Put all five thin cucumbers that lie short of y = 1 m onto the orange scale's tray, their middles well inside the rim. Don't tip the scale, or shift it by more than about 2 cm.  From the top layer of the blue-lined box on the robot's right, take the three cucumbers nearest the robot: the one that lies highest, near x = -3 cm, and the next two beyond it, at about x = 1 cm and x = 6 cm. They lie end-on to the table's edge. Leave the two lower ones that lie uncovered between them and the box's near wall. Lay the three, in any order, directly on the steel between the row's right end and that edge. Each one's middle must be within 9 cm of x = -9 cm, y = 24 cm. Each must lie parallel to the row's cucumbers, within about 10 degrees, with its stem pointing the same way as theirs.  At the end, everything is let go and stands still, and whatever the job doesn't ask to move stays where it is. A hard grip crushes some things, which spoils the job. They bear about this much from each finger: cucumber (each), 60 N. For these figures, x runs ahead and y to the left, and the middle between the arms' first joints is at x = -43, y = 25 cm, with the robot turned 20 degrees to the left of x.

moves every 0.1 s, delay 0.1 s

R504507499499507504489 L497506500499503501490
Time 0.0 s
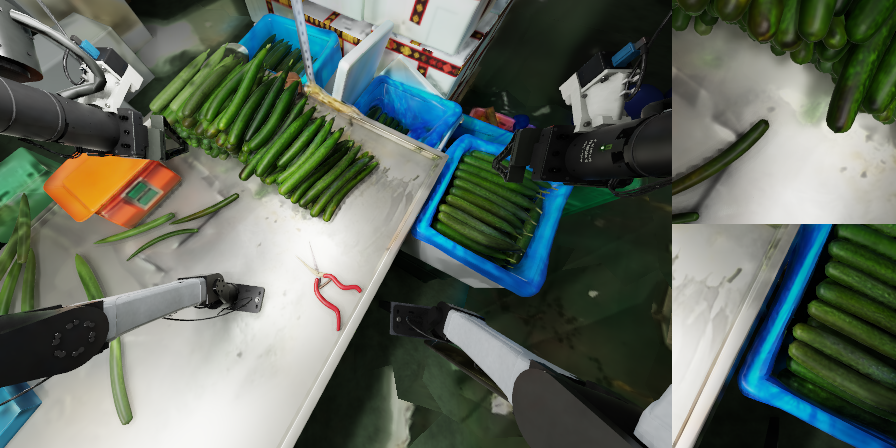C571 R577579301506588547599500486092 L417580322506589544599500486093

R507514499498514507489 L494511499498505502490
R509519499498520510484 L491517499498509502485
R512518500499524511489 L491519500498512503489
R513518499499525511484 L492520499498514502485
R513517499500526511489 L493519499499515502489
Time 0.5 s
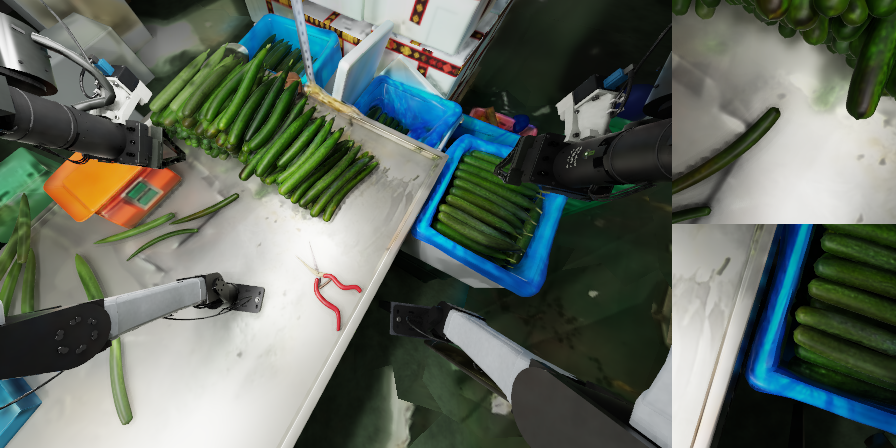C571 R579587300506591541594509466066 L412587321506592539598502480067

R513518499500526511484 L492520499499516502485
R512518498499527511488 L493520499499517502489
R512517498499527510494 L493519500500517502495
R513518500500527510500 L493520500500517501500
R514519500499527510500 L493521500499517501500
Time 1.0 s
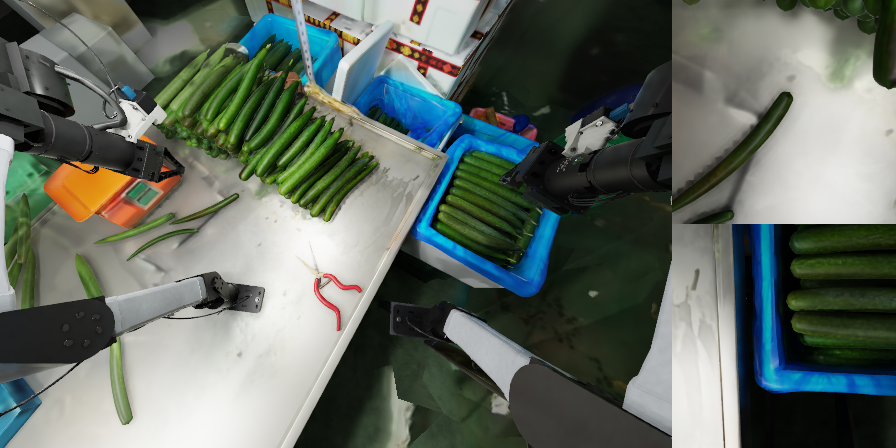C571 R583595300507593536576519438050 L407596321509594534593504465052

R514520499498527510500 L493522500499517501500
R513520499499528509500 L493523502498517501500
R513520499499528508500 L493524501498517500500
R514520498499528508500 L492524502498517500500
R515520498498528508500 L492524501499517500500
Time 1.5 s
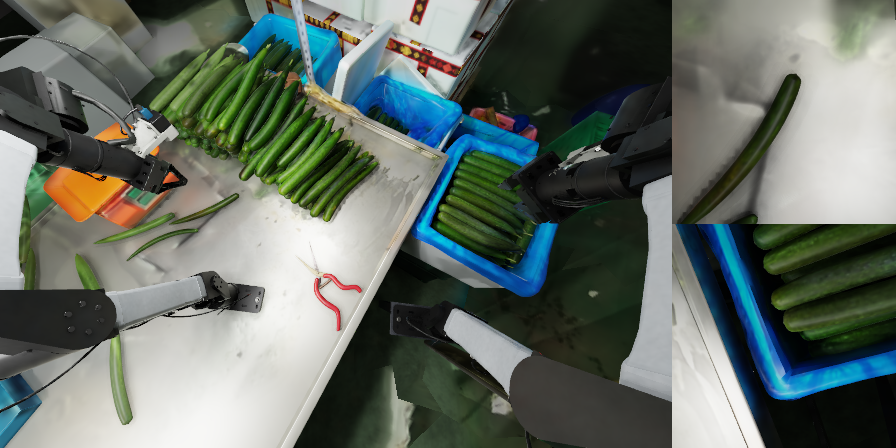C571 R587603299506595531553524419050 L403604320511595529587505451052

R516520498498529507500 L492524501499517500500
R516520498498529506500 L493524501499517499500
R516520498498529506500 L493524501499517499500
R516521497498529506500 L493524501499516499500
R516521497498529505500 L493524501499516499500
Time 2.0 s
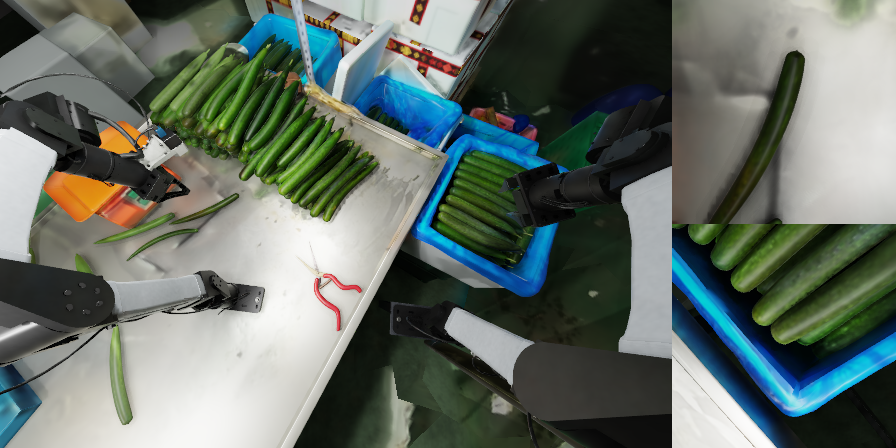C571 R592612299506596526518525405050 L398615319514596522576504435052

R516521496497529505500 L492523501499516498500
R517521496497529504500 L492524500499516498500
R517521496497529504500 L492524501500517498500
R517521496497529504500 L493524500500517498500
R517521496498530503500 L493524500500517497500
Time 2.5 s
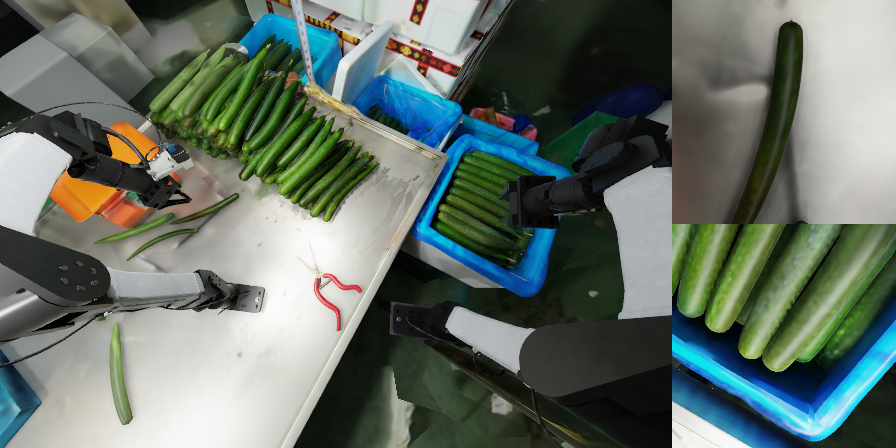C571 R596621298506598520484521403050 L393624319517597516564502423052

R516520496498528502500 L493523500500515497500
R514517495497525502500 L494521501500514497500
R513514496498522501500 L497517501500512497500
R512509497499516500500 L499512501501509498500
R510507497498514500500 L499510501501507498500
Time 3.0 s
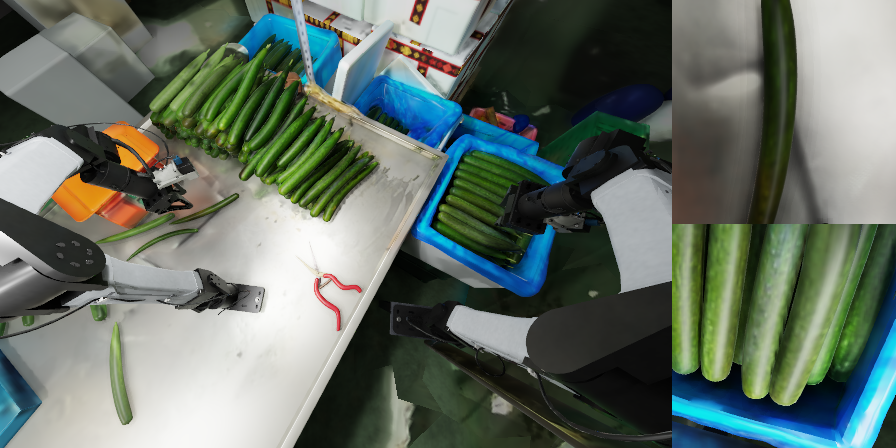C571 R599627297506599516459517410050 L389631319520597511553499415052

R510507497498512499500 L499510501501506497500
R511508498499512499500 L498511501500506497500
R511507498499512499500 L499512501500506497500
R511508497498512499500 L499511501501506498500
R510508497498511499500 L499510501501505498500
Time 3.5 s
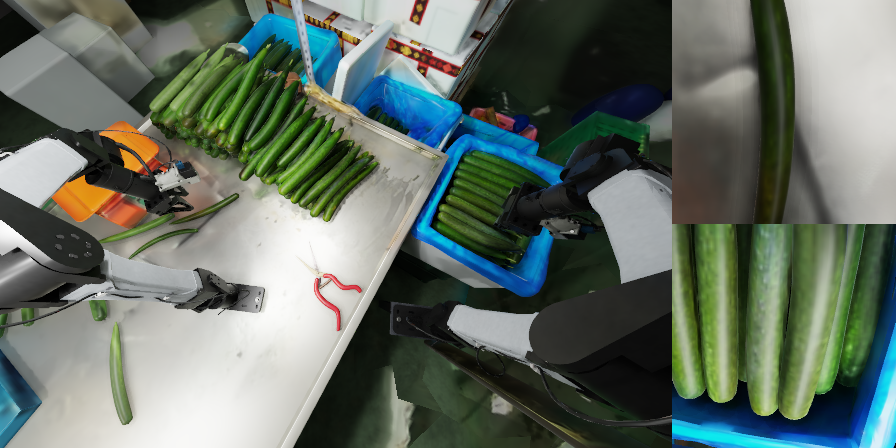C571 R601630297506599514448515416050 L388634319521597510547499412052

R509506497499508498500 L500507500500504497500
R507503497499506498500 L501506500500503497500
R506502497499504498500 L501504501501502498500
R507501498499503498500 L501502501
R507501498499503498500 L502502501
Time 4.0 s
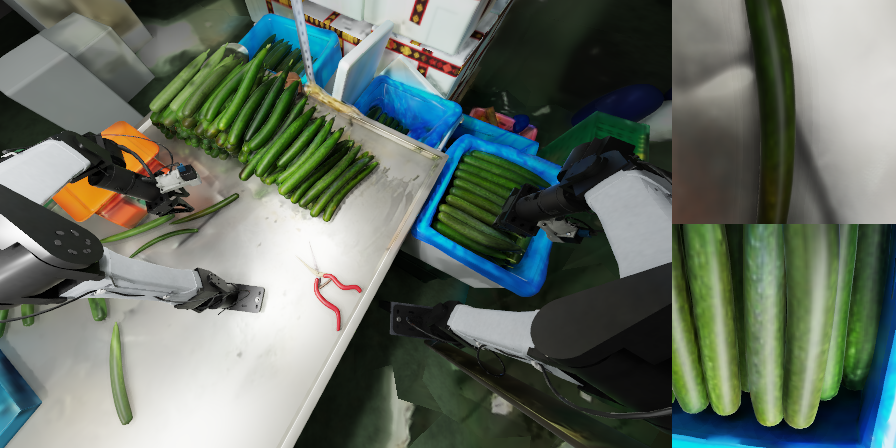C571 R602632297507599513443514419050 L387635318522597509544498410052

R506501498 L502502501
R503500499 L502502501
L502502501
L501502501
hold
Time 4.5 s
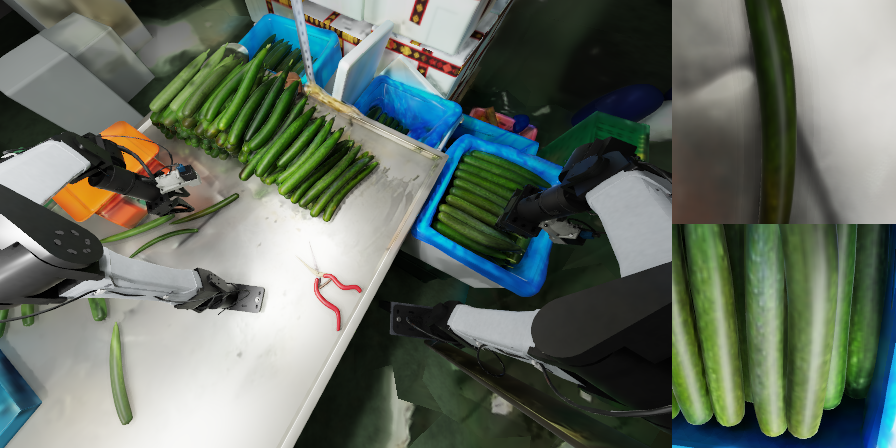C571 R603632296508599512441515421050 L388636319523597509543499410052

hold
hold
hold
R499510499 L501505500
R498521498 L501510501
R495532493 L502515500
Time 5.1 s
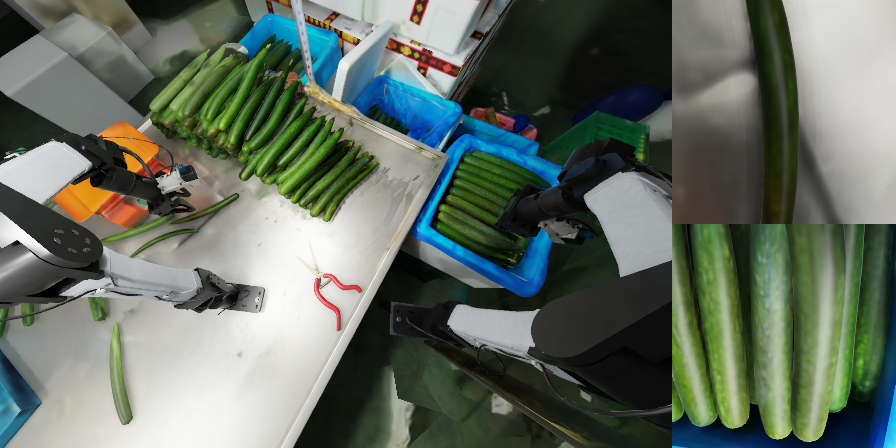C571 R604634297510599514441517421050 L388637319523597510543499410052

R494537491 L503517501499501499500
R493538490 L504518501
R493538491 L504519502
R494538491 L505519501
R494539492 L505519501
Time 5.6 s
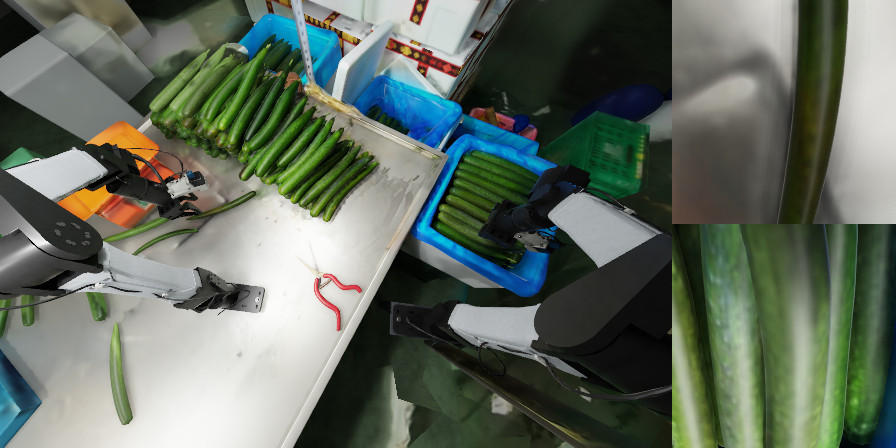C571 R602649295510599514441517421050 L388645319523597510543499410052

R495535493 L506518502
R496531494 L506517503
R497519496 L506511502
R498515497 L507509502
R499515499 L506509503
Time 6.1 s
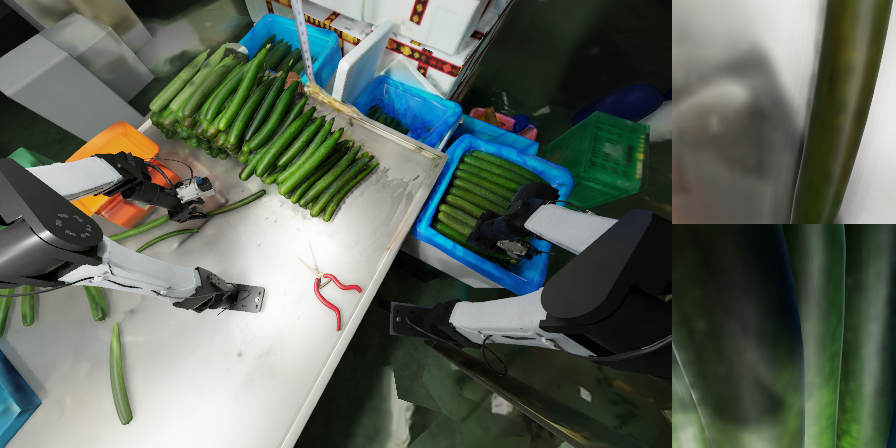C571 R601661294510599513441516421050 L388652320524597510543499410052

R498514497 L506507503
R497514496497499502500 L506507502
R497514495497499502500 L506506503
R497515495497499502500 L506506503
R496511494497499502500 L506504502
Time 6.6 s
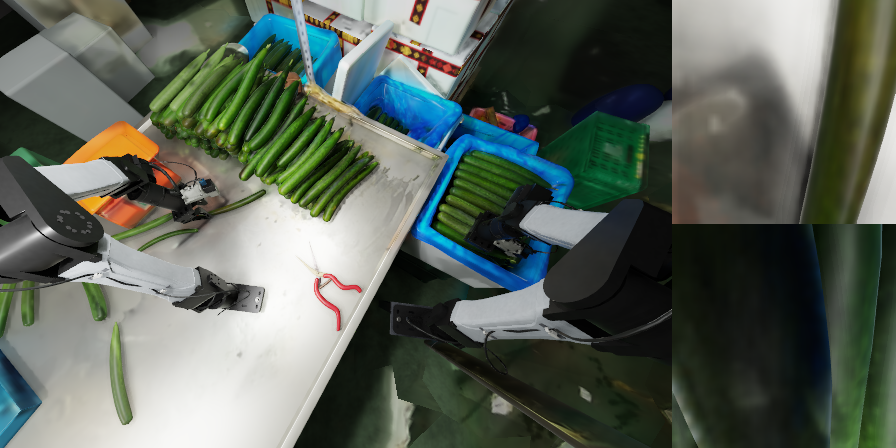C571 R602666295510598514441517421050 L388655320524597510543499410052

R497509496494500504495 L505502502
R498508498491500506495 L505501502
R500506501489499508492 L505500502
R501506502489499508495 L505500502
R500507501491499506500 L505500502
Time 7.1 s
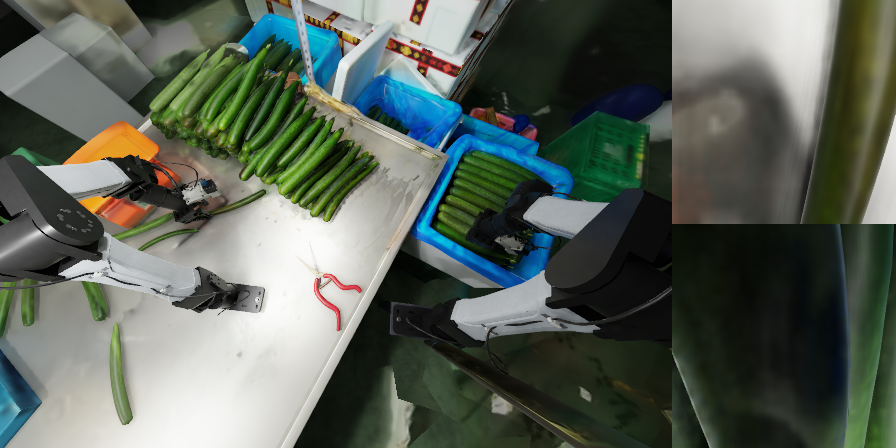C571 R603666296504600506440507420041 L389656320524597510543499409052

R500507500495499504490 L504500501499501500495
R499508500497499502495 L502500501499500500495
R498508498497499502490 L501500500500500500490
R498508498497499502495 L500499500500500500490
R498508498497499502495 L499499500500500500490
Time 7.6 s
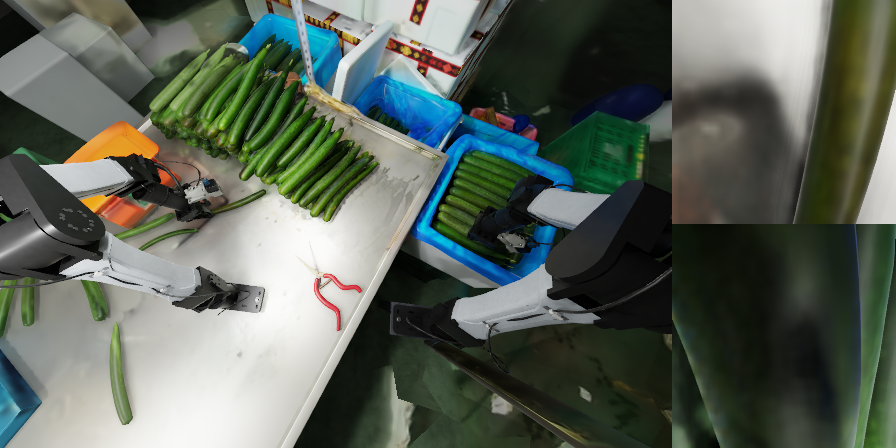C571 R603666296502600503440504420038 L390656321524597509542498409041

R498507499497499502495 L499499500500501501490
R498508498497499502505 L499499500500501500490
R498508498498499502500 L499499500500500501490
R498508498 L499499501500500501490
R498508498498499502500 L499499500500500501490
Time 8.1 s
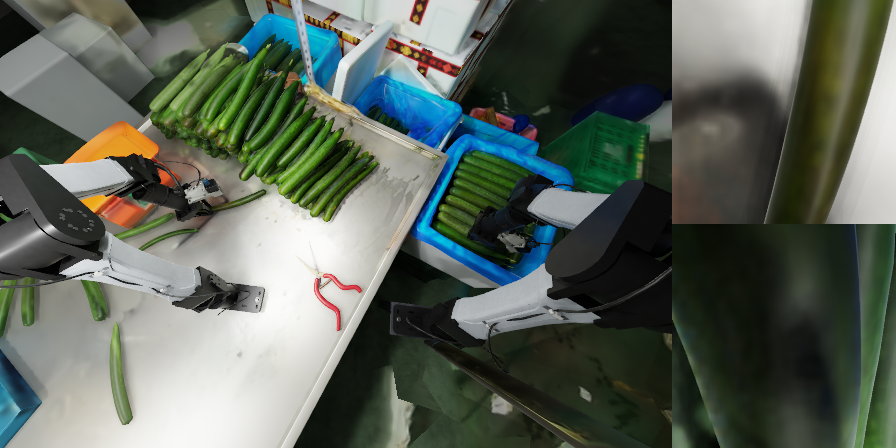C571 R603666296502600503440503420038 L390656321524597509542498409021

R498508498498499502500 L499499501500500501490
R498508498498499502500 L499499501500500501492
R498508498498499502500 L499499501500500501495
R498508498498499502500 L499499501500500501495
R498508498498499502500 L499499501500500501505
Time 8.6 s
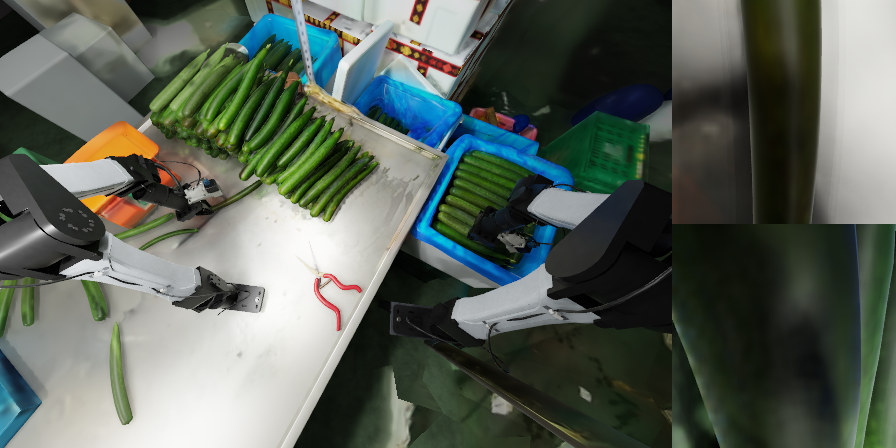C571 R603666296502600503440503420038 L390656320524597509542498409017

R498508498498499502500
R498508498498499502500
R498508498498499502500
R498508498497499502500
R498508498497499502500
R498507498
R498508498
R498508498
R498508498
R498507498
R498507499
R498508499
R498496498498499502490 L491494495501500500490
R498484498 L483488490
R499469500 L476483489
R501456502 L472478490504501501490
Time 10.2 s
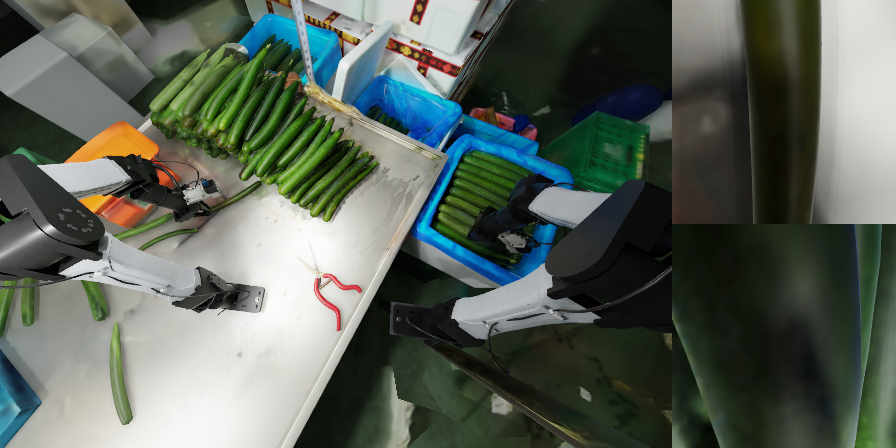C571 R602664294498600498440497420038 L387654318524597506543495410017

R506451509504499497490 L475478494505502501490
R507437520508496494490 L474473498506501502490
R501428521508494494490 L472468502507500503490
R492440520507490494490 L469463506508499505490
R485455523508487494490 L468460509509499505490
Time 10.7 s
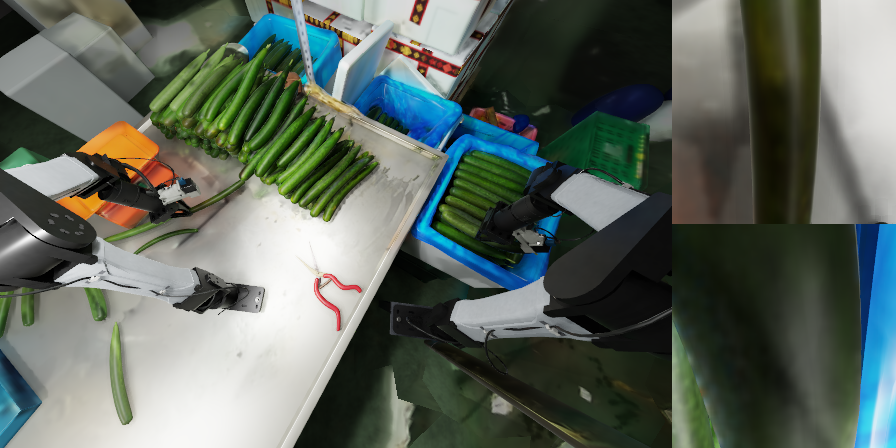C571 R600649293496600494441493420038 L378646316522597509545498411017

R479468519506485496490 L470461509508498505490
R476475516505485497490 L470462509508498505490
R476478517506484497490 L471463508508497505490
R474481516506484497490 L471463507507497504490
R471483513505483498490 L471464507507497504490
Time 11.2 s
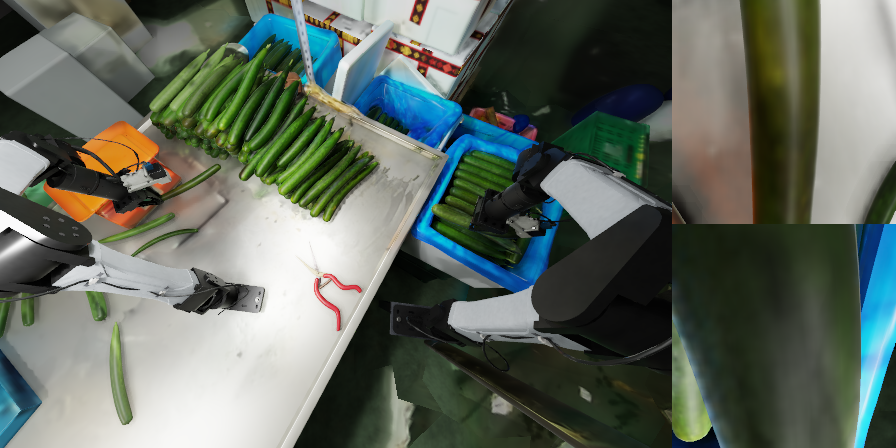C571 R591643298499600497455496411038 L366631321514598517548509413017

R469486510504482498490 L470466508507497504490
R471487508503484499490 L473474506505498502490
R466488509503482499490 L473479506505497501490
R462488510503480499490 L471480507505497502490
R456488510503477499490 L467481508506496502490
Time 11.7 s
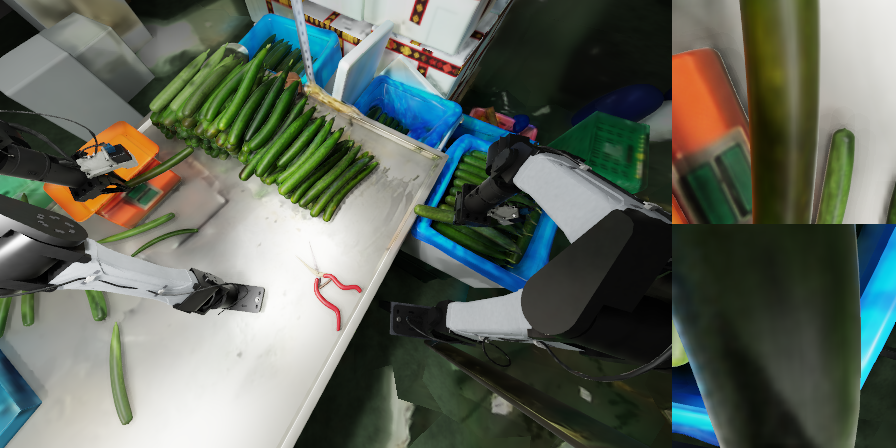C571 R577642303500600497477497403038 L354615325505597525551519416017

R456488509503477499490 L464482509507496502490
R456488509503478499490 L462489509508496502490
R457488509502478500490 L462493509508496502490
R457488510502478500490 L461497511509496502490
R457488513503477500490 L459499513510496503490
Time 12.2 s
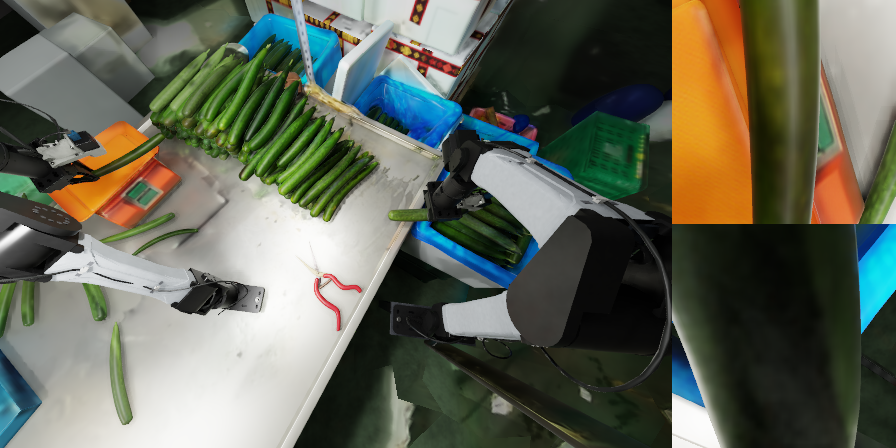C571 R559642305501600496505496400038 L339608329495594533555530422017

R456488518503477500490 L459504513511496502490
R456489519503477500490 L460507512511496502490
R456490518503477501490 L460509512511495501490
R456489517503477501490 L460508512511495501490
R455489516502477501490 L460508512511495501490
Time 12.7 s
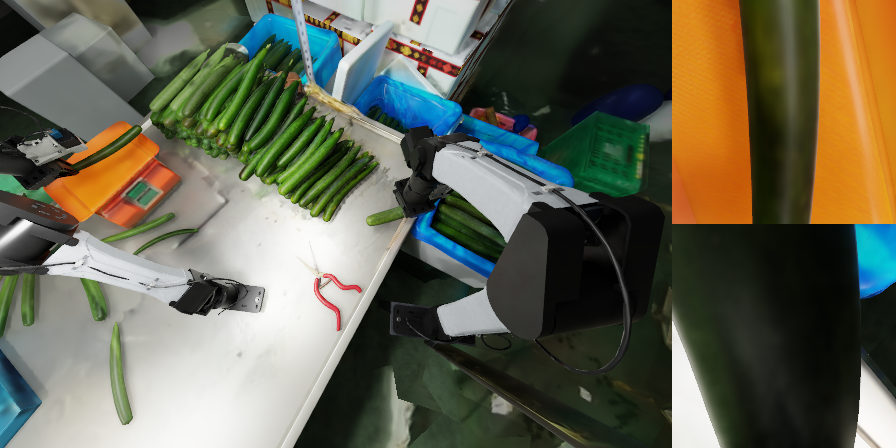C571 R543642309502600496531496405038 L323609334485590542556543429017

R454489517502477501490 L460508511511495501490
R453490517502477501490 L460508511512495500490
R453490516503477502490 L459509510512495500490
R453491515503476502490 L460512510512495500490
R454491514502477502490 L462514510511496500490
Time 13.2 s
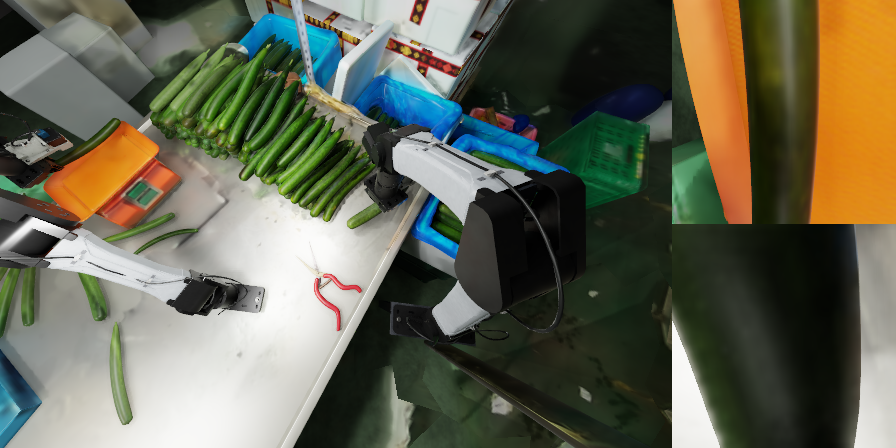C571 R526643314502600496556496417038 L307611340475583551557555439017

R466491511502483502490 L475512506509497499490
R472498509502486502490 L482517504507498498490
R477502508502488502490 L488519502506499497490
R476505508502488502490 L490528500505499496490
R478502509503490503490 L493533497503500494490
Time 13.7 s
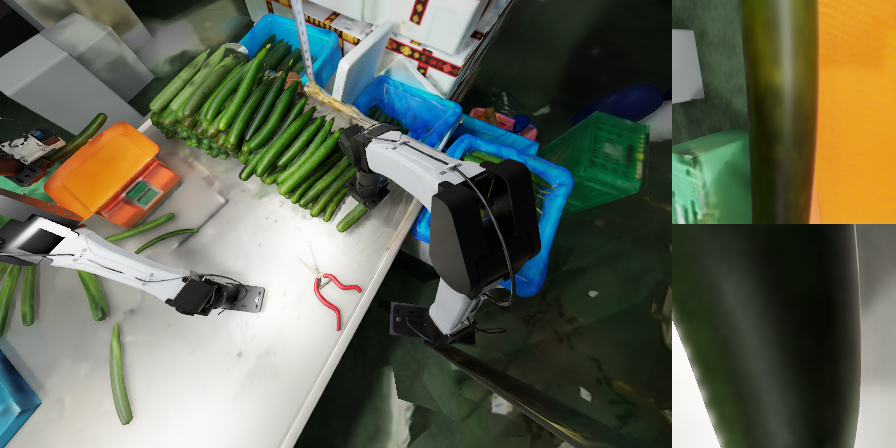C571 R517646316504600495569494428038 L297613344468576557555564446017

R482500509504492503490 L496534495501500493490
R485498509504494503490 L497529495502500494490
R487499507503495503490 L498526496502500494490
R488500505502495502490 L500526495501500494490
R489501504502496502490 L499524495502500495490
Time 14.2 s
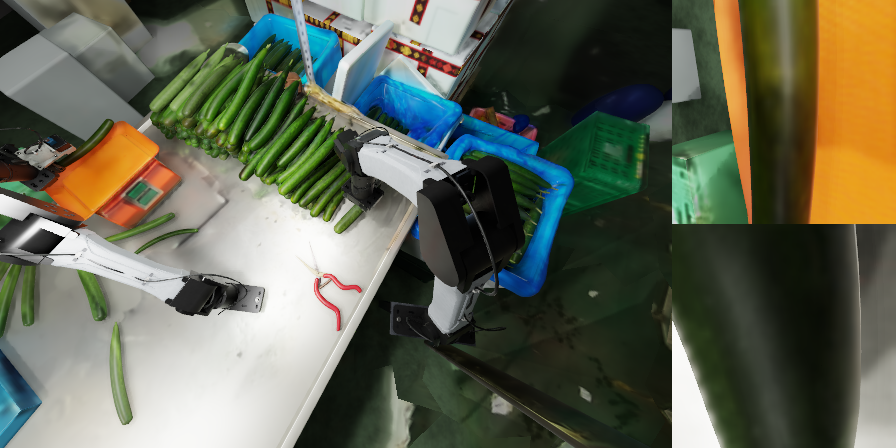C571 R514650317503600496573495432038 L296619345469576557556563447017

R489502503502496502490 L499525495502500494490
R490502502501496502490 L500522495502500494490
R490501501501496502490 L499518495502501495490
R491501500501497502490 L500518495502501495490
R491501500501497501490 L500516495501501495490
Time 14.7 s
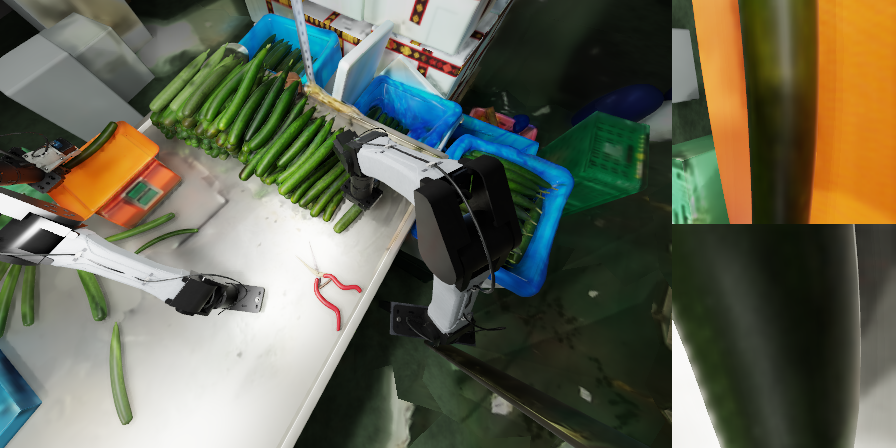C571 R514651318502600497574496433038 L295622345469576557557563447017

R492501500501497501490 L500516494501500495490
R492501500501497501490 L500515495501501495490
R492501500501497501490 L500515494501500495490
R492501500 L500514495501500496490
R495501498 L501510497501500497490
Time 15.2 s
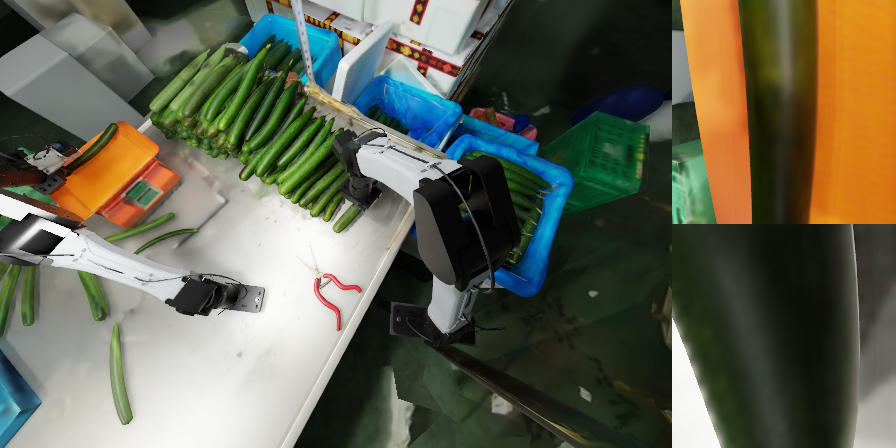C571 R512651319502600499575498434038 L295625343471577557559561447017

R498501498 L500505500
hold
hold
hold
hold
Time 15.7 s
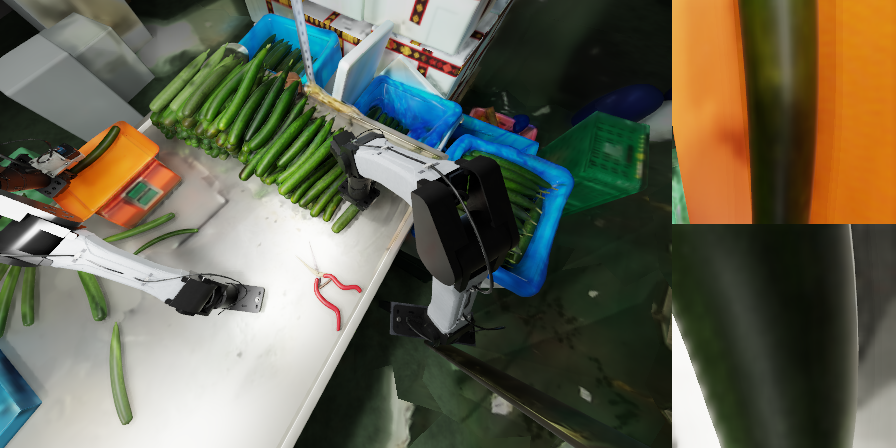C571 R512651318502600499576498435038 L296626343473576558559561447017

hold
R500500499499500500514 L500500500500500500514
R500500499499500500509 L500500500500500500509
R500499500500500501505 L500500500500500500505
R501496502 L501501499
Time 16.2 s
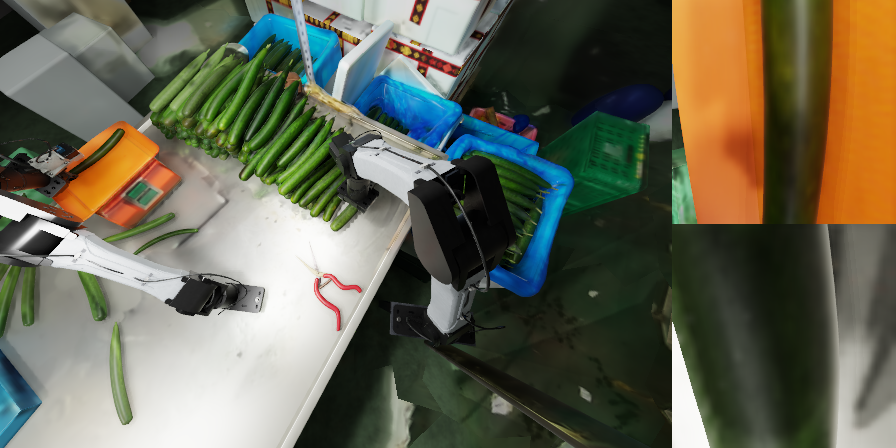C571 R511652318502600498576497435047 L295626344472576559559562448026

R501496502 L501501499
R502496501 L501501498
R502496502 L500501499
R500490504 L502494494
R498483506 L505486488
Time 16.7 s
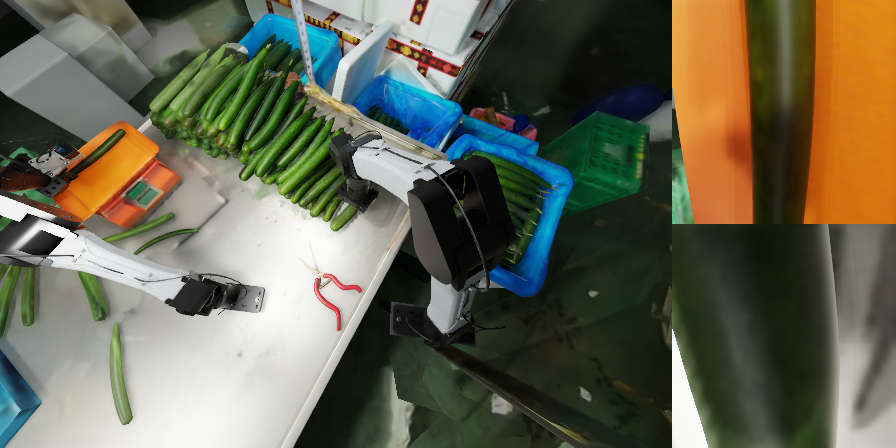C571 R511652318502600497576497435047 L295626344473576559559562448025

R499470508501502501500 L508473484
R500460511503503501500 L510460482499499500500
R513465509505508501500 L506458477499496499509
R526471507506514501500 L501454475501492499509
R539478503506519500500 L496456470501488498513
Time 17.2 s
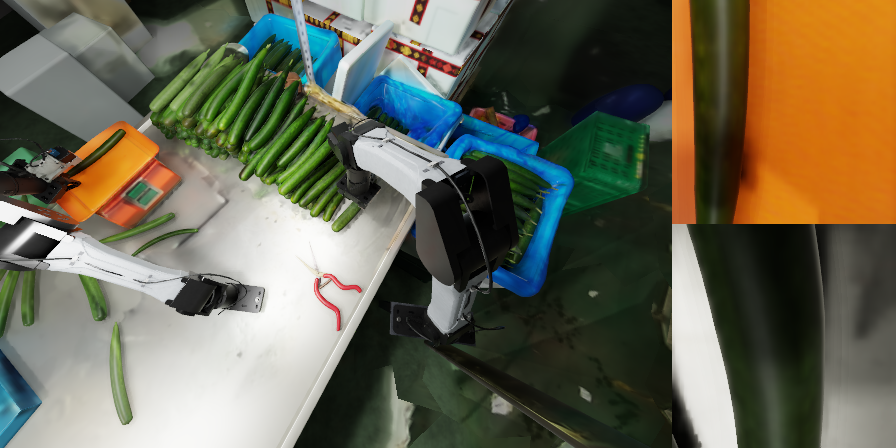C571 R513643319502600496573496432047 L301625335481583553569550447033

R545486497505521499500 L495459467501485497509
R546493494504521498500 L495463467501484496513
R545495496505521498500 L496466467500483496509
R546494496505521498500 L496467467499482496513
R546494496505521497500 L496467466498482497509
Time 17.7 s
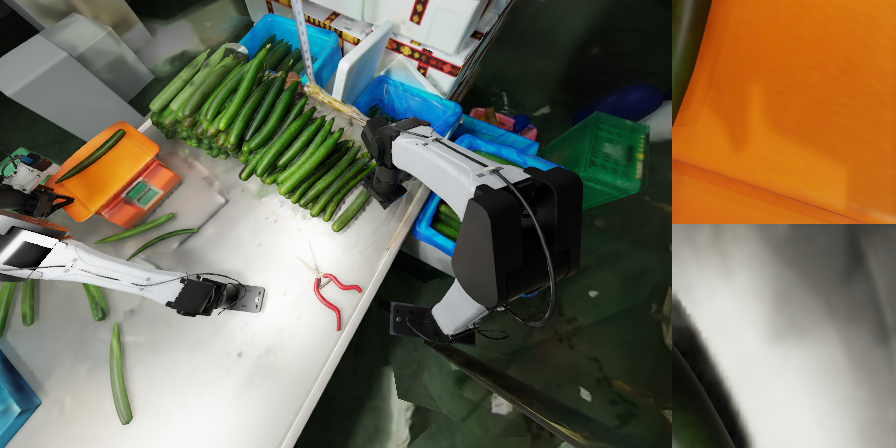C571 R529641316501600498555497417047 L301623322486588546584535459053

R546494496505521497500 L495468466498482498500
R546495496505521497500 L495471466498482498500
R546495495505521497500 L495473465497481498500
R546495495505521497500 L495475466497481498500
R546495495505521497500 L496478466496481498500
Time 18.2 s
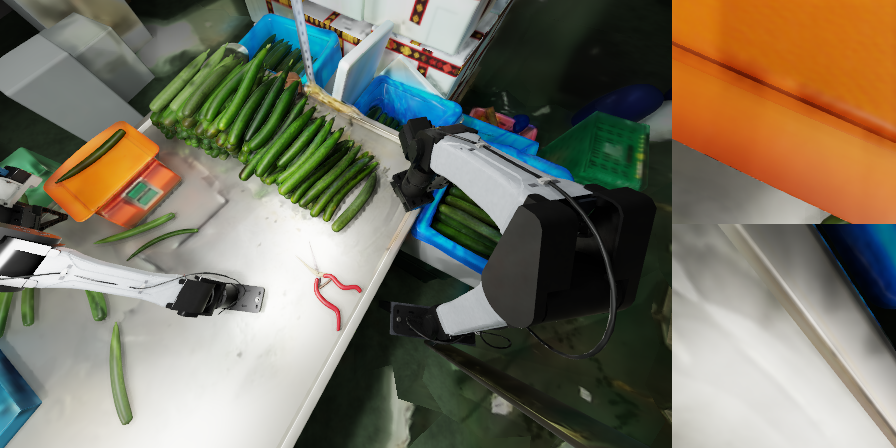C571 R546641314502600500531500405047 L302623307490592537596519478059

R546496495505521498500 L496482466495481498500
R546496494505520498500 L496485466495481498500
R545496493505520498500 L496487466494481498500
R545496493505520497500 L496490466494480498500
R545496493504520498500 L496493466493480498500
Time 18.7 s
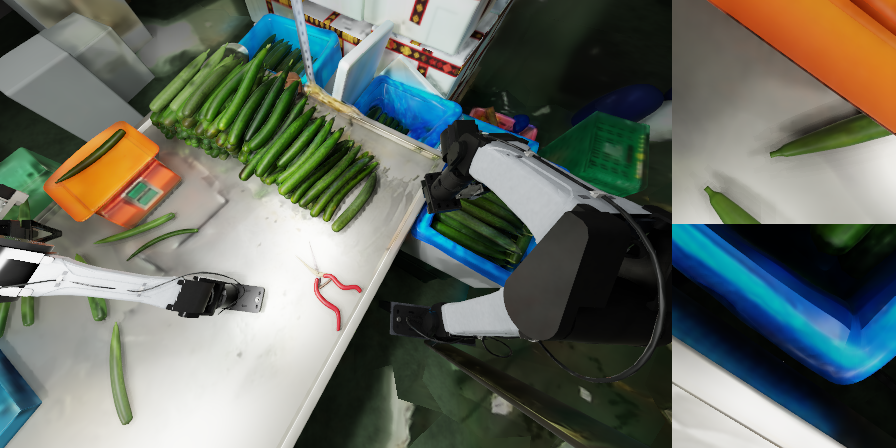C571 R564640312503600504504504400047 L303624294494596528600506501059

R545496493504520498500 L497498466493480497500
R545497493504520498500 L499502466492480496500
R543497492505520498500 L500508466491480496500
R543497492505520498500 L502513466491480495500
R543496492504520499500 L502515466491480495500
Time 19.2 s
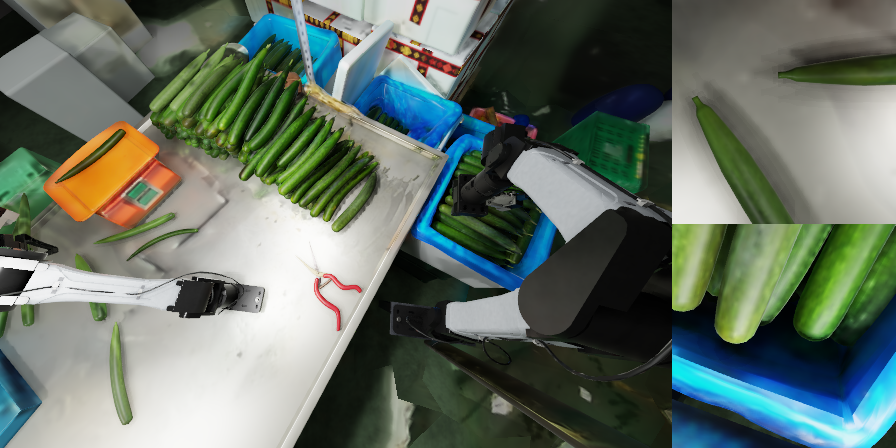C571 R583641309505600507475508403047 L304628280497598518596497529059

R542496492504520499500 L499514466490479497500
R540496495505518499500 L499514468490481497500
R535496498505516500500 L499513472491483498500
R530497500504514500500 L499512476492486498500
R520497504504509500500 L499509483494490499500
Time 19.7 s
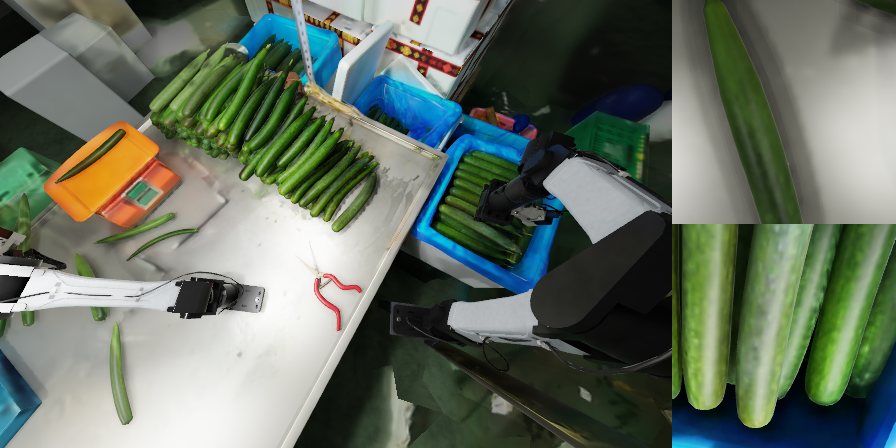C571 R598640304507599509454511412047 L304634269500600508586496550059

R518498506503508500500 L498508486494492499500
R518498505503508500500 L498509487495493499500
R519498504503508499500 L498509487495494499500
R517498504503507499500 L499508487495494500500
R516497505503506499500 L498508488495495500500
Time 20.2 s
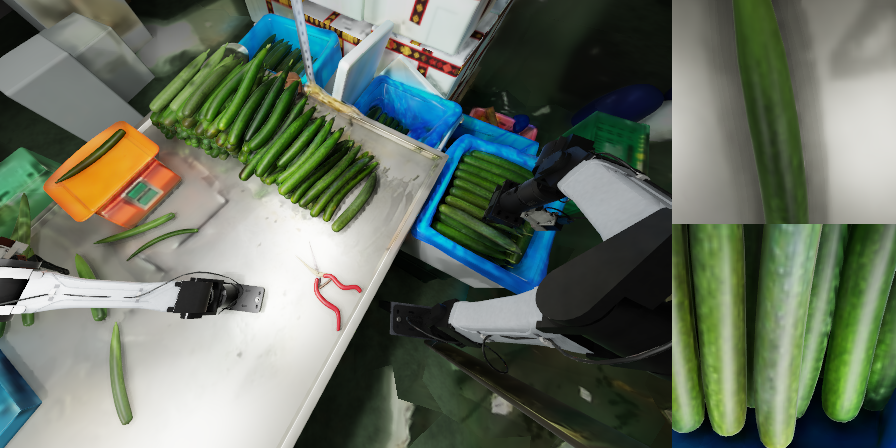C571 R602640304507599510448512415047 L304636266502600505582496558059

R516497505503506499500 L499506489495495500500
R516497505503506499500 L498505489495495500500
R516498505502506499500 L498506489496496500500
R513498505502505499500 L498505490496497500500
R510498505502504499500 L498504492497498500500
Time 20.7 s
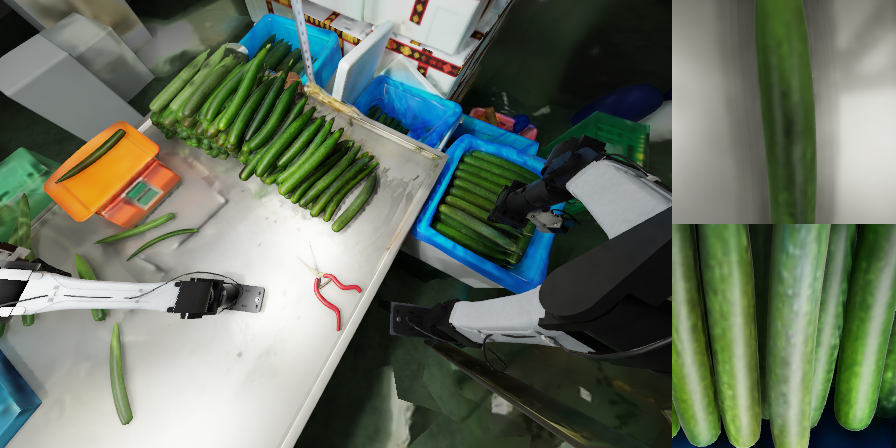C571 R605640304507599510444513418047 L305638263502600502578497562059

R508498505502503499500 L498504494497499500500
R508498505502503499500 L498503495
R508498505502503499500 L498502496
R508498505502502499500 L498502496
R506498504 L498501496
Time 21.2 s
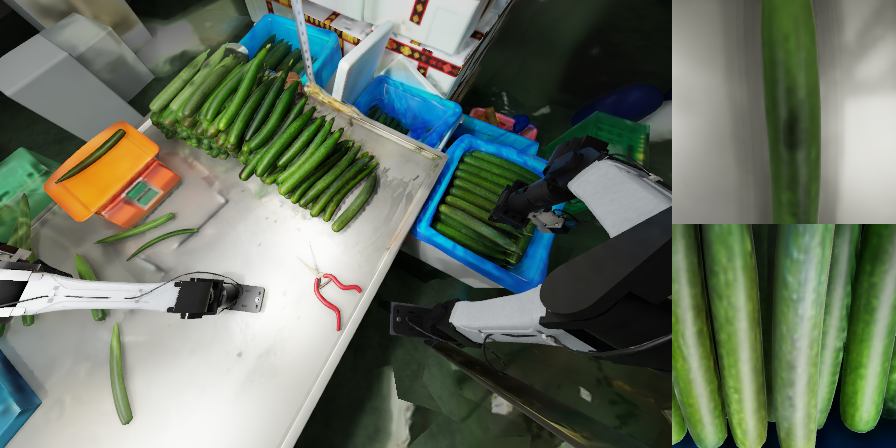C571 R607640304508599511442514420047 L305638262503600502577497563059

R503499502 L498501497
R502499501 L499500499
R501500501 L499500499
hold
hold
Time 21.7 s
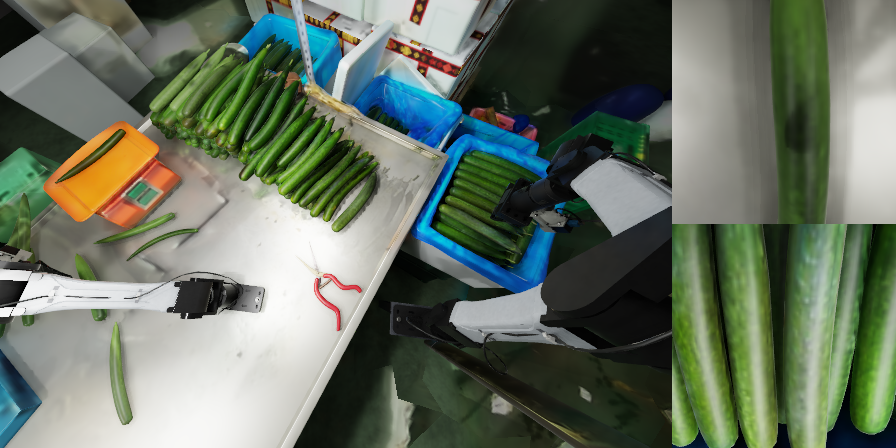C571 R608640305508599512441515420047 L304639262502600500577498563059

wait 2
R499510499 L501505501
R498521497 L503510502500499500500
R494535491 L507515503
R488547483495500503500 L508515504500498500500
R486550481494500504500 L506513505
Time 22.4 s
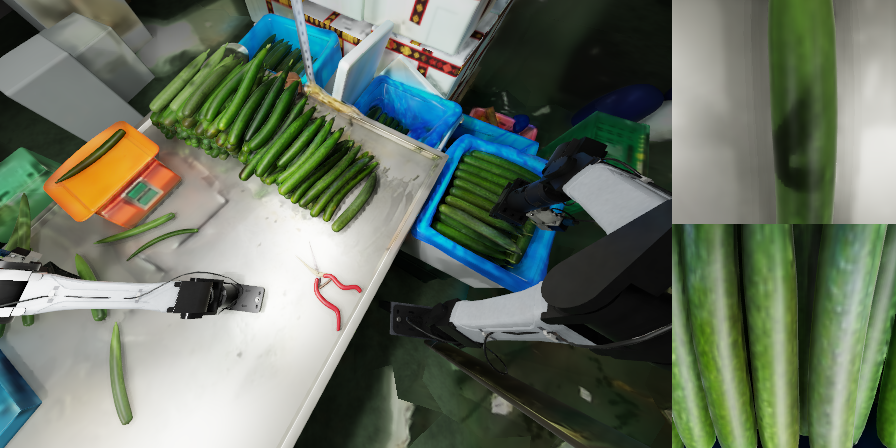C571 R609647307512598516442520421047 L305646261503600500577497564059

R487549482495500503500 L505510505500498502500
R488544483495500503500 L502507504
R488540484495500503500 L502505503
R490528486495500503500 L500498504
R491524487495500503500 L500498504
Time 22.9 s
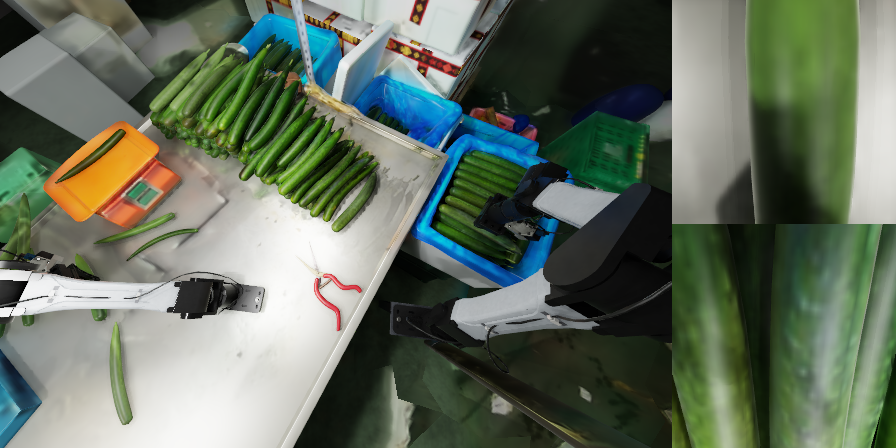C571 R608660306511598515442519421047 L307654261504600500575497566059

R492522489496500502500 L499500504
R492520488496500502500 L500499504
R491520487496500503500 L500499504
R492518489496500502500 L499499504
R492518489496500502500 L500501504
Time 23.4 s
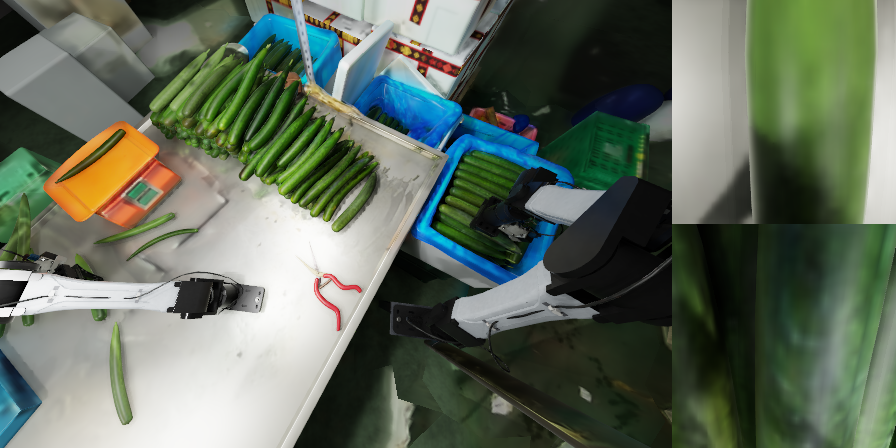C571 R609665306511598515441518421047 L306656261502600500575498566059

R492518489496500502500 L501502503
R494518491492500505495 L502501503
R495517493488500508495 L502501504
R497516496485500510494 L502501504
R500505501491500506500 L502501503
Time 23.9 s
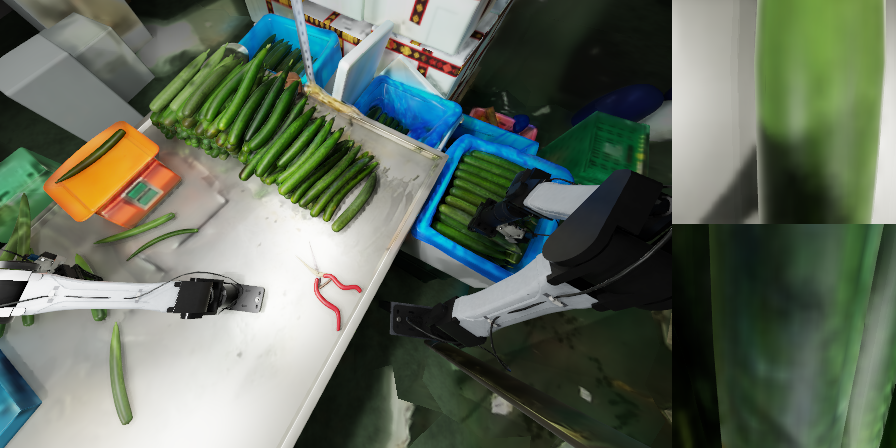C571 R608670305503600504440505420041 L305656261501600500575499566059

R501500502496500502490 L502501504500500499495
R499501499498500501490 L503501503500500499495
R499501499499499500490 L503501503500500499490
R499501499499499500495 L503501503500501499490
R499501499499499500495 L503500503500501499490
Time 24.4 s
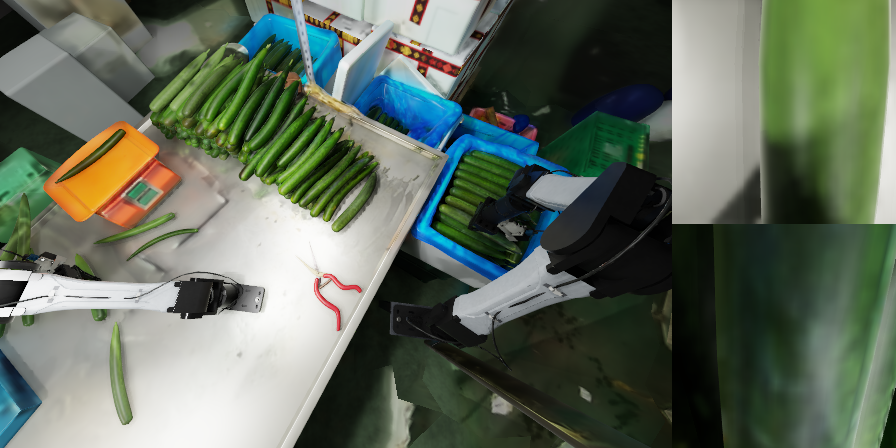C571 R608670305500600501440501420036 L305656261501600500574499567049

R499501499499500500495 L503500503500501499490
R499501499499500500505 L502500503500501499490
L502500502500500499490
L502500502500500499490
L502500502500500499490
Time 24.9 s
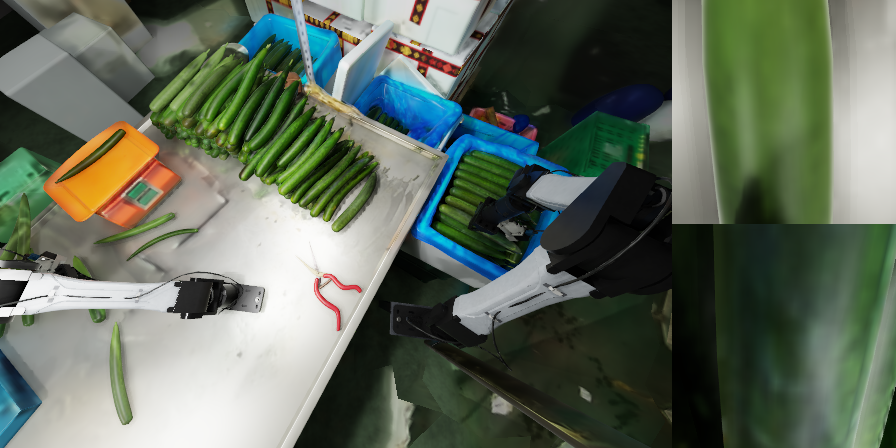C571 R608670305500600501440501420036 L306656262501600499575499567031

L502500502500500499490
L501500501500500499495
L501500501500500500495
L500500501500500500495
L501500501500500500505
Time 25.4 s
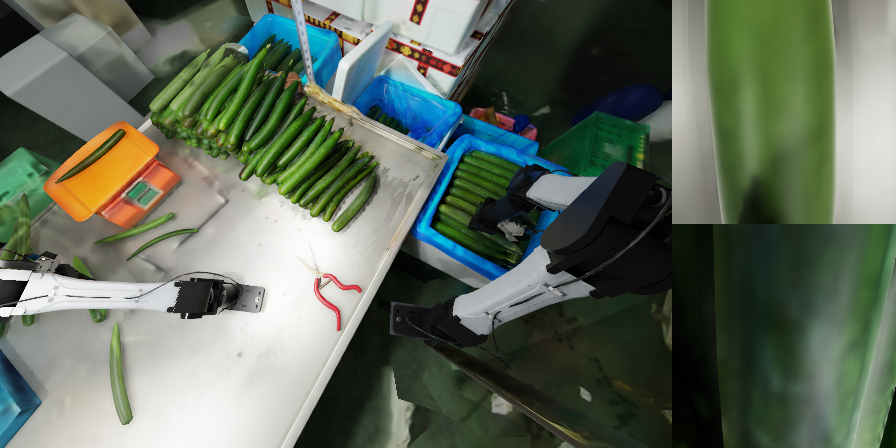C571 R608670305500600501440501420036 L306656262501600499574500567030

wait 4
R500488499 L500488501
R501476499 L498477501
R502457501 L493458504501502501500
R504441505503499498500 L479442505502503507500
R503423513507497495500 L474434517504508512500
R502412518510495494500 L479434528505513514500
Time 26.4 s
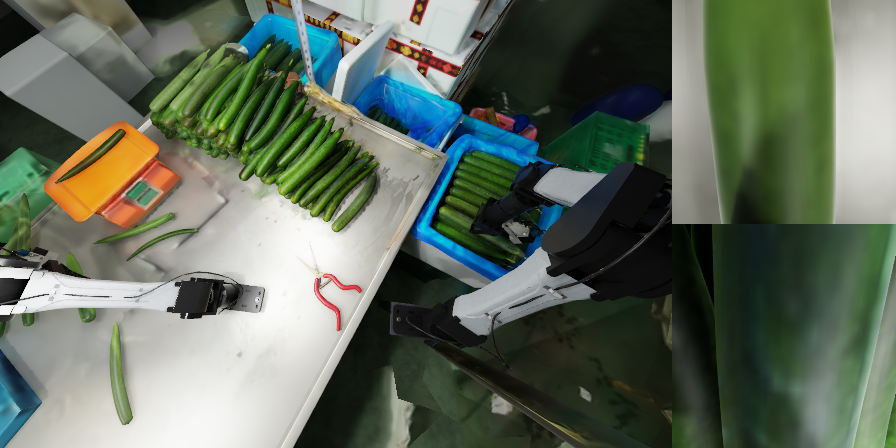C571 R606660301495600492440491421036 L307644264507600499576496565030

R493428517510490494500 L486440534506516513500
R482448516509485495500 L487441534506516514500
R476466511507484497500 L487443527507514515500
R469474509505481498500 L487443526507514516500
R463478507506478498500 L489442529507515516500
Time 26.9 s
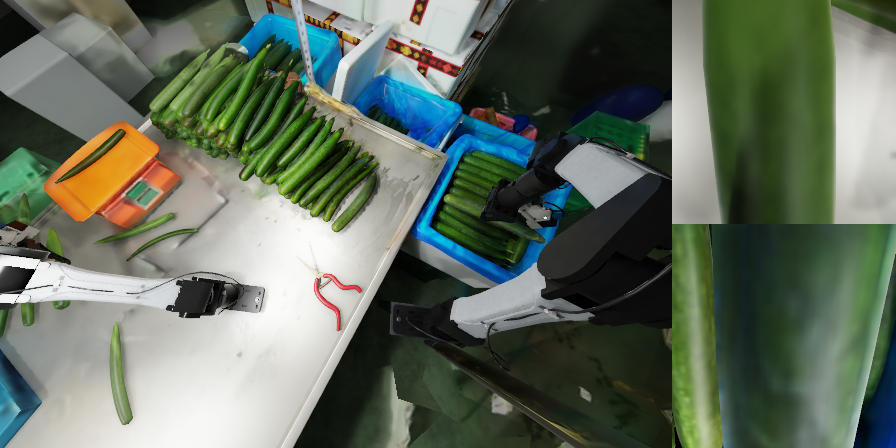C571 R600644306499600496450496413036 L307632276502600501586497550030

R454482504504474499500 L490443535507517517500
R452486501503473499500 L491445539508519518500
R453487501504473499500 L493449541508520518500
R454488500504474500500 L493452541507521518500
R454487500504474500500 L492456543507521519500
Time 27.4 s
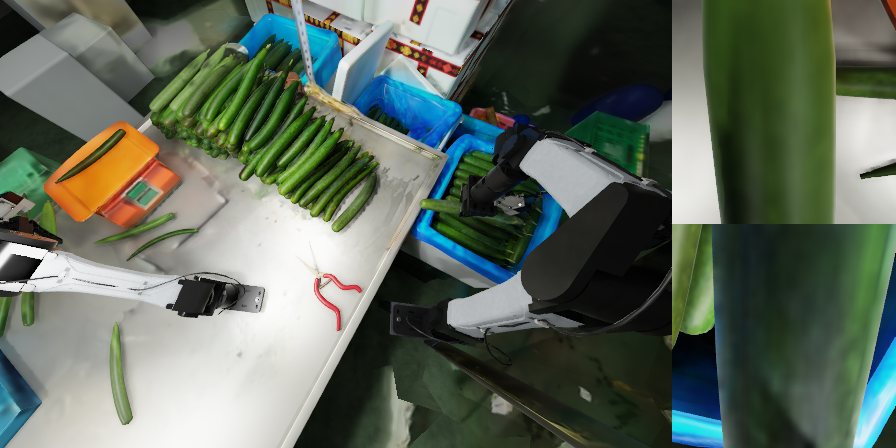C571 R584643308500600495477495403036 L308625290495600505595503532030

R454488501504474500500 L492459544507522520500
R454488501504474500500 L494462544507522520500
R454488501504474500500 L498467541506522518500
R455488500504474500500 L500471540505522517500
R455489499504474501500 L500472540504521516500
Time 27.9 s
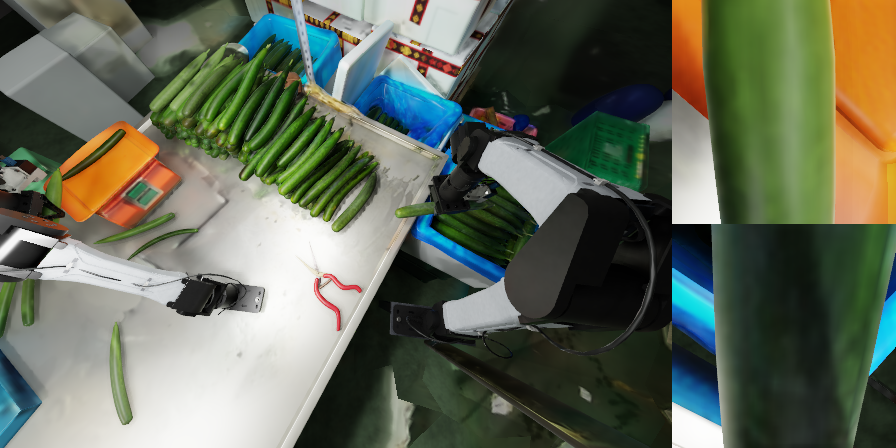C571 R563642310501600495513495401036 L307621311480597514598520503030

R456489499504474501500 L499471541503521517500
R456489499503474501500 L498469541503521518500
R455489500503474501500 L497470539502521519500
R455489503503474502500 L497470537501520519500
R455489505503474502500 L496470537500520519500
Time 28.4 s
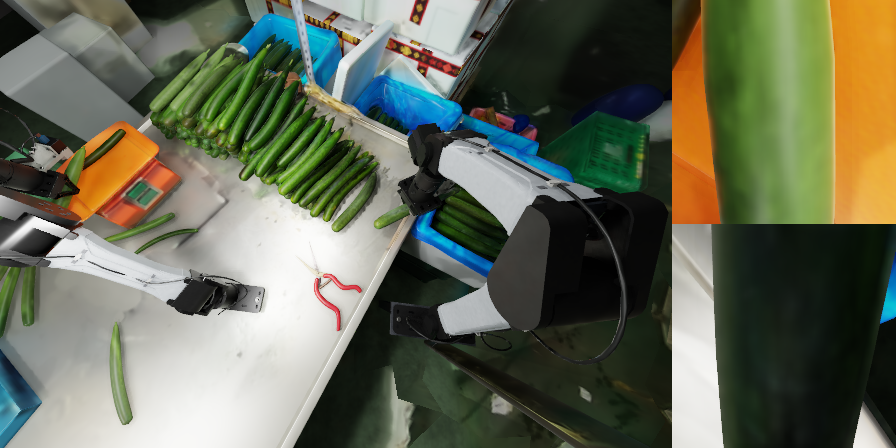C571 R545642310502600496544495410036 L309621329471593522591534477030

R454491507503474502500 L495470537500519520500
R454494506502474502500 L494474539499519520500
R456496505502475502500 L493479537499518519500
R470495504502481503500 L492483524499513515500
R477502503502485503500 L489494516499509512500
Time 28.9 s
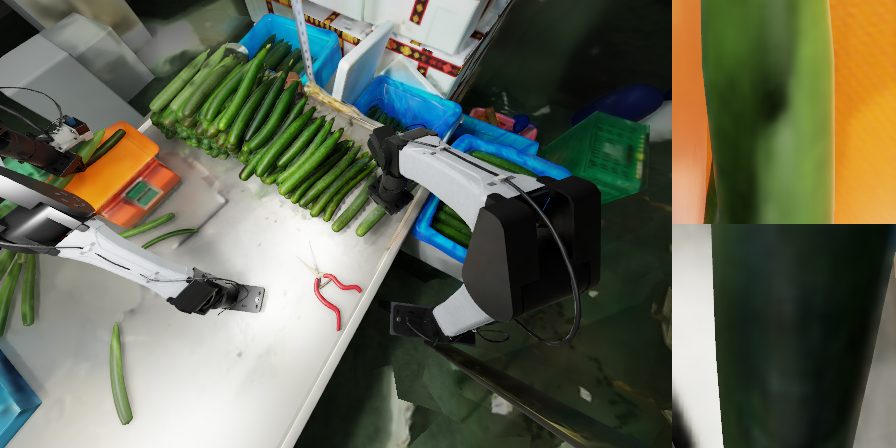C571 R529643311503600496569495428036 L312618346461587531575549456030

R481506504502488503500 L487503510499506510500
R480509503502489503500 L489509508498505508500
R483506502502490503500 L492508507498504506500
R488505501502493503500 L492505505500503505500
R491505500502495503500 L491501503501502505500
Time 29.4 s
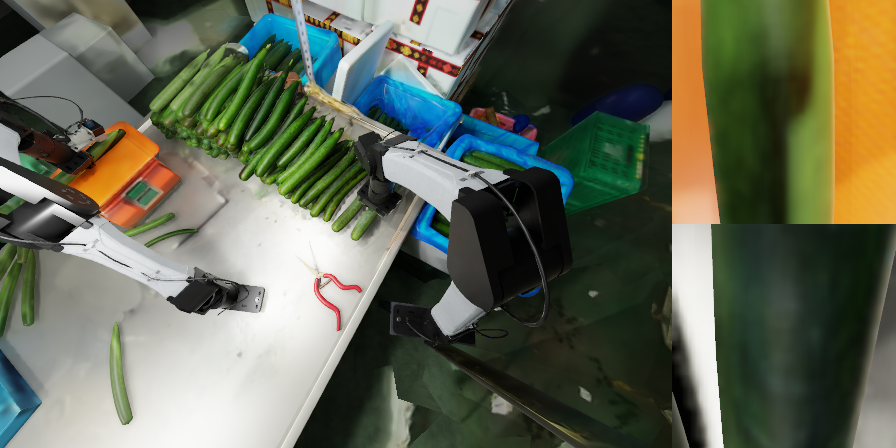C571 R524648313503600497575495434036 L311623350458585531570552451030

R493506498501495502500 L490500501501501504500
R495506494500496502500 L490498500501501504500
R496508493499496502500 L490498501501501504500
R496508493499496502500 L490499500501501504500
R496508493499496502500 L490499501501501504500
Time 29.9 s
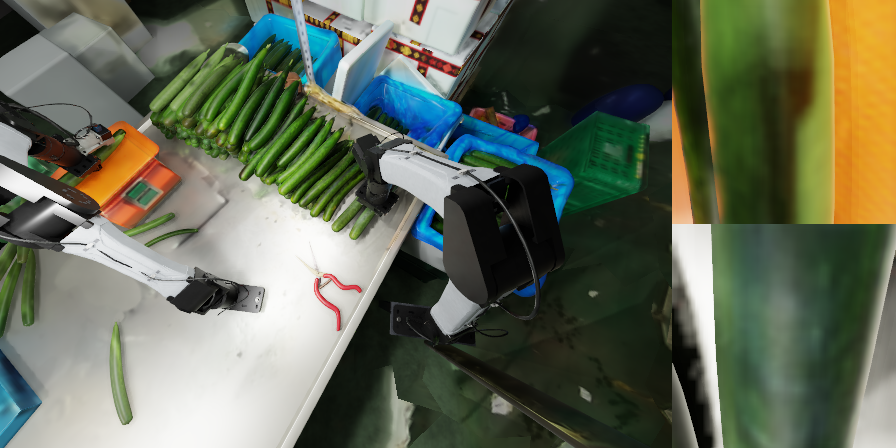C571 R524651314503600498576497435036 L311626350458585531569552451030

R496504492499496502500 L490499501501501504500
R496501493499496502500 L491499500501500504500
R496499494500496502500 L491499500501500503500
R496499494500496502500 L491499500
R496499494500496502500 L491499500
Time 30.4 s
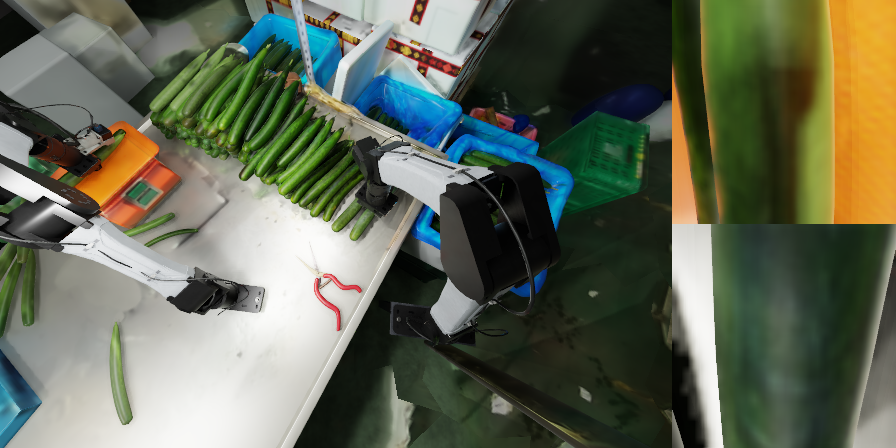C571 R524652314503600498576496435036 L310626350457585532569553451030

R496499493500496502500 L491499500
R496498495500497502500 L492499499
R496496497 L492499499
R496496497 L494499498
R497496497 L494500498
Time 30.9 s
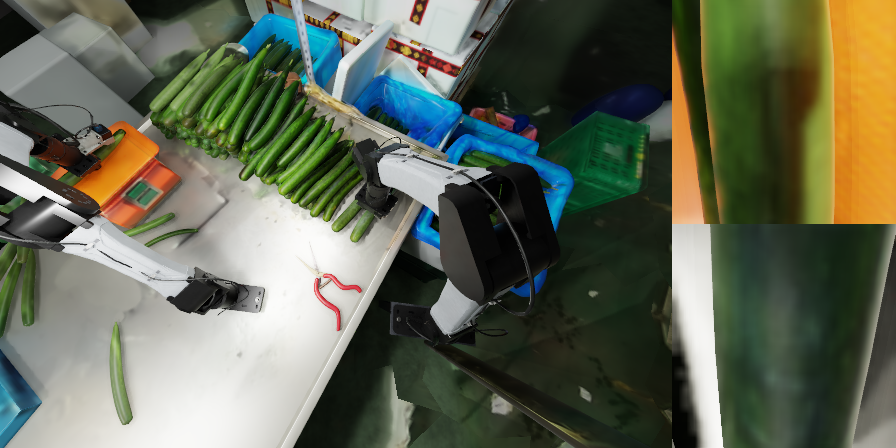C571 R523653312503600497578496437036 L310626351456584532568555451030

R497496498 L495500498
R498496500 L496500499
R499496502 L497500499
R500496503 L498500498
R501496503 L498500498
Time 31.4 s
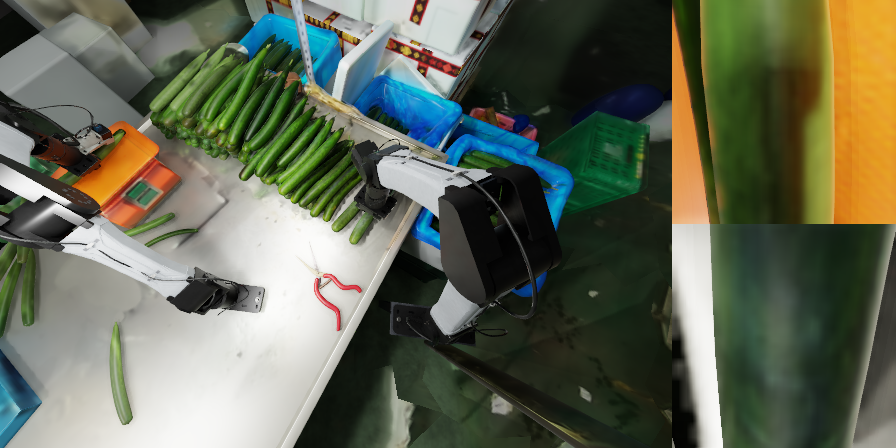C571 R522653311501600496578497438036 L309626351455583533567555451030

R501497503
R501498503
R501499502
R501499502
R501499502
R501499502
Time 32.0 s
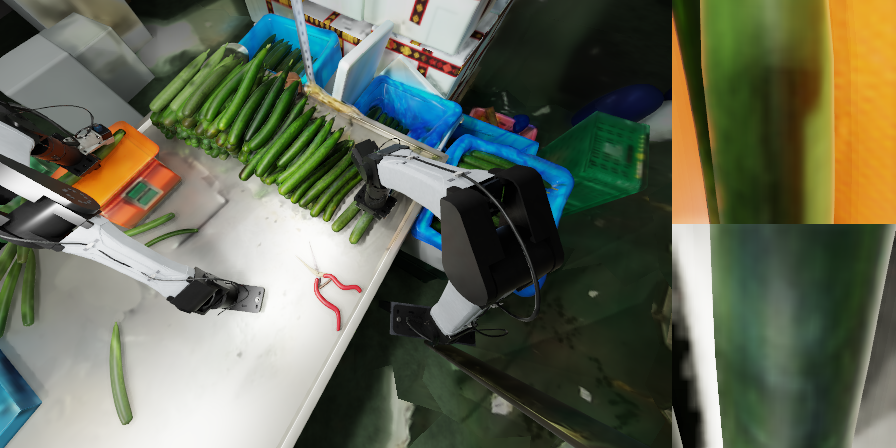C571 R522653311501600497578498438036 L309626351455583533567555451030

R501499502
R501499502
R501499502
R501499502
R501499502
R501499502
R500499502501500500514 L500500499500500500514
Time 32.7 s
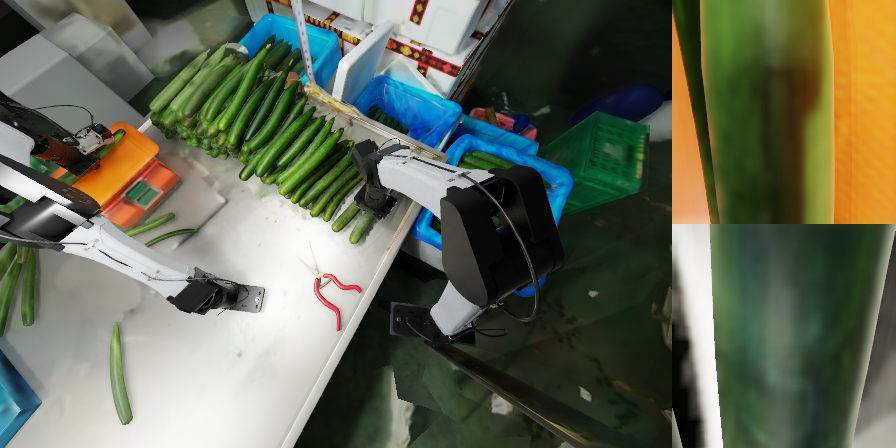C571 R522653311501600497578497438036 L309626351455583533567556451030

R500499501500500500509 L500500499500500500509
hold
L502503499
R499502500 L501502499
R500503500 L501502499
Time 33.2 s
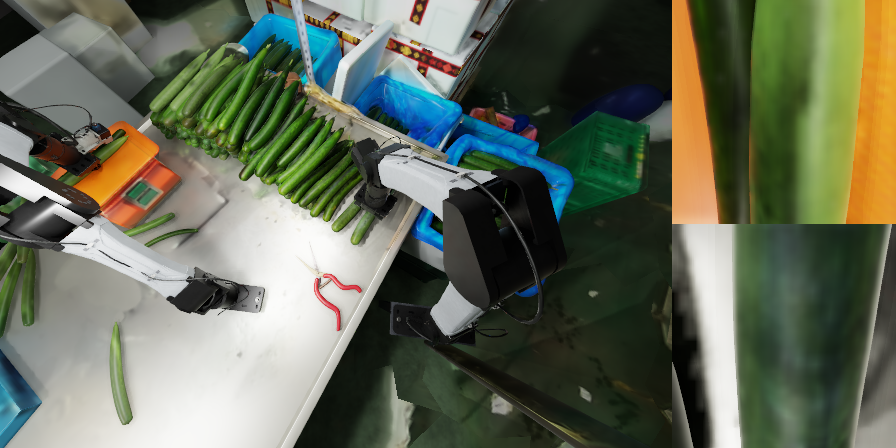C571 R522652312501600499578498438045 L309626352455583533567556451039

R500503500 L501502499
R499499501 L506492495
R498495502 L512482492
R498490504 L515469485
R497486505 L516456481501499500500
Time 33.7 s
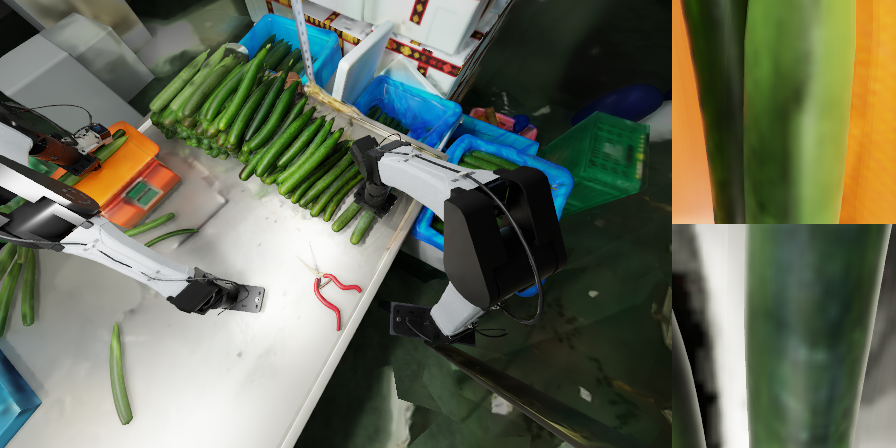C571 R522650313501600498578498438045 L310626350456584532568554450039

R498490504 L511456486503499502500
R501486502500501500500 L508460481505498503500
R505481498499502500500 L511466473505498503500
R512479499500506500500 L512470464505497502507
R519479503503510500500 L512468464507497502507
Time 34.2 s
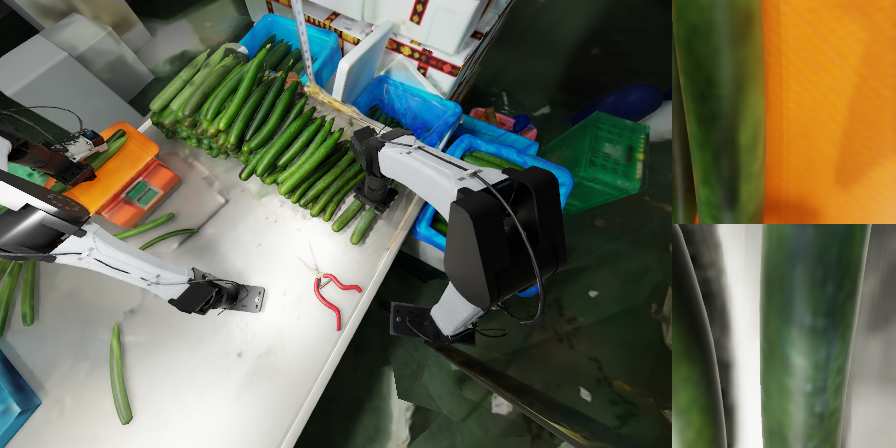C571 R522644313502600497578497438045 L314622338460588526572548450041

R526486503503514500500 L513469466508498502508
R529492501502515499500 L514471468508499501500
R531498498501516499504 L514474469508499501506
R533503494500516498500 L514476469507498501500
R534505491499516498500 L514478470507498500500
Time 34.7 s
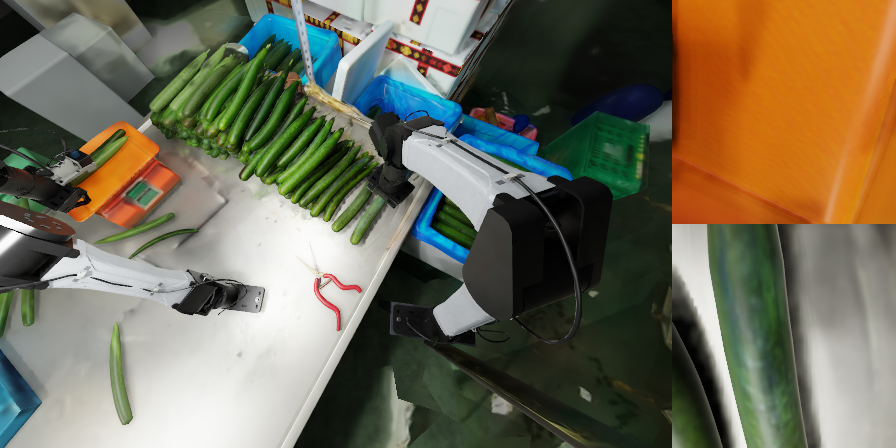C571 R531638316501600501567500426047 L317621319462589523578545457053

R533506492500516498500 L514478470507498500500
R532505493500516499500 L515480469507497500500
R532505493500516499500 L515482468506497499500
R532506493500516499500 L515484469506496499500
R532506492500516499500 L514485469506496499500
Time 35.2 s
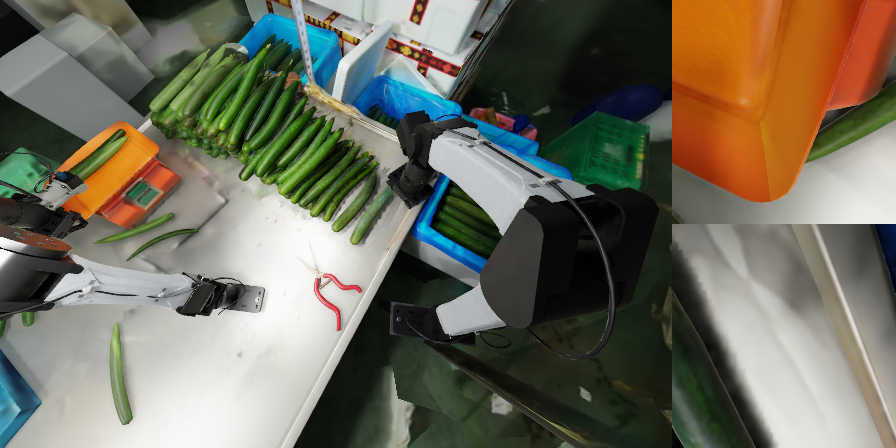C571 R545638316502600503549501413048 L321621299466592521585539466053

R532506492500516499500 L515487469506495498500
R531506492500516499500 L514488469506495498500
R531506492500516499500 L513489470506495498500
R531506491500515499500 L513490470505494498500
R531506491500515499500 L513491470505494499500
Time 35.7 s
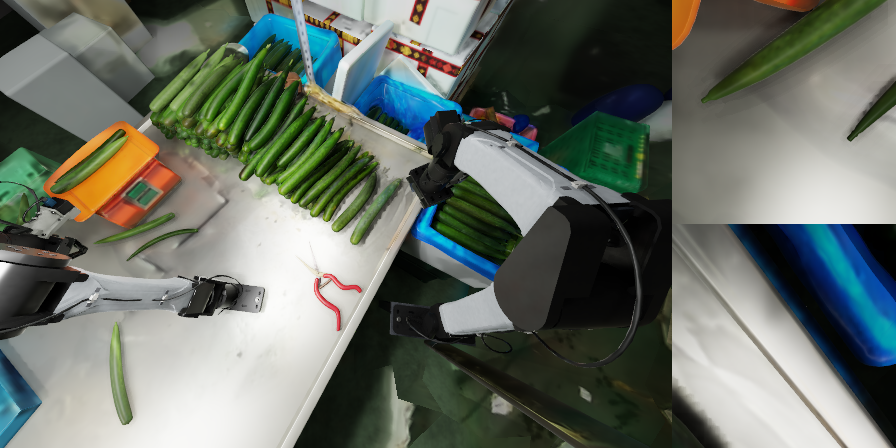C571 R556638316503600505533503406048 L326623283472594518592531477053

R530506491500516500500 L513492470505493499500
R530506492500516500500 L512492470504493499500
R529507492500516500500 L511493470504493499500
R529507492500515500500 L511493470503493499500
R529507491500515500500 L511494470503493499500
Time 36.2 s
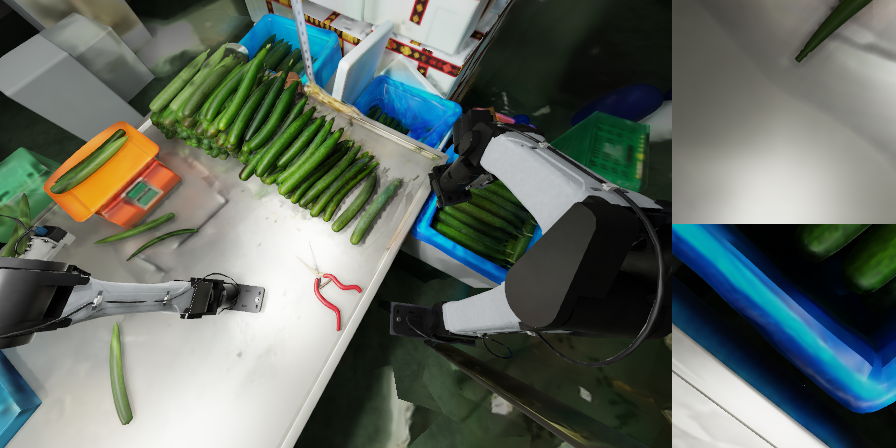C571 R569638316505600507514506401048 L330627265480597515597522491053

R529507491499516500500 L510494470502493499500
R528507491499516501500 L509495470502493499500
R528507492500516501500 L508496469502493499500
R529507495500516501500 L508499468501492499500
R528508496501515501500 L508502468500492498500
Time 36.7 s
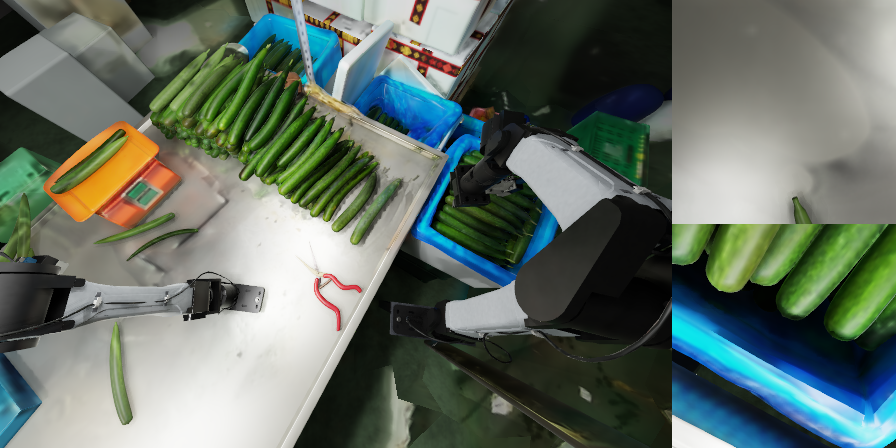C571 R582638315506599508492509401048 L335629246485598511599514508053

R528508498501515501500 L508504468500492497500
R528508499501515502500 L509505466499492496500
R528509500500516502500 L507504464498492497500
R528509501501516503500 L505502463497492498500
R528510501501516503500 L503500462496492499500
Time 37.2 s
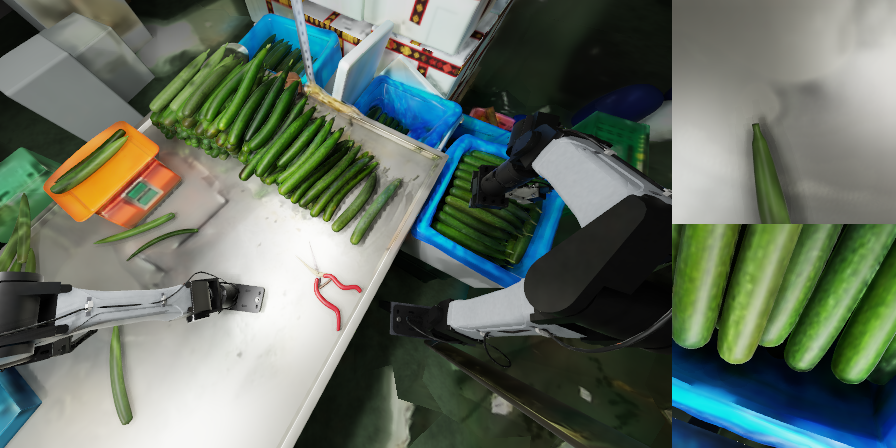C571 R594638314509599510473512405048 L341634231494599510597504523053

R528510501501515503500 L501498460495492499500
R527510501501515503500 L501498459495492499500
R525510501501514504500 L500498462495492499500
R521510501501513504500 L499497467495494500500
R517510501501511504500 L497495472495495501500
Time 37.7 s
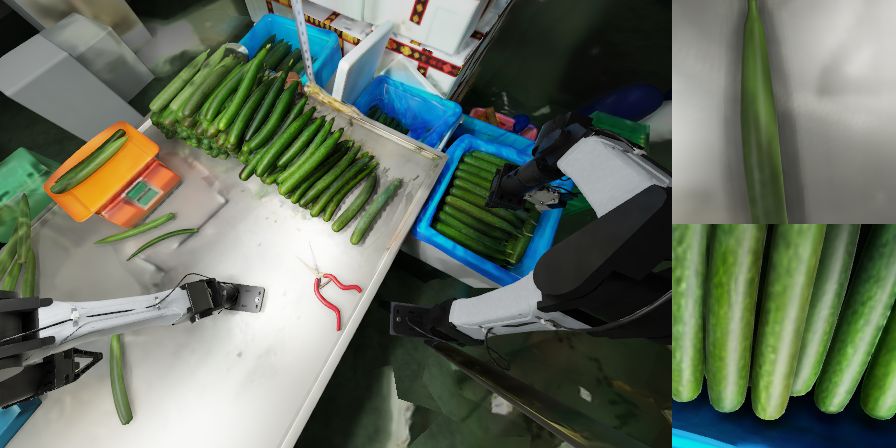C571 R606638314510599511456515412048 L345638214500600506593497537053

R510511501501508504500 L495492482495498502500
R508511501501507503500 L494492485496498502500
R508511501500506503500 L494492486496498502500
R508511501500506504500 L494493485496498503500
R508511500500505504500 L494492486496498503500
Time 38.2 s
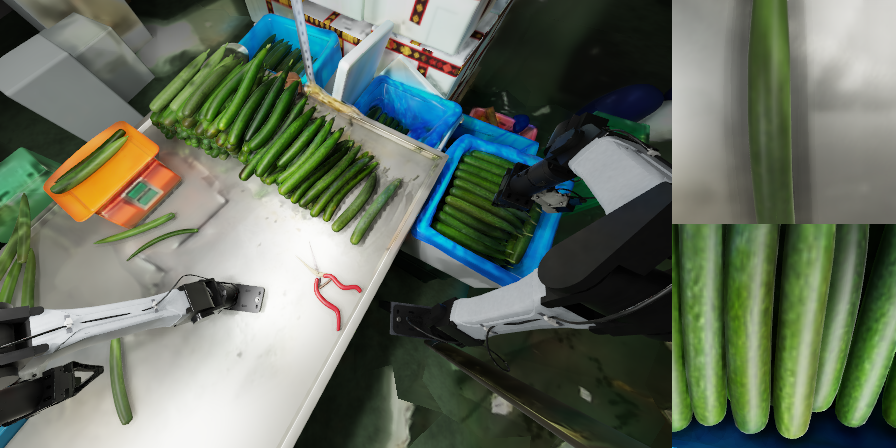C571 R610638314511599513449516416048 L346639208503600504591496541053

R506511500499505504500 L493491488497499503500
R505511500499505503500 L493491488497499503500
R505511500499505503500 L493492489497499503500
R505511499499505503500 L493492489496499503500
R504511499499504503500 L492491492496500503500
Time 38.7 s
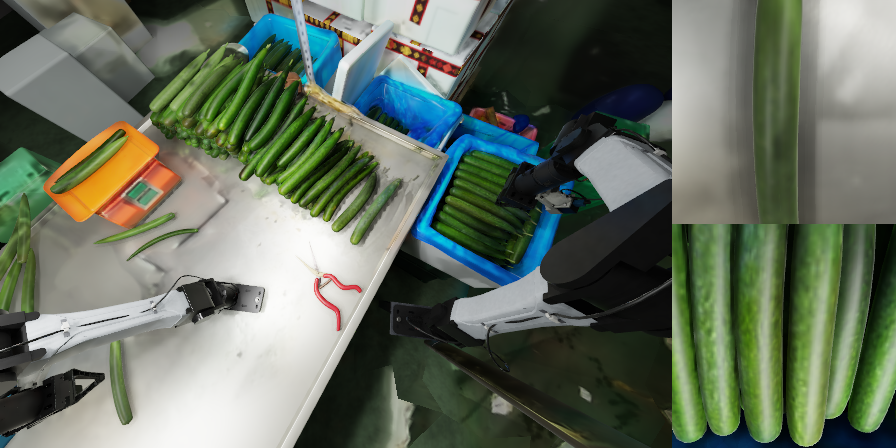C571 R612638315511599513446517418048 L347640205504600503590495544053

R502511499499503503500 L492490494497500503500
R501511499499502503500 L491490496497500504500
R501511499499502503500 L491490496497500504500
R501511499499502503500 L491490497497500504500
R500509500499501503500 L491490497497500504500
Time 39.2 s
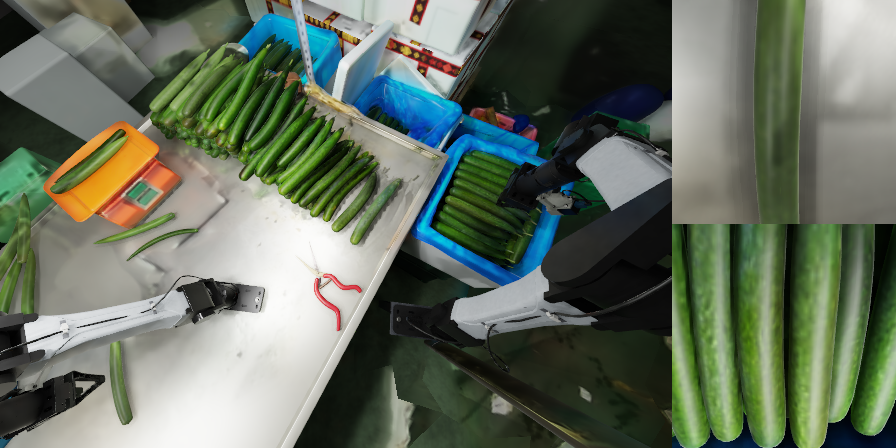C571 R613638314510599512444516419048 L347640204505600502589495545053

R500506501 L492491498498500503500
R500502501 L495492499498500503500
L496494499
L499496500
L499496500
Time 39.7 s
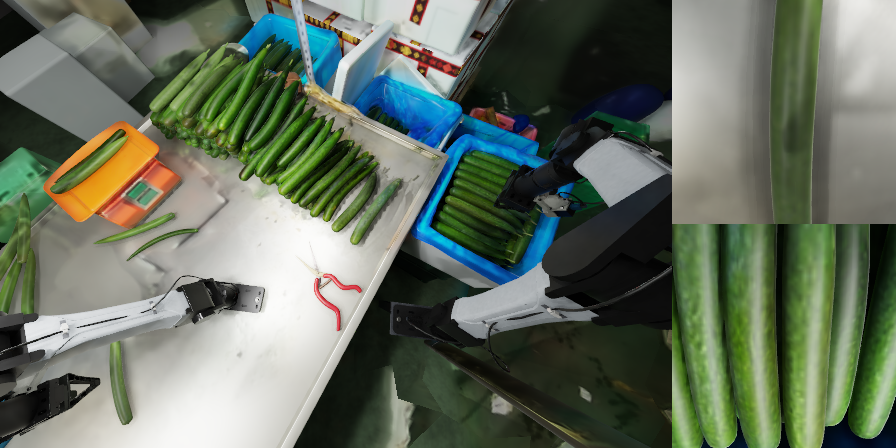C571 R613640314508599512443514419048 L346639203503600501589497545053

L499496500
L499496500
L500498500
hold
hold
hold
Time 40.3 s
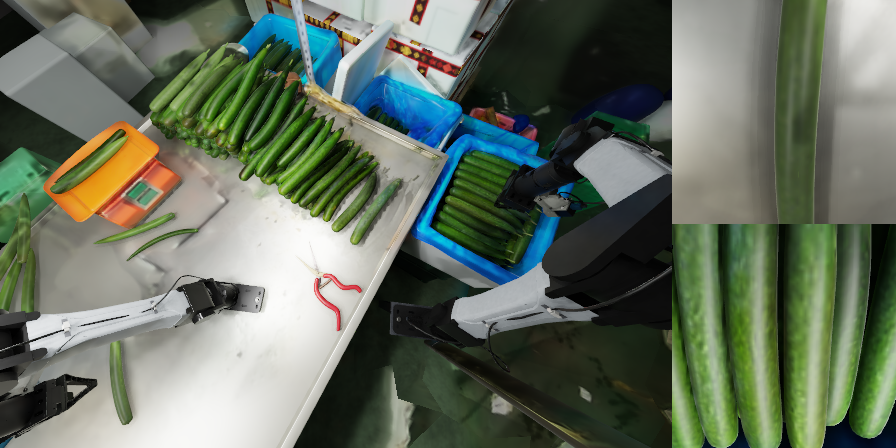C571 R613640314508599512443514419048 L346638202502600500589499545053

hold
R499511498 L502506502
R498521496 L502512502
R493536489 L505518504
R487548481495500503500 L507522505502501498500
R486552480494500504500 L507525505502501497500
R487551480494500504500 L507526505502501497500
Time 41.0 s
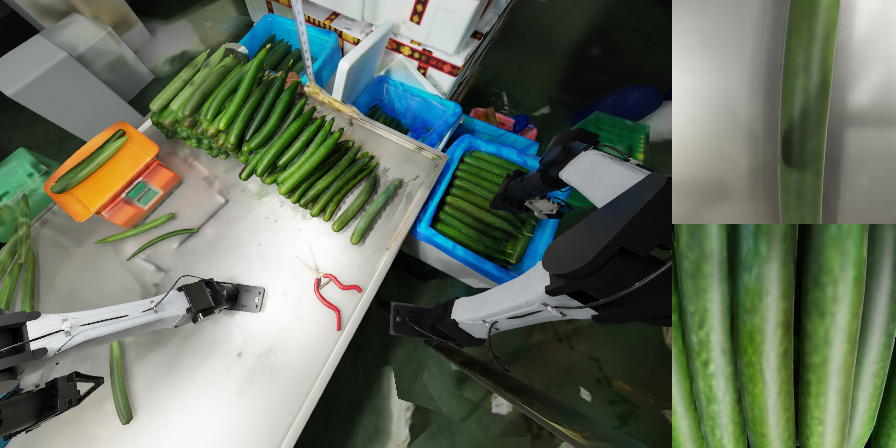C571 R614649316511598517443520420048 L345642202500600499589501545053

R488546483495500503500 L506528505502501497500
R489542484495500503500 L507529505503501496500
R490530485495500503500 L507525504503501496500
R490525486495500503500 L507525505504501495500
R492523489496500502500 L506526505504501495500
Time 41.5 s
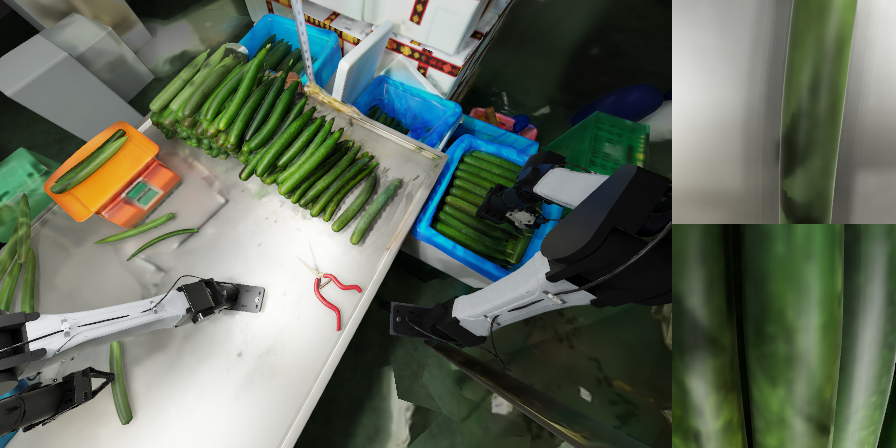C571 R613662314510598515443518420048 L345648202498600497589503545053

R492520489496500502500 L506523505504501495500
R491521487496500503500 L507523505504501495500
R491523488496500503500 L506521505503501496500
R491526488495500503500 L506522505503501496500
R491526488495500503500 L507520506504501495500
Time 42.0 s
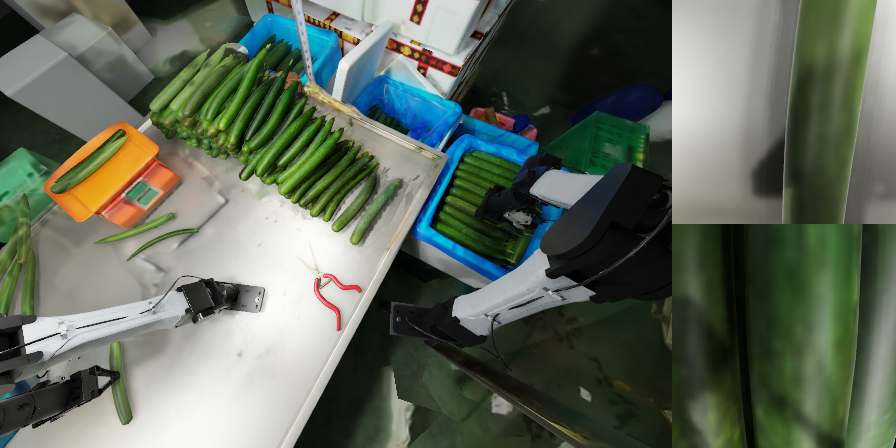C571 R614664315511598516443519420048 L345651202498600497589503545053

R493526490492500505495 L507518506504501495500
R494525492488500507495 L507516505504501495500
R495525494486500509493 L507515505503501496500
R496526495485500509495 L507515505503501496500
R496527494489500507500 L507514505503501496500
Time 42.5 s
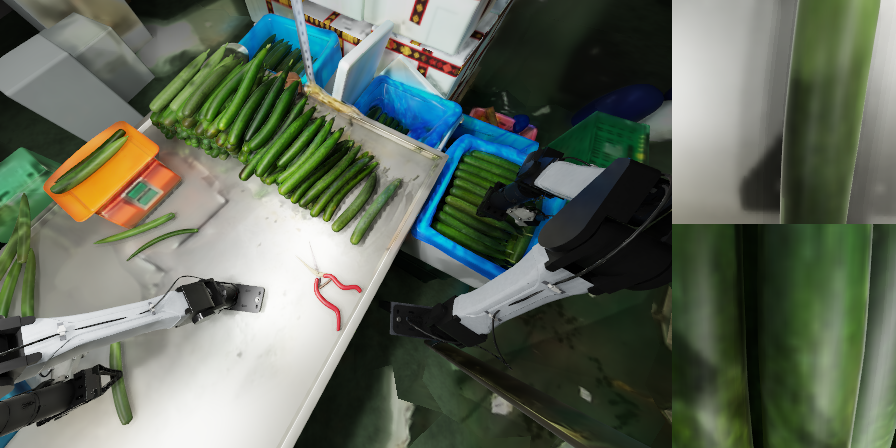C571 R614663316505600507442509419039 L345653202499600498589502545053

R495528493492500505490 L505511504503501496495
R494528492494500503495 L503506503502501498495
R493528491494500503490 L501503502501501499490
R494528492495500503490 L501500501501501500490
R494527492496499502490 L501500501501501500490
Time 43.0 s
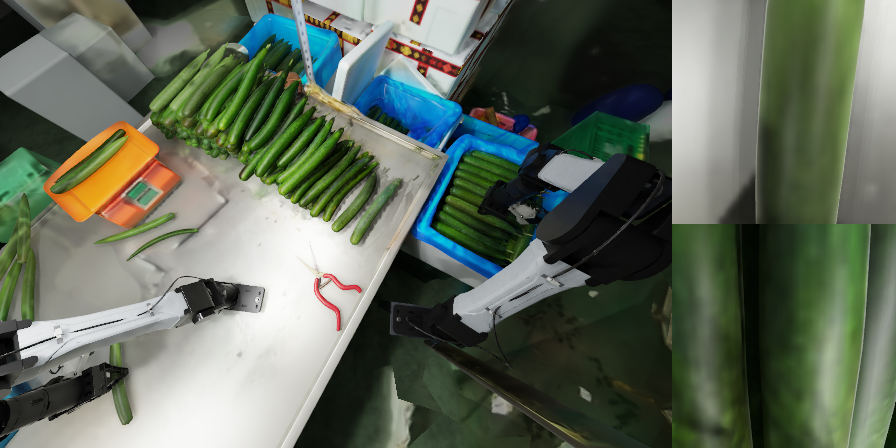C571 R614664316502600504442504419027 L346656203502600500589499545043

R495527494496499502490 L501500501501501500490
R496527495496499502490 L500500501500500500490
R497527496497499501491 L500500501500500500490
R498527497498499501493 L500500501500500500490
R497527497498499501493 L500500501500500500490
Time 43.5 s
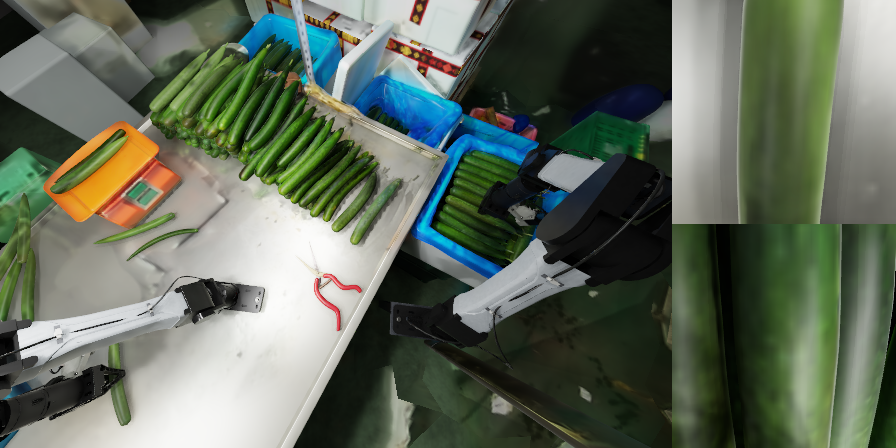C571 R613664315501600502442502419014 L347656203502600500590498544024

R497527497498499501495 L500500500500500500490
R498526498498499501494 L500500500500499500495
R497527497498499501495 L500500500500500500495
R498527497498499501495 L500500500500500500495
R499526500 L500500500500500500505
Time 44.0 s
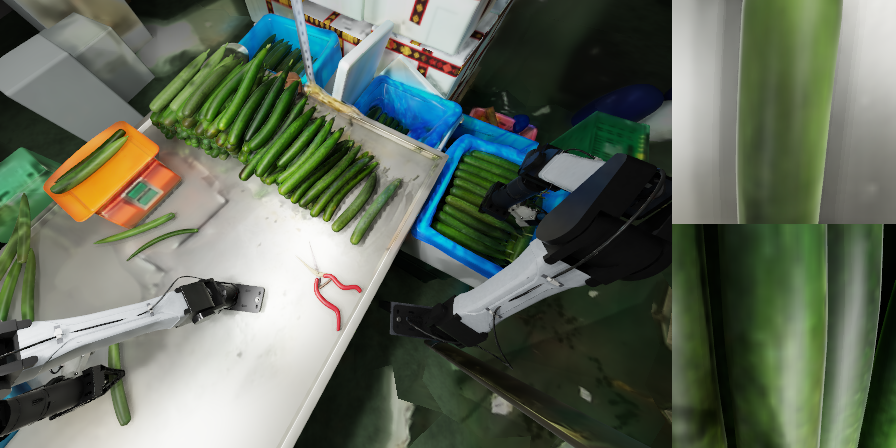C571 R613663314500600501441500419000 L347656203502600500590498544024

R498525499
R498525498
R496525497
R496525497
R496525496
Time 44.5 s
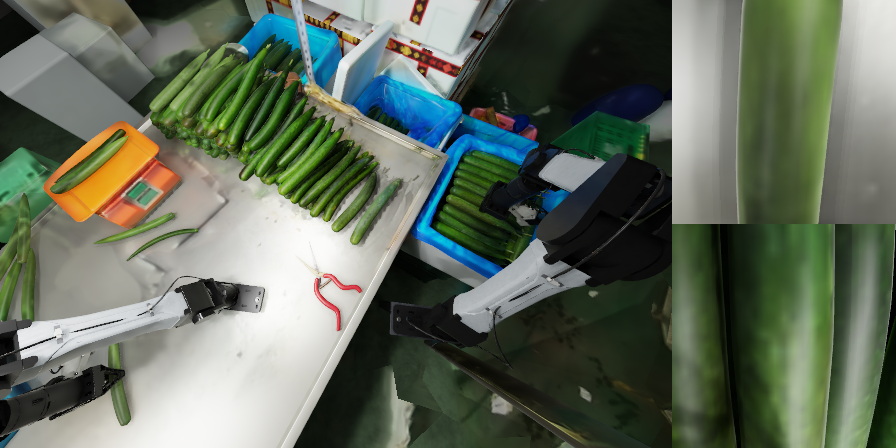C571 R614663315501600502441502419000 L347656203502600500590498544024

R496525496
R496525496
R496525496
R496525496
R496525496
R496525496
R496525496
R496525496
R496525496
R496525496
R500500500500500500500
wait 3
R499502499
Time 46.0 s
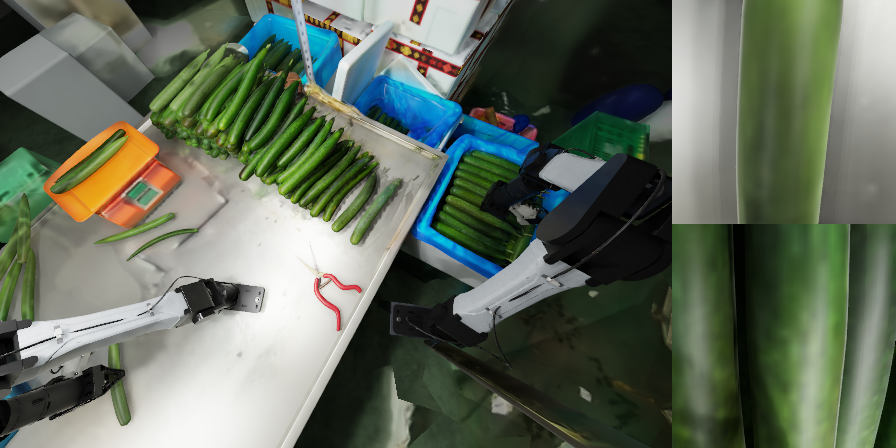C571 R614663315502600503441503419000 L347656203502600500590498544024

hold
R499499499 L499488499
R500496500 L497477498
R500494500 L491463499
R500492500 L481451496497502506500
R499493498 L480454496496502508500
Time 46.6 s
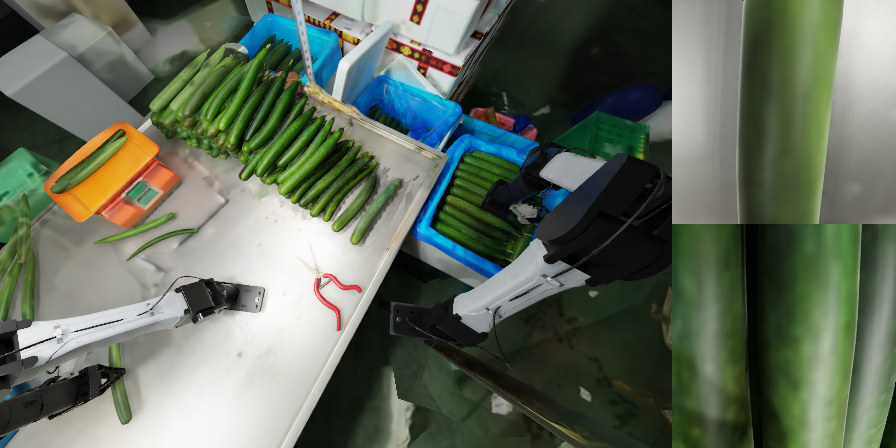C571 R614663316502600503441504419000 L349652205508600504589491544024

R497494496502500499510 L477459509496505510500
R496494495504500497510 L477465523497507510500
R493495491505499497517 L477469534498509510500
R491493488505499497510 L479471538499508510500
R490494487504499497515 L484475540501508508500
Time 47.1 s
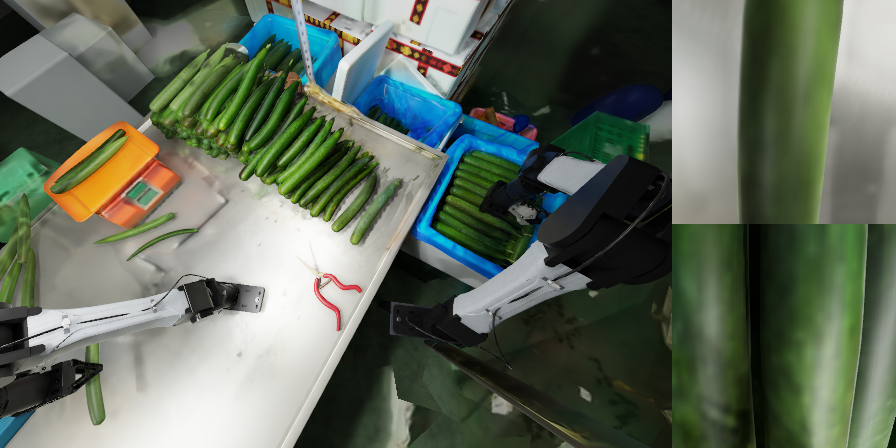C571 R614663316505600507442509419017 L344642212502600503593497536024

R490495488504499497511 L486478541501507507500
R493492491503499498515 L487479542501507507500
R495490493502499499510 L487478543501507508500
R496490496502499499515 L487477542502507508500
R496490496501499499510 L488478542502507508500
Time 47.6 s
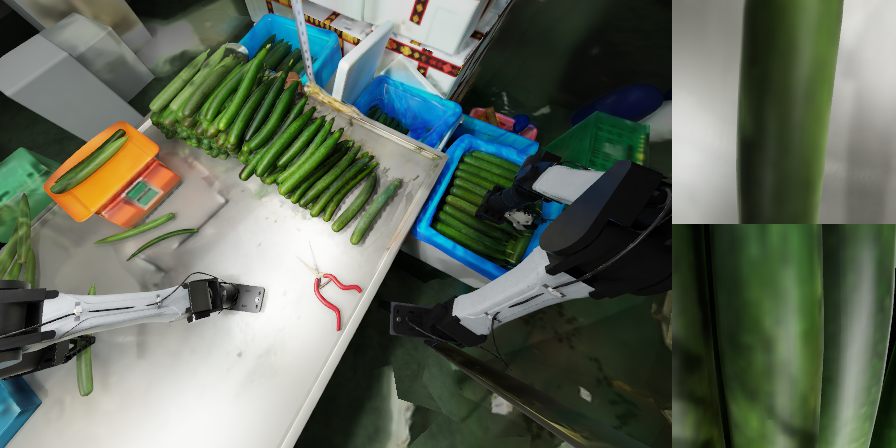C571 R613664313507599510442512420044 L339636231497600505598502522024

R496490496501499499505 L488478542502507508500
R496490496 L488478543502507508500
R497492497 L488478543502507508500
R498496497 L488477543502506508500
R497500497 L487476543502506508500
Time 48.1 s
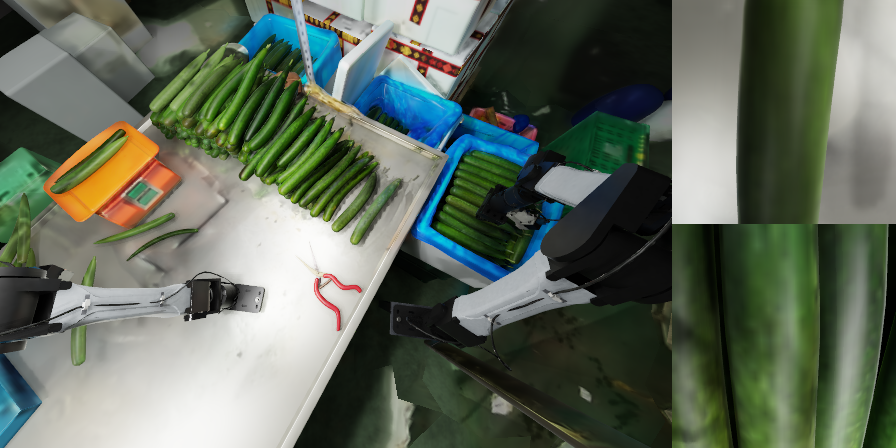C571 R612662313508599512442514420049 L336633246494599508599506511024

R498501498 L485474542502506509500
L482471542502507511500
L481469542502507512500
L481469543502507512500
L480468543502506512500
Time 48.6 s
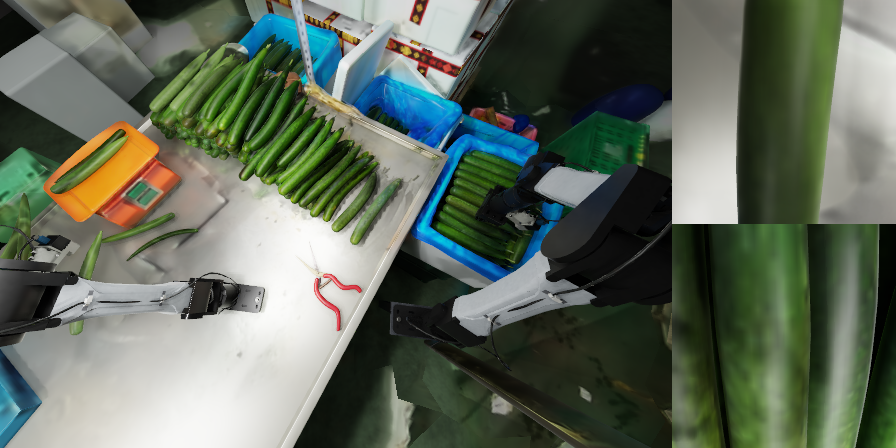C571 R612662312508599511442514419049 L334630263491599510600509498024

L480469543502506512500
L480471543502506511500
L481474543502506510500
L481477542501506509500
L482480542501506508500
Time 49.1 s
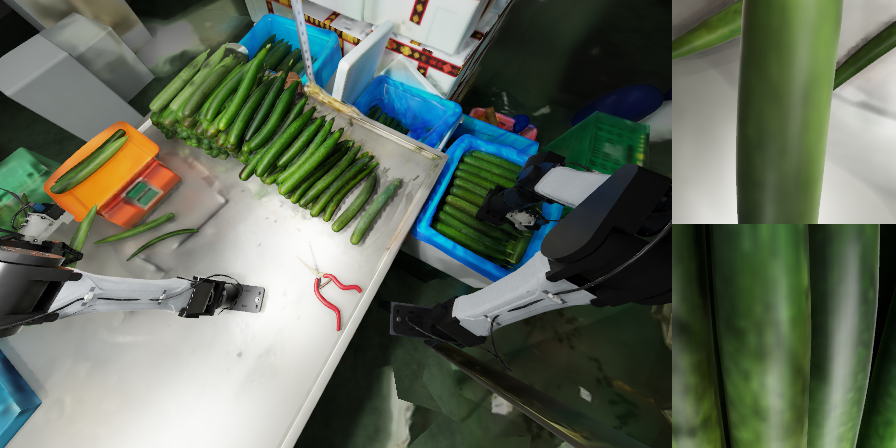C571 R612662312508599511442514419049 L329622282483597515597519486024

L482480542500506509500
L483480542500507509500
L483480542500507509500
L483481542500506509500
L484482542500506509500
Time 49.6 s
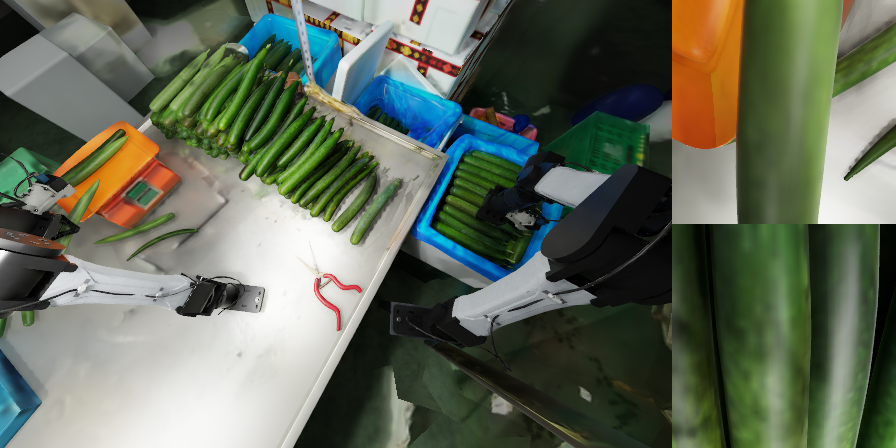C571 R612662312508599511442514419049 L324618300479596518593525474024

L484483543500506510500
L484484543500507510500
L484485543500507510500
L483485544500507510500
L483485544500507511500
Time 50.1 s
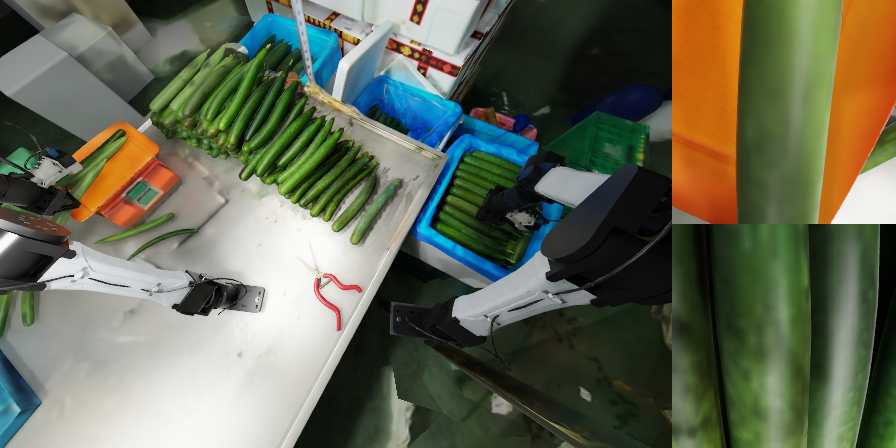C571 R612662312508599511442514419049 L321617315475595520588531464024

L484486545500507511500
L485486544500508511500
L485486545500508511500
L485488544500508510500
L486490543500508510500
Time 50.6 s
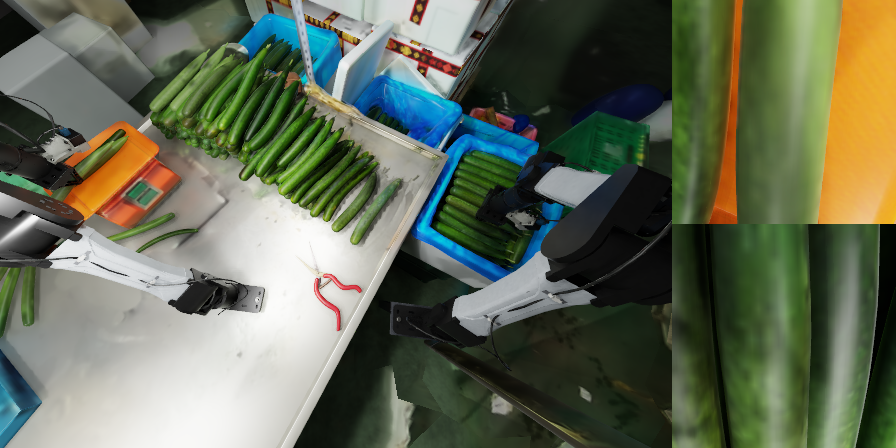C571 R612662312508599511442514419049 L317616333470592523581538455024

L489490530500506509500
L491498521499504508500
L491501516500503507500
L490504517500503507500
L493503514500502506500
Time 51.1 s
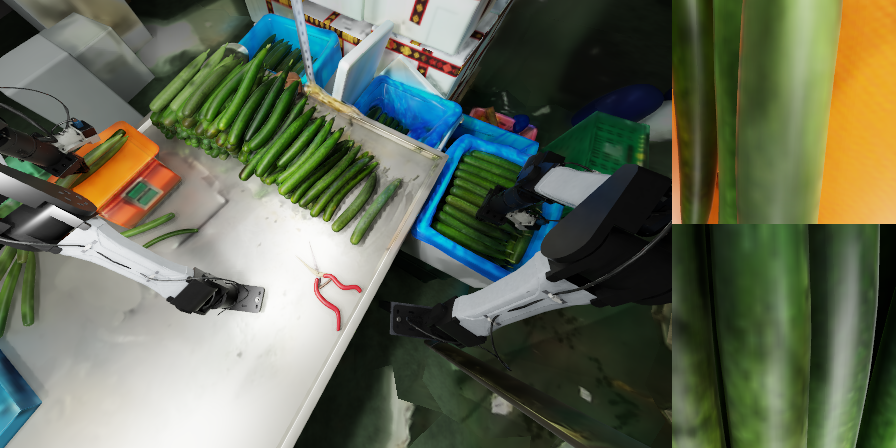C571 R612662312508599511442514419049 L314619343467591525576541450024

L495504511500502505500
L497503508500501505500
L499506505499501503500
L499505504499501503500
L499504504500501503500
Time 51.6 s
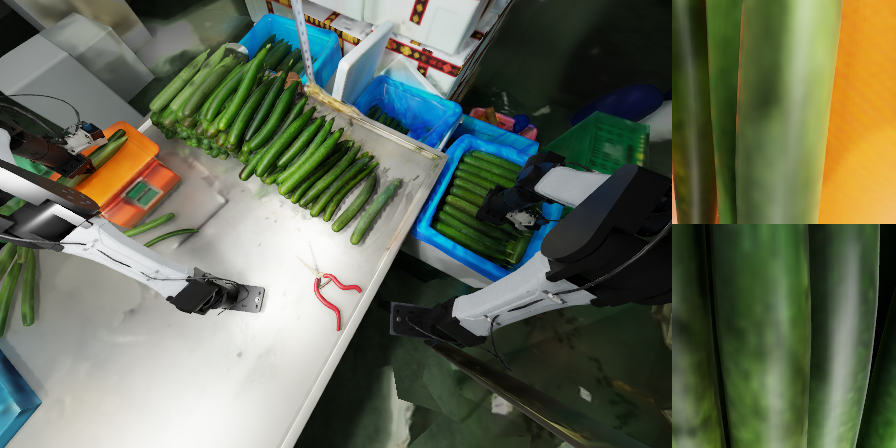C571 R612662312508599511442514419049 L313623345465590526574543449024

L500508503
L500510503
L500510503
L500510503
L500510503
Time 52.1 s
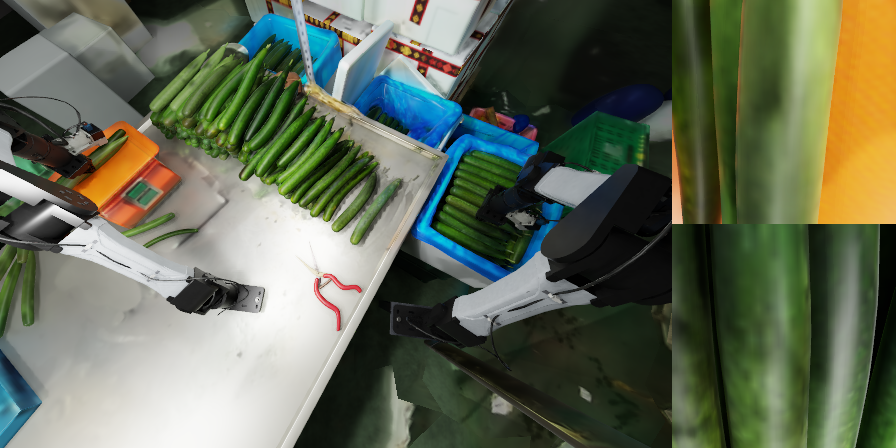C571 R612662312508599511442514419049 L313623345464589527573545449024

L500510503
L500510503
L500510503
L500510503
L500510503
L500510503
L500510503
L500510503
L500510503
L500510503
L500510503498500501514
L500510503498500501509
L501509502
L501508502
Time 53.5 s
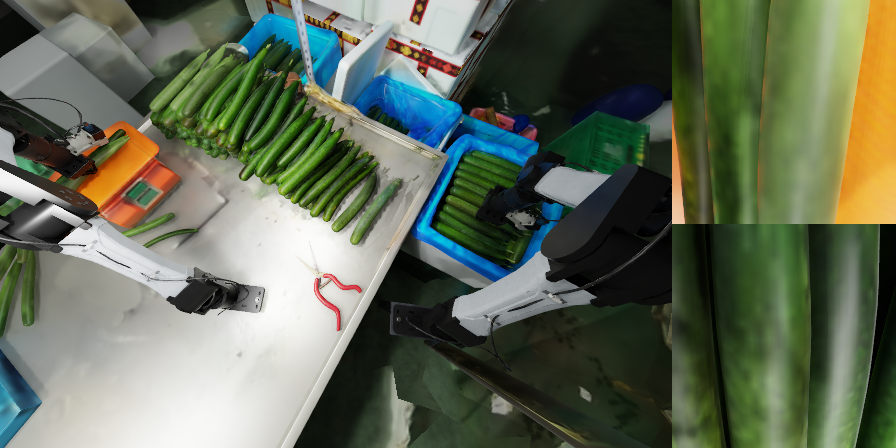C571 R612662312508599511442514419049 L312623346463589527573546449034

L501508501
L501507501
L501507501
R500502500 L506498498
R500504500 L510488495
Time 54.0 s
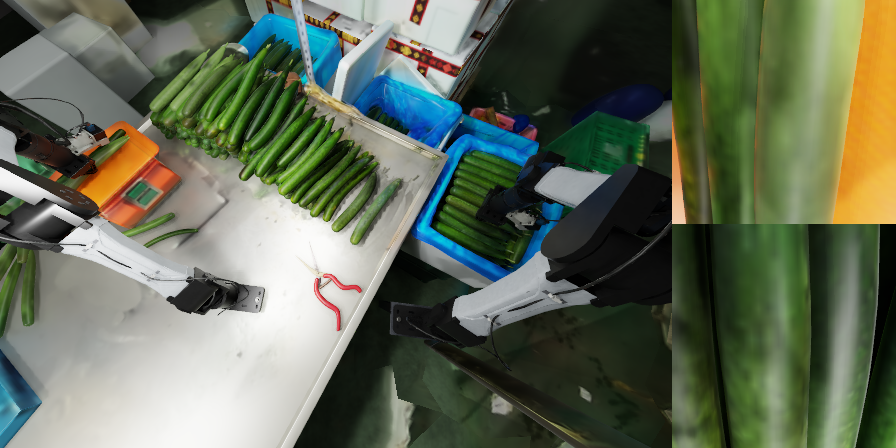C571 R612662312508599511442514419049 L312623346461588526572547449033

R500506500 L515476490499501499500
R500508500 L520464486499503499500
R500510500 L525464480499506501500
R499511499 L526460477502508505500
R498514497 L530464472501510505508
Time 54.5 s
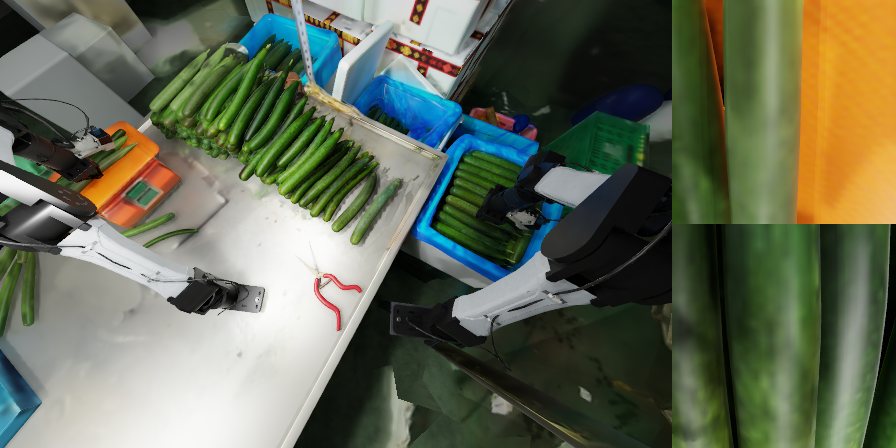C571 R612662313509599513443515420049 L319624340467592520573538444033

R497516496 L527466474502511506508
R497518494 L525469475503512506508
R496520493497501502500 L525471475504512506505
R496521494497500502500 L524475474504512505507
R495522493496500503500 L524480473503512505505
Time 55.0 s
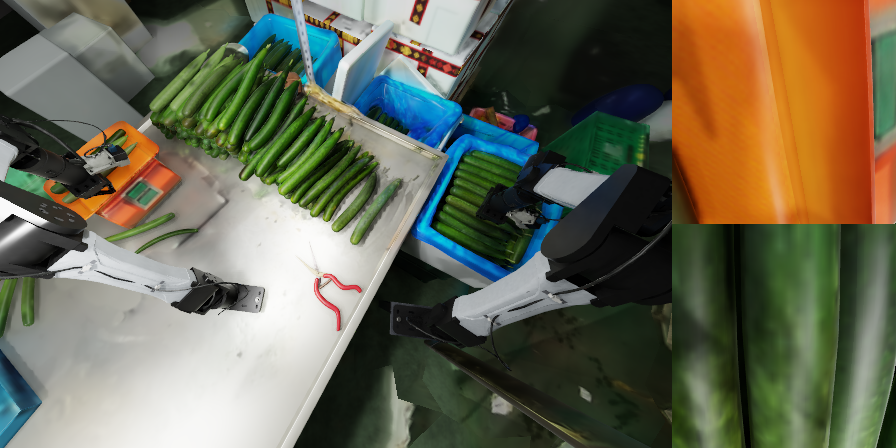C571 R613662314510598515443518420049 L332623328469593521563537431047

R495524492496500503500 L526492471501512503500
R494526492496500503500 L521494474502511504500
R494524492496500503500 L518492476503511505500
R493522491495500503500 L519495474502510504500
R494520492496500503500 L517502477502510503500
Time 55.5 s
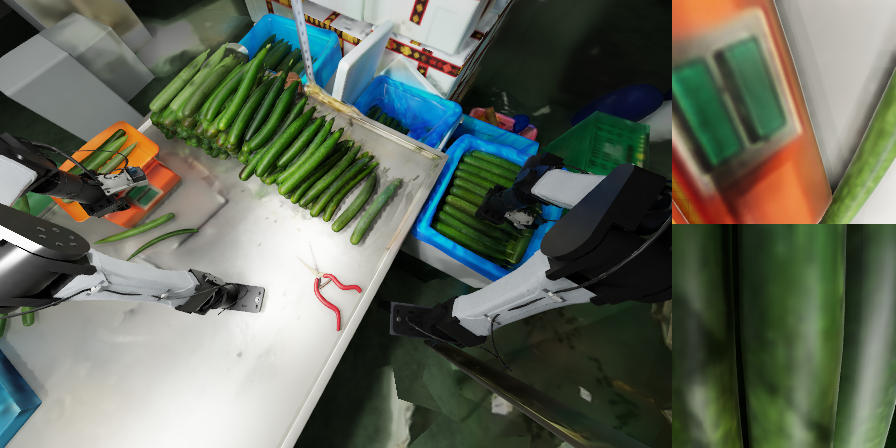C571 R613664314511598515443518420049 L344631316474594519552531421049

R495520492496500503500 L511497483504508504500
R495520492496501503500 L507491488505507505500
R494520492496500503500 L501484494506505505500
R494516492496500503500 L499484496506504505500
R497509496 L498484497506503506500
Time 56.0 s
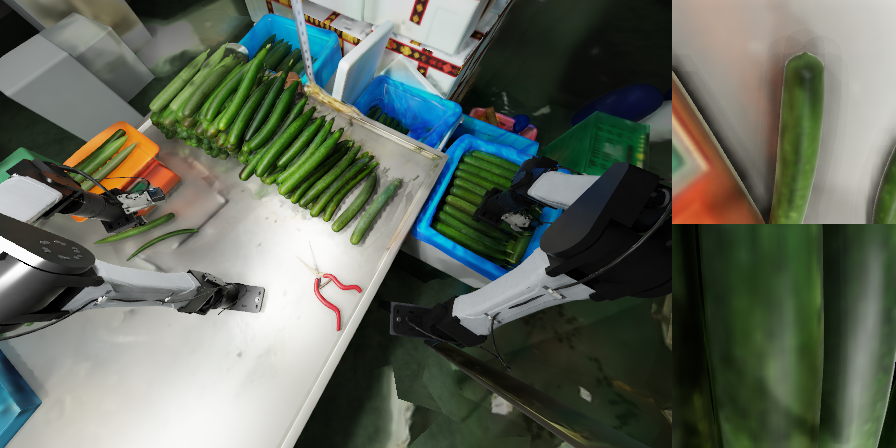C571 R612667313509599513443515420049 L350637310476595519545528416049

R498504498 L499486497506502505500
R498504498 L498484498506502505500
R499503498 L497483498506501505500
R499502498 L496483498506501505500
R499502498 L496483498507501505500
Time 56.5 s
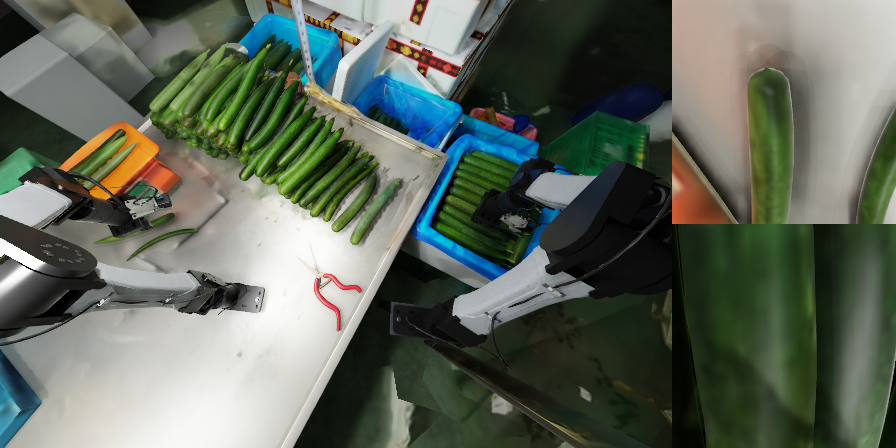C571 R612668313509599513443515420049 L352641308477596519543527414049

L495483499507501505500
L494481501507501505500
L493479503507500505500
L493478503507500505500
L493478503507499505500
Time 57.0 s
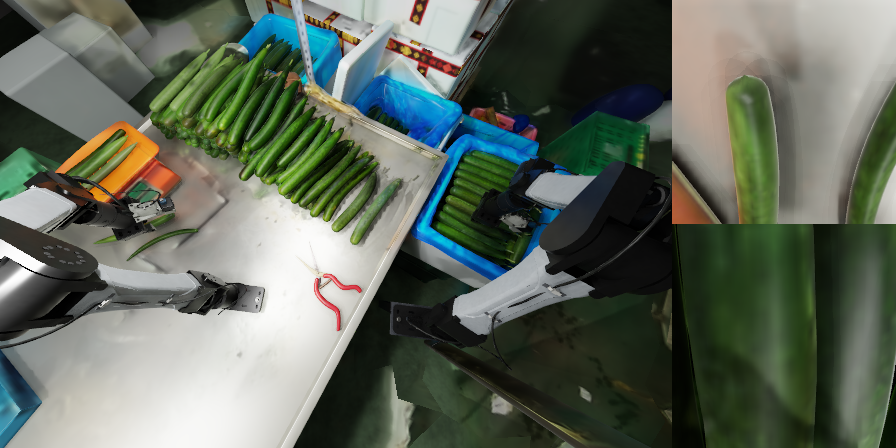C571 R612668313509599513443515420049 L353642307478596519541527413049

L492477503507499505500
L492477503507499505500
L493481503505500505500
L495487503503500503500
L496493503
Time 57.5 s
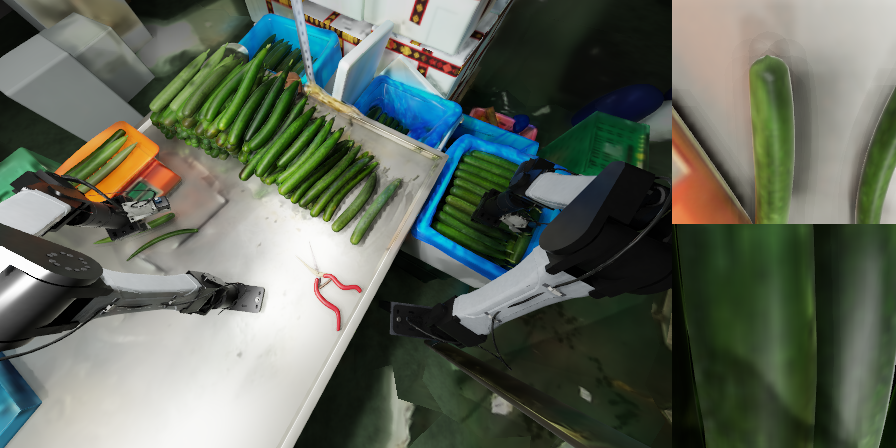C571 R612668313509599513443515420049 L352638307474594523541532414049

L497495502
L497495502
L497495502
L498496501
L499498500
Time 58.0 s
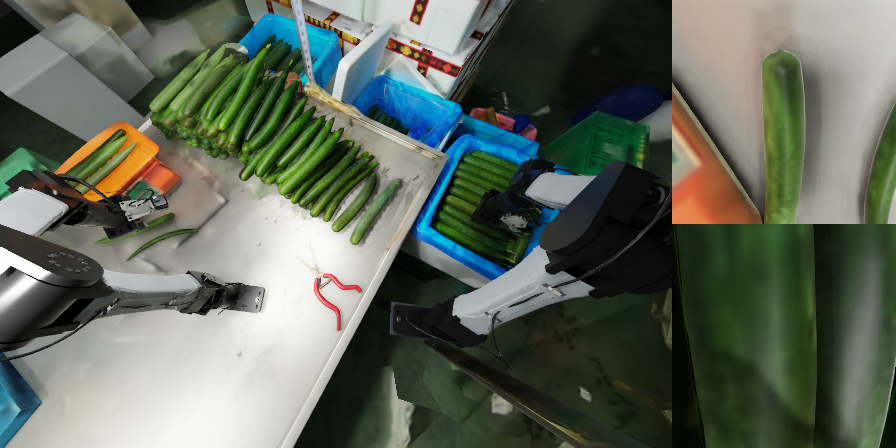C571 R612668313509599513443515420049 L351637308473593524540534415049

hold
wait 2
L498510502
R499502500 L496519505
R499502500 L495530507
R499503500 L500542505497501496500
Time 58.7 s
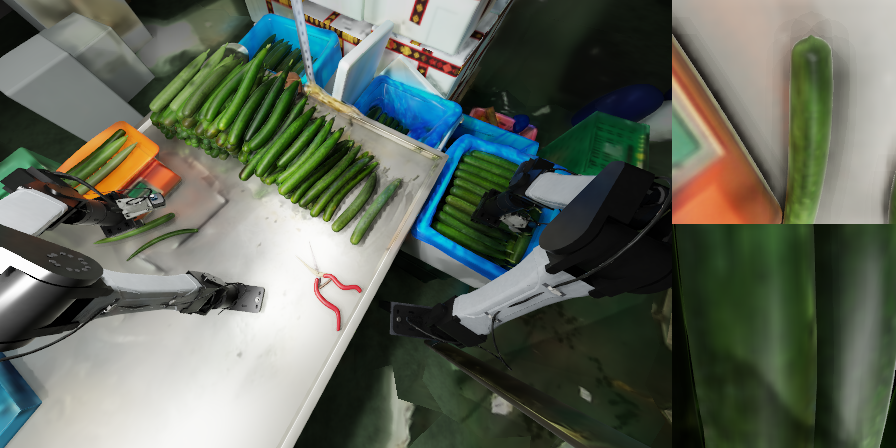C571 R612668313509599512443515420049 L347637311469591528539539416049

R499503499 L504543501496501495500
R499504499 L506538499496501495500
R499505499 L507532499496501495500
R499505499 L507530498496500495500
R499506499 L507530499497500496500
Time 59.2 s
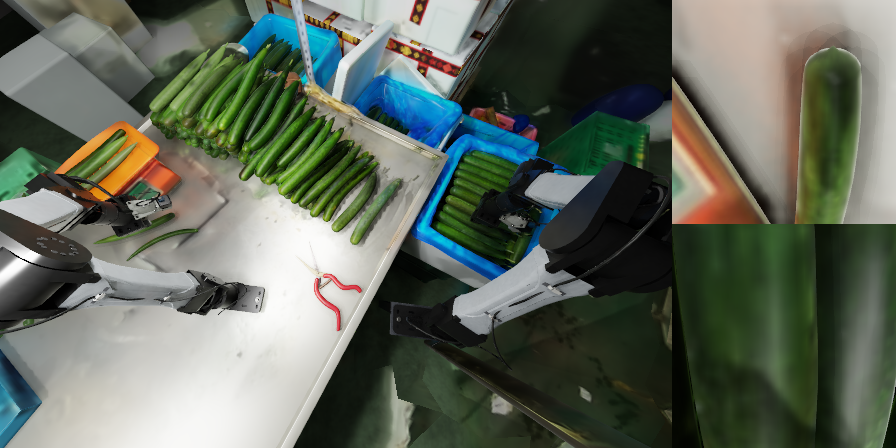C571 R612669313508599513443515420049 L345645312470591527539538416049

R499507499 L507529499497500496500
R499506499 L510527497496500495500
R499506499 L510526497496500495500
R499506499 L509525498497500496500
R499507499 L509525498497500496500
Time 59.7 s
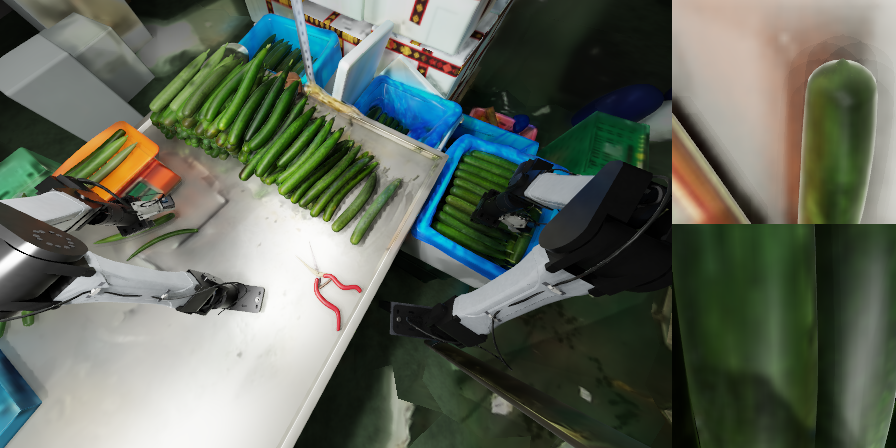C571 R612669313508599513443515420049 L343649314469591528539538416049

R500506501495500503495 L511524497496500495500
R501506503490500506495 L512523496496500495500
R502505504490500507491 L512523496496500495500
R502506502494500503490 L512523496496500495495
R502505502498500501490 L512523496496500495495
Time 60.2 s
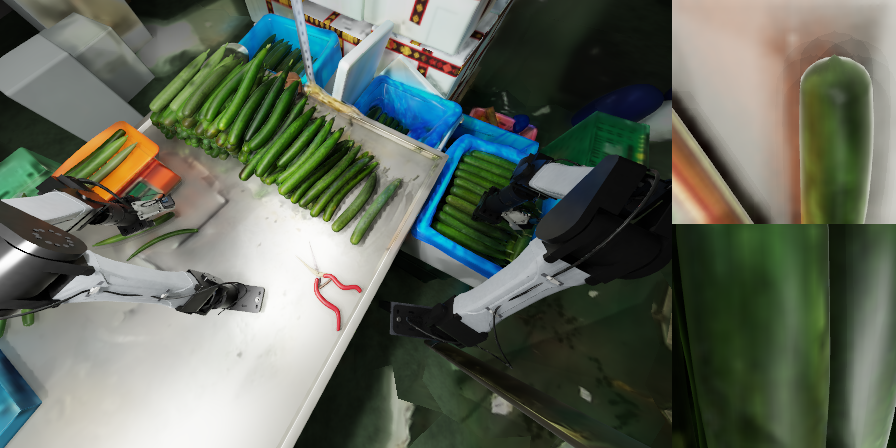C571 R613669314502600503442504419038 L343649314469591528539539416047

R500505500499500500490 L512523496496500495490
R499505499499500500490 L513521495496501495490
R499505498499500500490 L513520495496500495490
R499505497499500500495 L510513497497500497490
R499505497499500500495 L508509499498500498490
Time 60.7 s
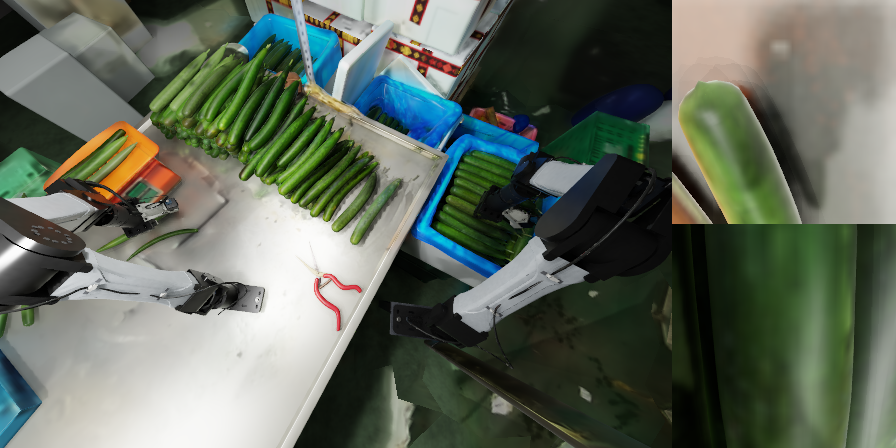C571 R613669315502600504442504419032 L344652313471592526540536416029

R499505497498500500495 L508509498498500497490
R499505498499500500505 L508510498498500497490
R499505497 L508510496498500497490
R499505497 L508510496498501497495
R499505497 L508510496497501497490
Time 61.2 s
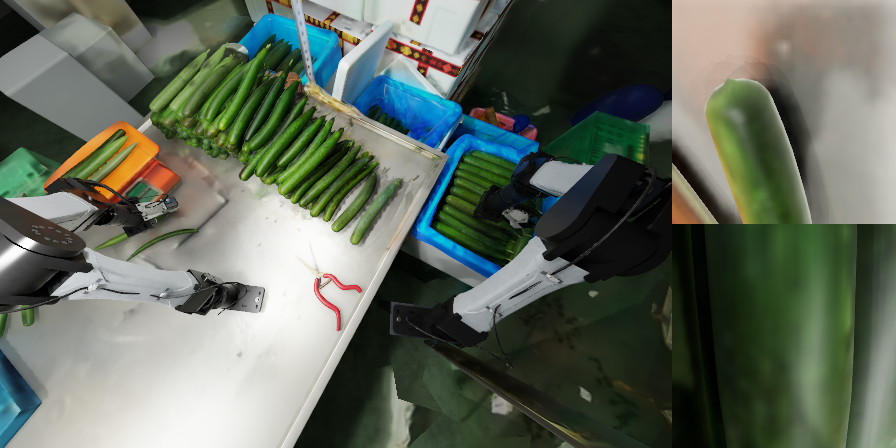C571 R613669315502600504442504419032 L344652314471592527540537416020

R499505497 L508510496497502497495
R499505497 L508510496497502498495
R498505497 L508510496497502498495
R498505498 L508510496497502498505
R499505497 L508510496497502498500
R499505497 L508510496497502498500
R499505497 L508510496497502498500
R499505497 L508510496497502498500
R499505497 L508510496497502498500
R499505497 L508510496497502498500
R499505497 L508510496497502498500
R498505498 L508510496497502498500
R498505498 L508510496497502498500
R499505497 L508510496497502498500
R499505497 L508510496497502498500
R499493497 L504504498499501499523
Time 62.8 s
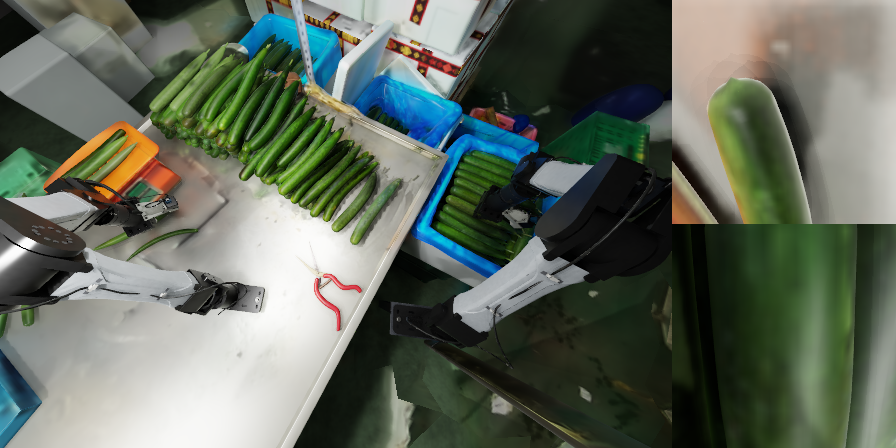C571 R613669315502600504442504419032 L344652314471592527541537417020

R499481497 L500497499500500500523
R499467498 L499496500500500500513
R500454499 L498496501
R504448504503500498500 L497495502
R508438514507498494500 L497493502
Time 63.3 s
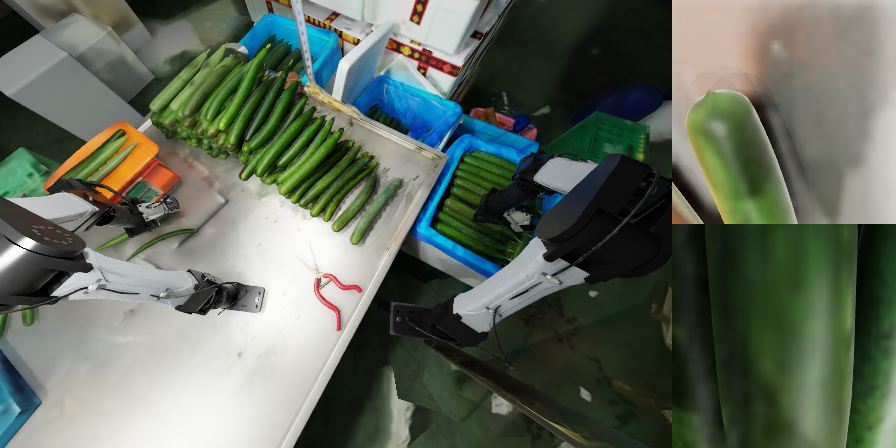C571 R609666309495600493442491419033 L345652313472592526542536416042

R512427526513496491500 L498491501
R516432531516497489500 L497491502
R514430530516496489500 L497489502
R512443526514496490500 L496489503502500503500
R498446523513489491500 L496485502502500503500
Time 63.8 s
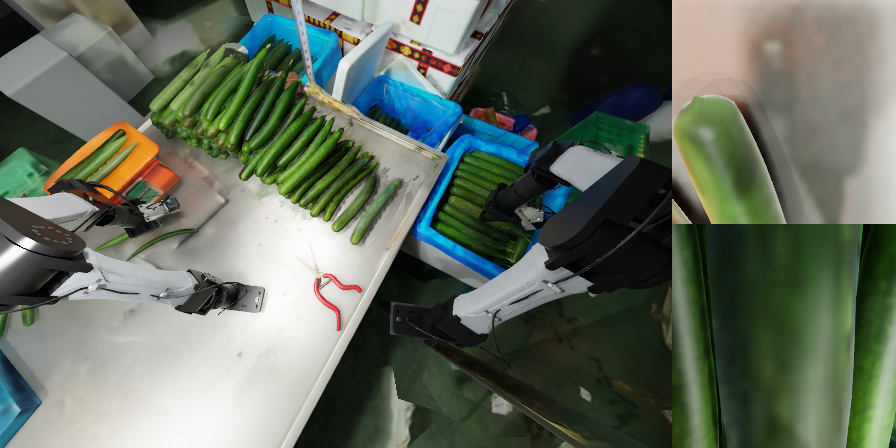C571 R608654307492599490444488418033 L345653312473593525542534416042

R486446523513483491500 L498483501502500503500
R474450520513477492500 L498480501502500503500
R467458515512474492500 L498478502502500503500
R465468509510473494500 L498479505500497500500
R464472509510472494500 L497478508499495499500
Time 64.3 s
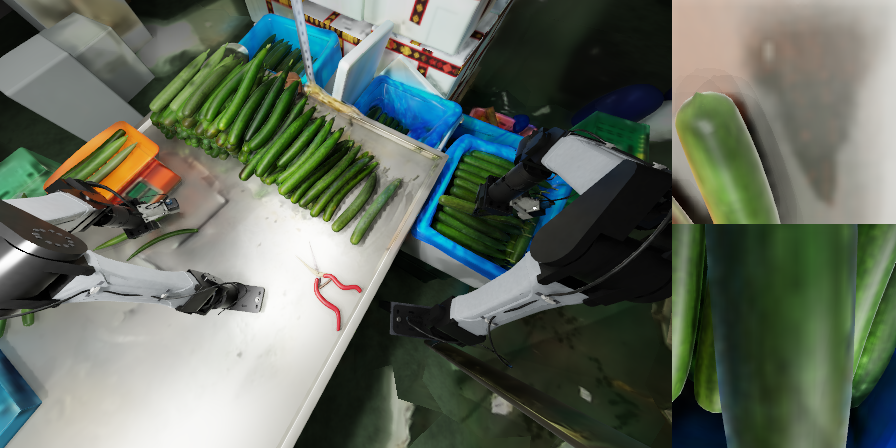C571 R597648309495599491464490407033 L347651311475594523543532416042

R465472511511472494500 L494479514499493498500
R465472513512472494500 L494484514497491497500
R466472513512472495500 L495490513495490496500
R465473512512473495500 L496493512495490496500
R464474512512473496500 L495493512495489497500
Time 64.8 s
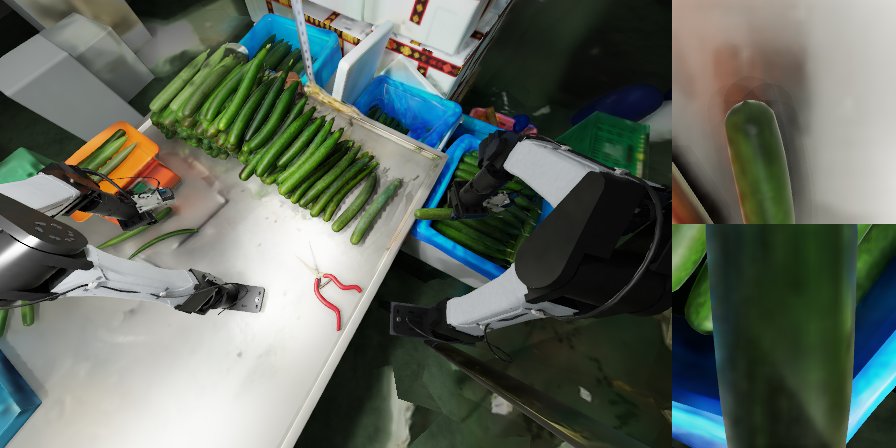C571 R577647306496599488503488401033 L349647314483598514553521418042

R463475512512473496500 L495493512495489497500
R463476513512473497500 L494493509497492499500
R463476513512473497500 L493494507499495501500
R462476513513473498500 L493494504500497502500
R461476512513473499500 L494495504
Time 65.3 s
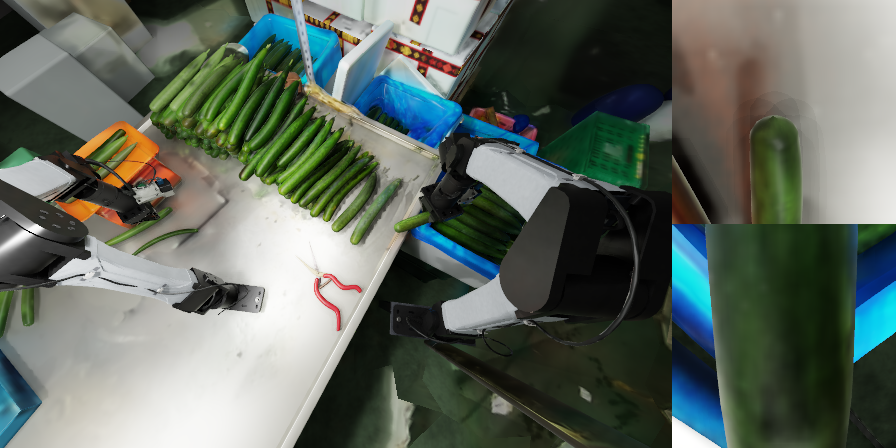C571 R561647304499599487534488407033 L349646316487599508560514422042

R460477512513473500500 L495496503
R459477512513473500500 L495496503
R458479512512473501500 L496496503
R459481512512475502500 L497498502
R471481514512482502500
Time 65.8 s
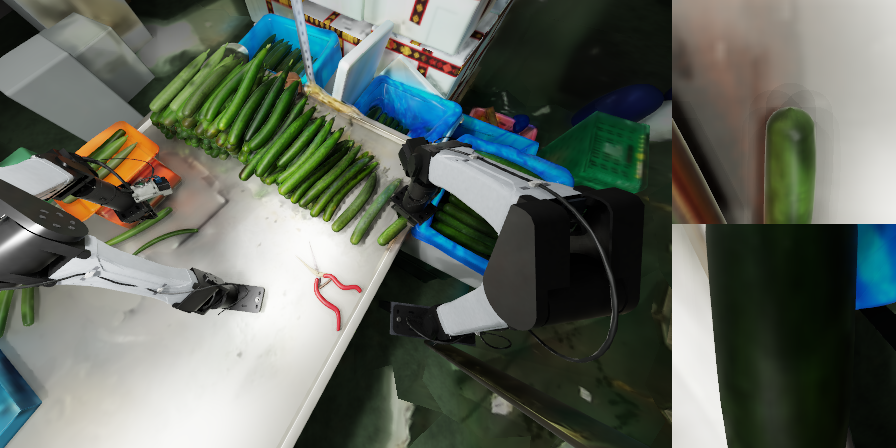C571 R542646302502599487568489427033 L348645317485599508561515422042

R478489516512486502500
R481495517512489503500
R482499514510490502500
R485500510508492502500
R489500511508494502500
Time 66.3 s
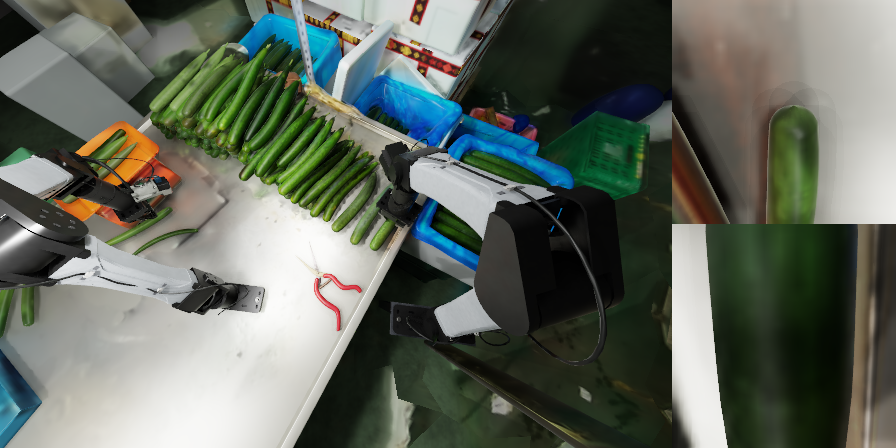C571 R536649302502600490577492436033 L348645317485599507561515422042

R492498513508496502500
R493497513508497502500
R493497513508497502500
R493496513508497502500
R492499513508497502500
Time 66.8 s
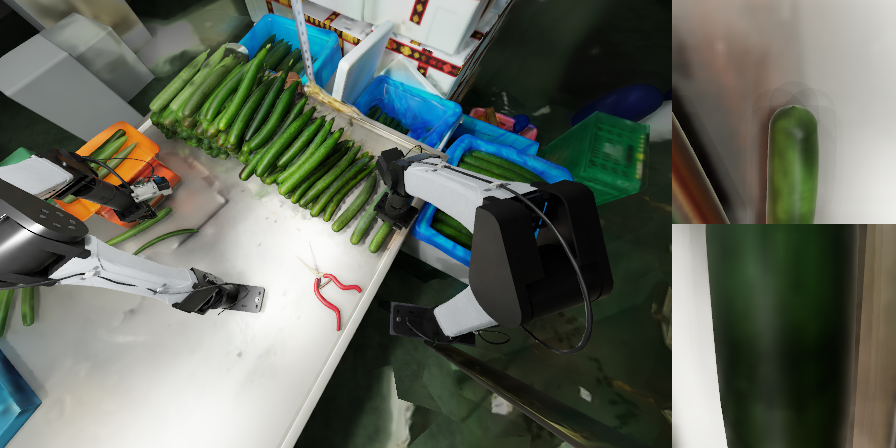C571 R536653302503599490578492439033 L348645317485599507561515422042

R493500513508497502500
R493500513508498502500
R493500513508498502500
R493500513508498502500
R493499512507498502500
R493499513507498502500
R493500513508498502500
R493500513508498502500
R493499513507498502500
R493500513507498502500
R493499513507498502500
R493499513507498502500
R493499513507498502500
R493499513507498502500
R495501507504498501514 L500503500
R497501502502499500511 L500507500
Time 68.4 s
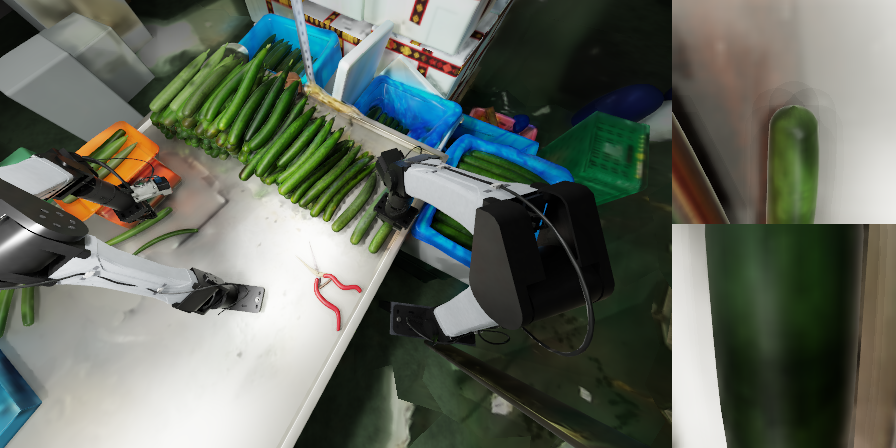C571 R536654302503600491579492439037 L348645317485599507561515422042

R497499502502499500506 L500512500500501500500
R496494506504499501500 L502516498
R496494507504499501500 L504520496
R496494507504499501500 L506523494498502498500
R495487510505499501500 L506524493498502497500
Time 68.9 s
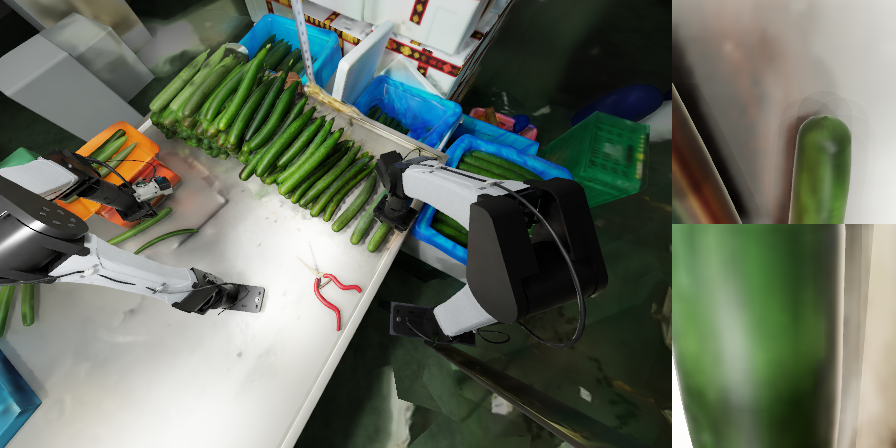C571 R536655301503599489579491439044 L346649319482598510560519423042

R494480512505499501500 L507523493497502497500
R495466514505499501500 L506521493497501497500
R494452520508499502500 L506522493498501497500
R503446522512499501500 L506522493497501497500
R510443524517499501500 L507522493497501497500
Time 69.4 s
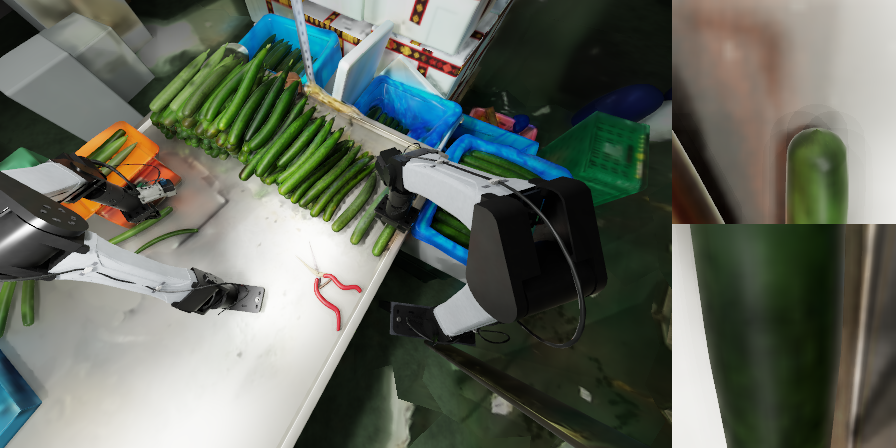C571 R536648298505598480579484440044 L345651320482598510559519422043

R511445524519499501500 L507522492497501497500
R518446523521500500500 L507522492497501496500
R523448521520499499500 L507522492497501496500
R528447518520499498500 L508522492497501496493
R530446517521499498500 L508522492497501496493
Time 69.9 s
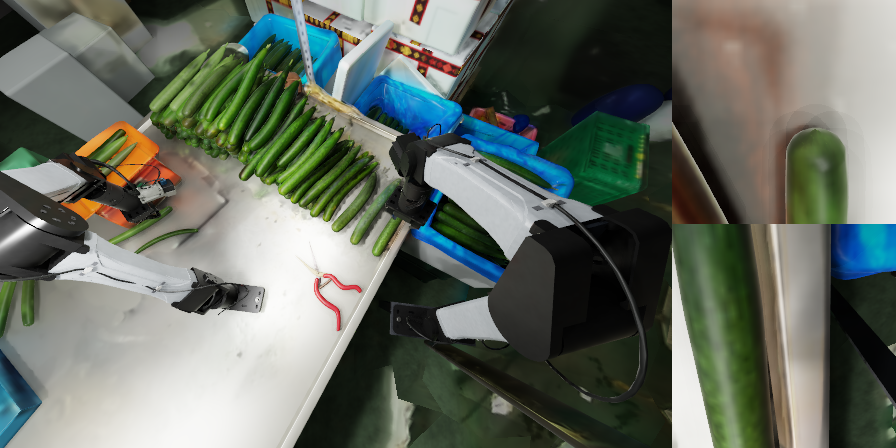C571 R544636298507599488578487439044 L345651320482598510559519422040

R530445517521498497500 L508522492497501496486
R531444516521498496500 L508522492497501496486
R532444515521498496500 L507521493497501496486
R533444514521498496500 L508520492497501496486
R531446513520498496500 L507520493497501496488
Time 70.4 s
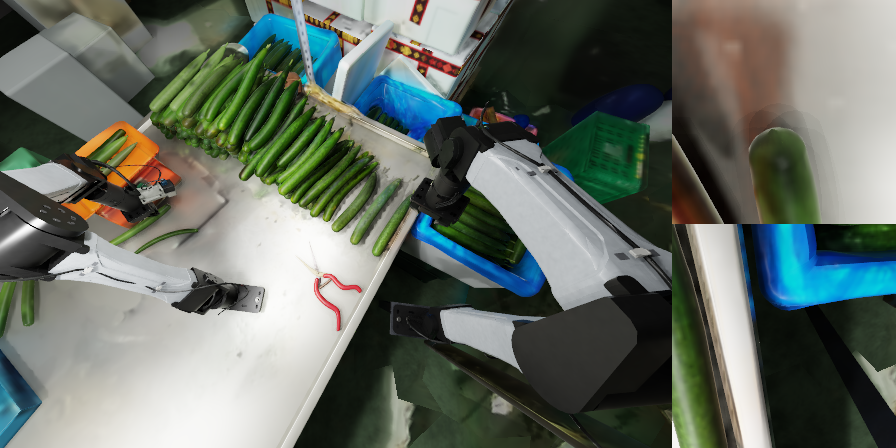C571 R556624297510599497577491437044 L345651319481598510559519422015

R527449512519497495500 L507519493498501496491
R523454511518497495500 L508519493498501496492
R516461511516497496500 L509519492497501495494
R514463510516498497500 L511520490496500494500
R513463510515499497500 L511520490496500494500
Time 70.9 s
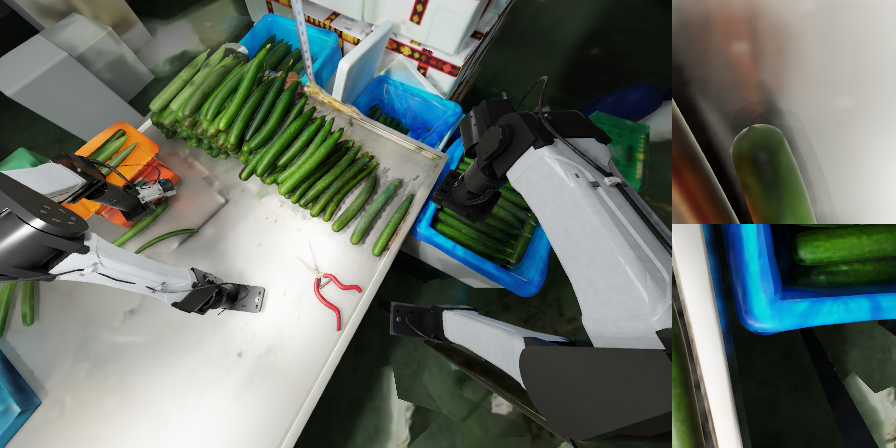C571 R564617298512599503578492438044 L344650320480597512559521422000

R513462509516499497500 L511520490496500494500
R512462510516499496500 L511520489496500494500
R511464509516499496500 L511520489496500494500
R511464509515500496500 L511520490496500494500
R512465509515500496500 L511520490496500494500
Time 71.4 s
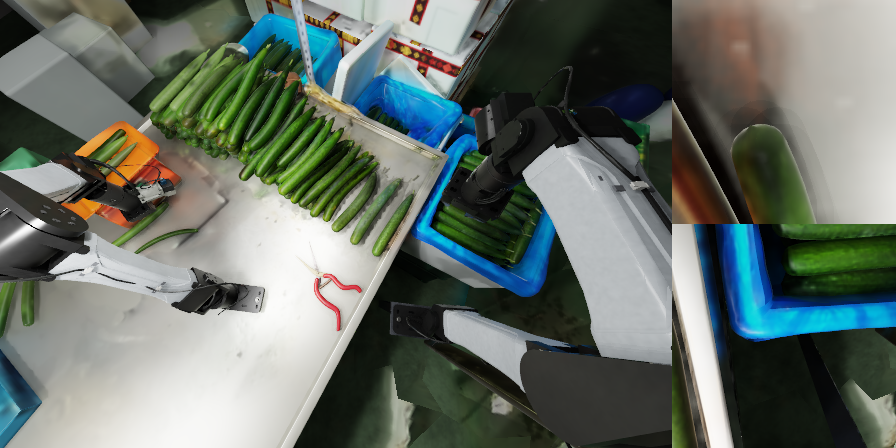C571 R567614297513599506578493438044 L344650320480597512559521422000

R512465509515500496500 L511520490496500494500
R509467509515500497500 L511520489496500494500
R507468509515500497500 L511520490496500494500
R505469508514500497500 L511520490496500494500
R505470508514500497500 L511520490496500494500
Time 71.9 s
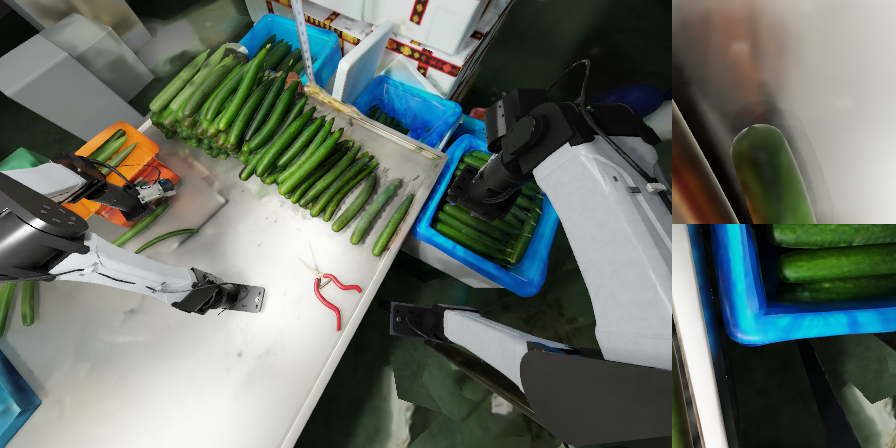C571 R568612297513599507578494438044 L344650320480597512559521422000

R505470509514500497500 L511520489496500494500
R505470509514500497500 L511520489496500494500
R504474506512500497500 L511520490496500494500
R503484504508500498500 L511520490496501494500
R502494503503500499500 L511520490496500494500
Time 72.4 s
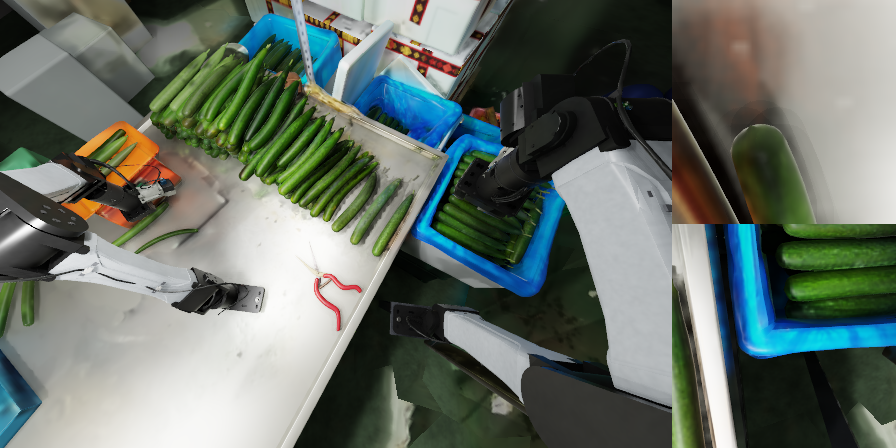C571 R569605298516597517578498438044 L344650320480597512559521422000

R501499503 L511520490496500494500
R500500502 L511520490496500494500
R500501502 L511520489496500494500
L511520489496500494500
L511520489496500494500
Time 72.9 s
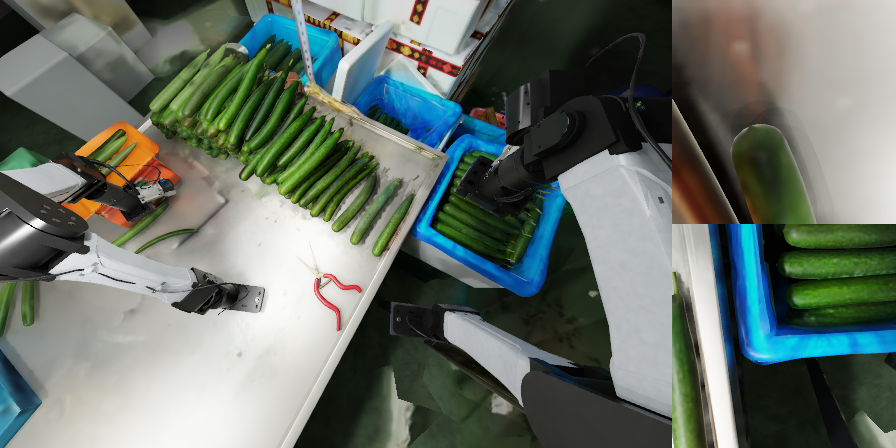C571 R570605299516597518578499437044 L344650320480597512559521422000

L511520490496500494500
R500500500 L500500500500500500500
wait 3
R500502499
L503495497
L506490494
L510482487499501499512
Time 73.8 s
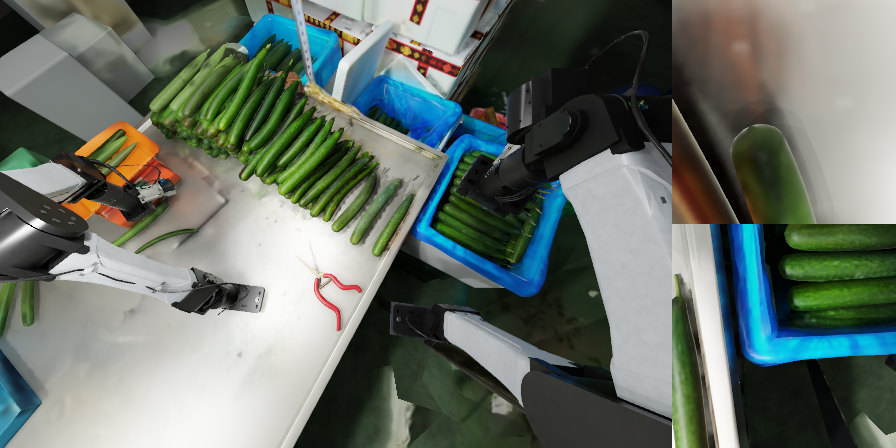C571 R570604299516597519578499438044 L344650320480597512559521422000

L514475481497502499512
L513472474495504500520
L509472469494506500513
L508477466492507500518
L505481467492507500512
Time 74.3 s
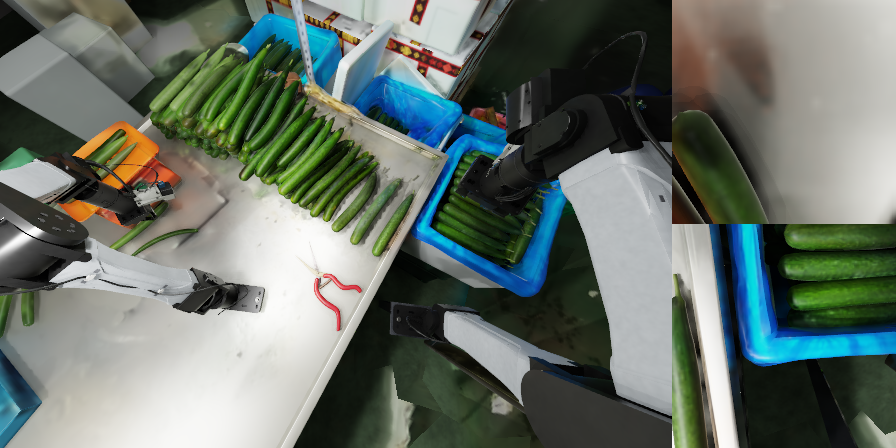C571 R570605299516597518578499438044 L350645313486599505556512418028

L504483471493507501506
L501486479495505502500
L501486482496504502512
L502487482496503501512
L502486482497502501506
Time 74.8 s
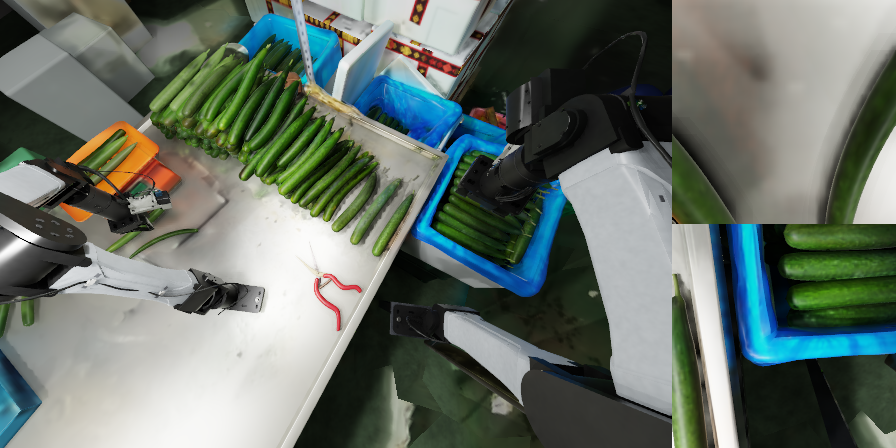C571 R570605299516597518578499438044 L351643306488599498549504413045

L501485483497502502500
L501485484498502502500
L502485484497502502500
L502486484497502501500
L501487486
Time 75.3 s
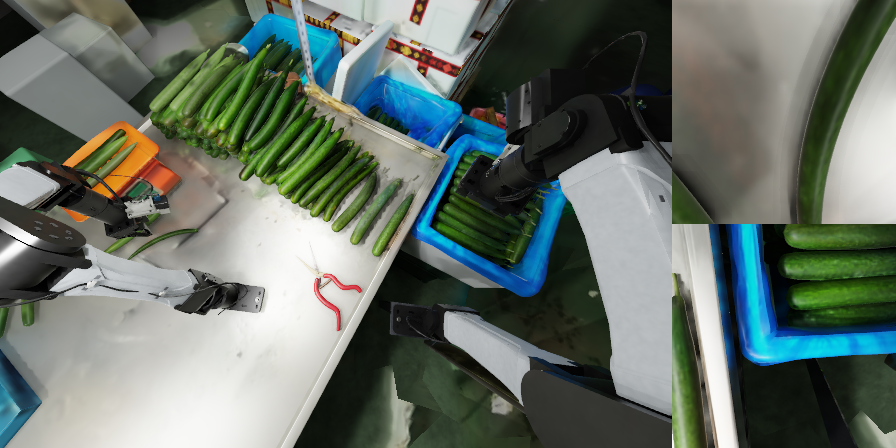C571 R570605299516597518578499437044 L352642302491599493546498411048

L499487490
L499487492500500503500
L500487493500500503500
L500487493500499503500
L500487493501499503500
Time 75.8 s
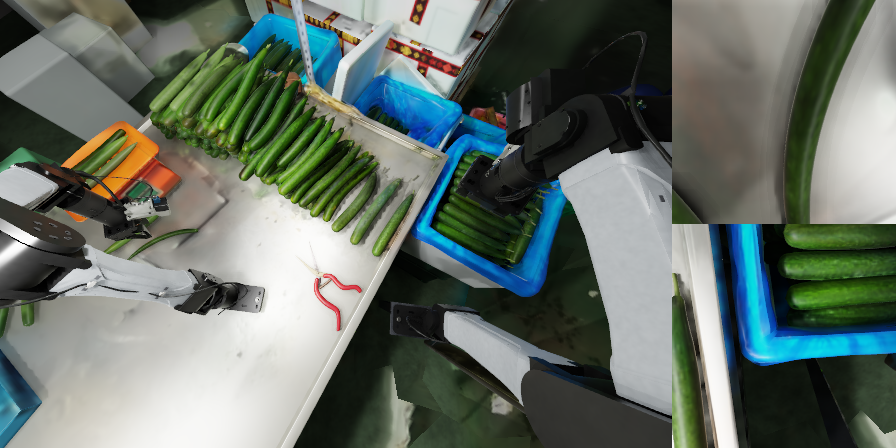C571 R570605299516597518578499437044 L352642300491599492545497411048

L499490495
L500496495
L502501497
L502502498
hold
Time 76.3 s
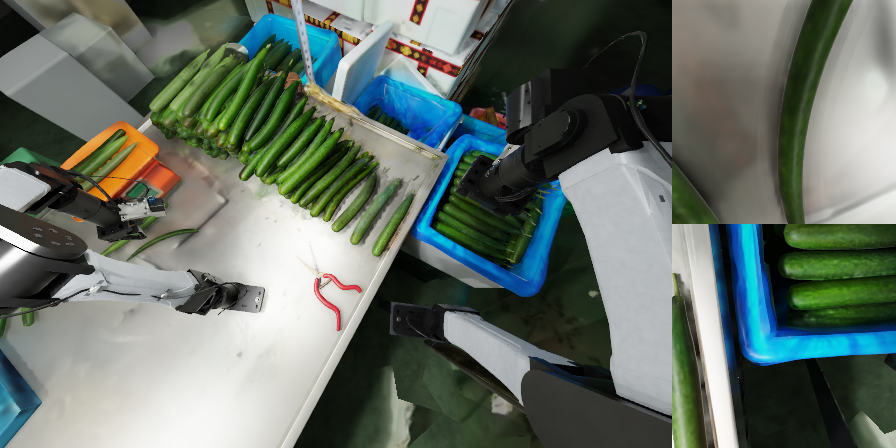C571 R570605299516597518578499437044 L352639299488599493546499411048

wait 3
L500509499
L501518498
L500526497
L499528497
L500524497499501499500
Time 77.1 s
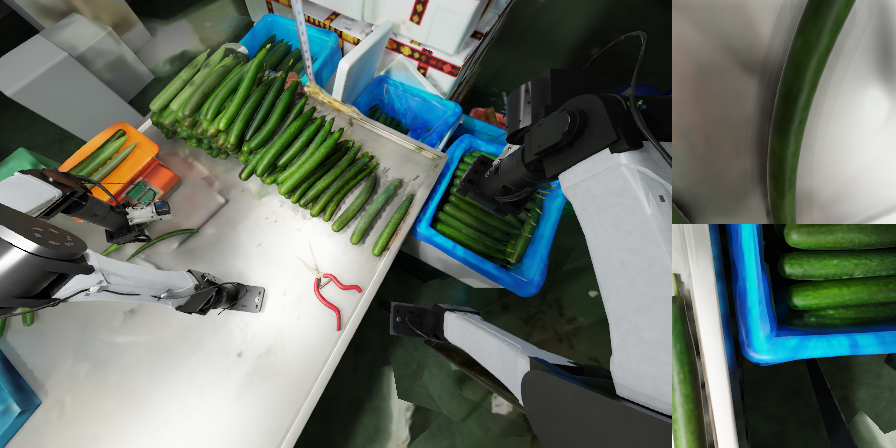C571 R570605299516597518578499438044 L352644298488599494546500411048

L500524497498501498500
L499523499498501498500
L499520499
L500519498
L499517499
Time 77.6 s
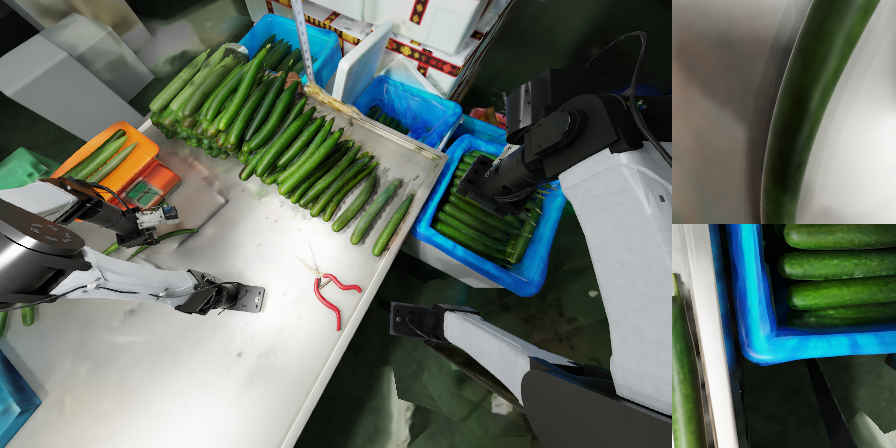C571 R570605299516597518578499438044 L352651298487599493545500411048

L499517499
L499517499
L499517499
L499517499
L500515499
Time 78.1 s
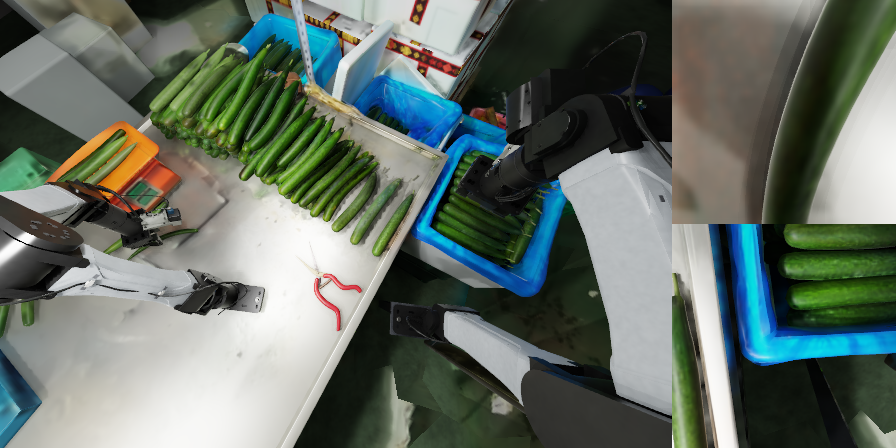C571 R570605299516597518578499438044 L351654298487599493545500411048

L500512499499501498495
L500509499499501498495
L500508499499501498490
L501508499499500498490
L501508500499500498490
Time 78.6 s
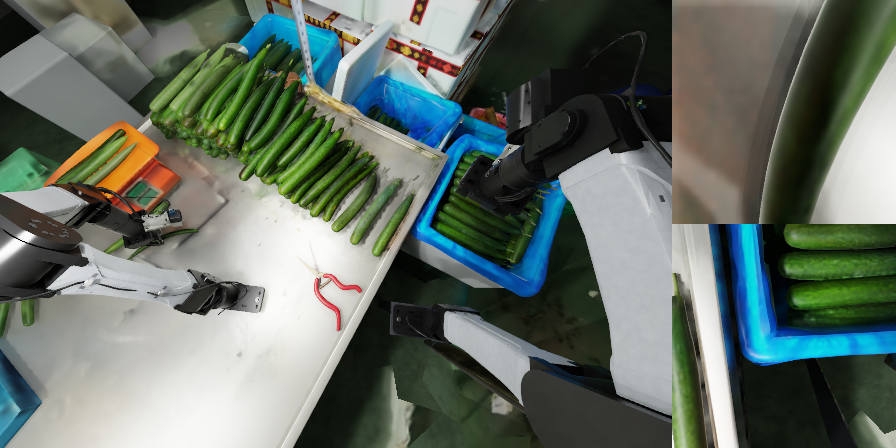C571 R570605299516597518578499438044 L351656297488599493545499411035

L500507500499500499490
L500504500499500499490
L501504499499500499490
L502504499499500499490
L502504499499500499490
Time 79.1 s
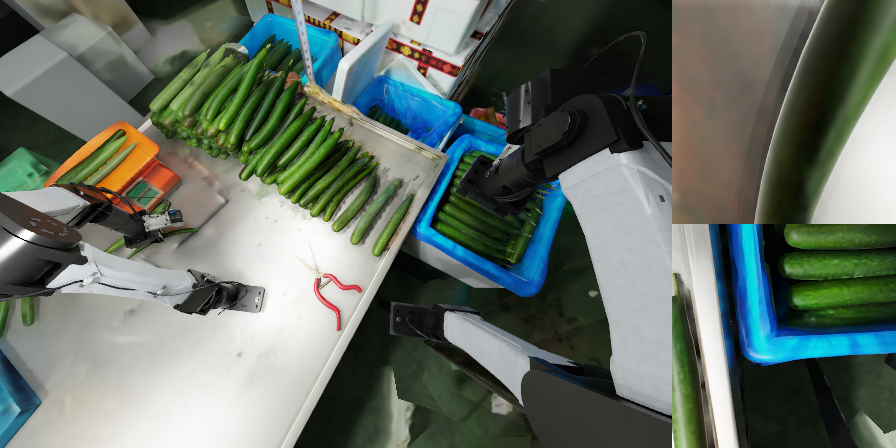C571 R570605299516597518578499438044 L351656298488599493545500411020

L502504498499500499491
L502504498499500499495
L503504498499500499495
L502504499499500499495
L502504498499500499505
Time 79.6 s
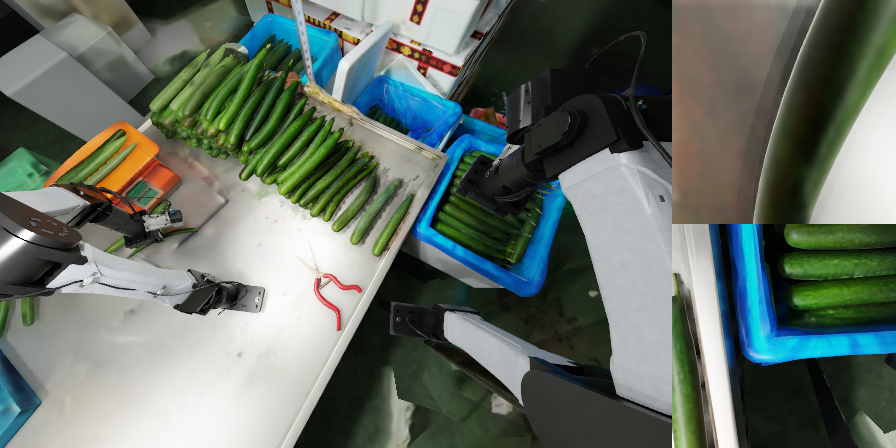C571 R570605299516597518578499438044 L351656298488599493544499410019

L502504498
L503504499
L503504499
L502504498
L502504498
L502504499
L503504499
L502504498
L502504498
L503504498
L503504498
L501493499
L500481500
L495463505500499500500
L486445513503498504500
L475433527507495509500
L472427535510493512500
L470427540512490514500
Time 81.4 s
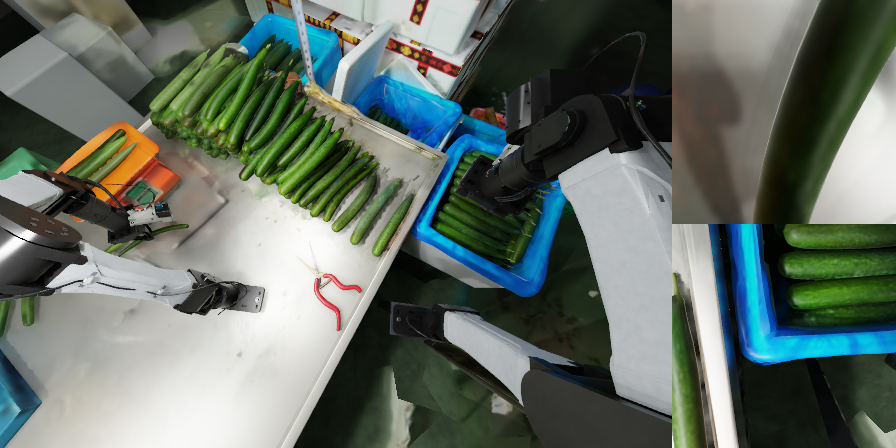C571 R570605299516597518578499438044 L350644298494599488546492412019

L474431543512489514500
L479443541510489512500
L481454538509489511500
L482463537509488510500
L481465538509488510500
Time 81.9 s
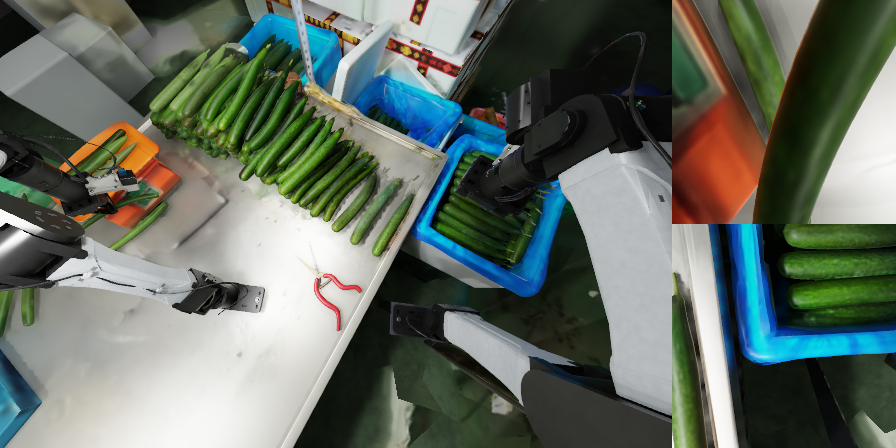C571 R570605299516597518578499438044 L341624312483598497556507417019

L480468540510487510500
L480470541511487510500
L481475542512487510500
L481477542512486510500
L481481543512486510500
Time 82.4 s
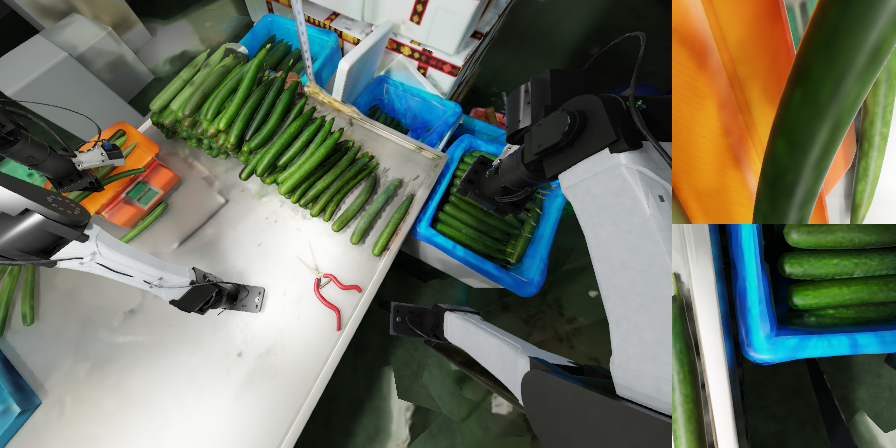C571 R570605299516597518578499438044 L332619328473596503567521428019

L481483542513487510500
L487484531511490508500
L491490523509492507500
L493494520508494507500
L495498519507495506500
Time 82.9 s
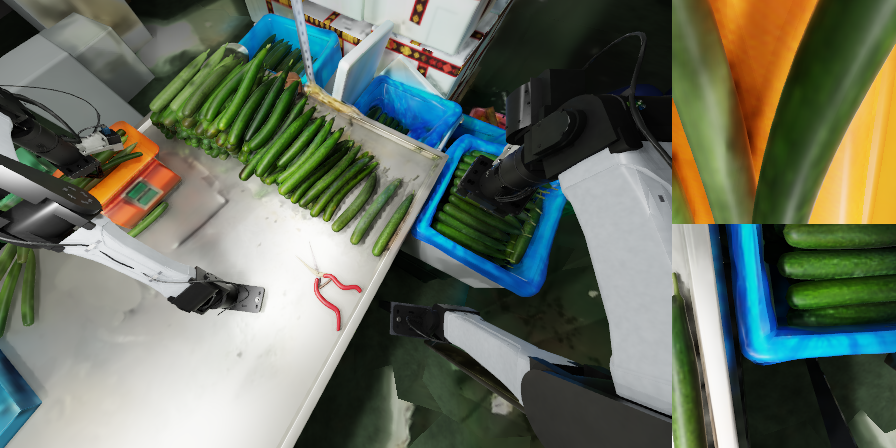C571 R570605299516597518578499438044 L325620339466593509573532439019

L500501514504496503500
L502504509503497502500
L502502508503498502500
L503499507503499502500
L505500505
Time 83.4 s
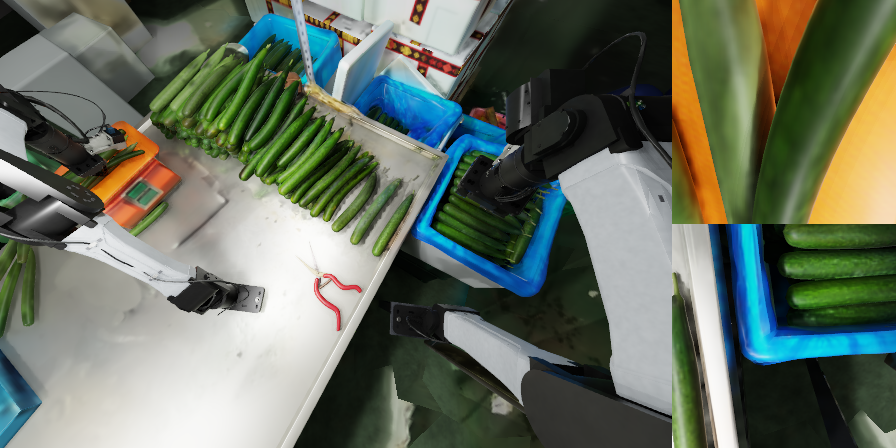C571 R570605299516597518578499438044 L323624341463592510574535442019

L506503504
L505506504
L505509504
L506509503
L506508503
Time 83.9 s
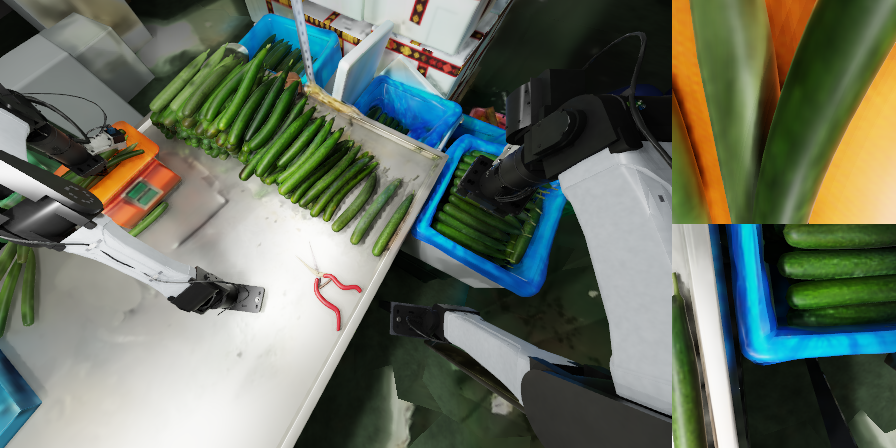C571 R570605299516597518578499438044 L323624342461591511573538443019

L506509503
L506508503
L506508503
L506508503
L506508503
L506508503
L506508503
L506508503
L506508503
L506508503
L506508503
L506508503499500499514
L506508503500500499509
L506508503
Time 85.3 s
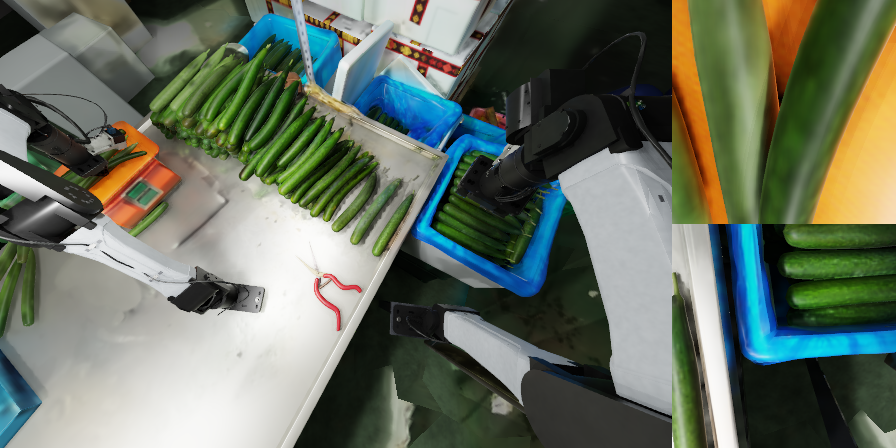C571 R570605299516597518578499438044 L323624342460591512572539443031

L506507502
L506507502
L506507502
L511496501
L515485499
L517470495501497497500
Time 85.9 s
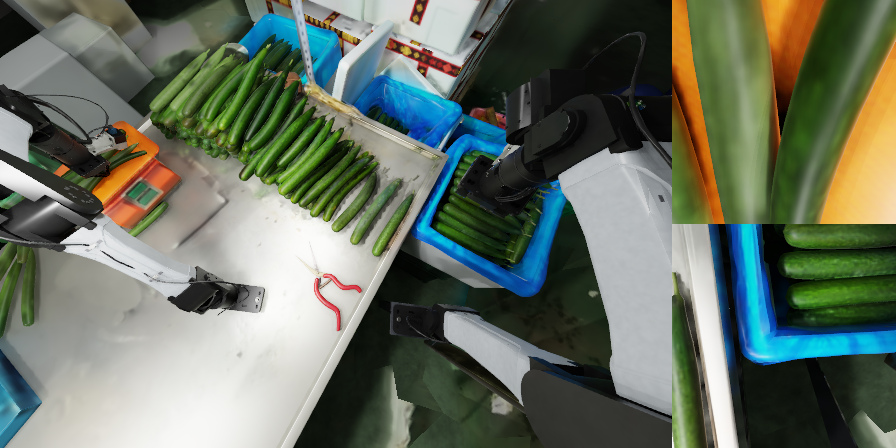C571 R570605299516597518578499438044 L324624342460591510573538443029

L516454492504495497500
L504451492511489499504
L495455492517483500500
L494462485518478498507
L492462479519475498505
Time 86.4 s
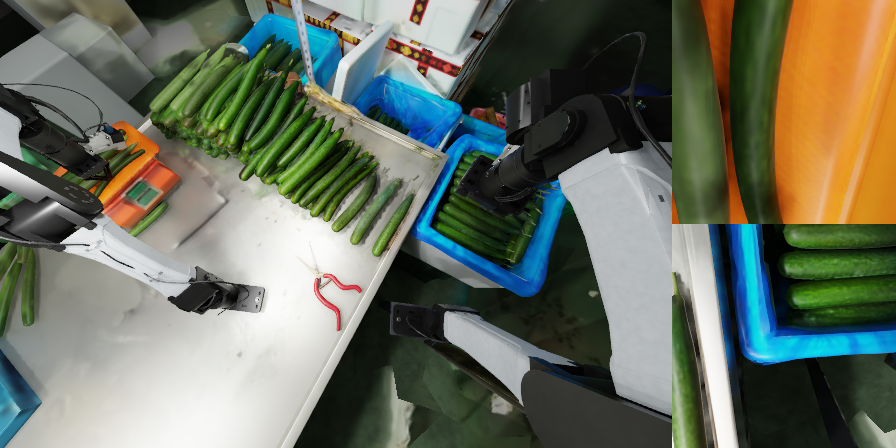C571 R570605299516597518578499438044 L328622335470595505584529453034

L493463477519474497508
L496466478518475497506
L496468479517475496507
L497469479517475496505
L496469479516474496500
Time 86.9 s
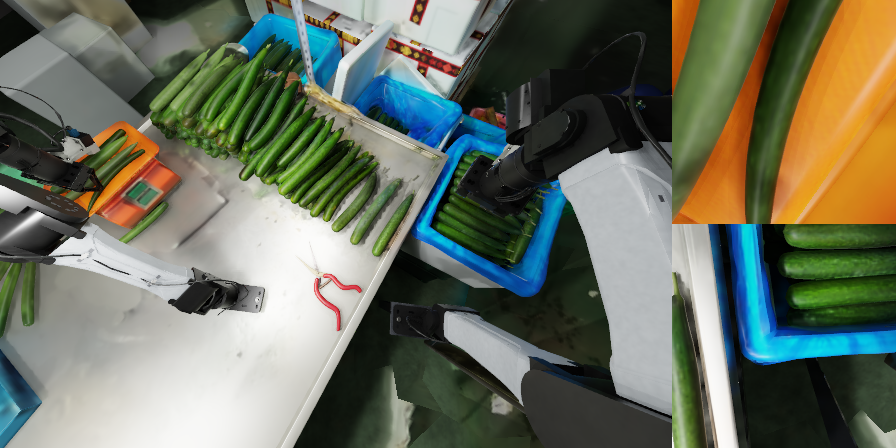C571 R570605299516597518578499438044 L325621326476597508595525484045

L497469478516474496500
L496469479515474496500
L497469479515474496500
L496469479514474496500
L496469479514474497500
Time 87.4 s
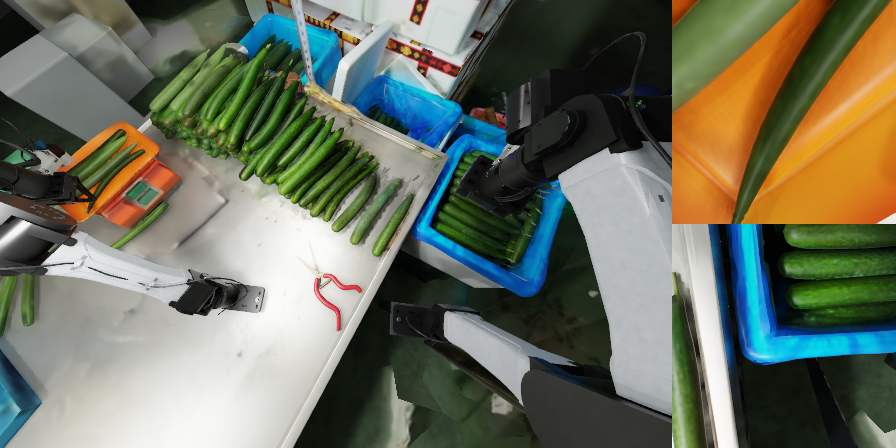C571 R570605299516597518578499438044 L323621316484598511597514519046

L495468479513474497500
L496468479513474497500
L495468480513474497500
L493468481512474498500
L493468482511474498500
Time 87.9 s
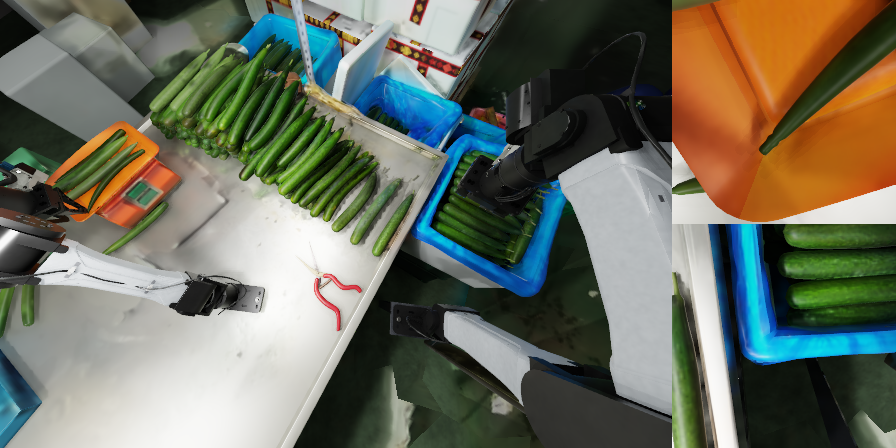C571 R570605299516597518578499438044 L322621306493599514586499551046

L491468483511474498500
L489470484511473498500
L488475484510473497500
L488481485508473496500
L488486487508474495500
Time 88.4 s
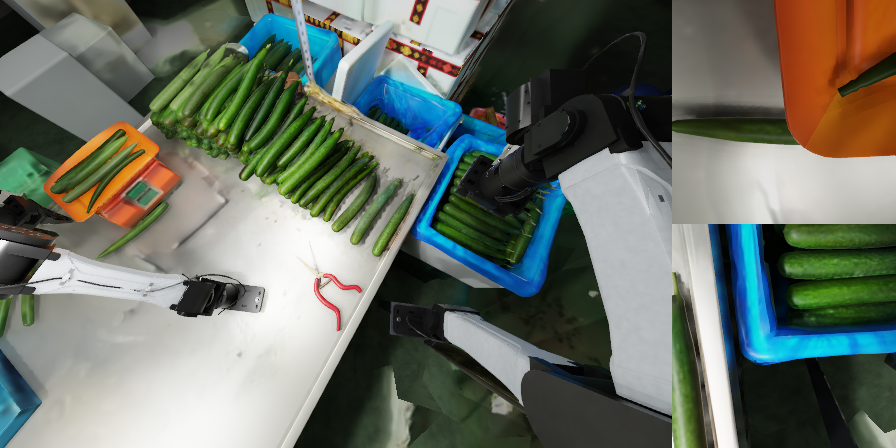C571 R570605299516597518578499438044 L320619296498598518563487576046

L488489488507474495500
L489489488507474495500
L488490489506474495500
L488491490505473494500
L488493491505473494500
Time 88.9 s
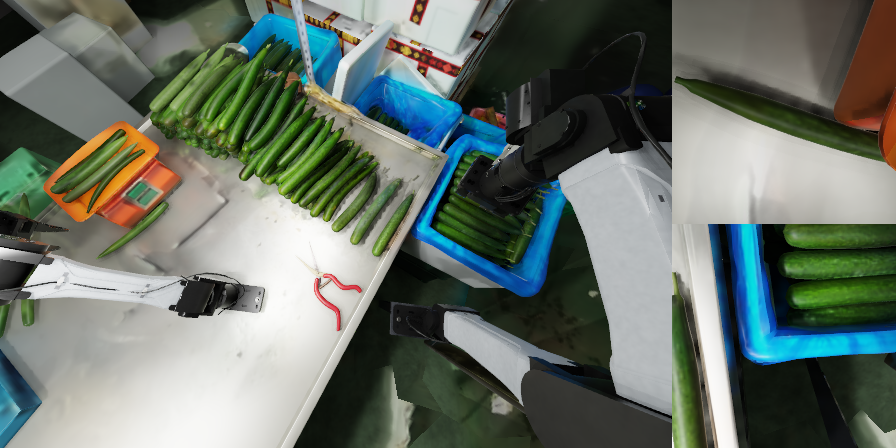C571 R570605299516597518578499438044 L317622290506597521529478593046

L488495492504473494500
L488496493504473494500
L487498494503473494500
L488499495503473494500
L488501496502473494500
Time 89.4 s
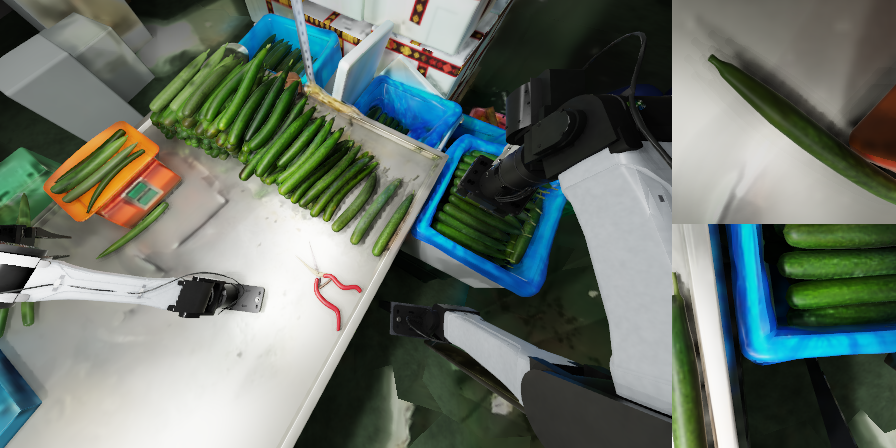C571 R570605299516597518578499438044 L315628287513596524498476597046

L488503498502473494500
L486504499501473494500
L486505501501474494500
L485504502500476496500
L486501502501480497500
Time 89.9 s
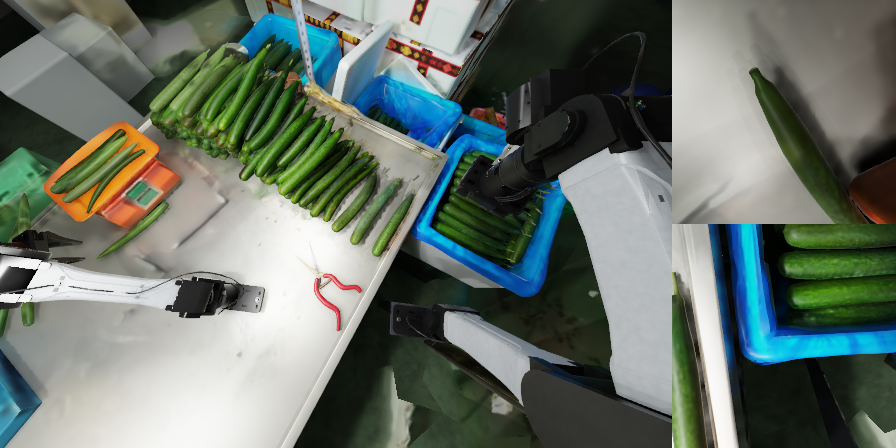C571 R570605299516597518578499438044 L314637286520595526464482592046

L486493502501486501500
L487491502501488502500
L487490501501489503500
L486492501501490503500
L487493501501490502500
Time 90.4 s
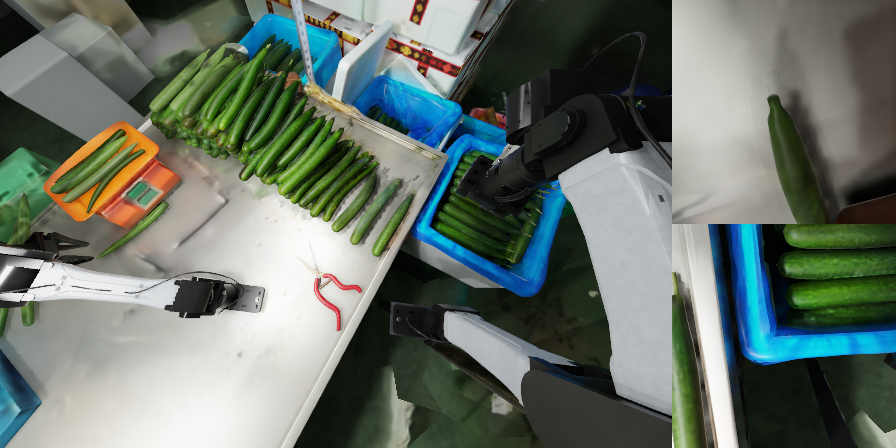C571 R570605299516597518578499438044 L313642286522594527448488585046

L487494501501491502500
L487493502502491502500
L487490501502492503500
L487487501502494504500
L488485500502496506500
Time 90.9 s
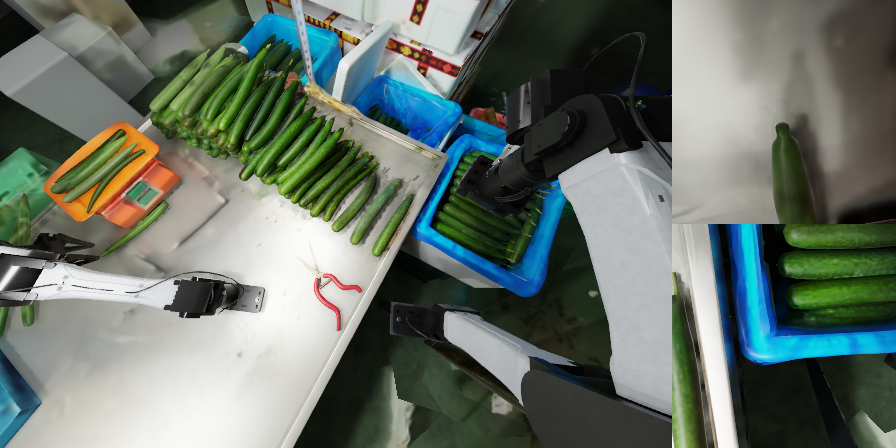C571 R570605299516597518578499438044 L313645287524593528441492580046

L488484500502497506500
L490484499502498505500
L491484499502498505500
L491486500502499505500
L495489500501499503500
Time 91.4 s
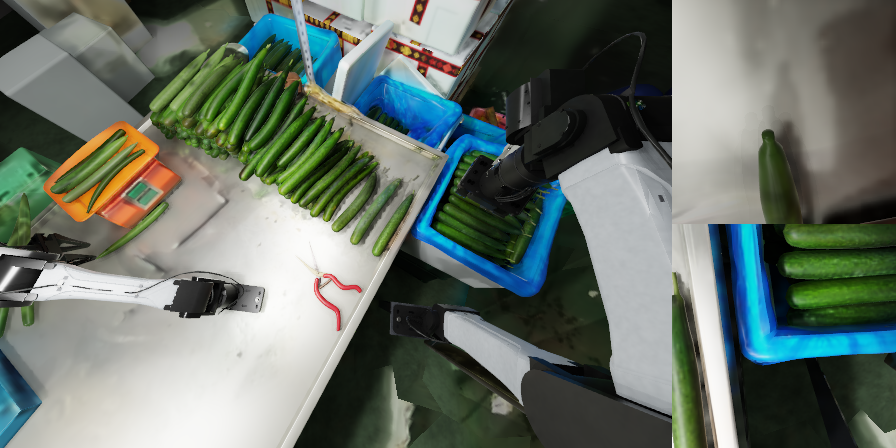C571 R570605299516597518578499438044 L311644287521593529439489579046

L496490501501500503500
L498493500
L499494500
L500494500
L500494500
L499494500
L500495500
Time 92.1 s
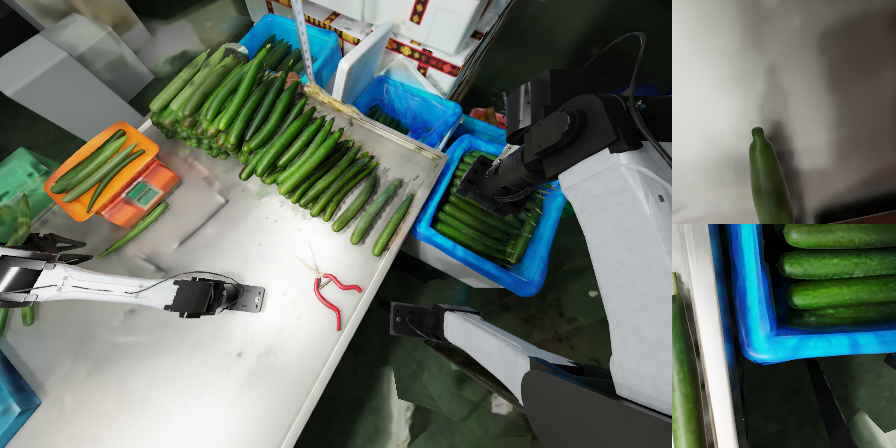C571 R570605299516597518578499438044 L310642287519593530439487578046

L500497500
hold
hold
L501502500
L501502500
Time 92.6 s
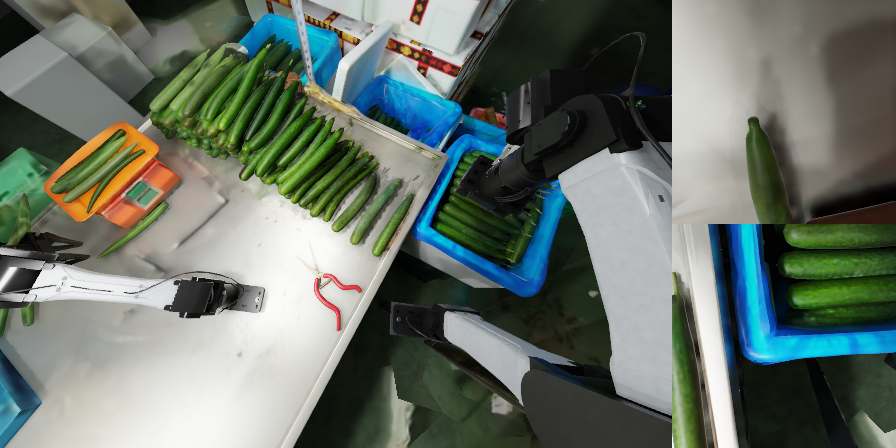C571 R570605299516597518578499438044 L309641287518594530439486578046

L501502500
L501502500
L501502499
L501502499
L501502500
hold
L506511502
L511519505499499499500
L514523507
L513519508500498499500
L509511508
L508507510
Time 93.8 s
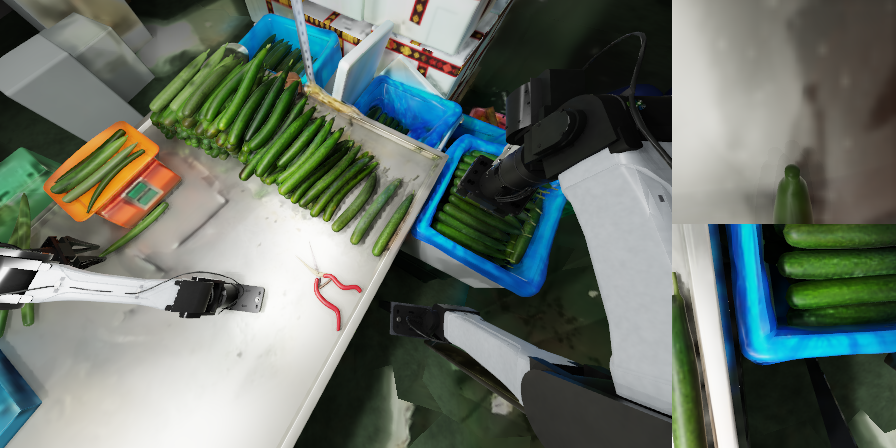C571 R570605299516597518578499438044 L313650286519593530437488577046

L506507512500499501500
L505504511
L506504510
L504504510
L504505510
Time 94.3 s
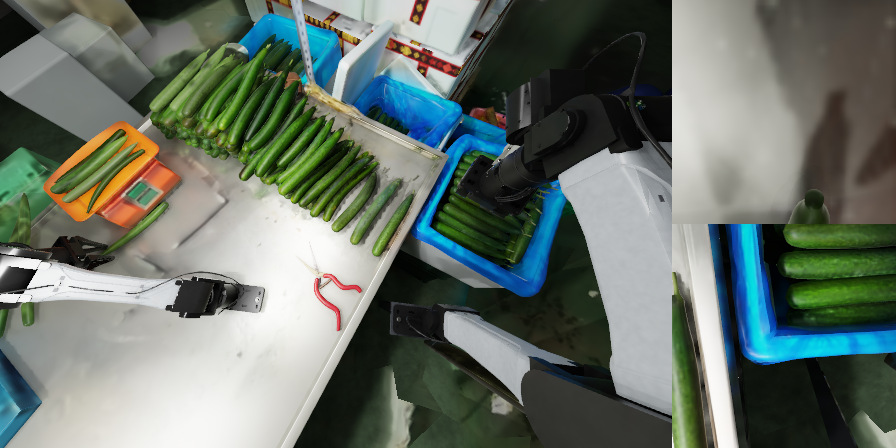C571 R570605299516597518578499438044 L315653288518594530436488576046

L504505511
L505506510
L504506510
L504503509
L504503509500500500495
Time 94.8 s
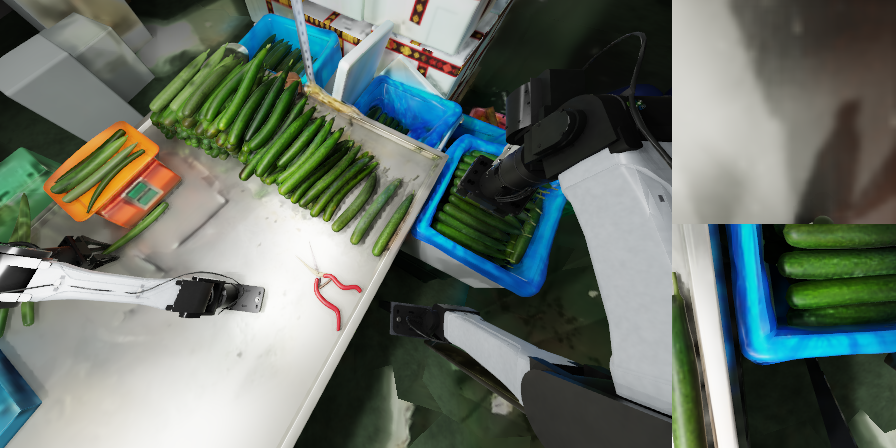C571 R570605299516597518578499438044 L316655288517594530436487576046

L504503509500500499495
L504503509500501499490
L503503509500501499490
L503503508500501499490
L502503506500500500490
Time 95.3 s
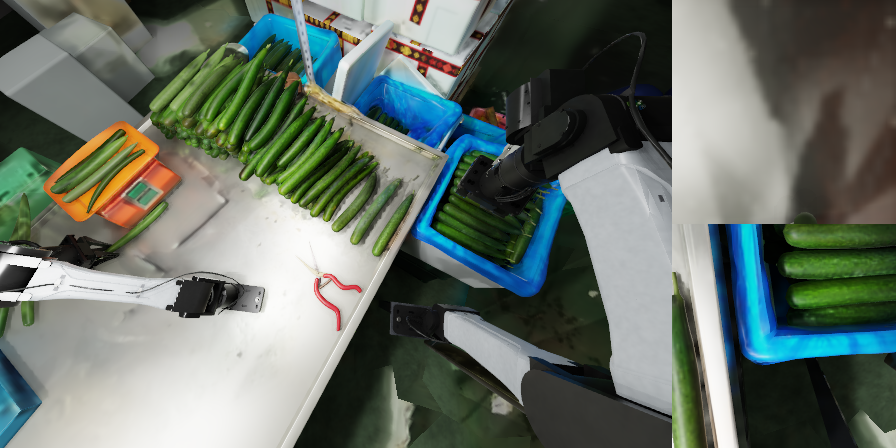C571 R570605299516597518578499438044 L316655290517594530436487576032

L501503503500500500490
L501502501500500499490
L501502500500500499490
L501502500500500499490
L501502500500500499495
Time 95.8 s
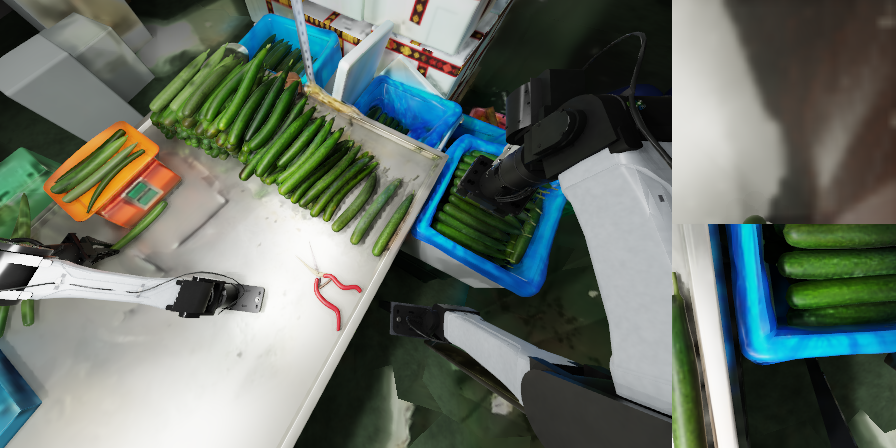C571 R570605299516597518578499438044 L317655291517594531436487576020

L501502500500500500495
L501501500500500500495
L501502500500500499505
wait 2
L504498497500500500490
L508495494
L513491490
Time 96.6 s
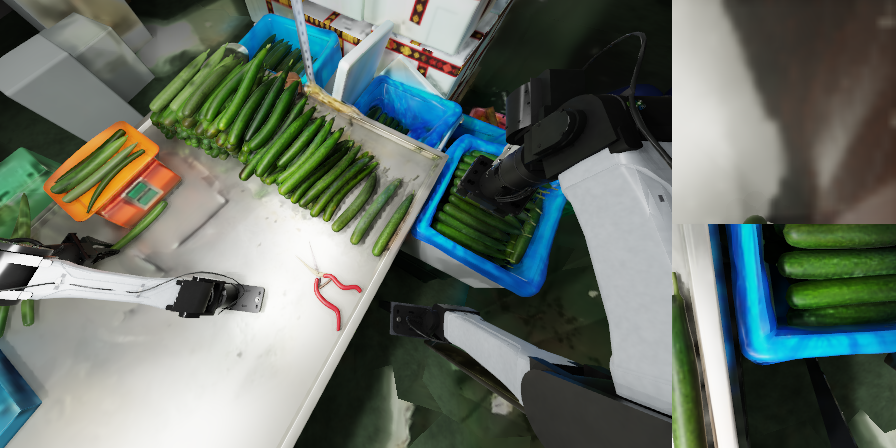C571 R570605299516597518578499438044 L317655291517594531436487576020

L514486487
L513479484
L511471483500501503490
L506461484500501505490
L503455486500500506490
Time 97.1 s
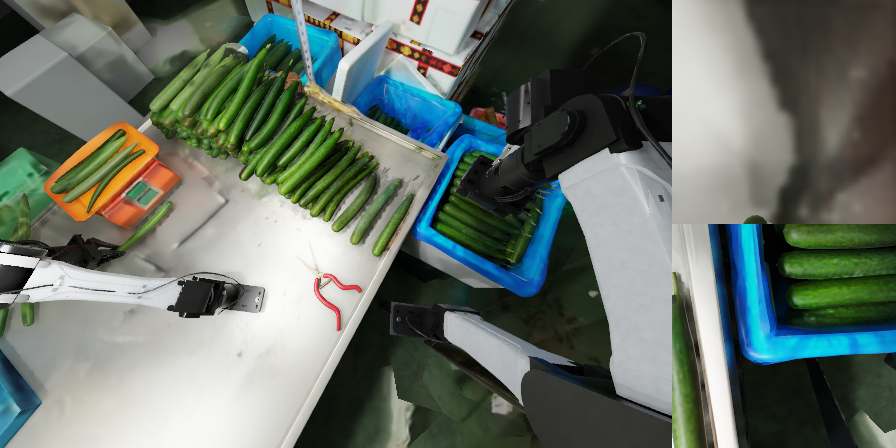C571 R570605299516597518578499438044 L325652288521593530436490576019

L501453489500500506490
L499453491500500505490
L495455492500500506490
L490455493501500508490
L489465493501500508490
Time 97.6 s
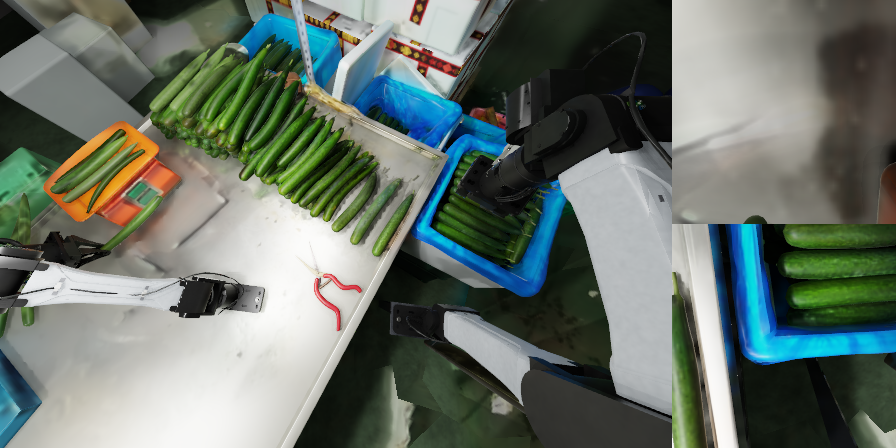C571 R570605299516597518578499438044 L329637286523593530436492576019

L489475493501500508490
L491483493501500506490
L492485493500500506490
L492485493500500506490
L491485493500500506490
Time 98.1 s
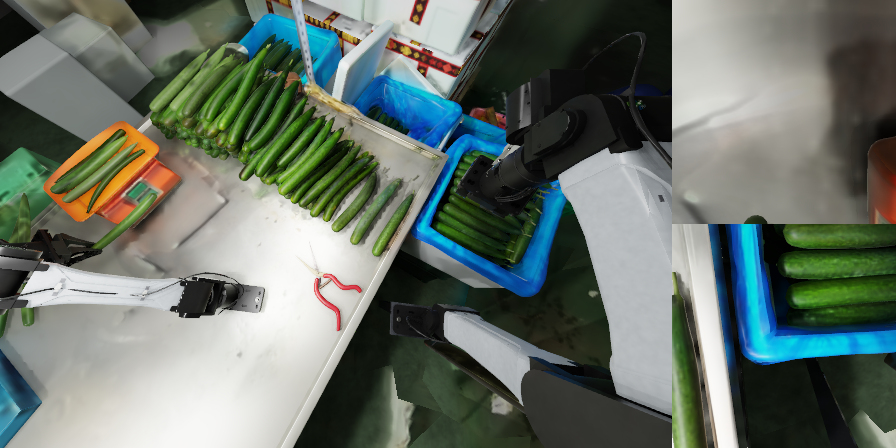C571 R570605299516597518578499438044 L328634286521593530436490576019

L492486494500500505490
L495490496500500504490
L498496499
hold
hold
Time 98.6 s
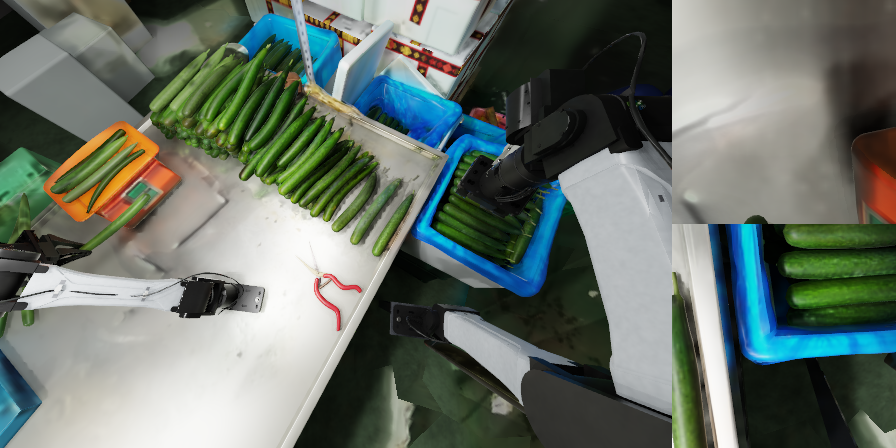C571 R570605299516597518578499438044 L326630285517594531437486576019

hold
L498492505501500500490
L496482510502499501490
L491470518503499504490
L489464524504498505490
L489467533505498505490
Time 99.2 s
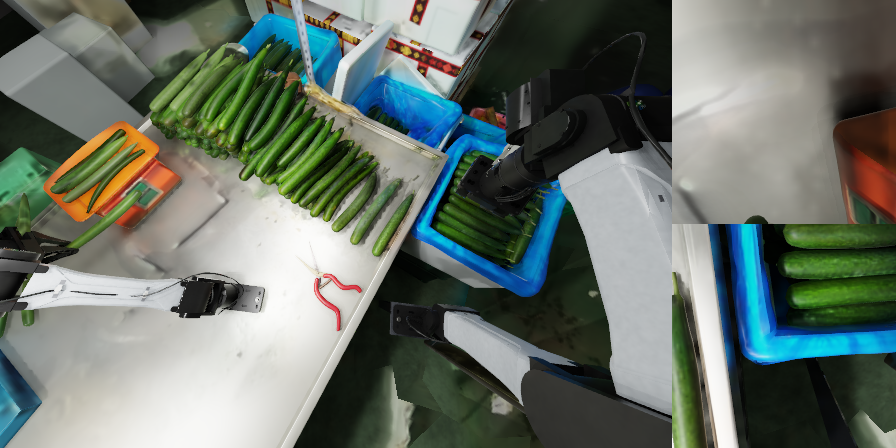C571 R570605299516597518578499438044 L324623286513594531437483576019

L489474538506497504490
L489485541507497503490
L487494543508496502490
L486505545508496501490
L485511547508496501490
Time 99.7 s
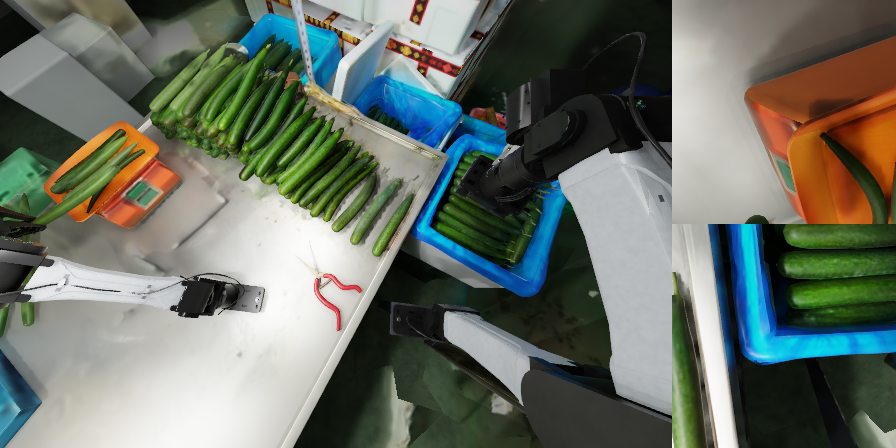C571 R570605299516597518578499438044 L319609298499593538439469573019

L486515547508496501490
L486515548508496501490
L488517547508496500490
L490520546507496499490
L490522546507496498490
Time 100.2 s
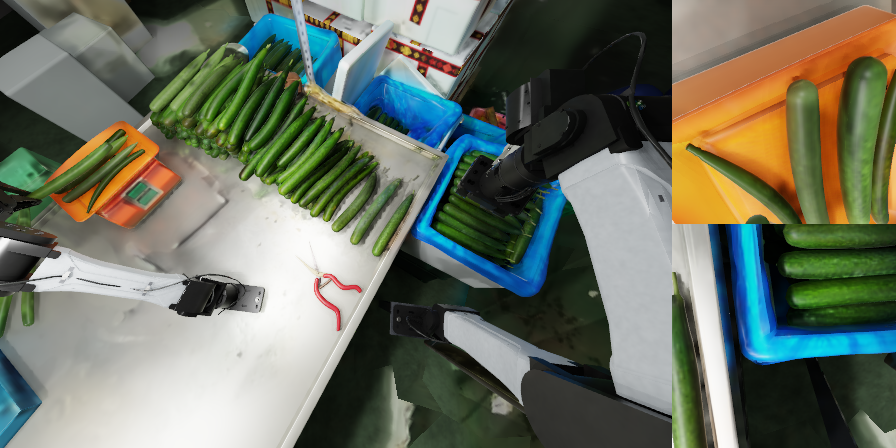C571 R570605299516597518578499438044 L309606316482586548444451567019

L492525543506497498490
L496526532504497495490
L498531526502498494490
L497535523502498495490
L497537523502498496490
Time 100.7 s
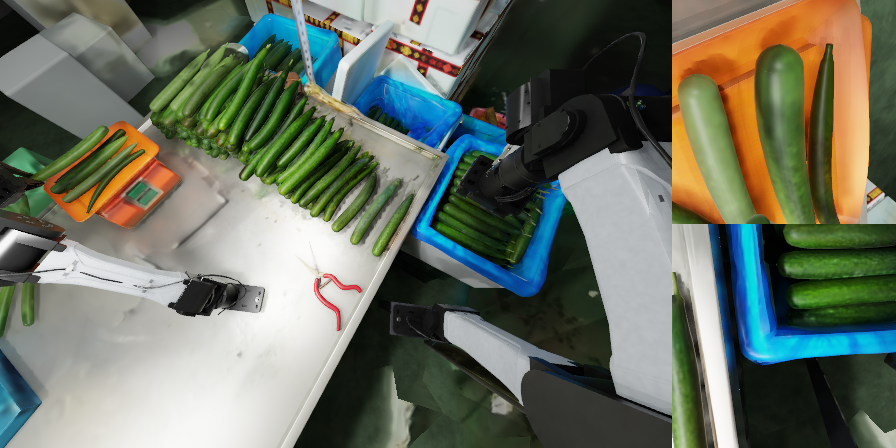C571 R570605299516597518578499438044 L304607328475580554446442561019

L501538519500499494490
L503537514499499493490
L502535511499499494490
L503536508498499493490
L504536508498500493490
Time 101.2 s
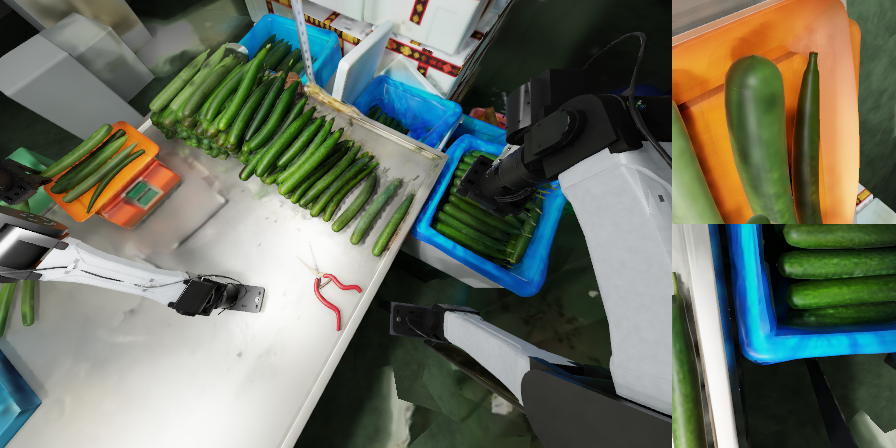C571 R570605299516597518578499438044 L303611331474579555445441559019

L504536509498500494490
L504537509498500494490
L505535508498500493490
L505531508498500493490
L505528507498500494490
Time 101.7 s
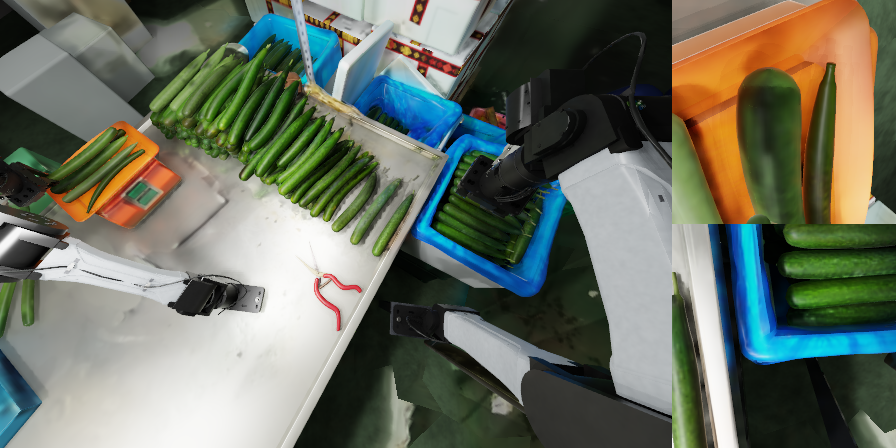C571 R570605299516597518578499438044 L303615331475580555445441559019

L505527507499500494490
L505527507499500494490
L505526507499500494490
L505522507499500495490
L504514505499500496490
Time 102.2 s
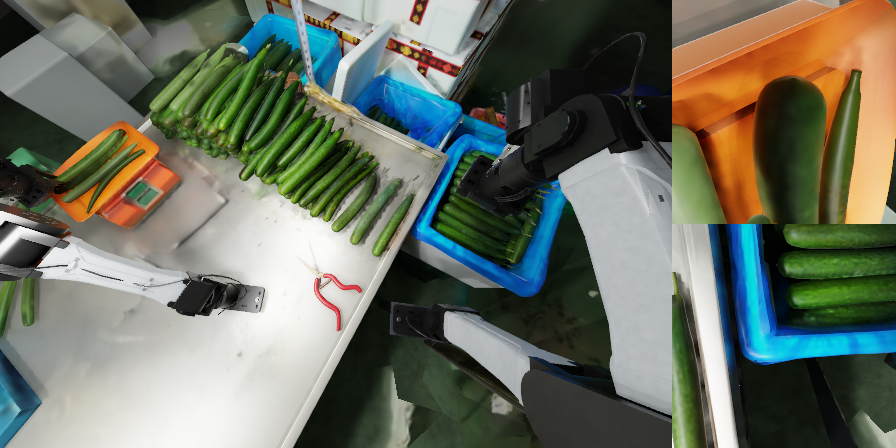C571 R570605299516597518578499438044 L304619332477581554443444560019

L502505502
hold
L499498500
L499498500
L499498500
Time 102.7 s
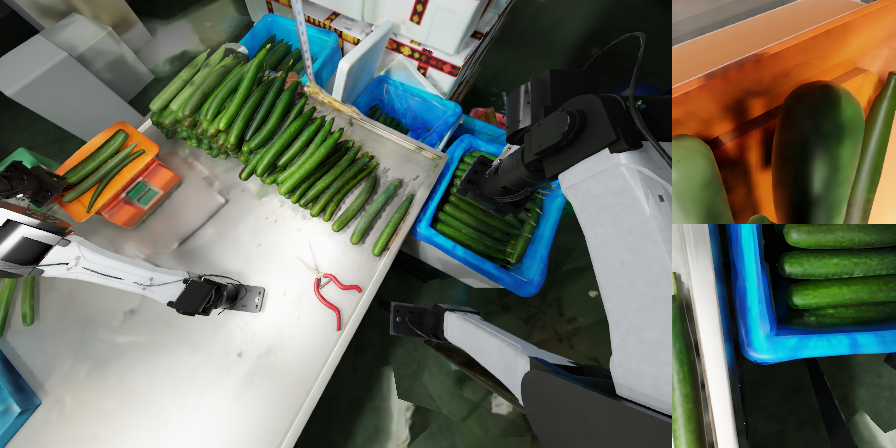C571 R570605299516597518578499438044 L305622333479582553441446560019

L499497500
L498496500
L498496500
L498496501
L499497500
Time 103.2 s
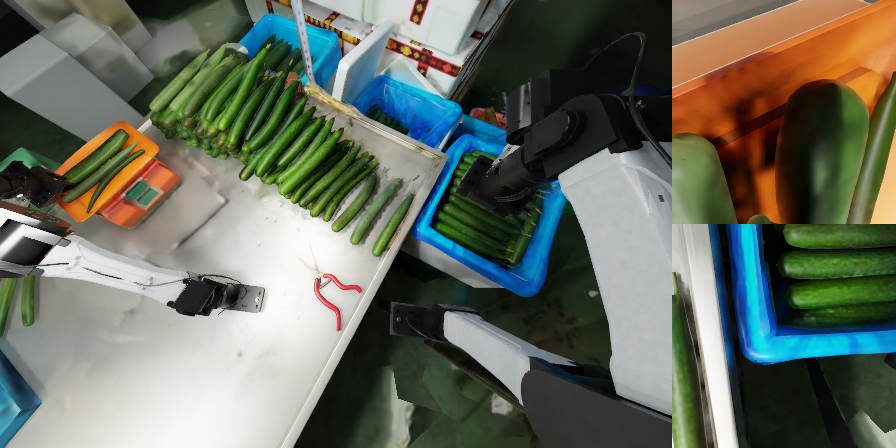C571 R570605299516597518578499438044 L305622333479582553441446560019

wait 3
L500502500
L500504500
L500506500
L501509499
L502509499
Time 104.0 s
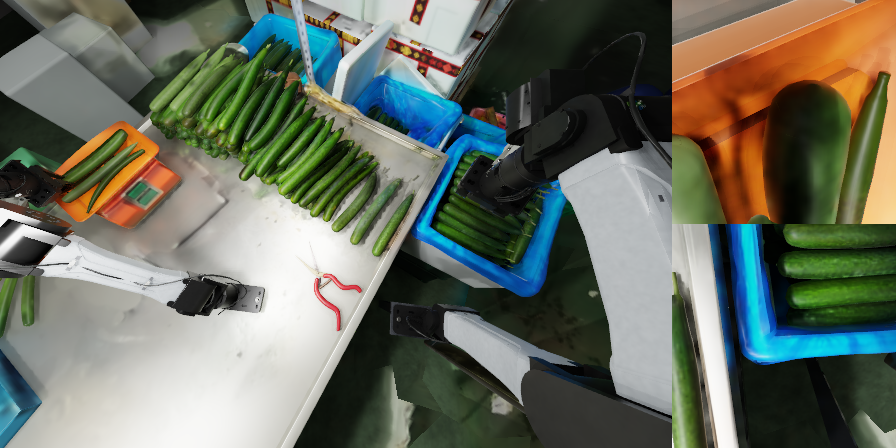C571 R570605299516597518578499438044 L304621334478581554442444560019

L503510498
L503509497499500499514
L503509497499500499512
L504510497499500498508
L504509497
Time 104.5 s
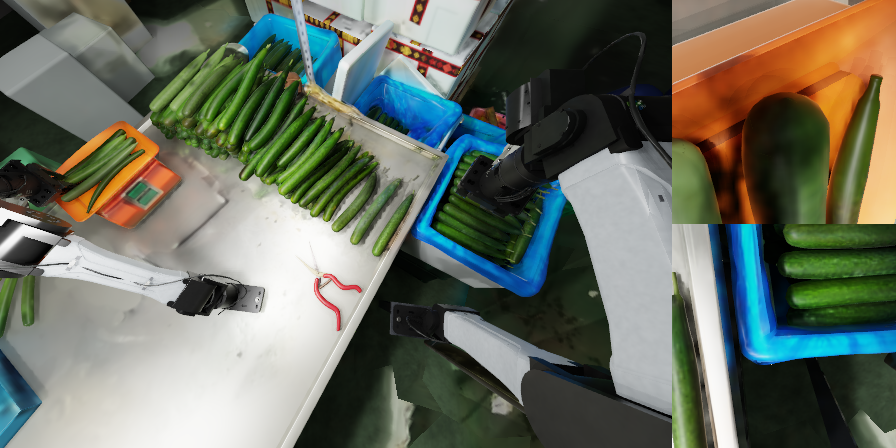C571 R570605299516597518578499438044 L303622334478581555443444560031

L504507497
L504507497
L506499492
L508492487
L510481481
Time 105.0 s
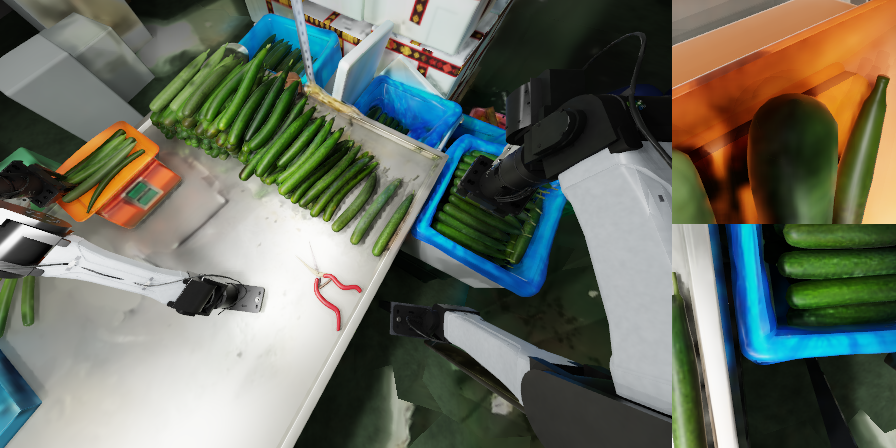C571 R570605299516597518578499438044 L304622334478581555443444560030

L513471478
L513466475
L511460475501501505500
L511455475502501506500
L512453475502501507500
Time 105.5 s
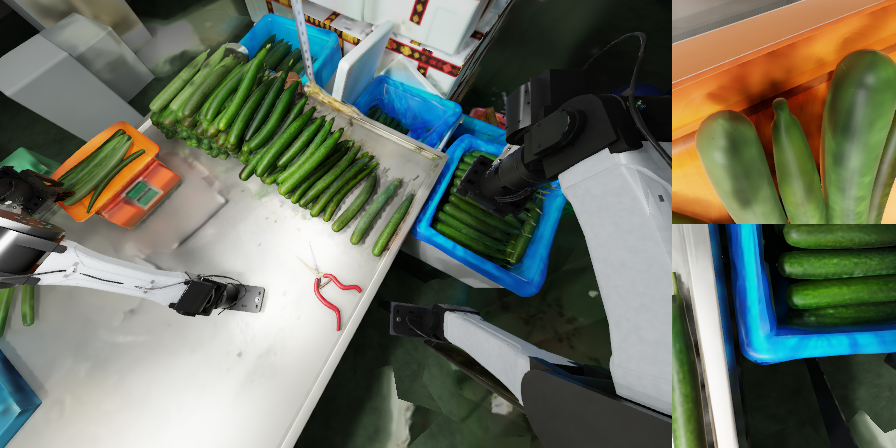C571 R570605299516597518578499438044 L312616324483584552438450561030

L513453476502502507500
L514456476502502506500
L507466484502502506500
L501476492502502506500
L499484497502502505500
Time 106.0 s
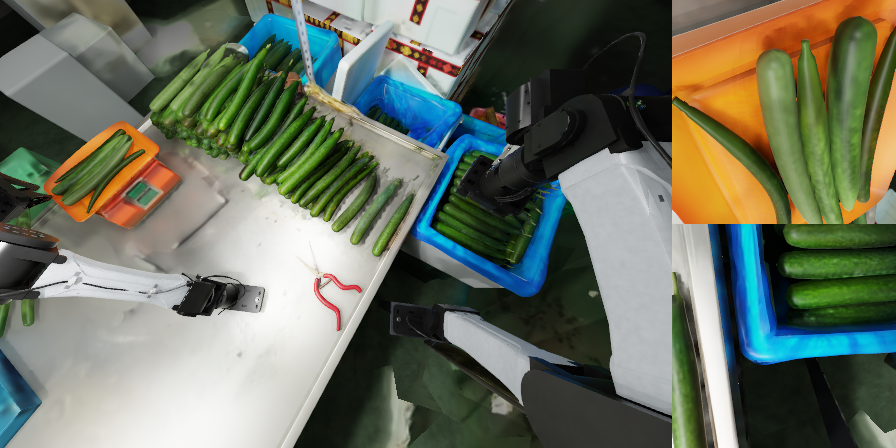C571 R570605299516597518578499438044 L317605316482583553440449561030

L498486498502501505500
L498486498502501505500
L498485498502501505500
L498485498502500505500
L497488499501500504500
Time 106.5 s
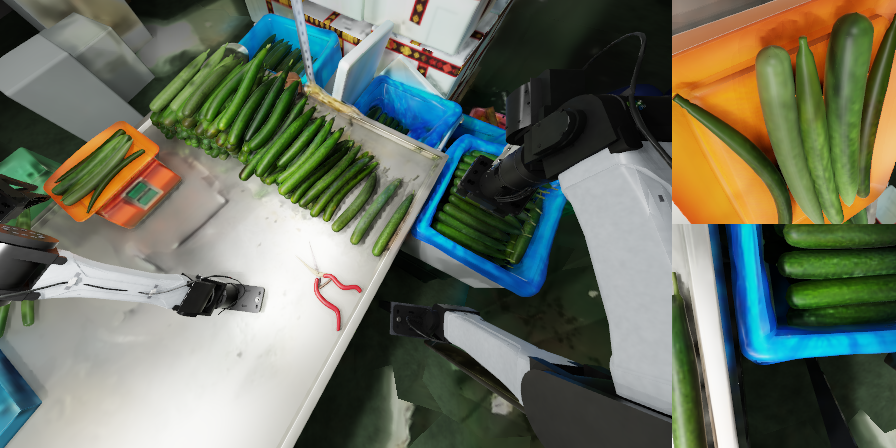C571 R570605299516597518578499438044 L317603316481582554441447561030

L498493500
L498497501
L498498501
L498498500
L498498500
hold
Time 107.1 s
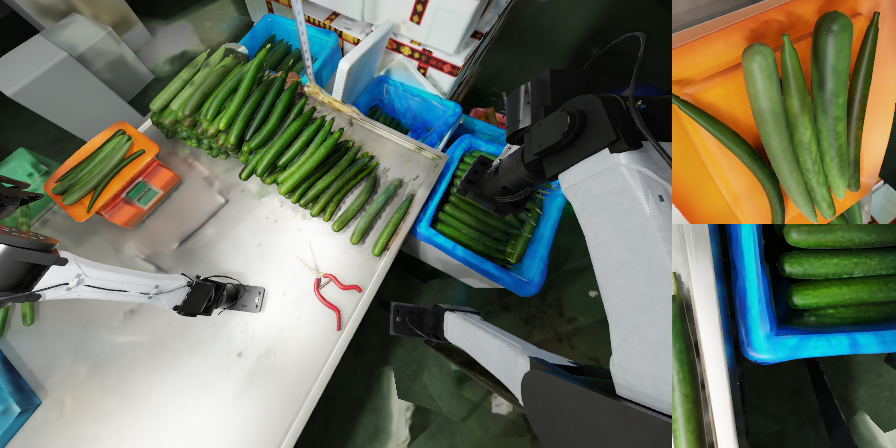C571 R570605299516597518578499438044 L317602316479581554442445561030

hold
L500502500
L500503500
L500503500
L500502500
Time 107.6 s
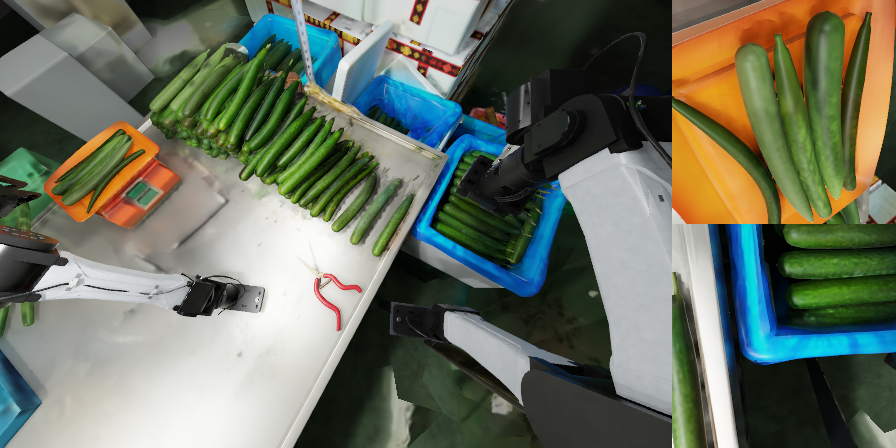C571 R570605299516597518578499438044 L316601316479581554443445560030

L500502500
L500502500
L499502500
L499502500
L499502500
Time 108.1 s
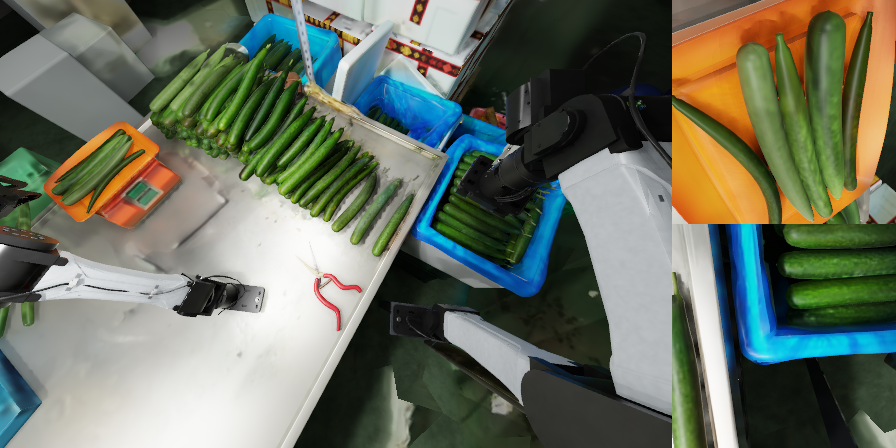C571 R570605299516597518578499438044 L316601316479581554443445560030

L500502500
L500503500
L500503500
L500503500
L500502500
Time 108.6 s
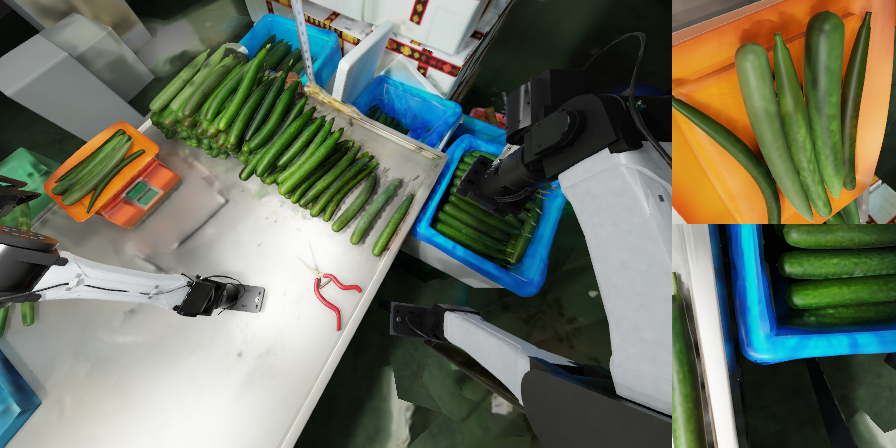C571 R570605299516597518578499438044 L316601316479581554443445560030

done
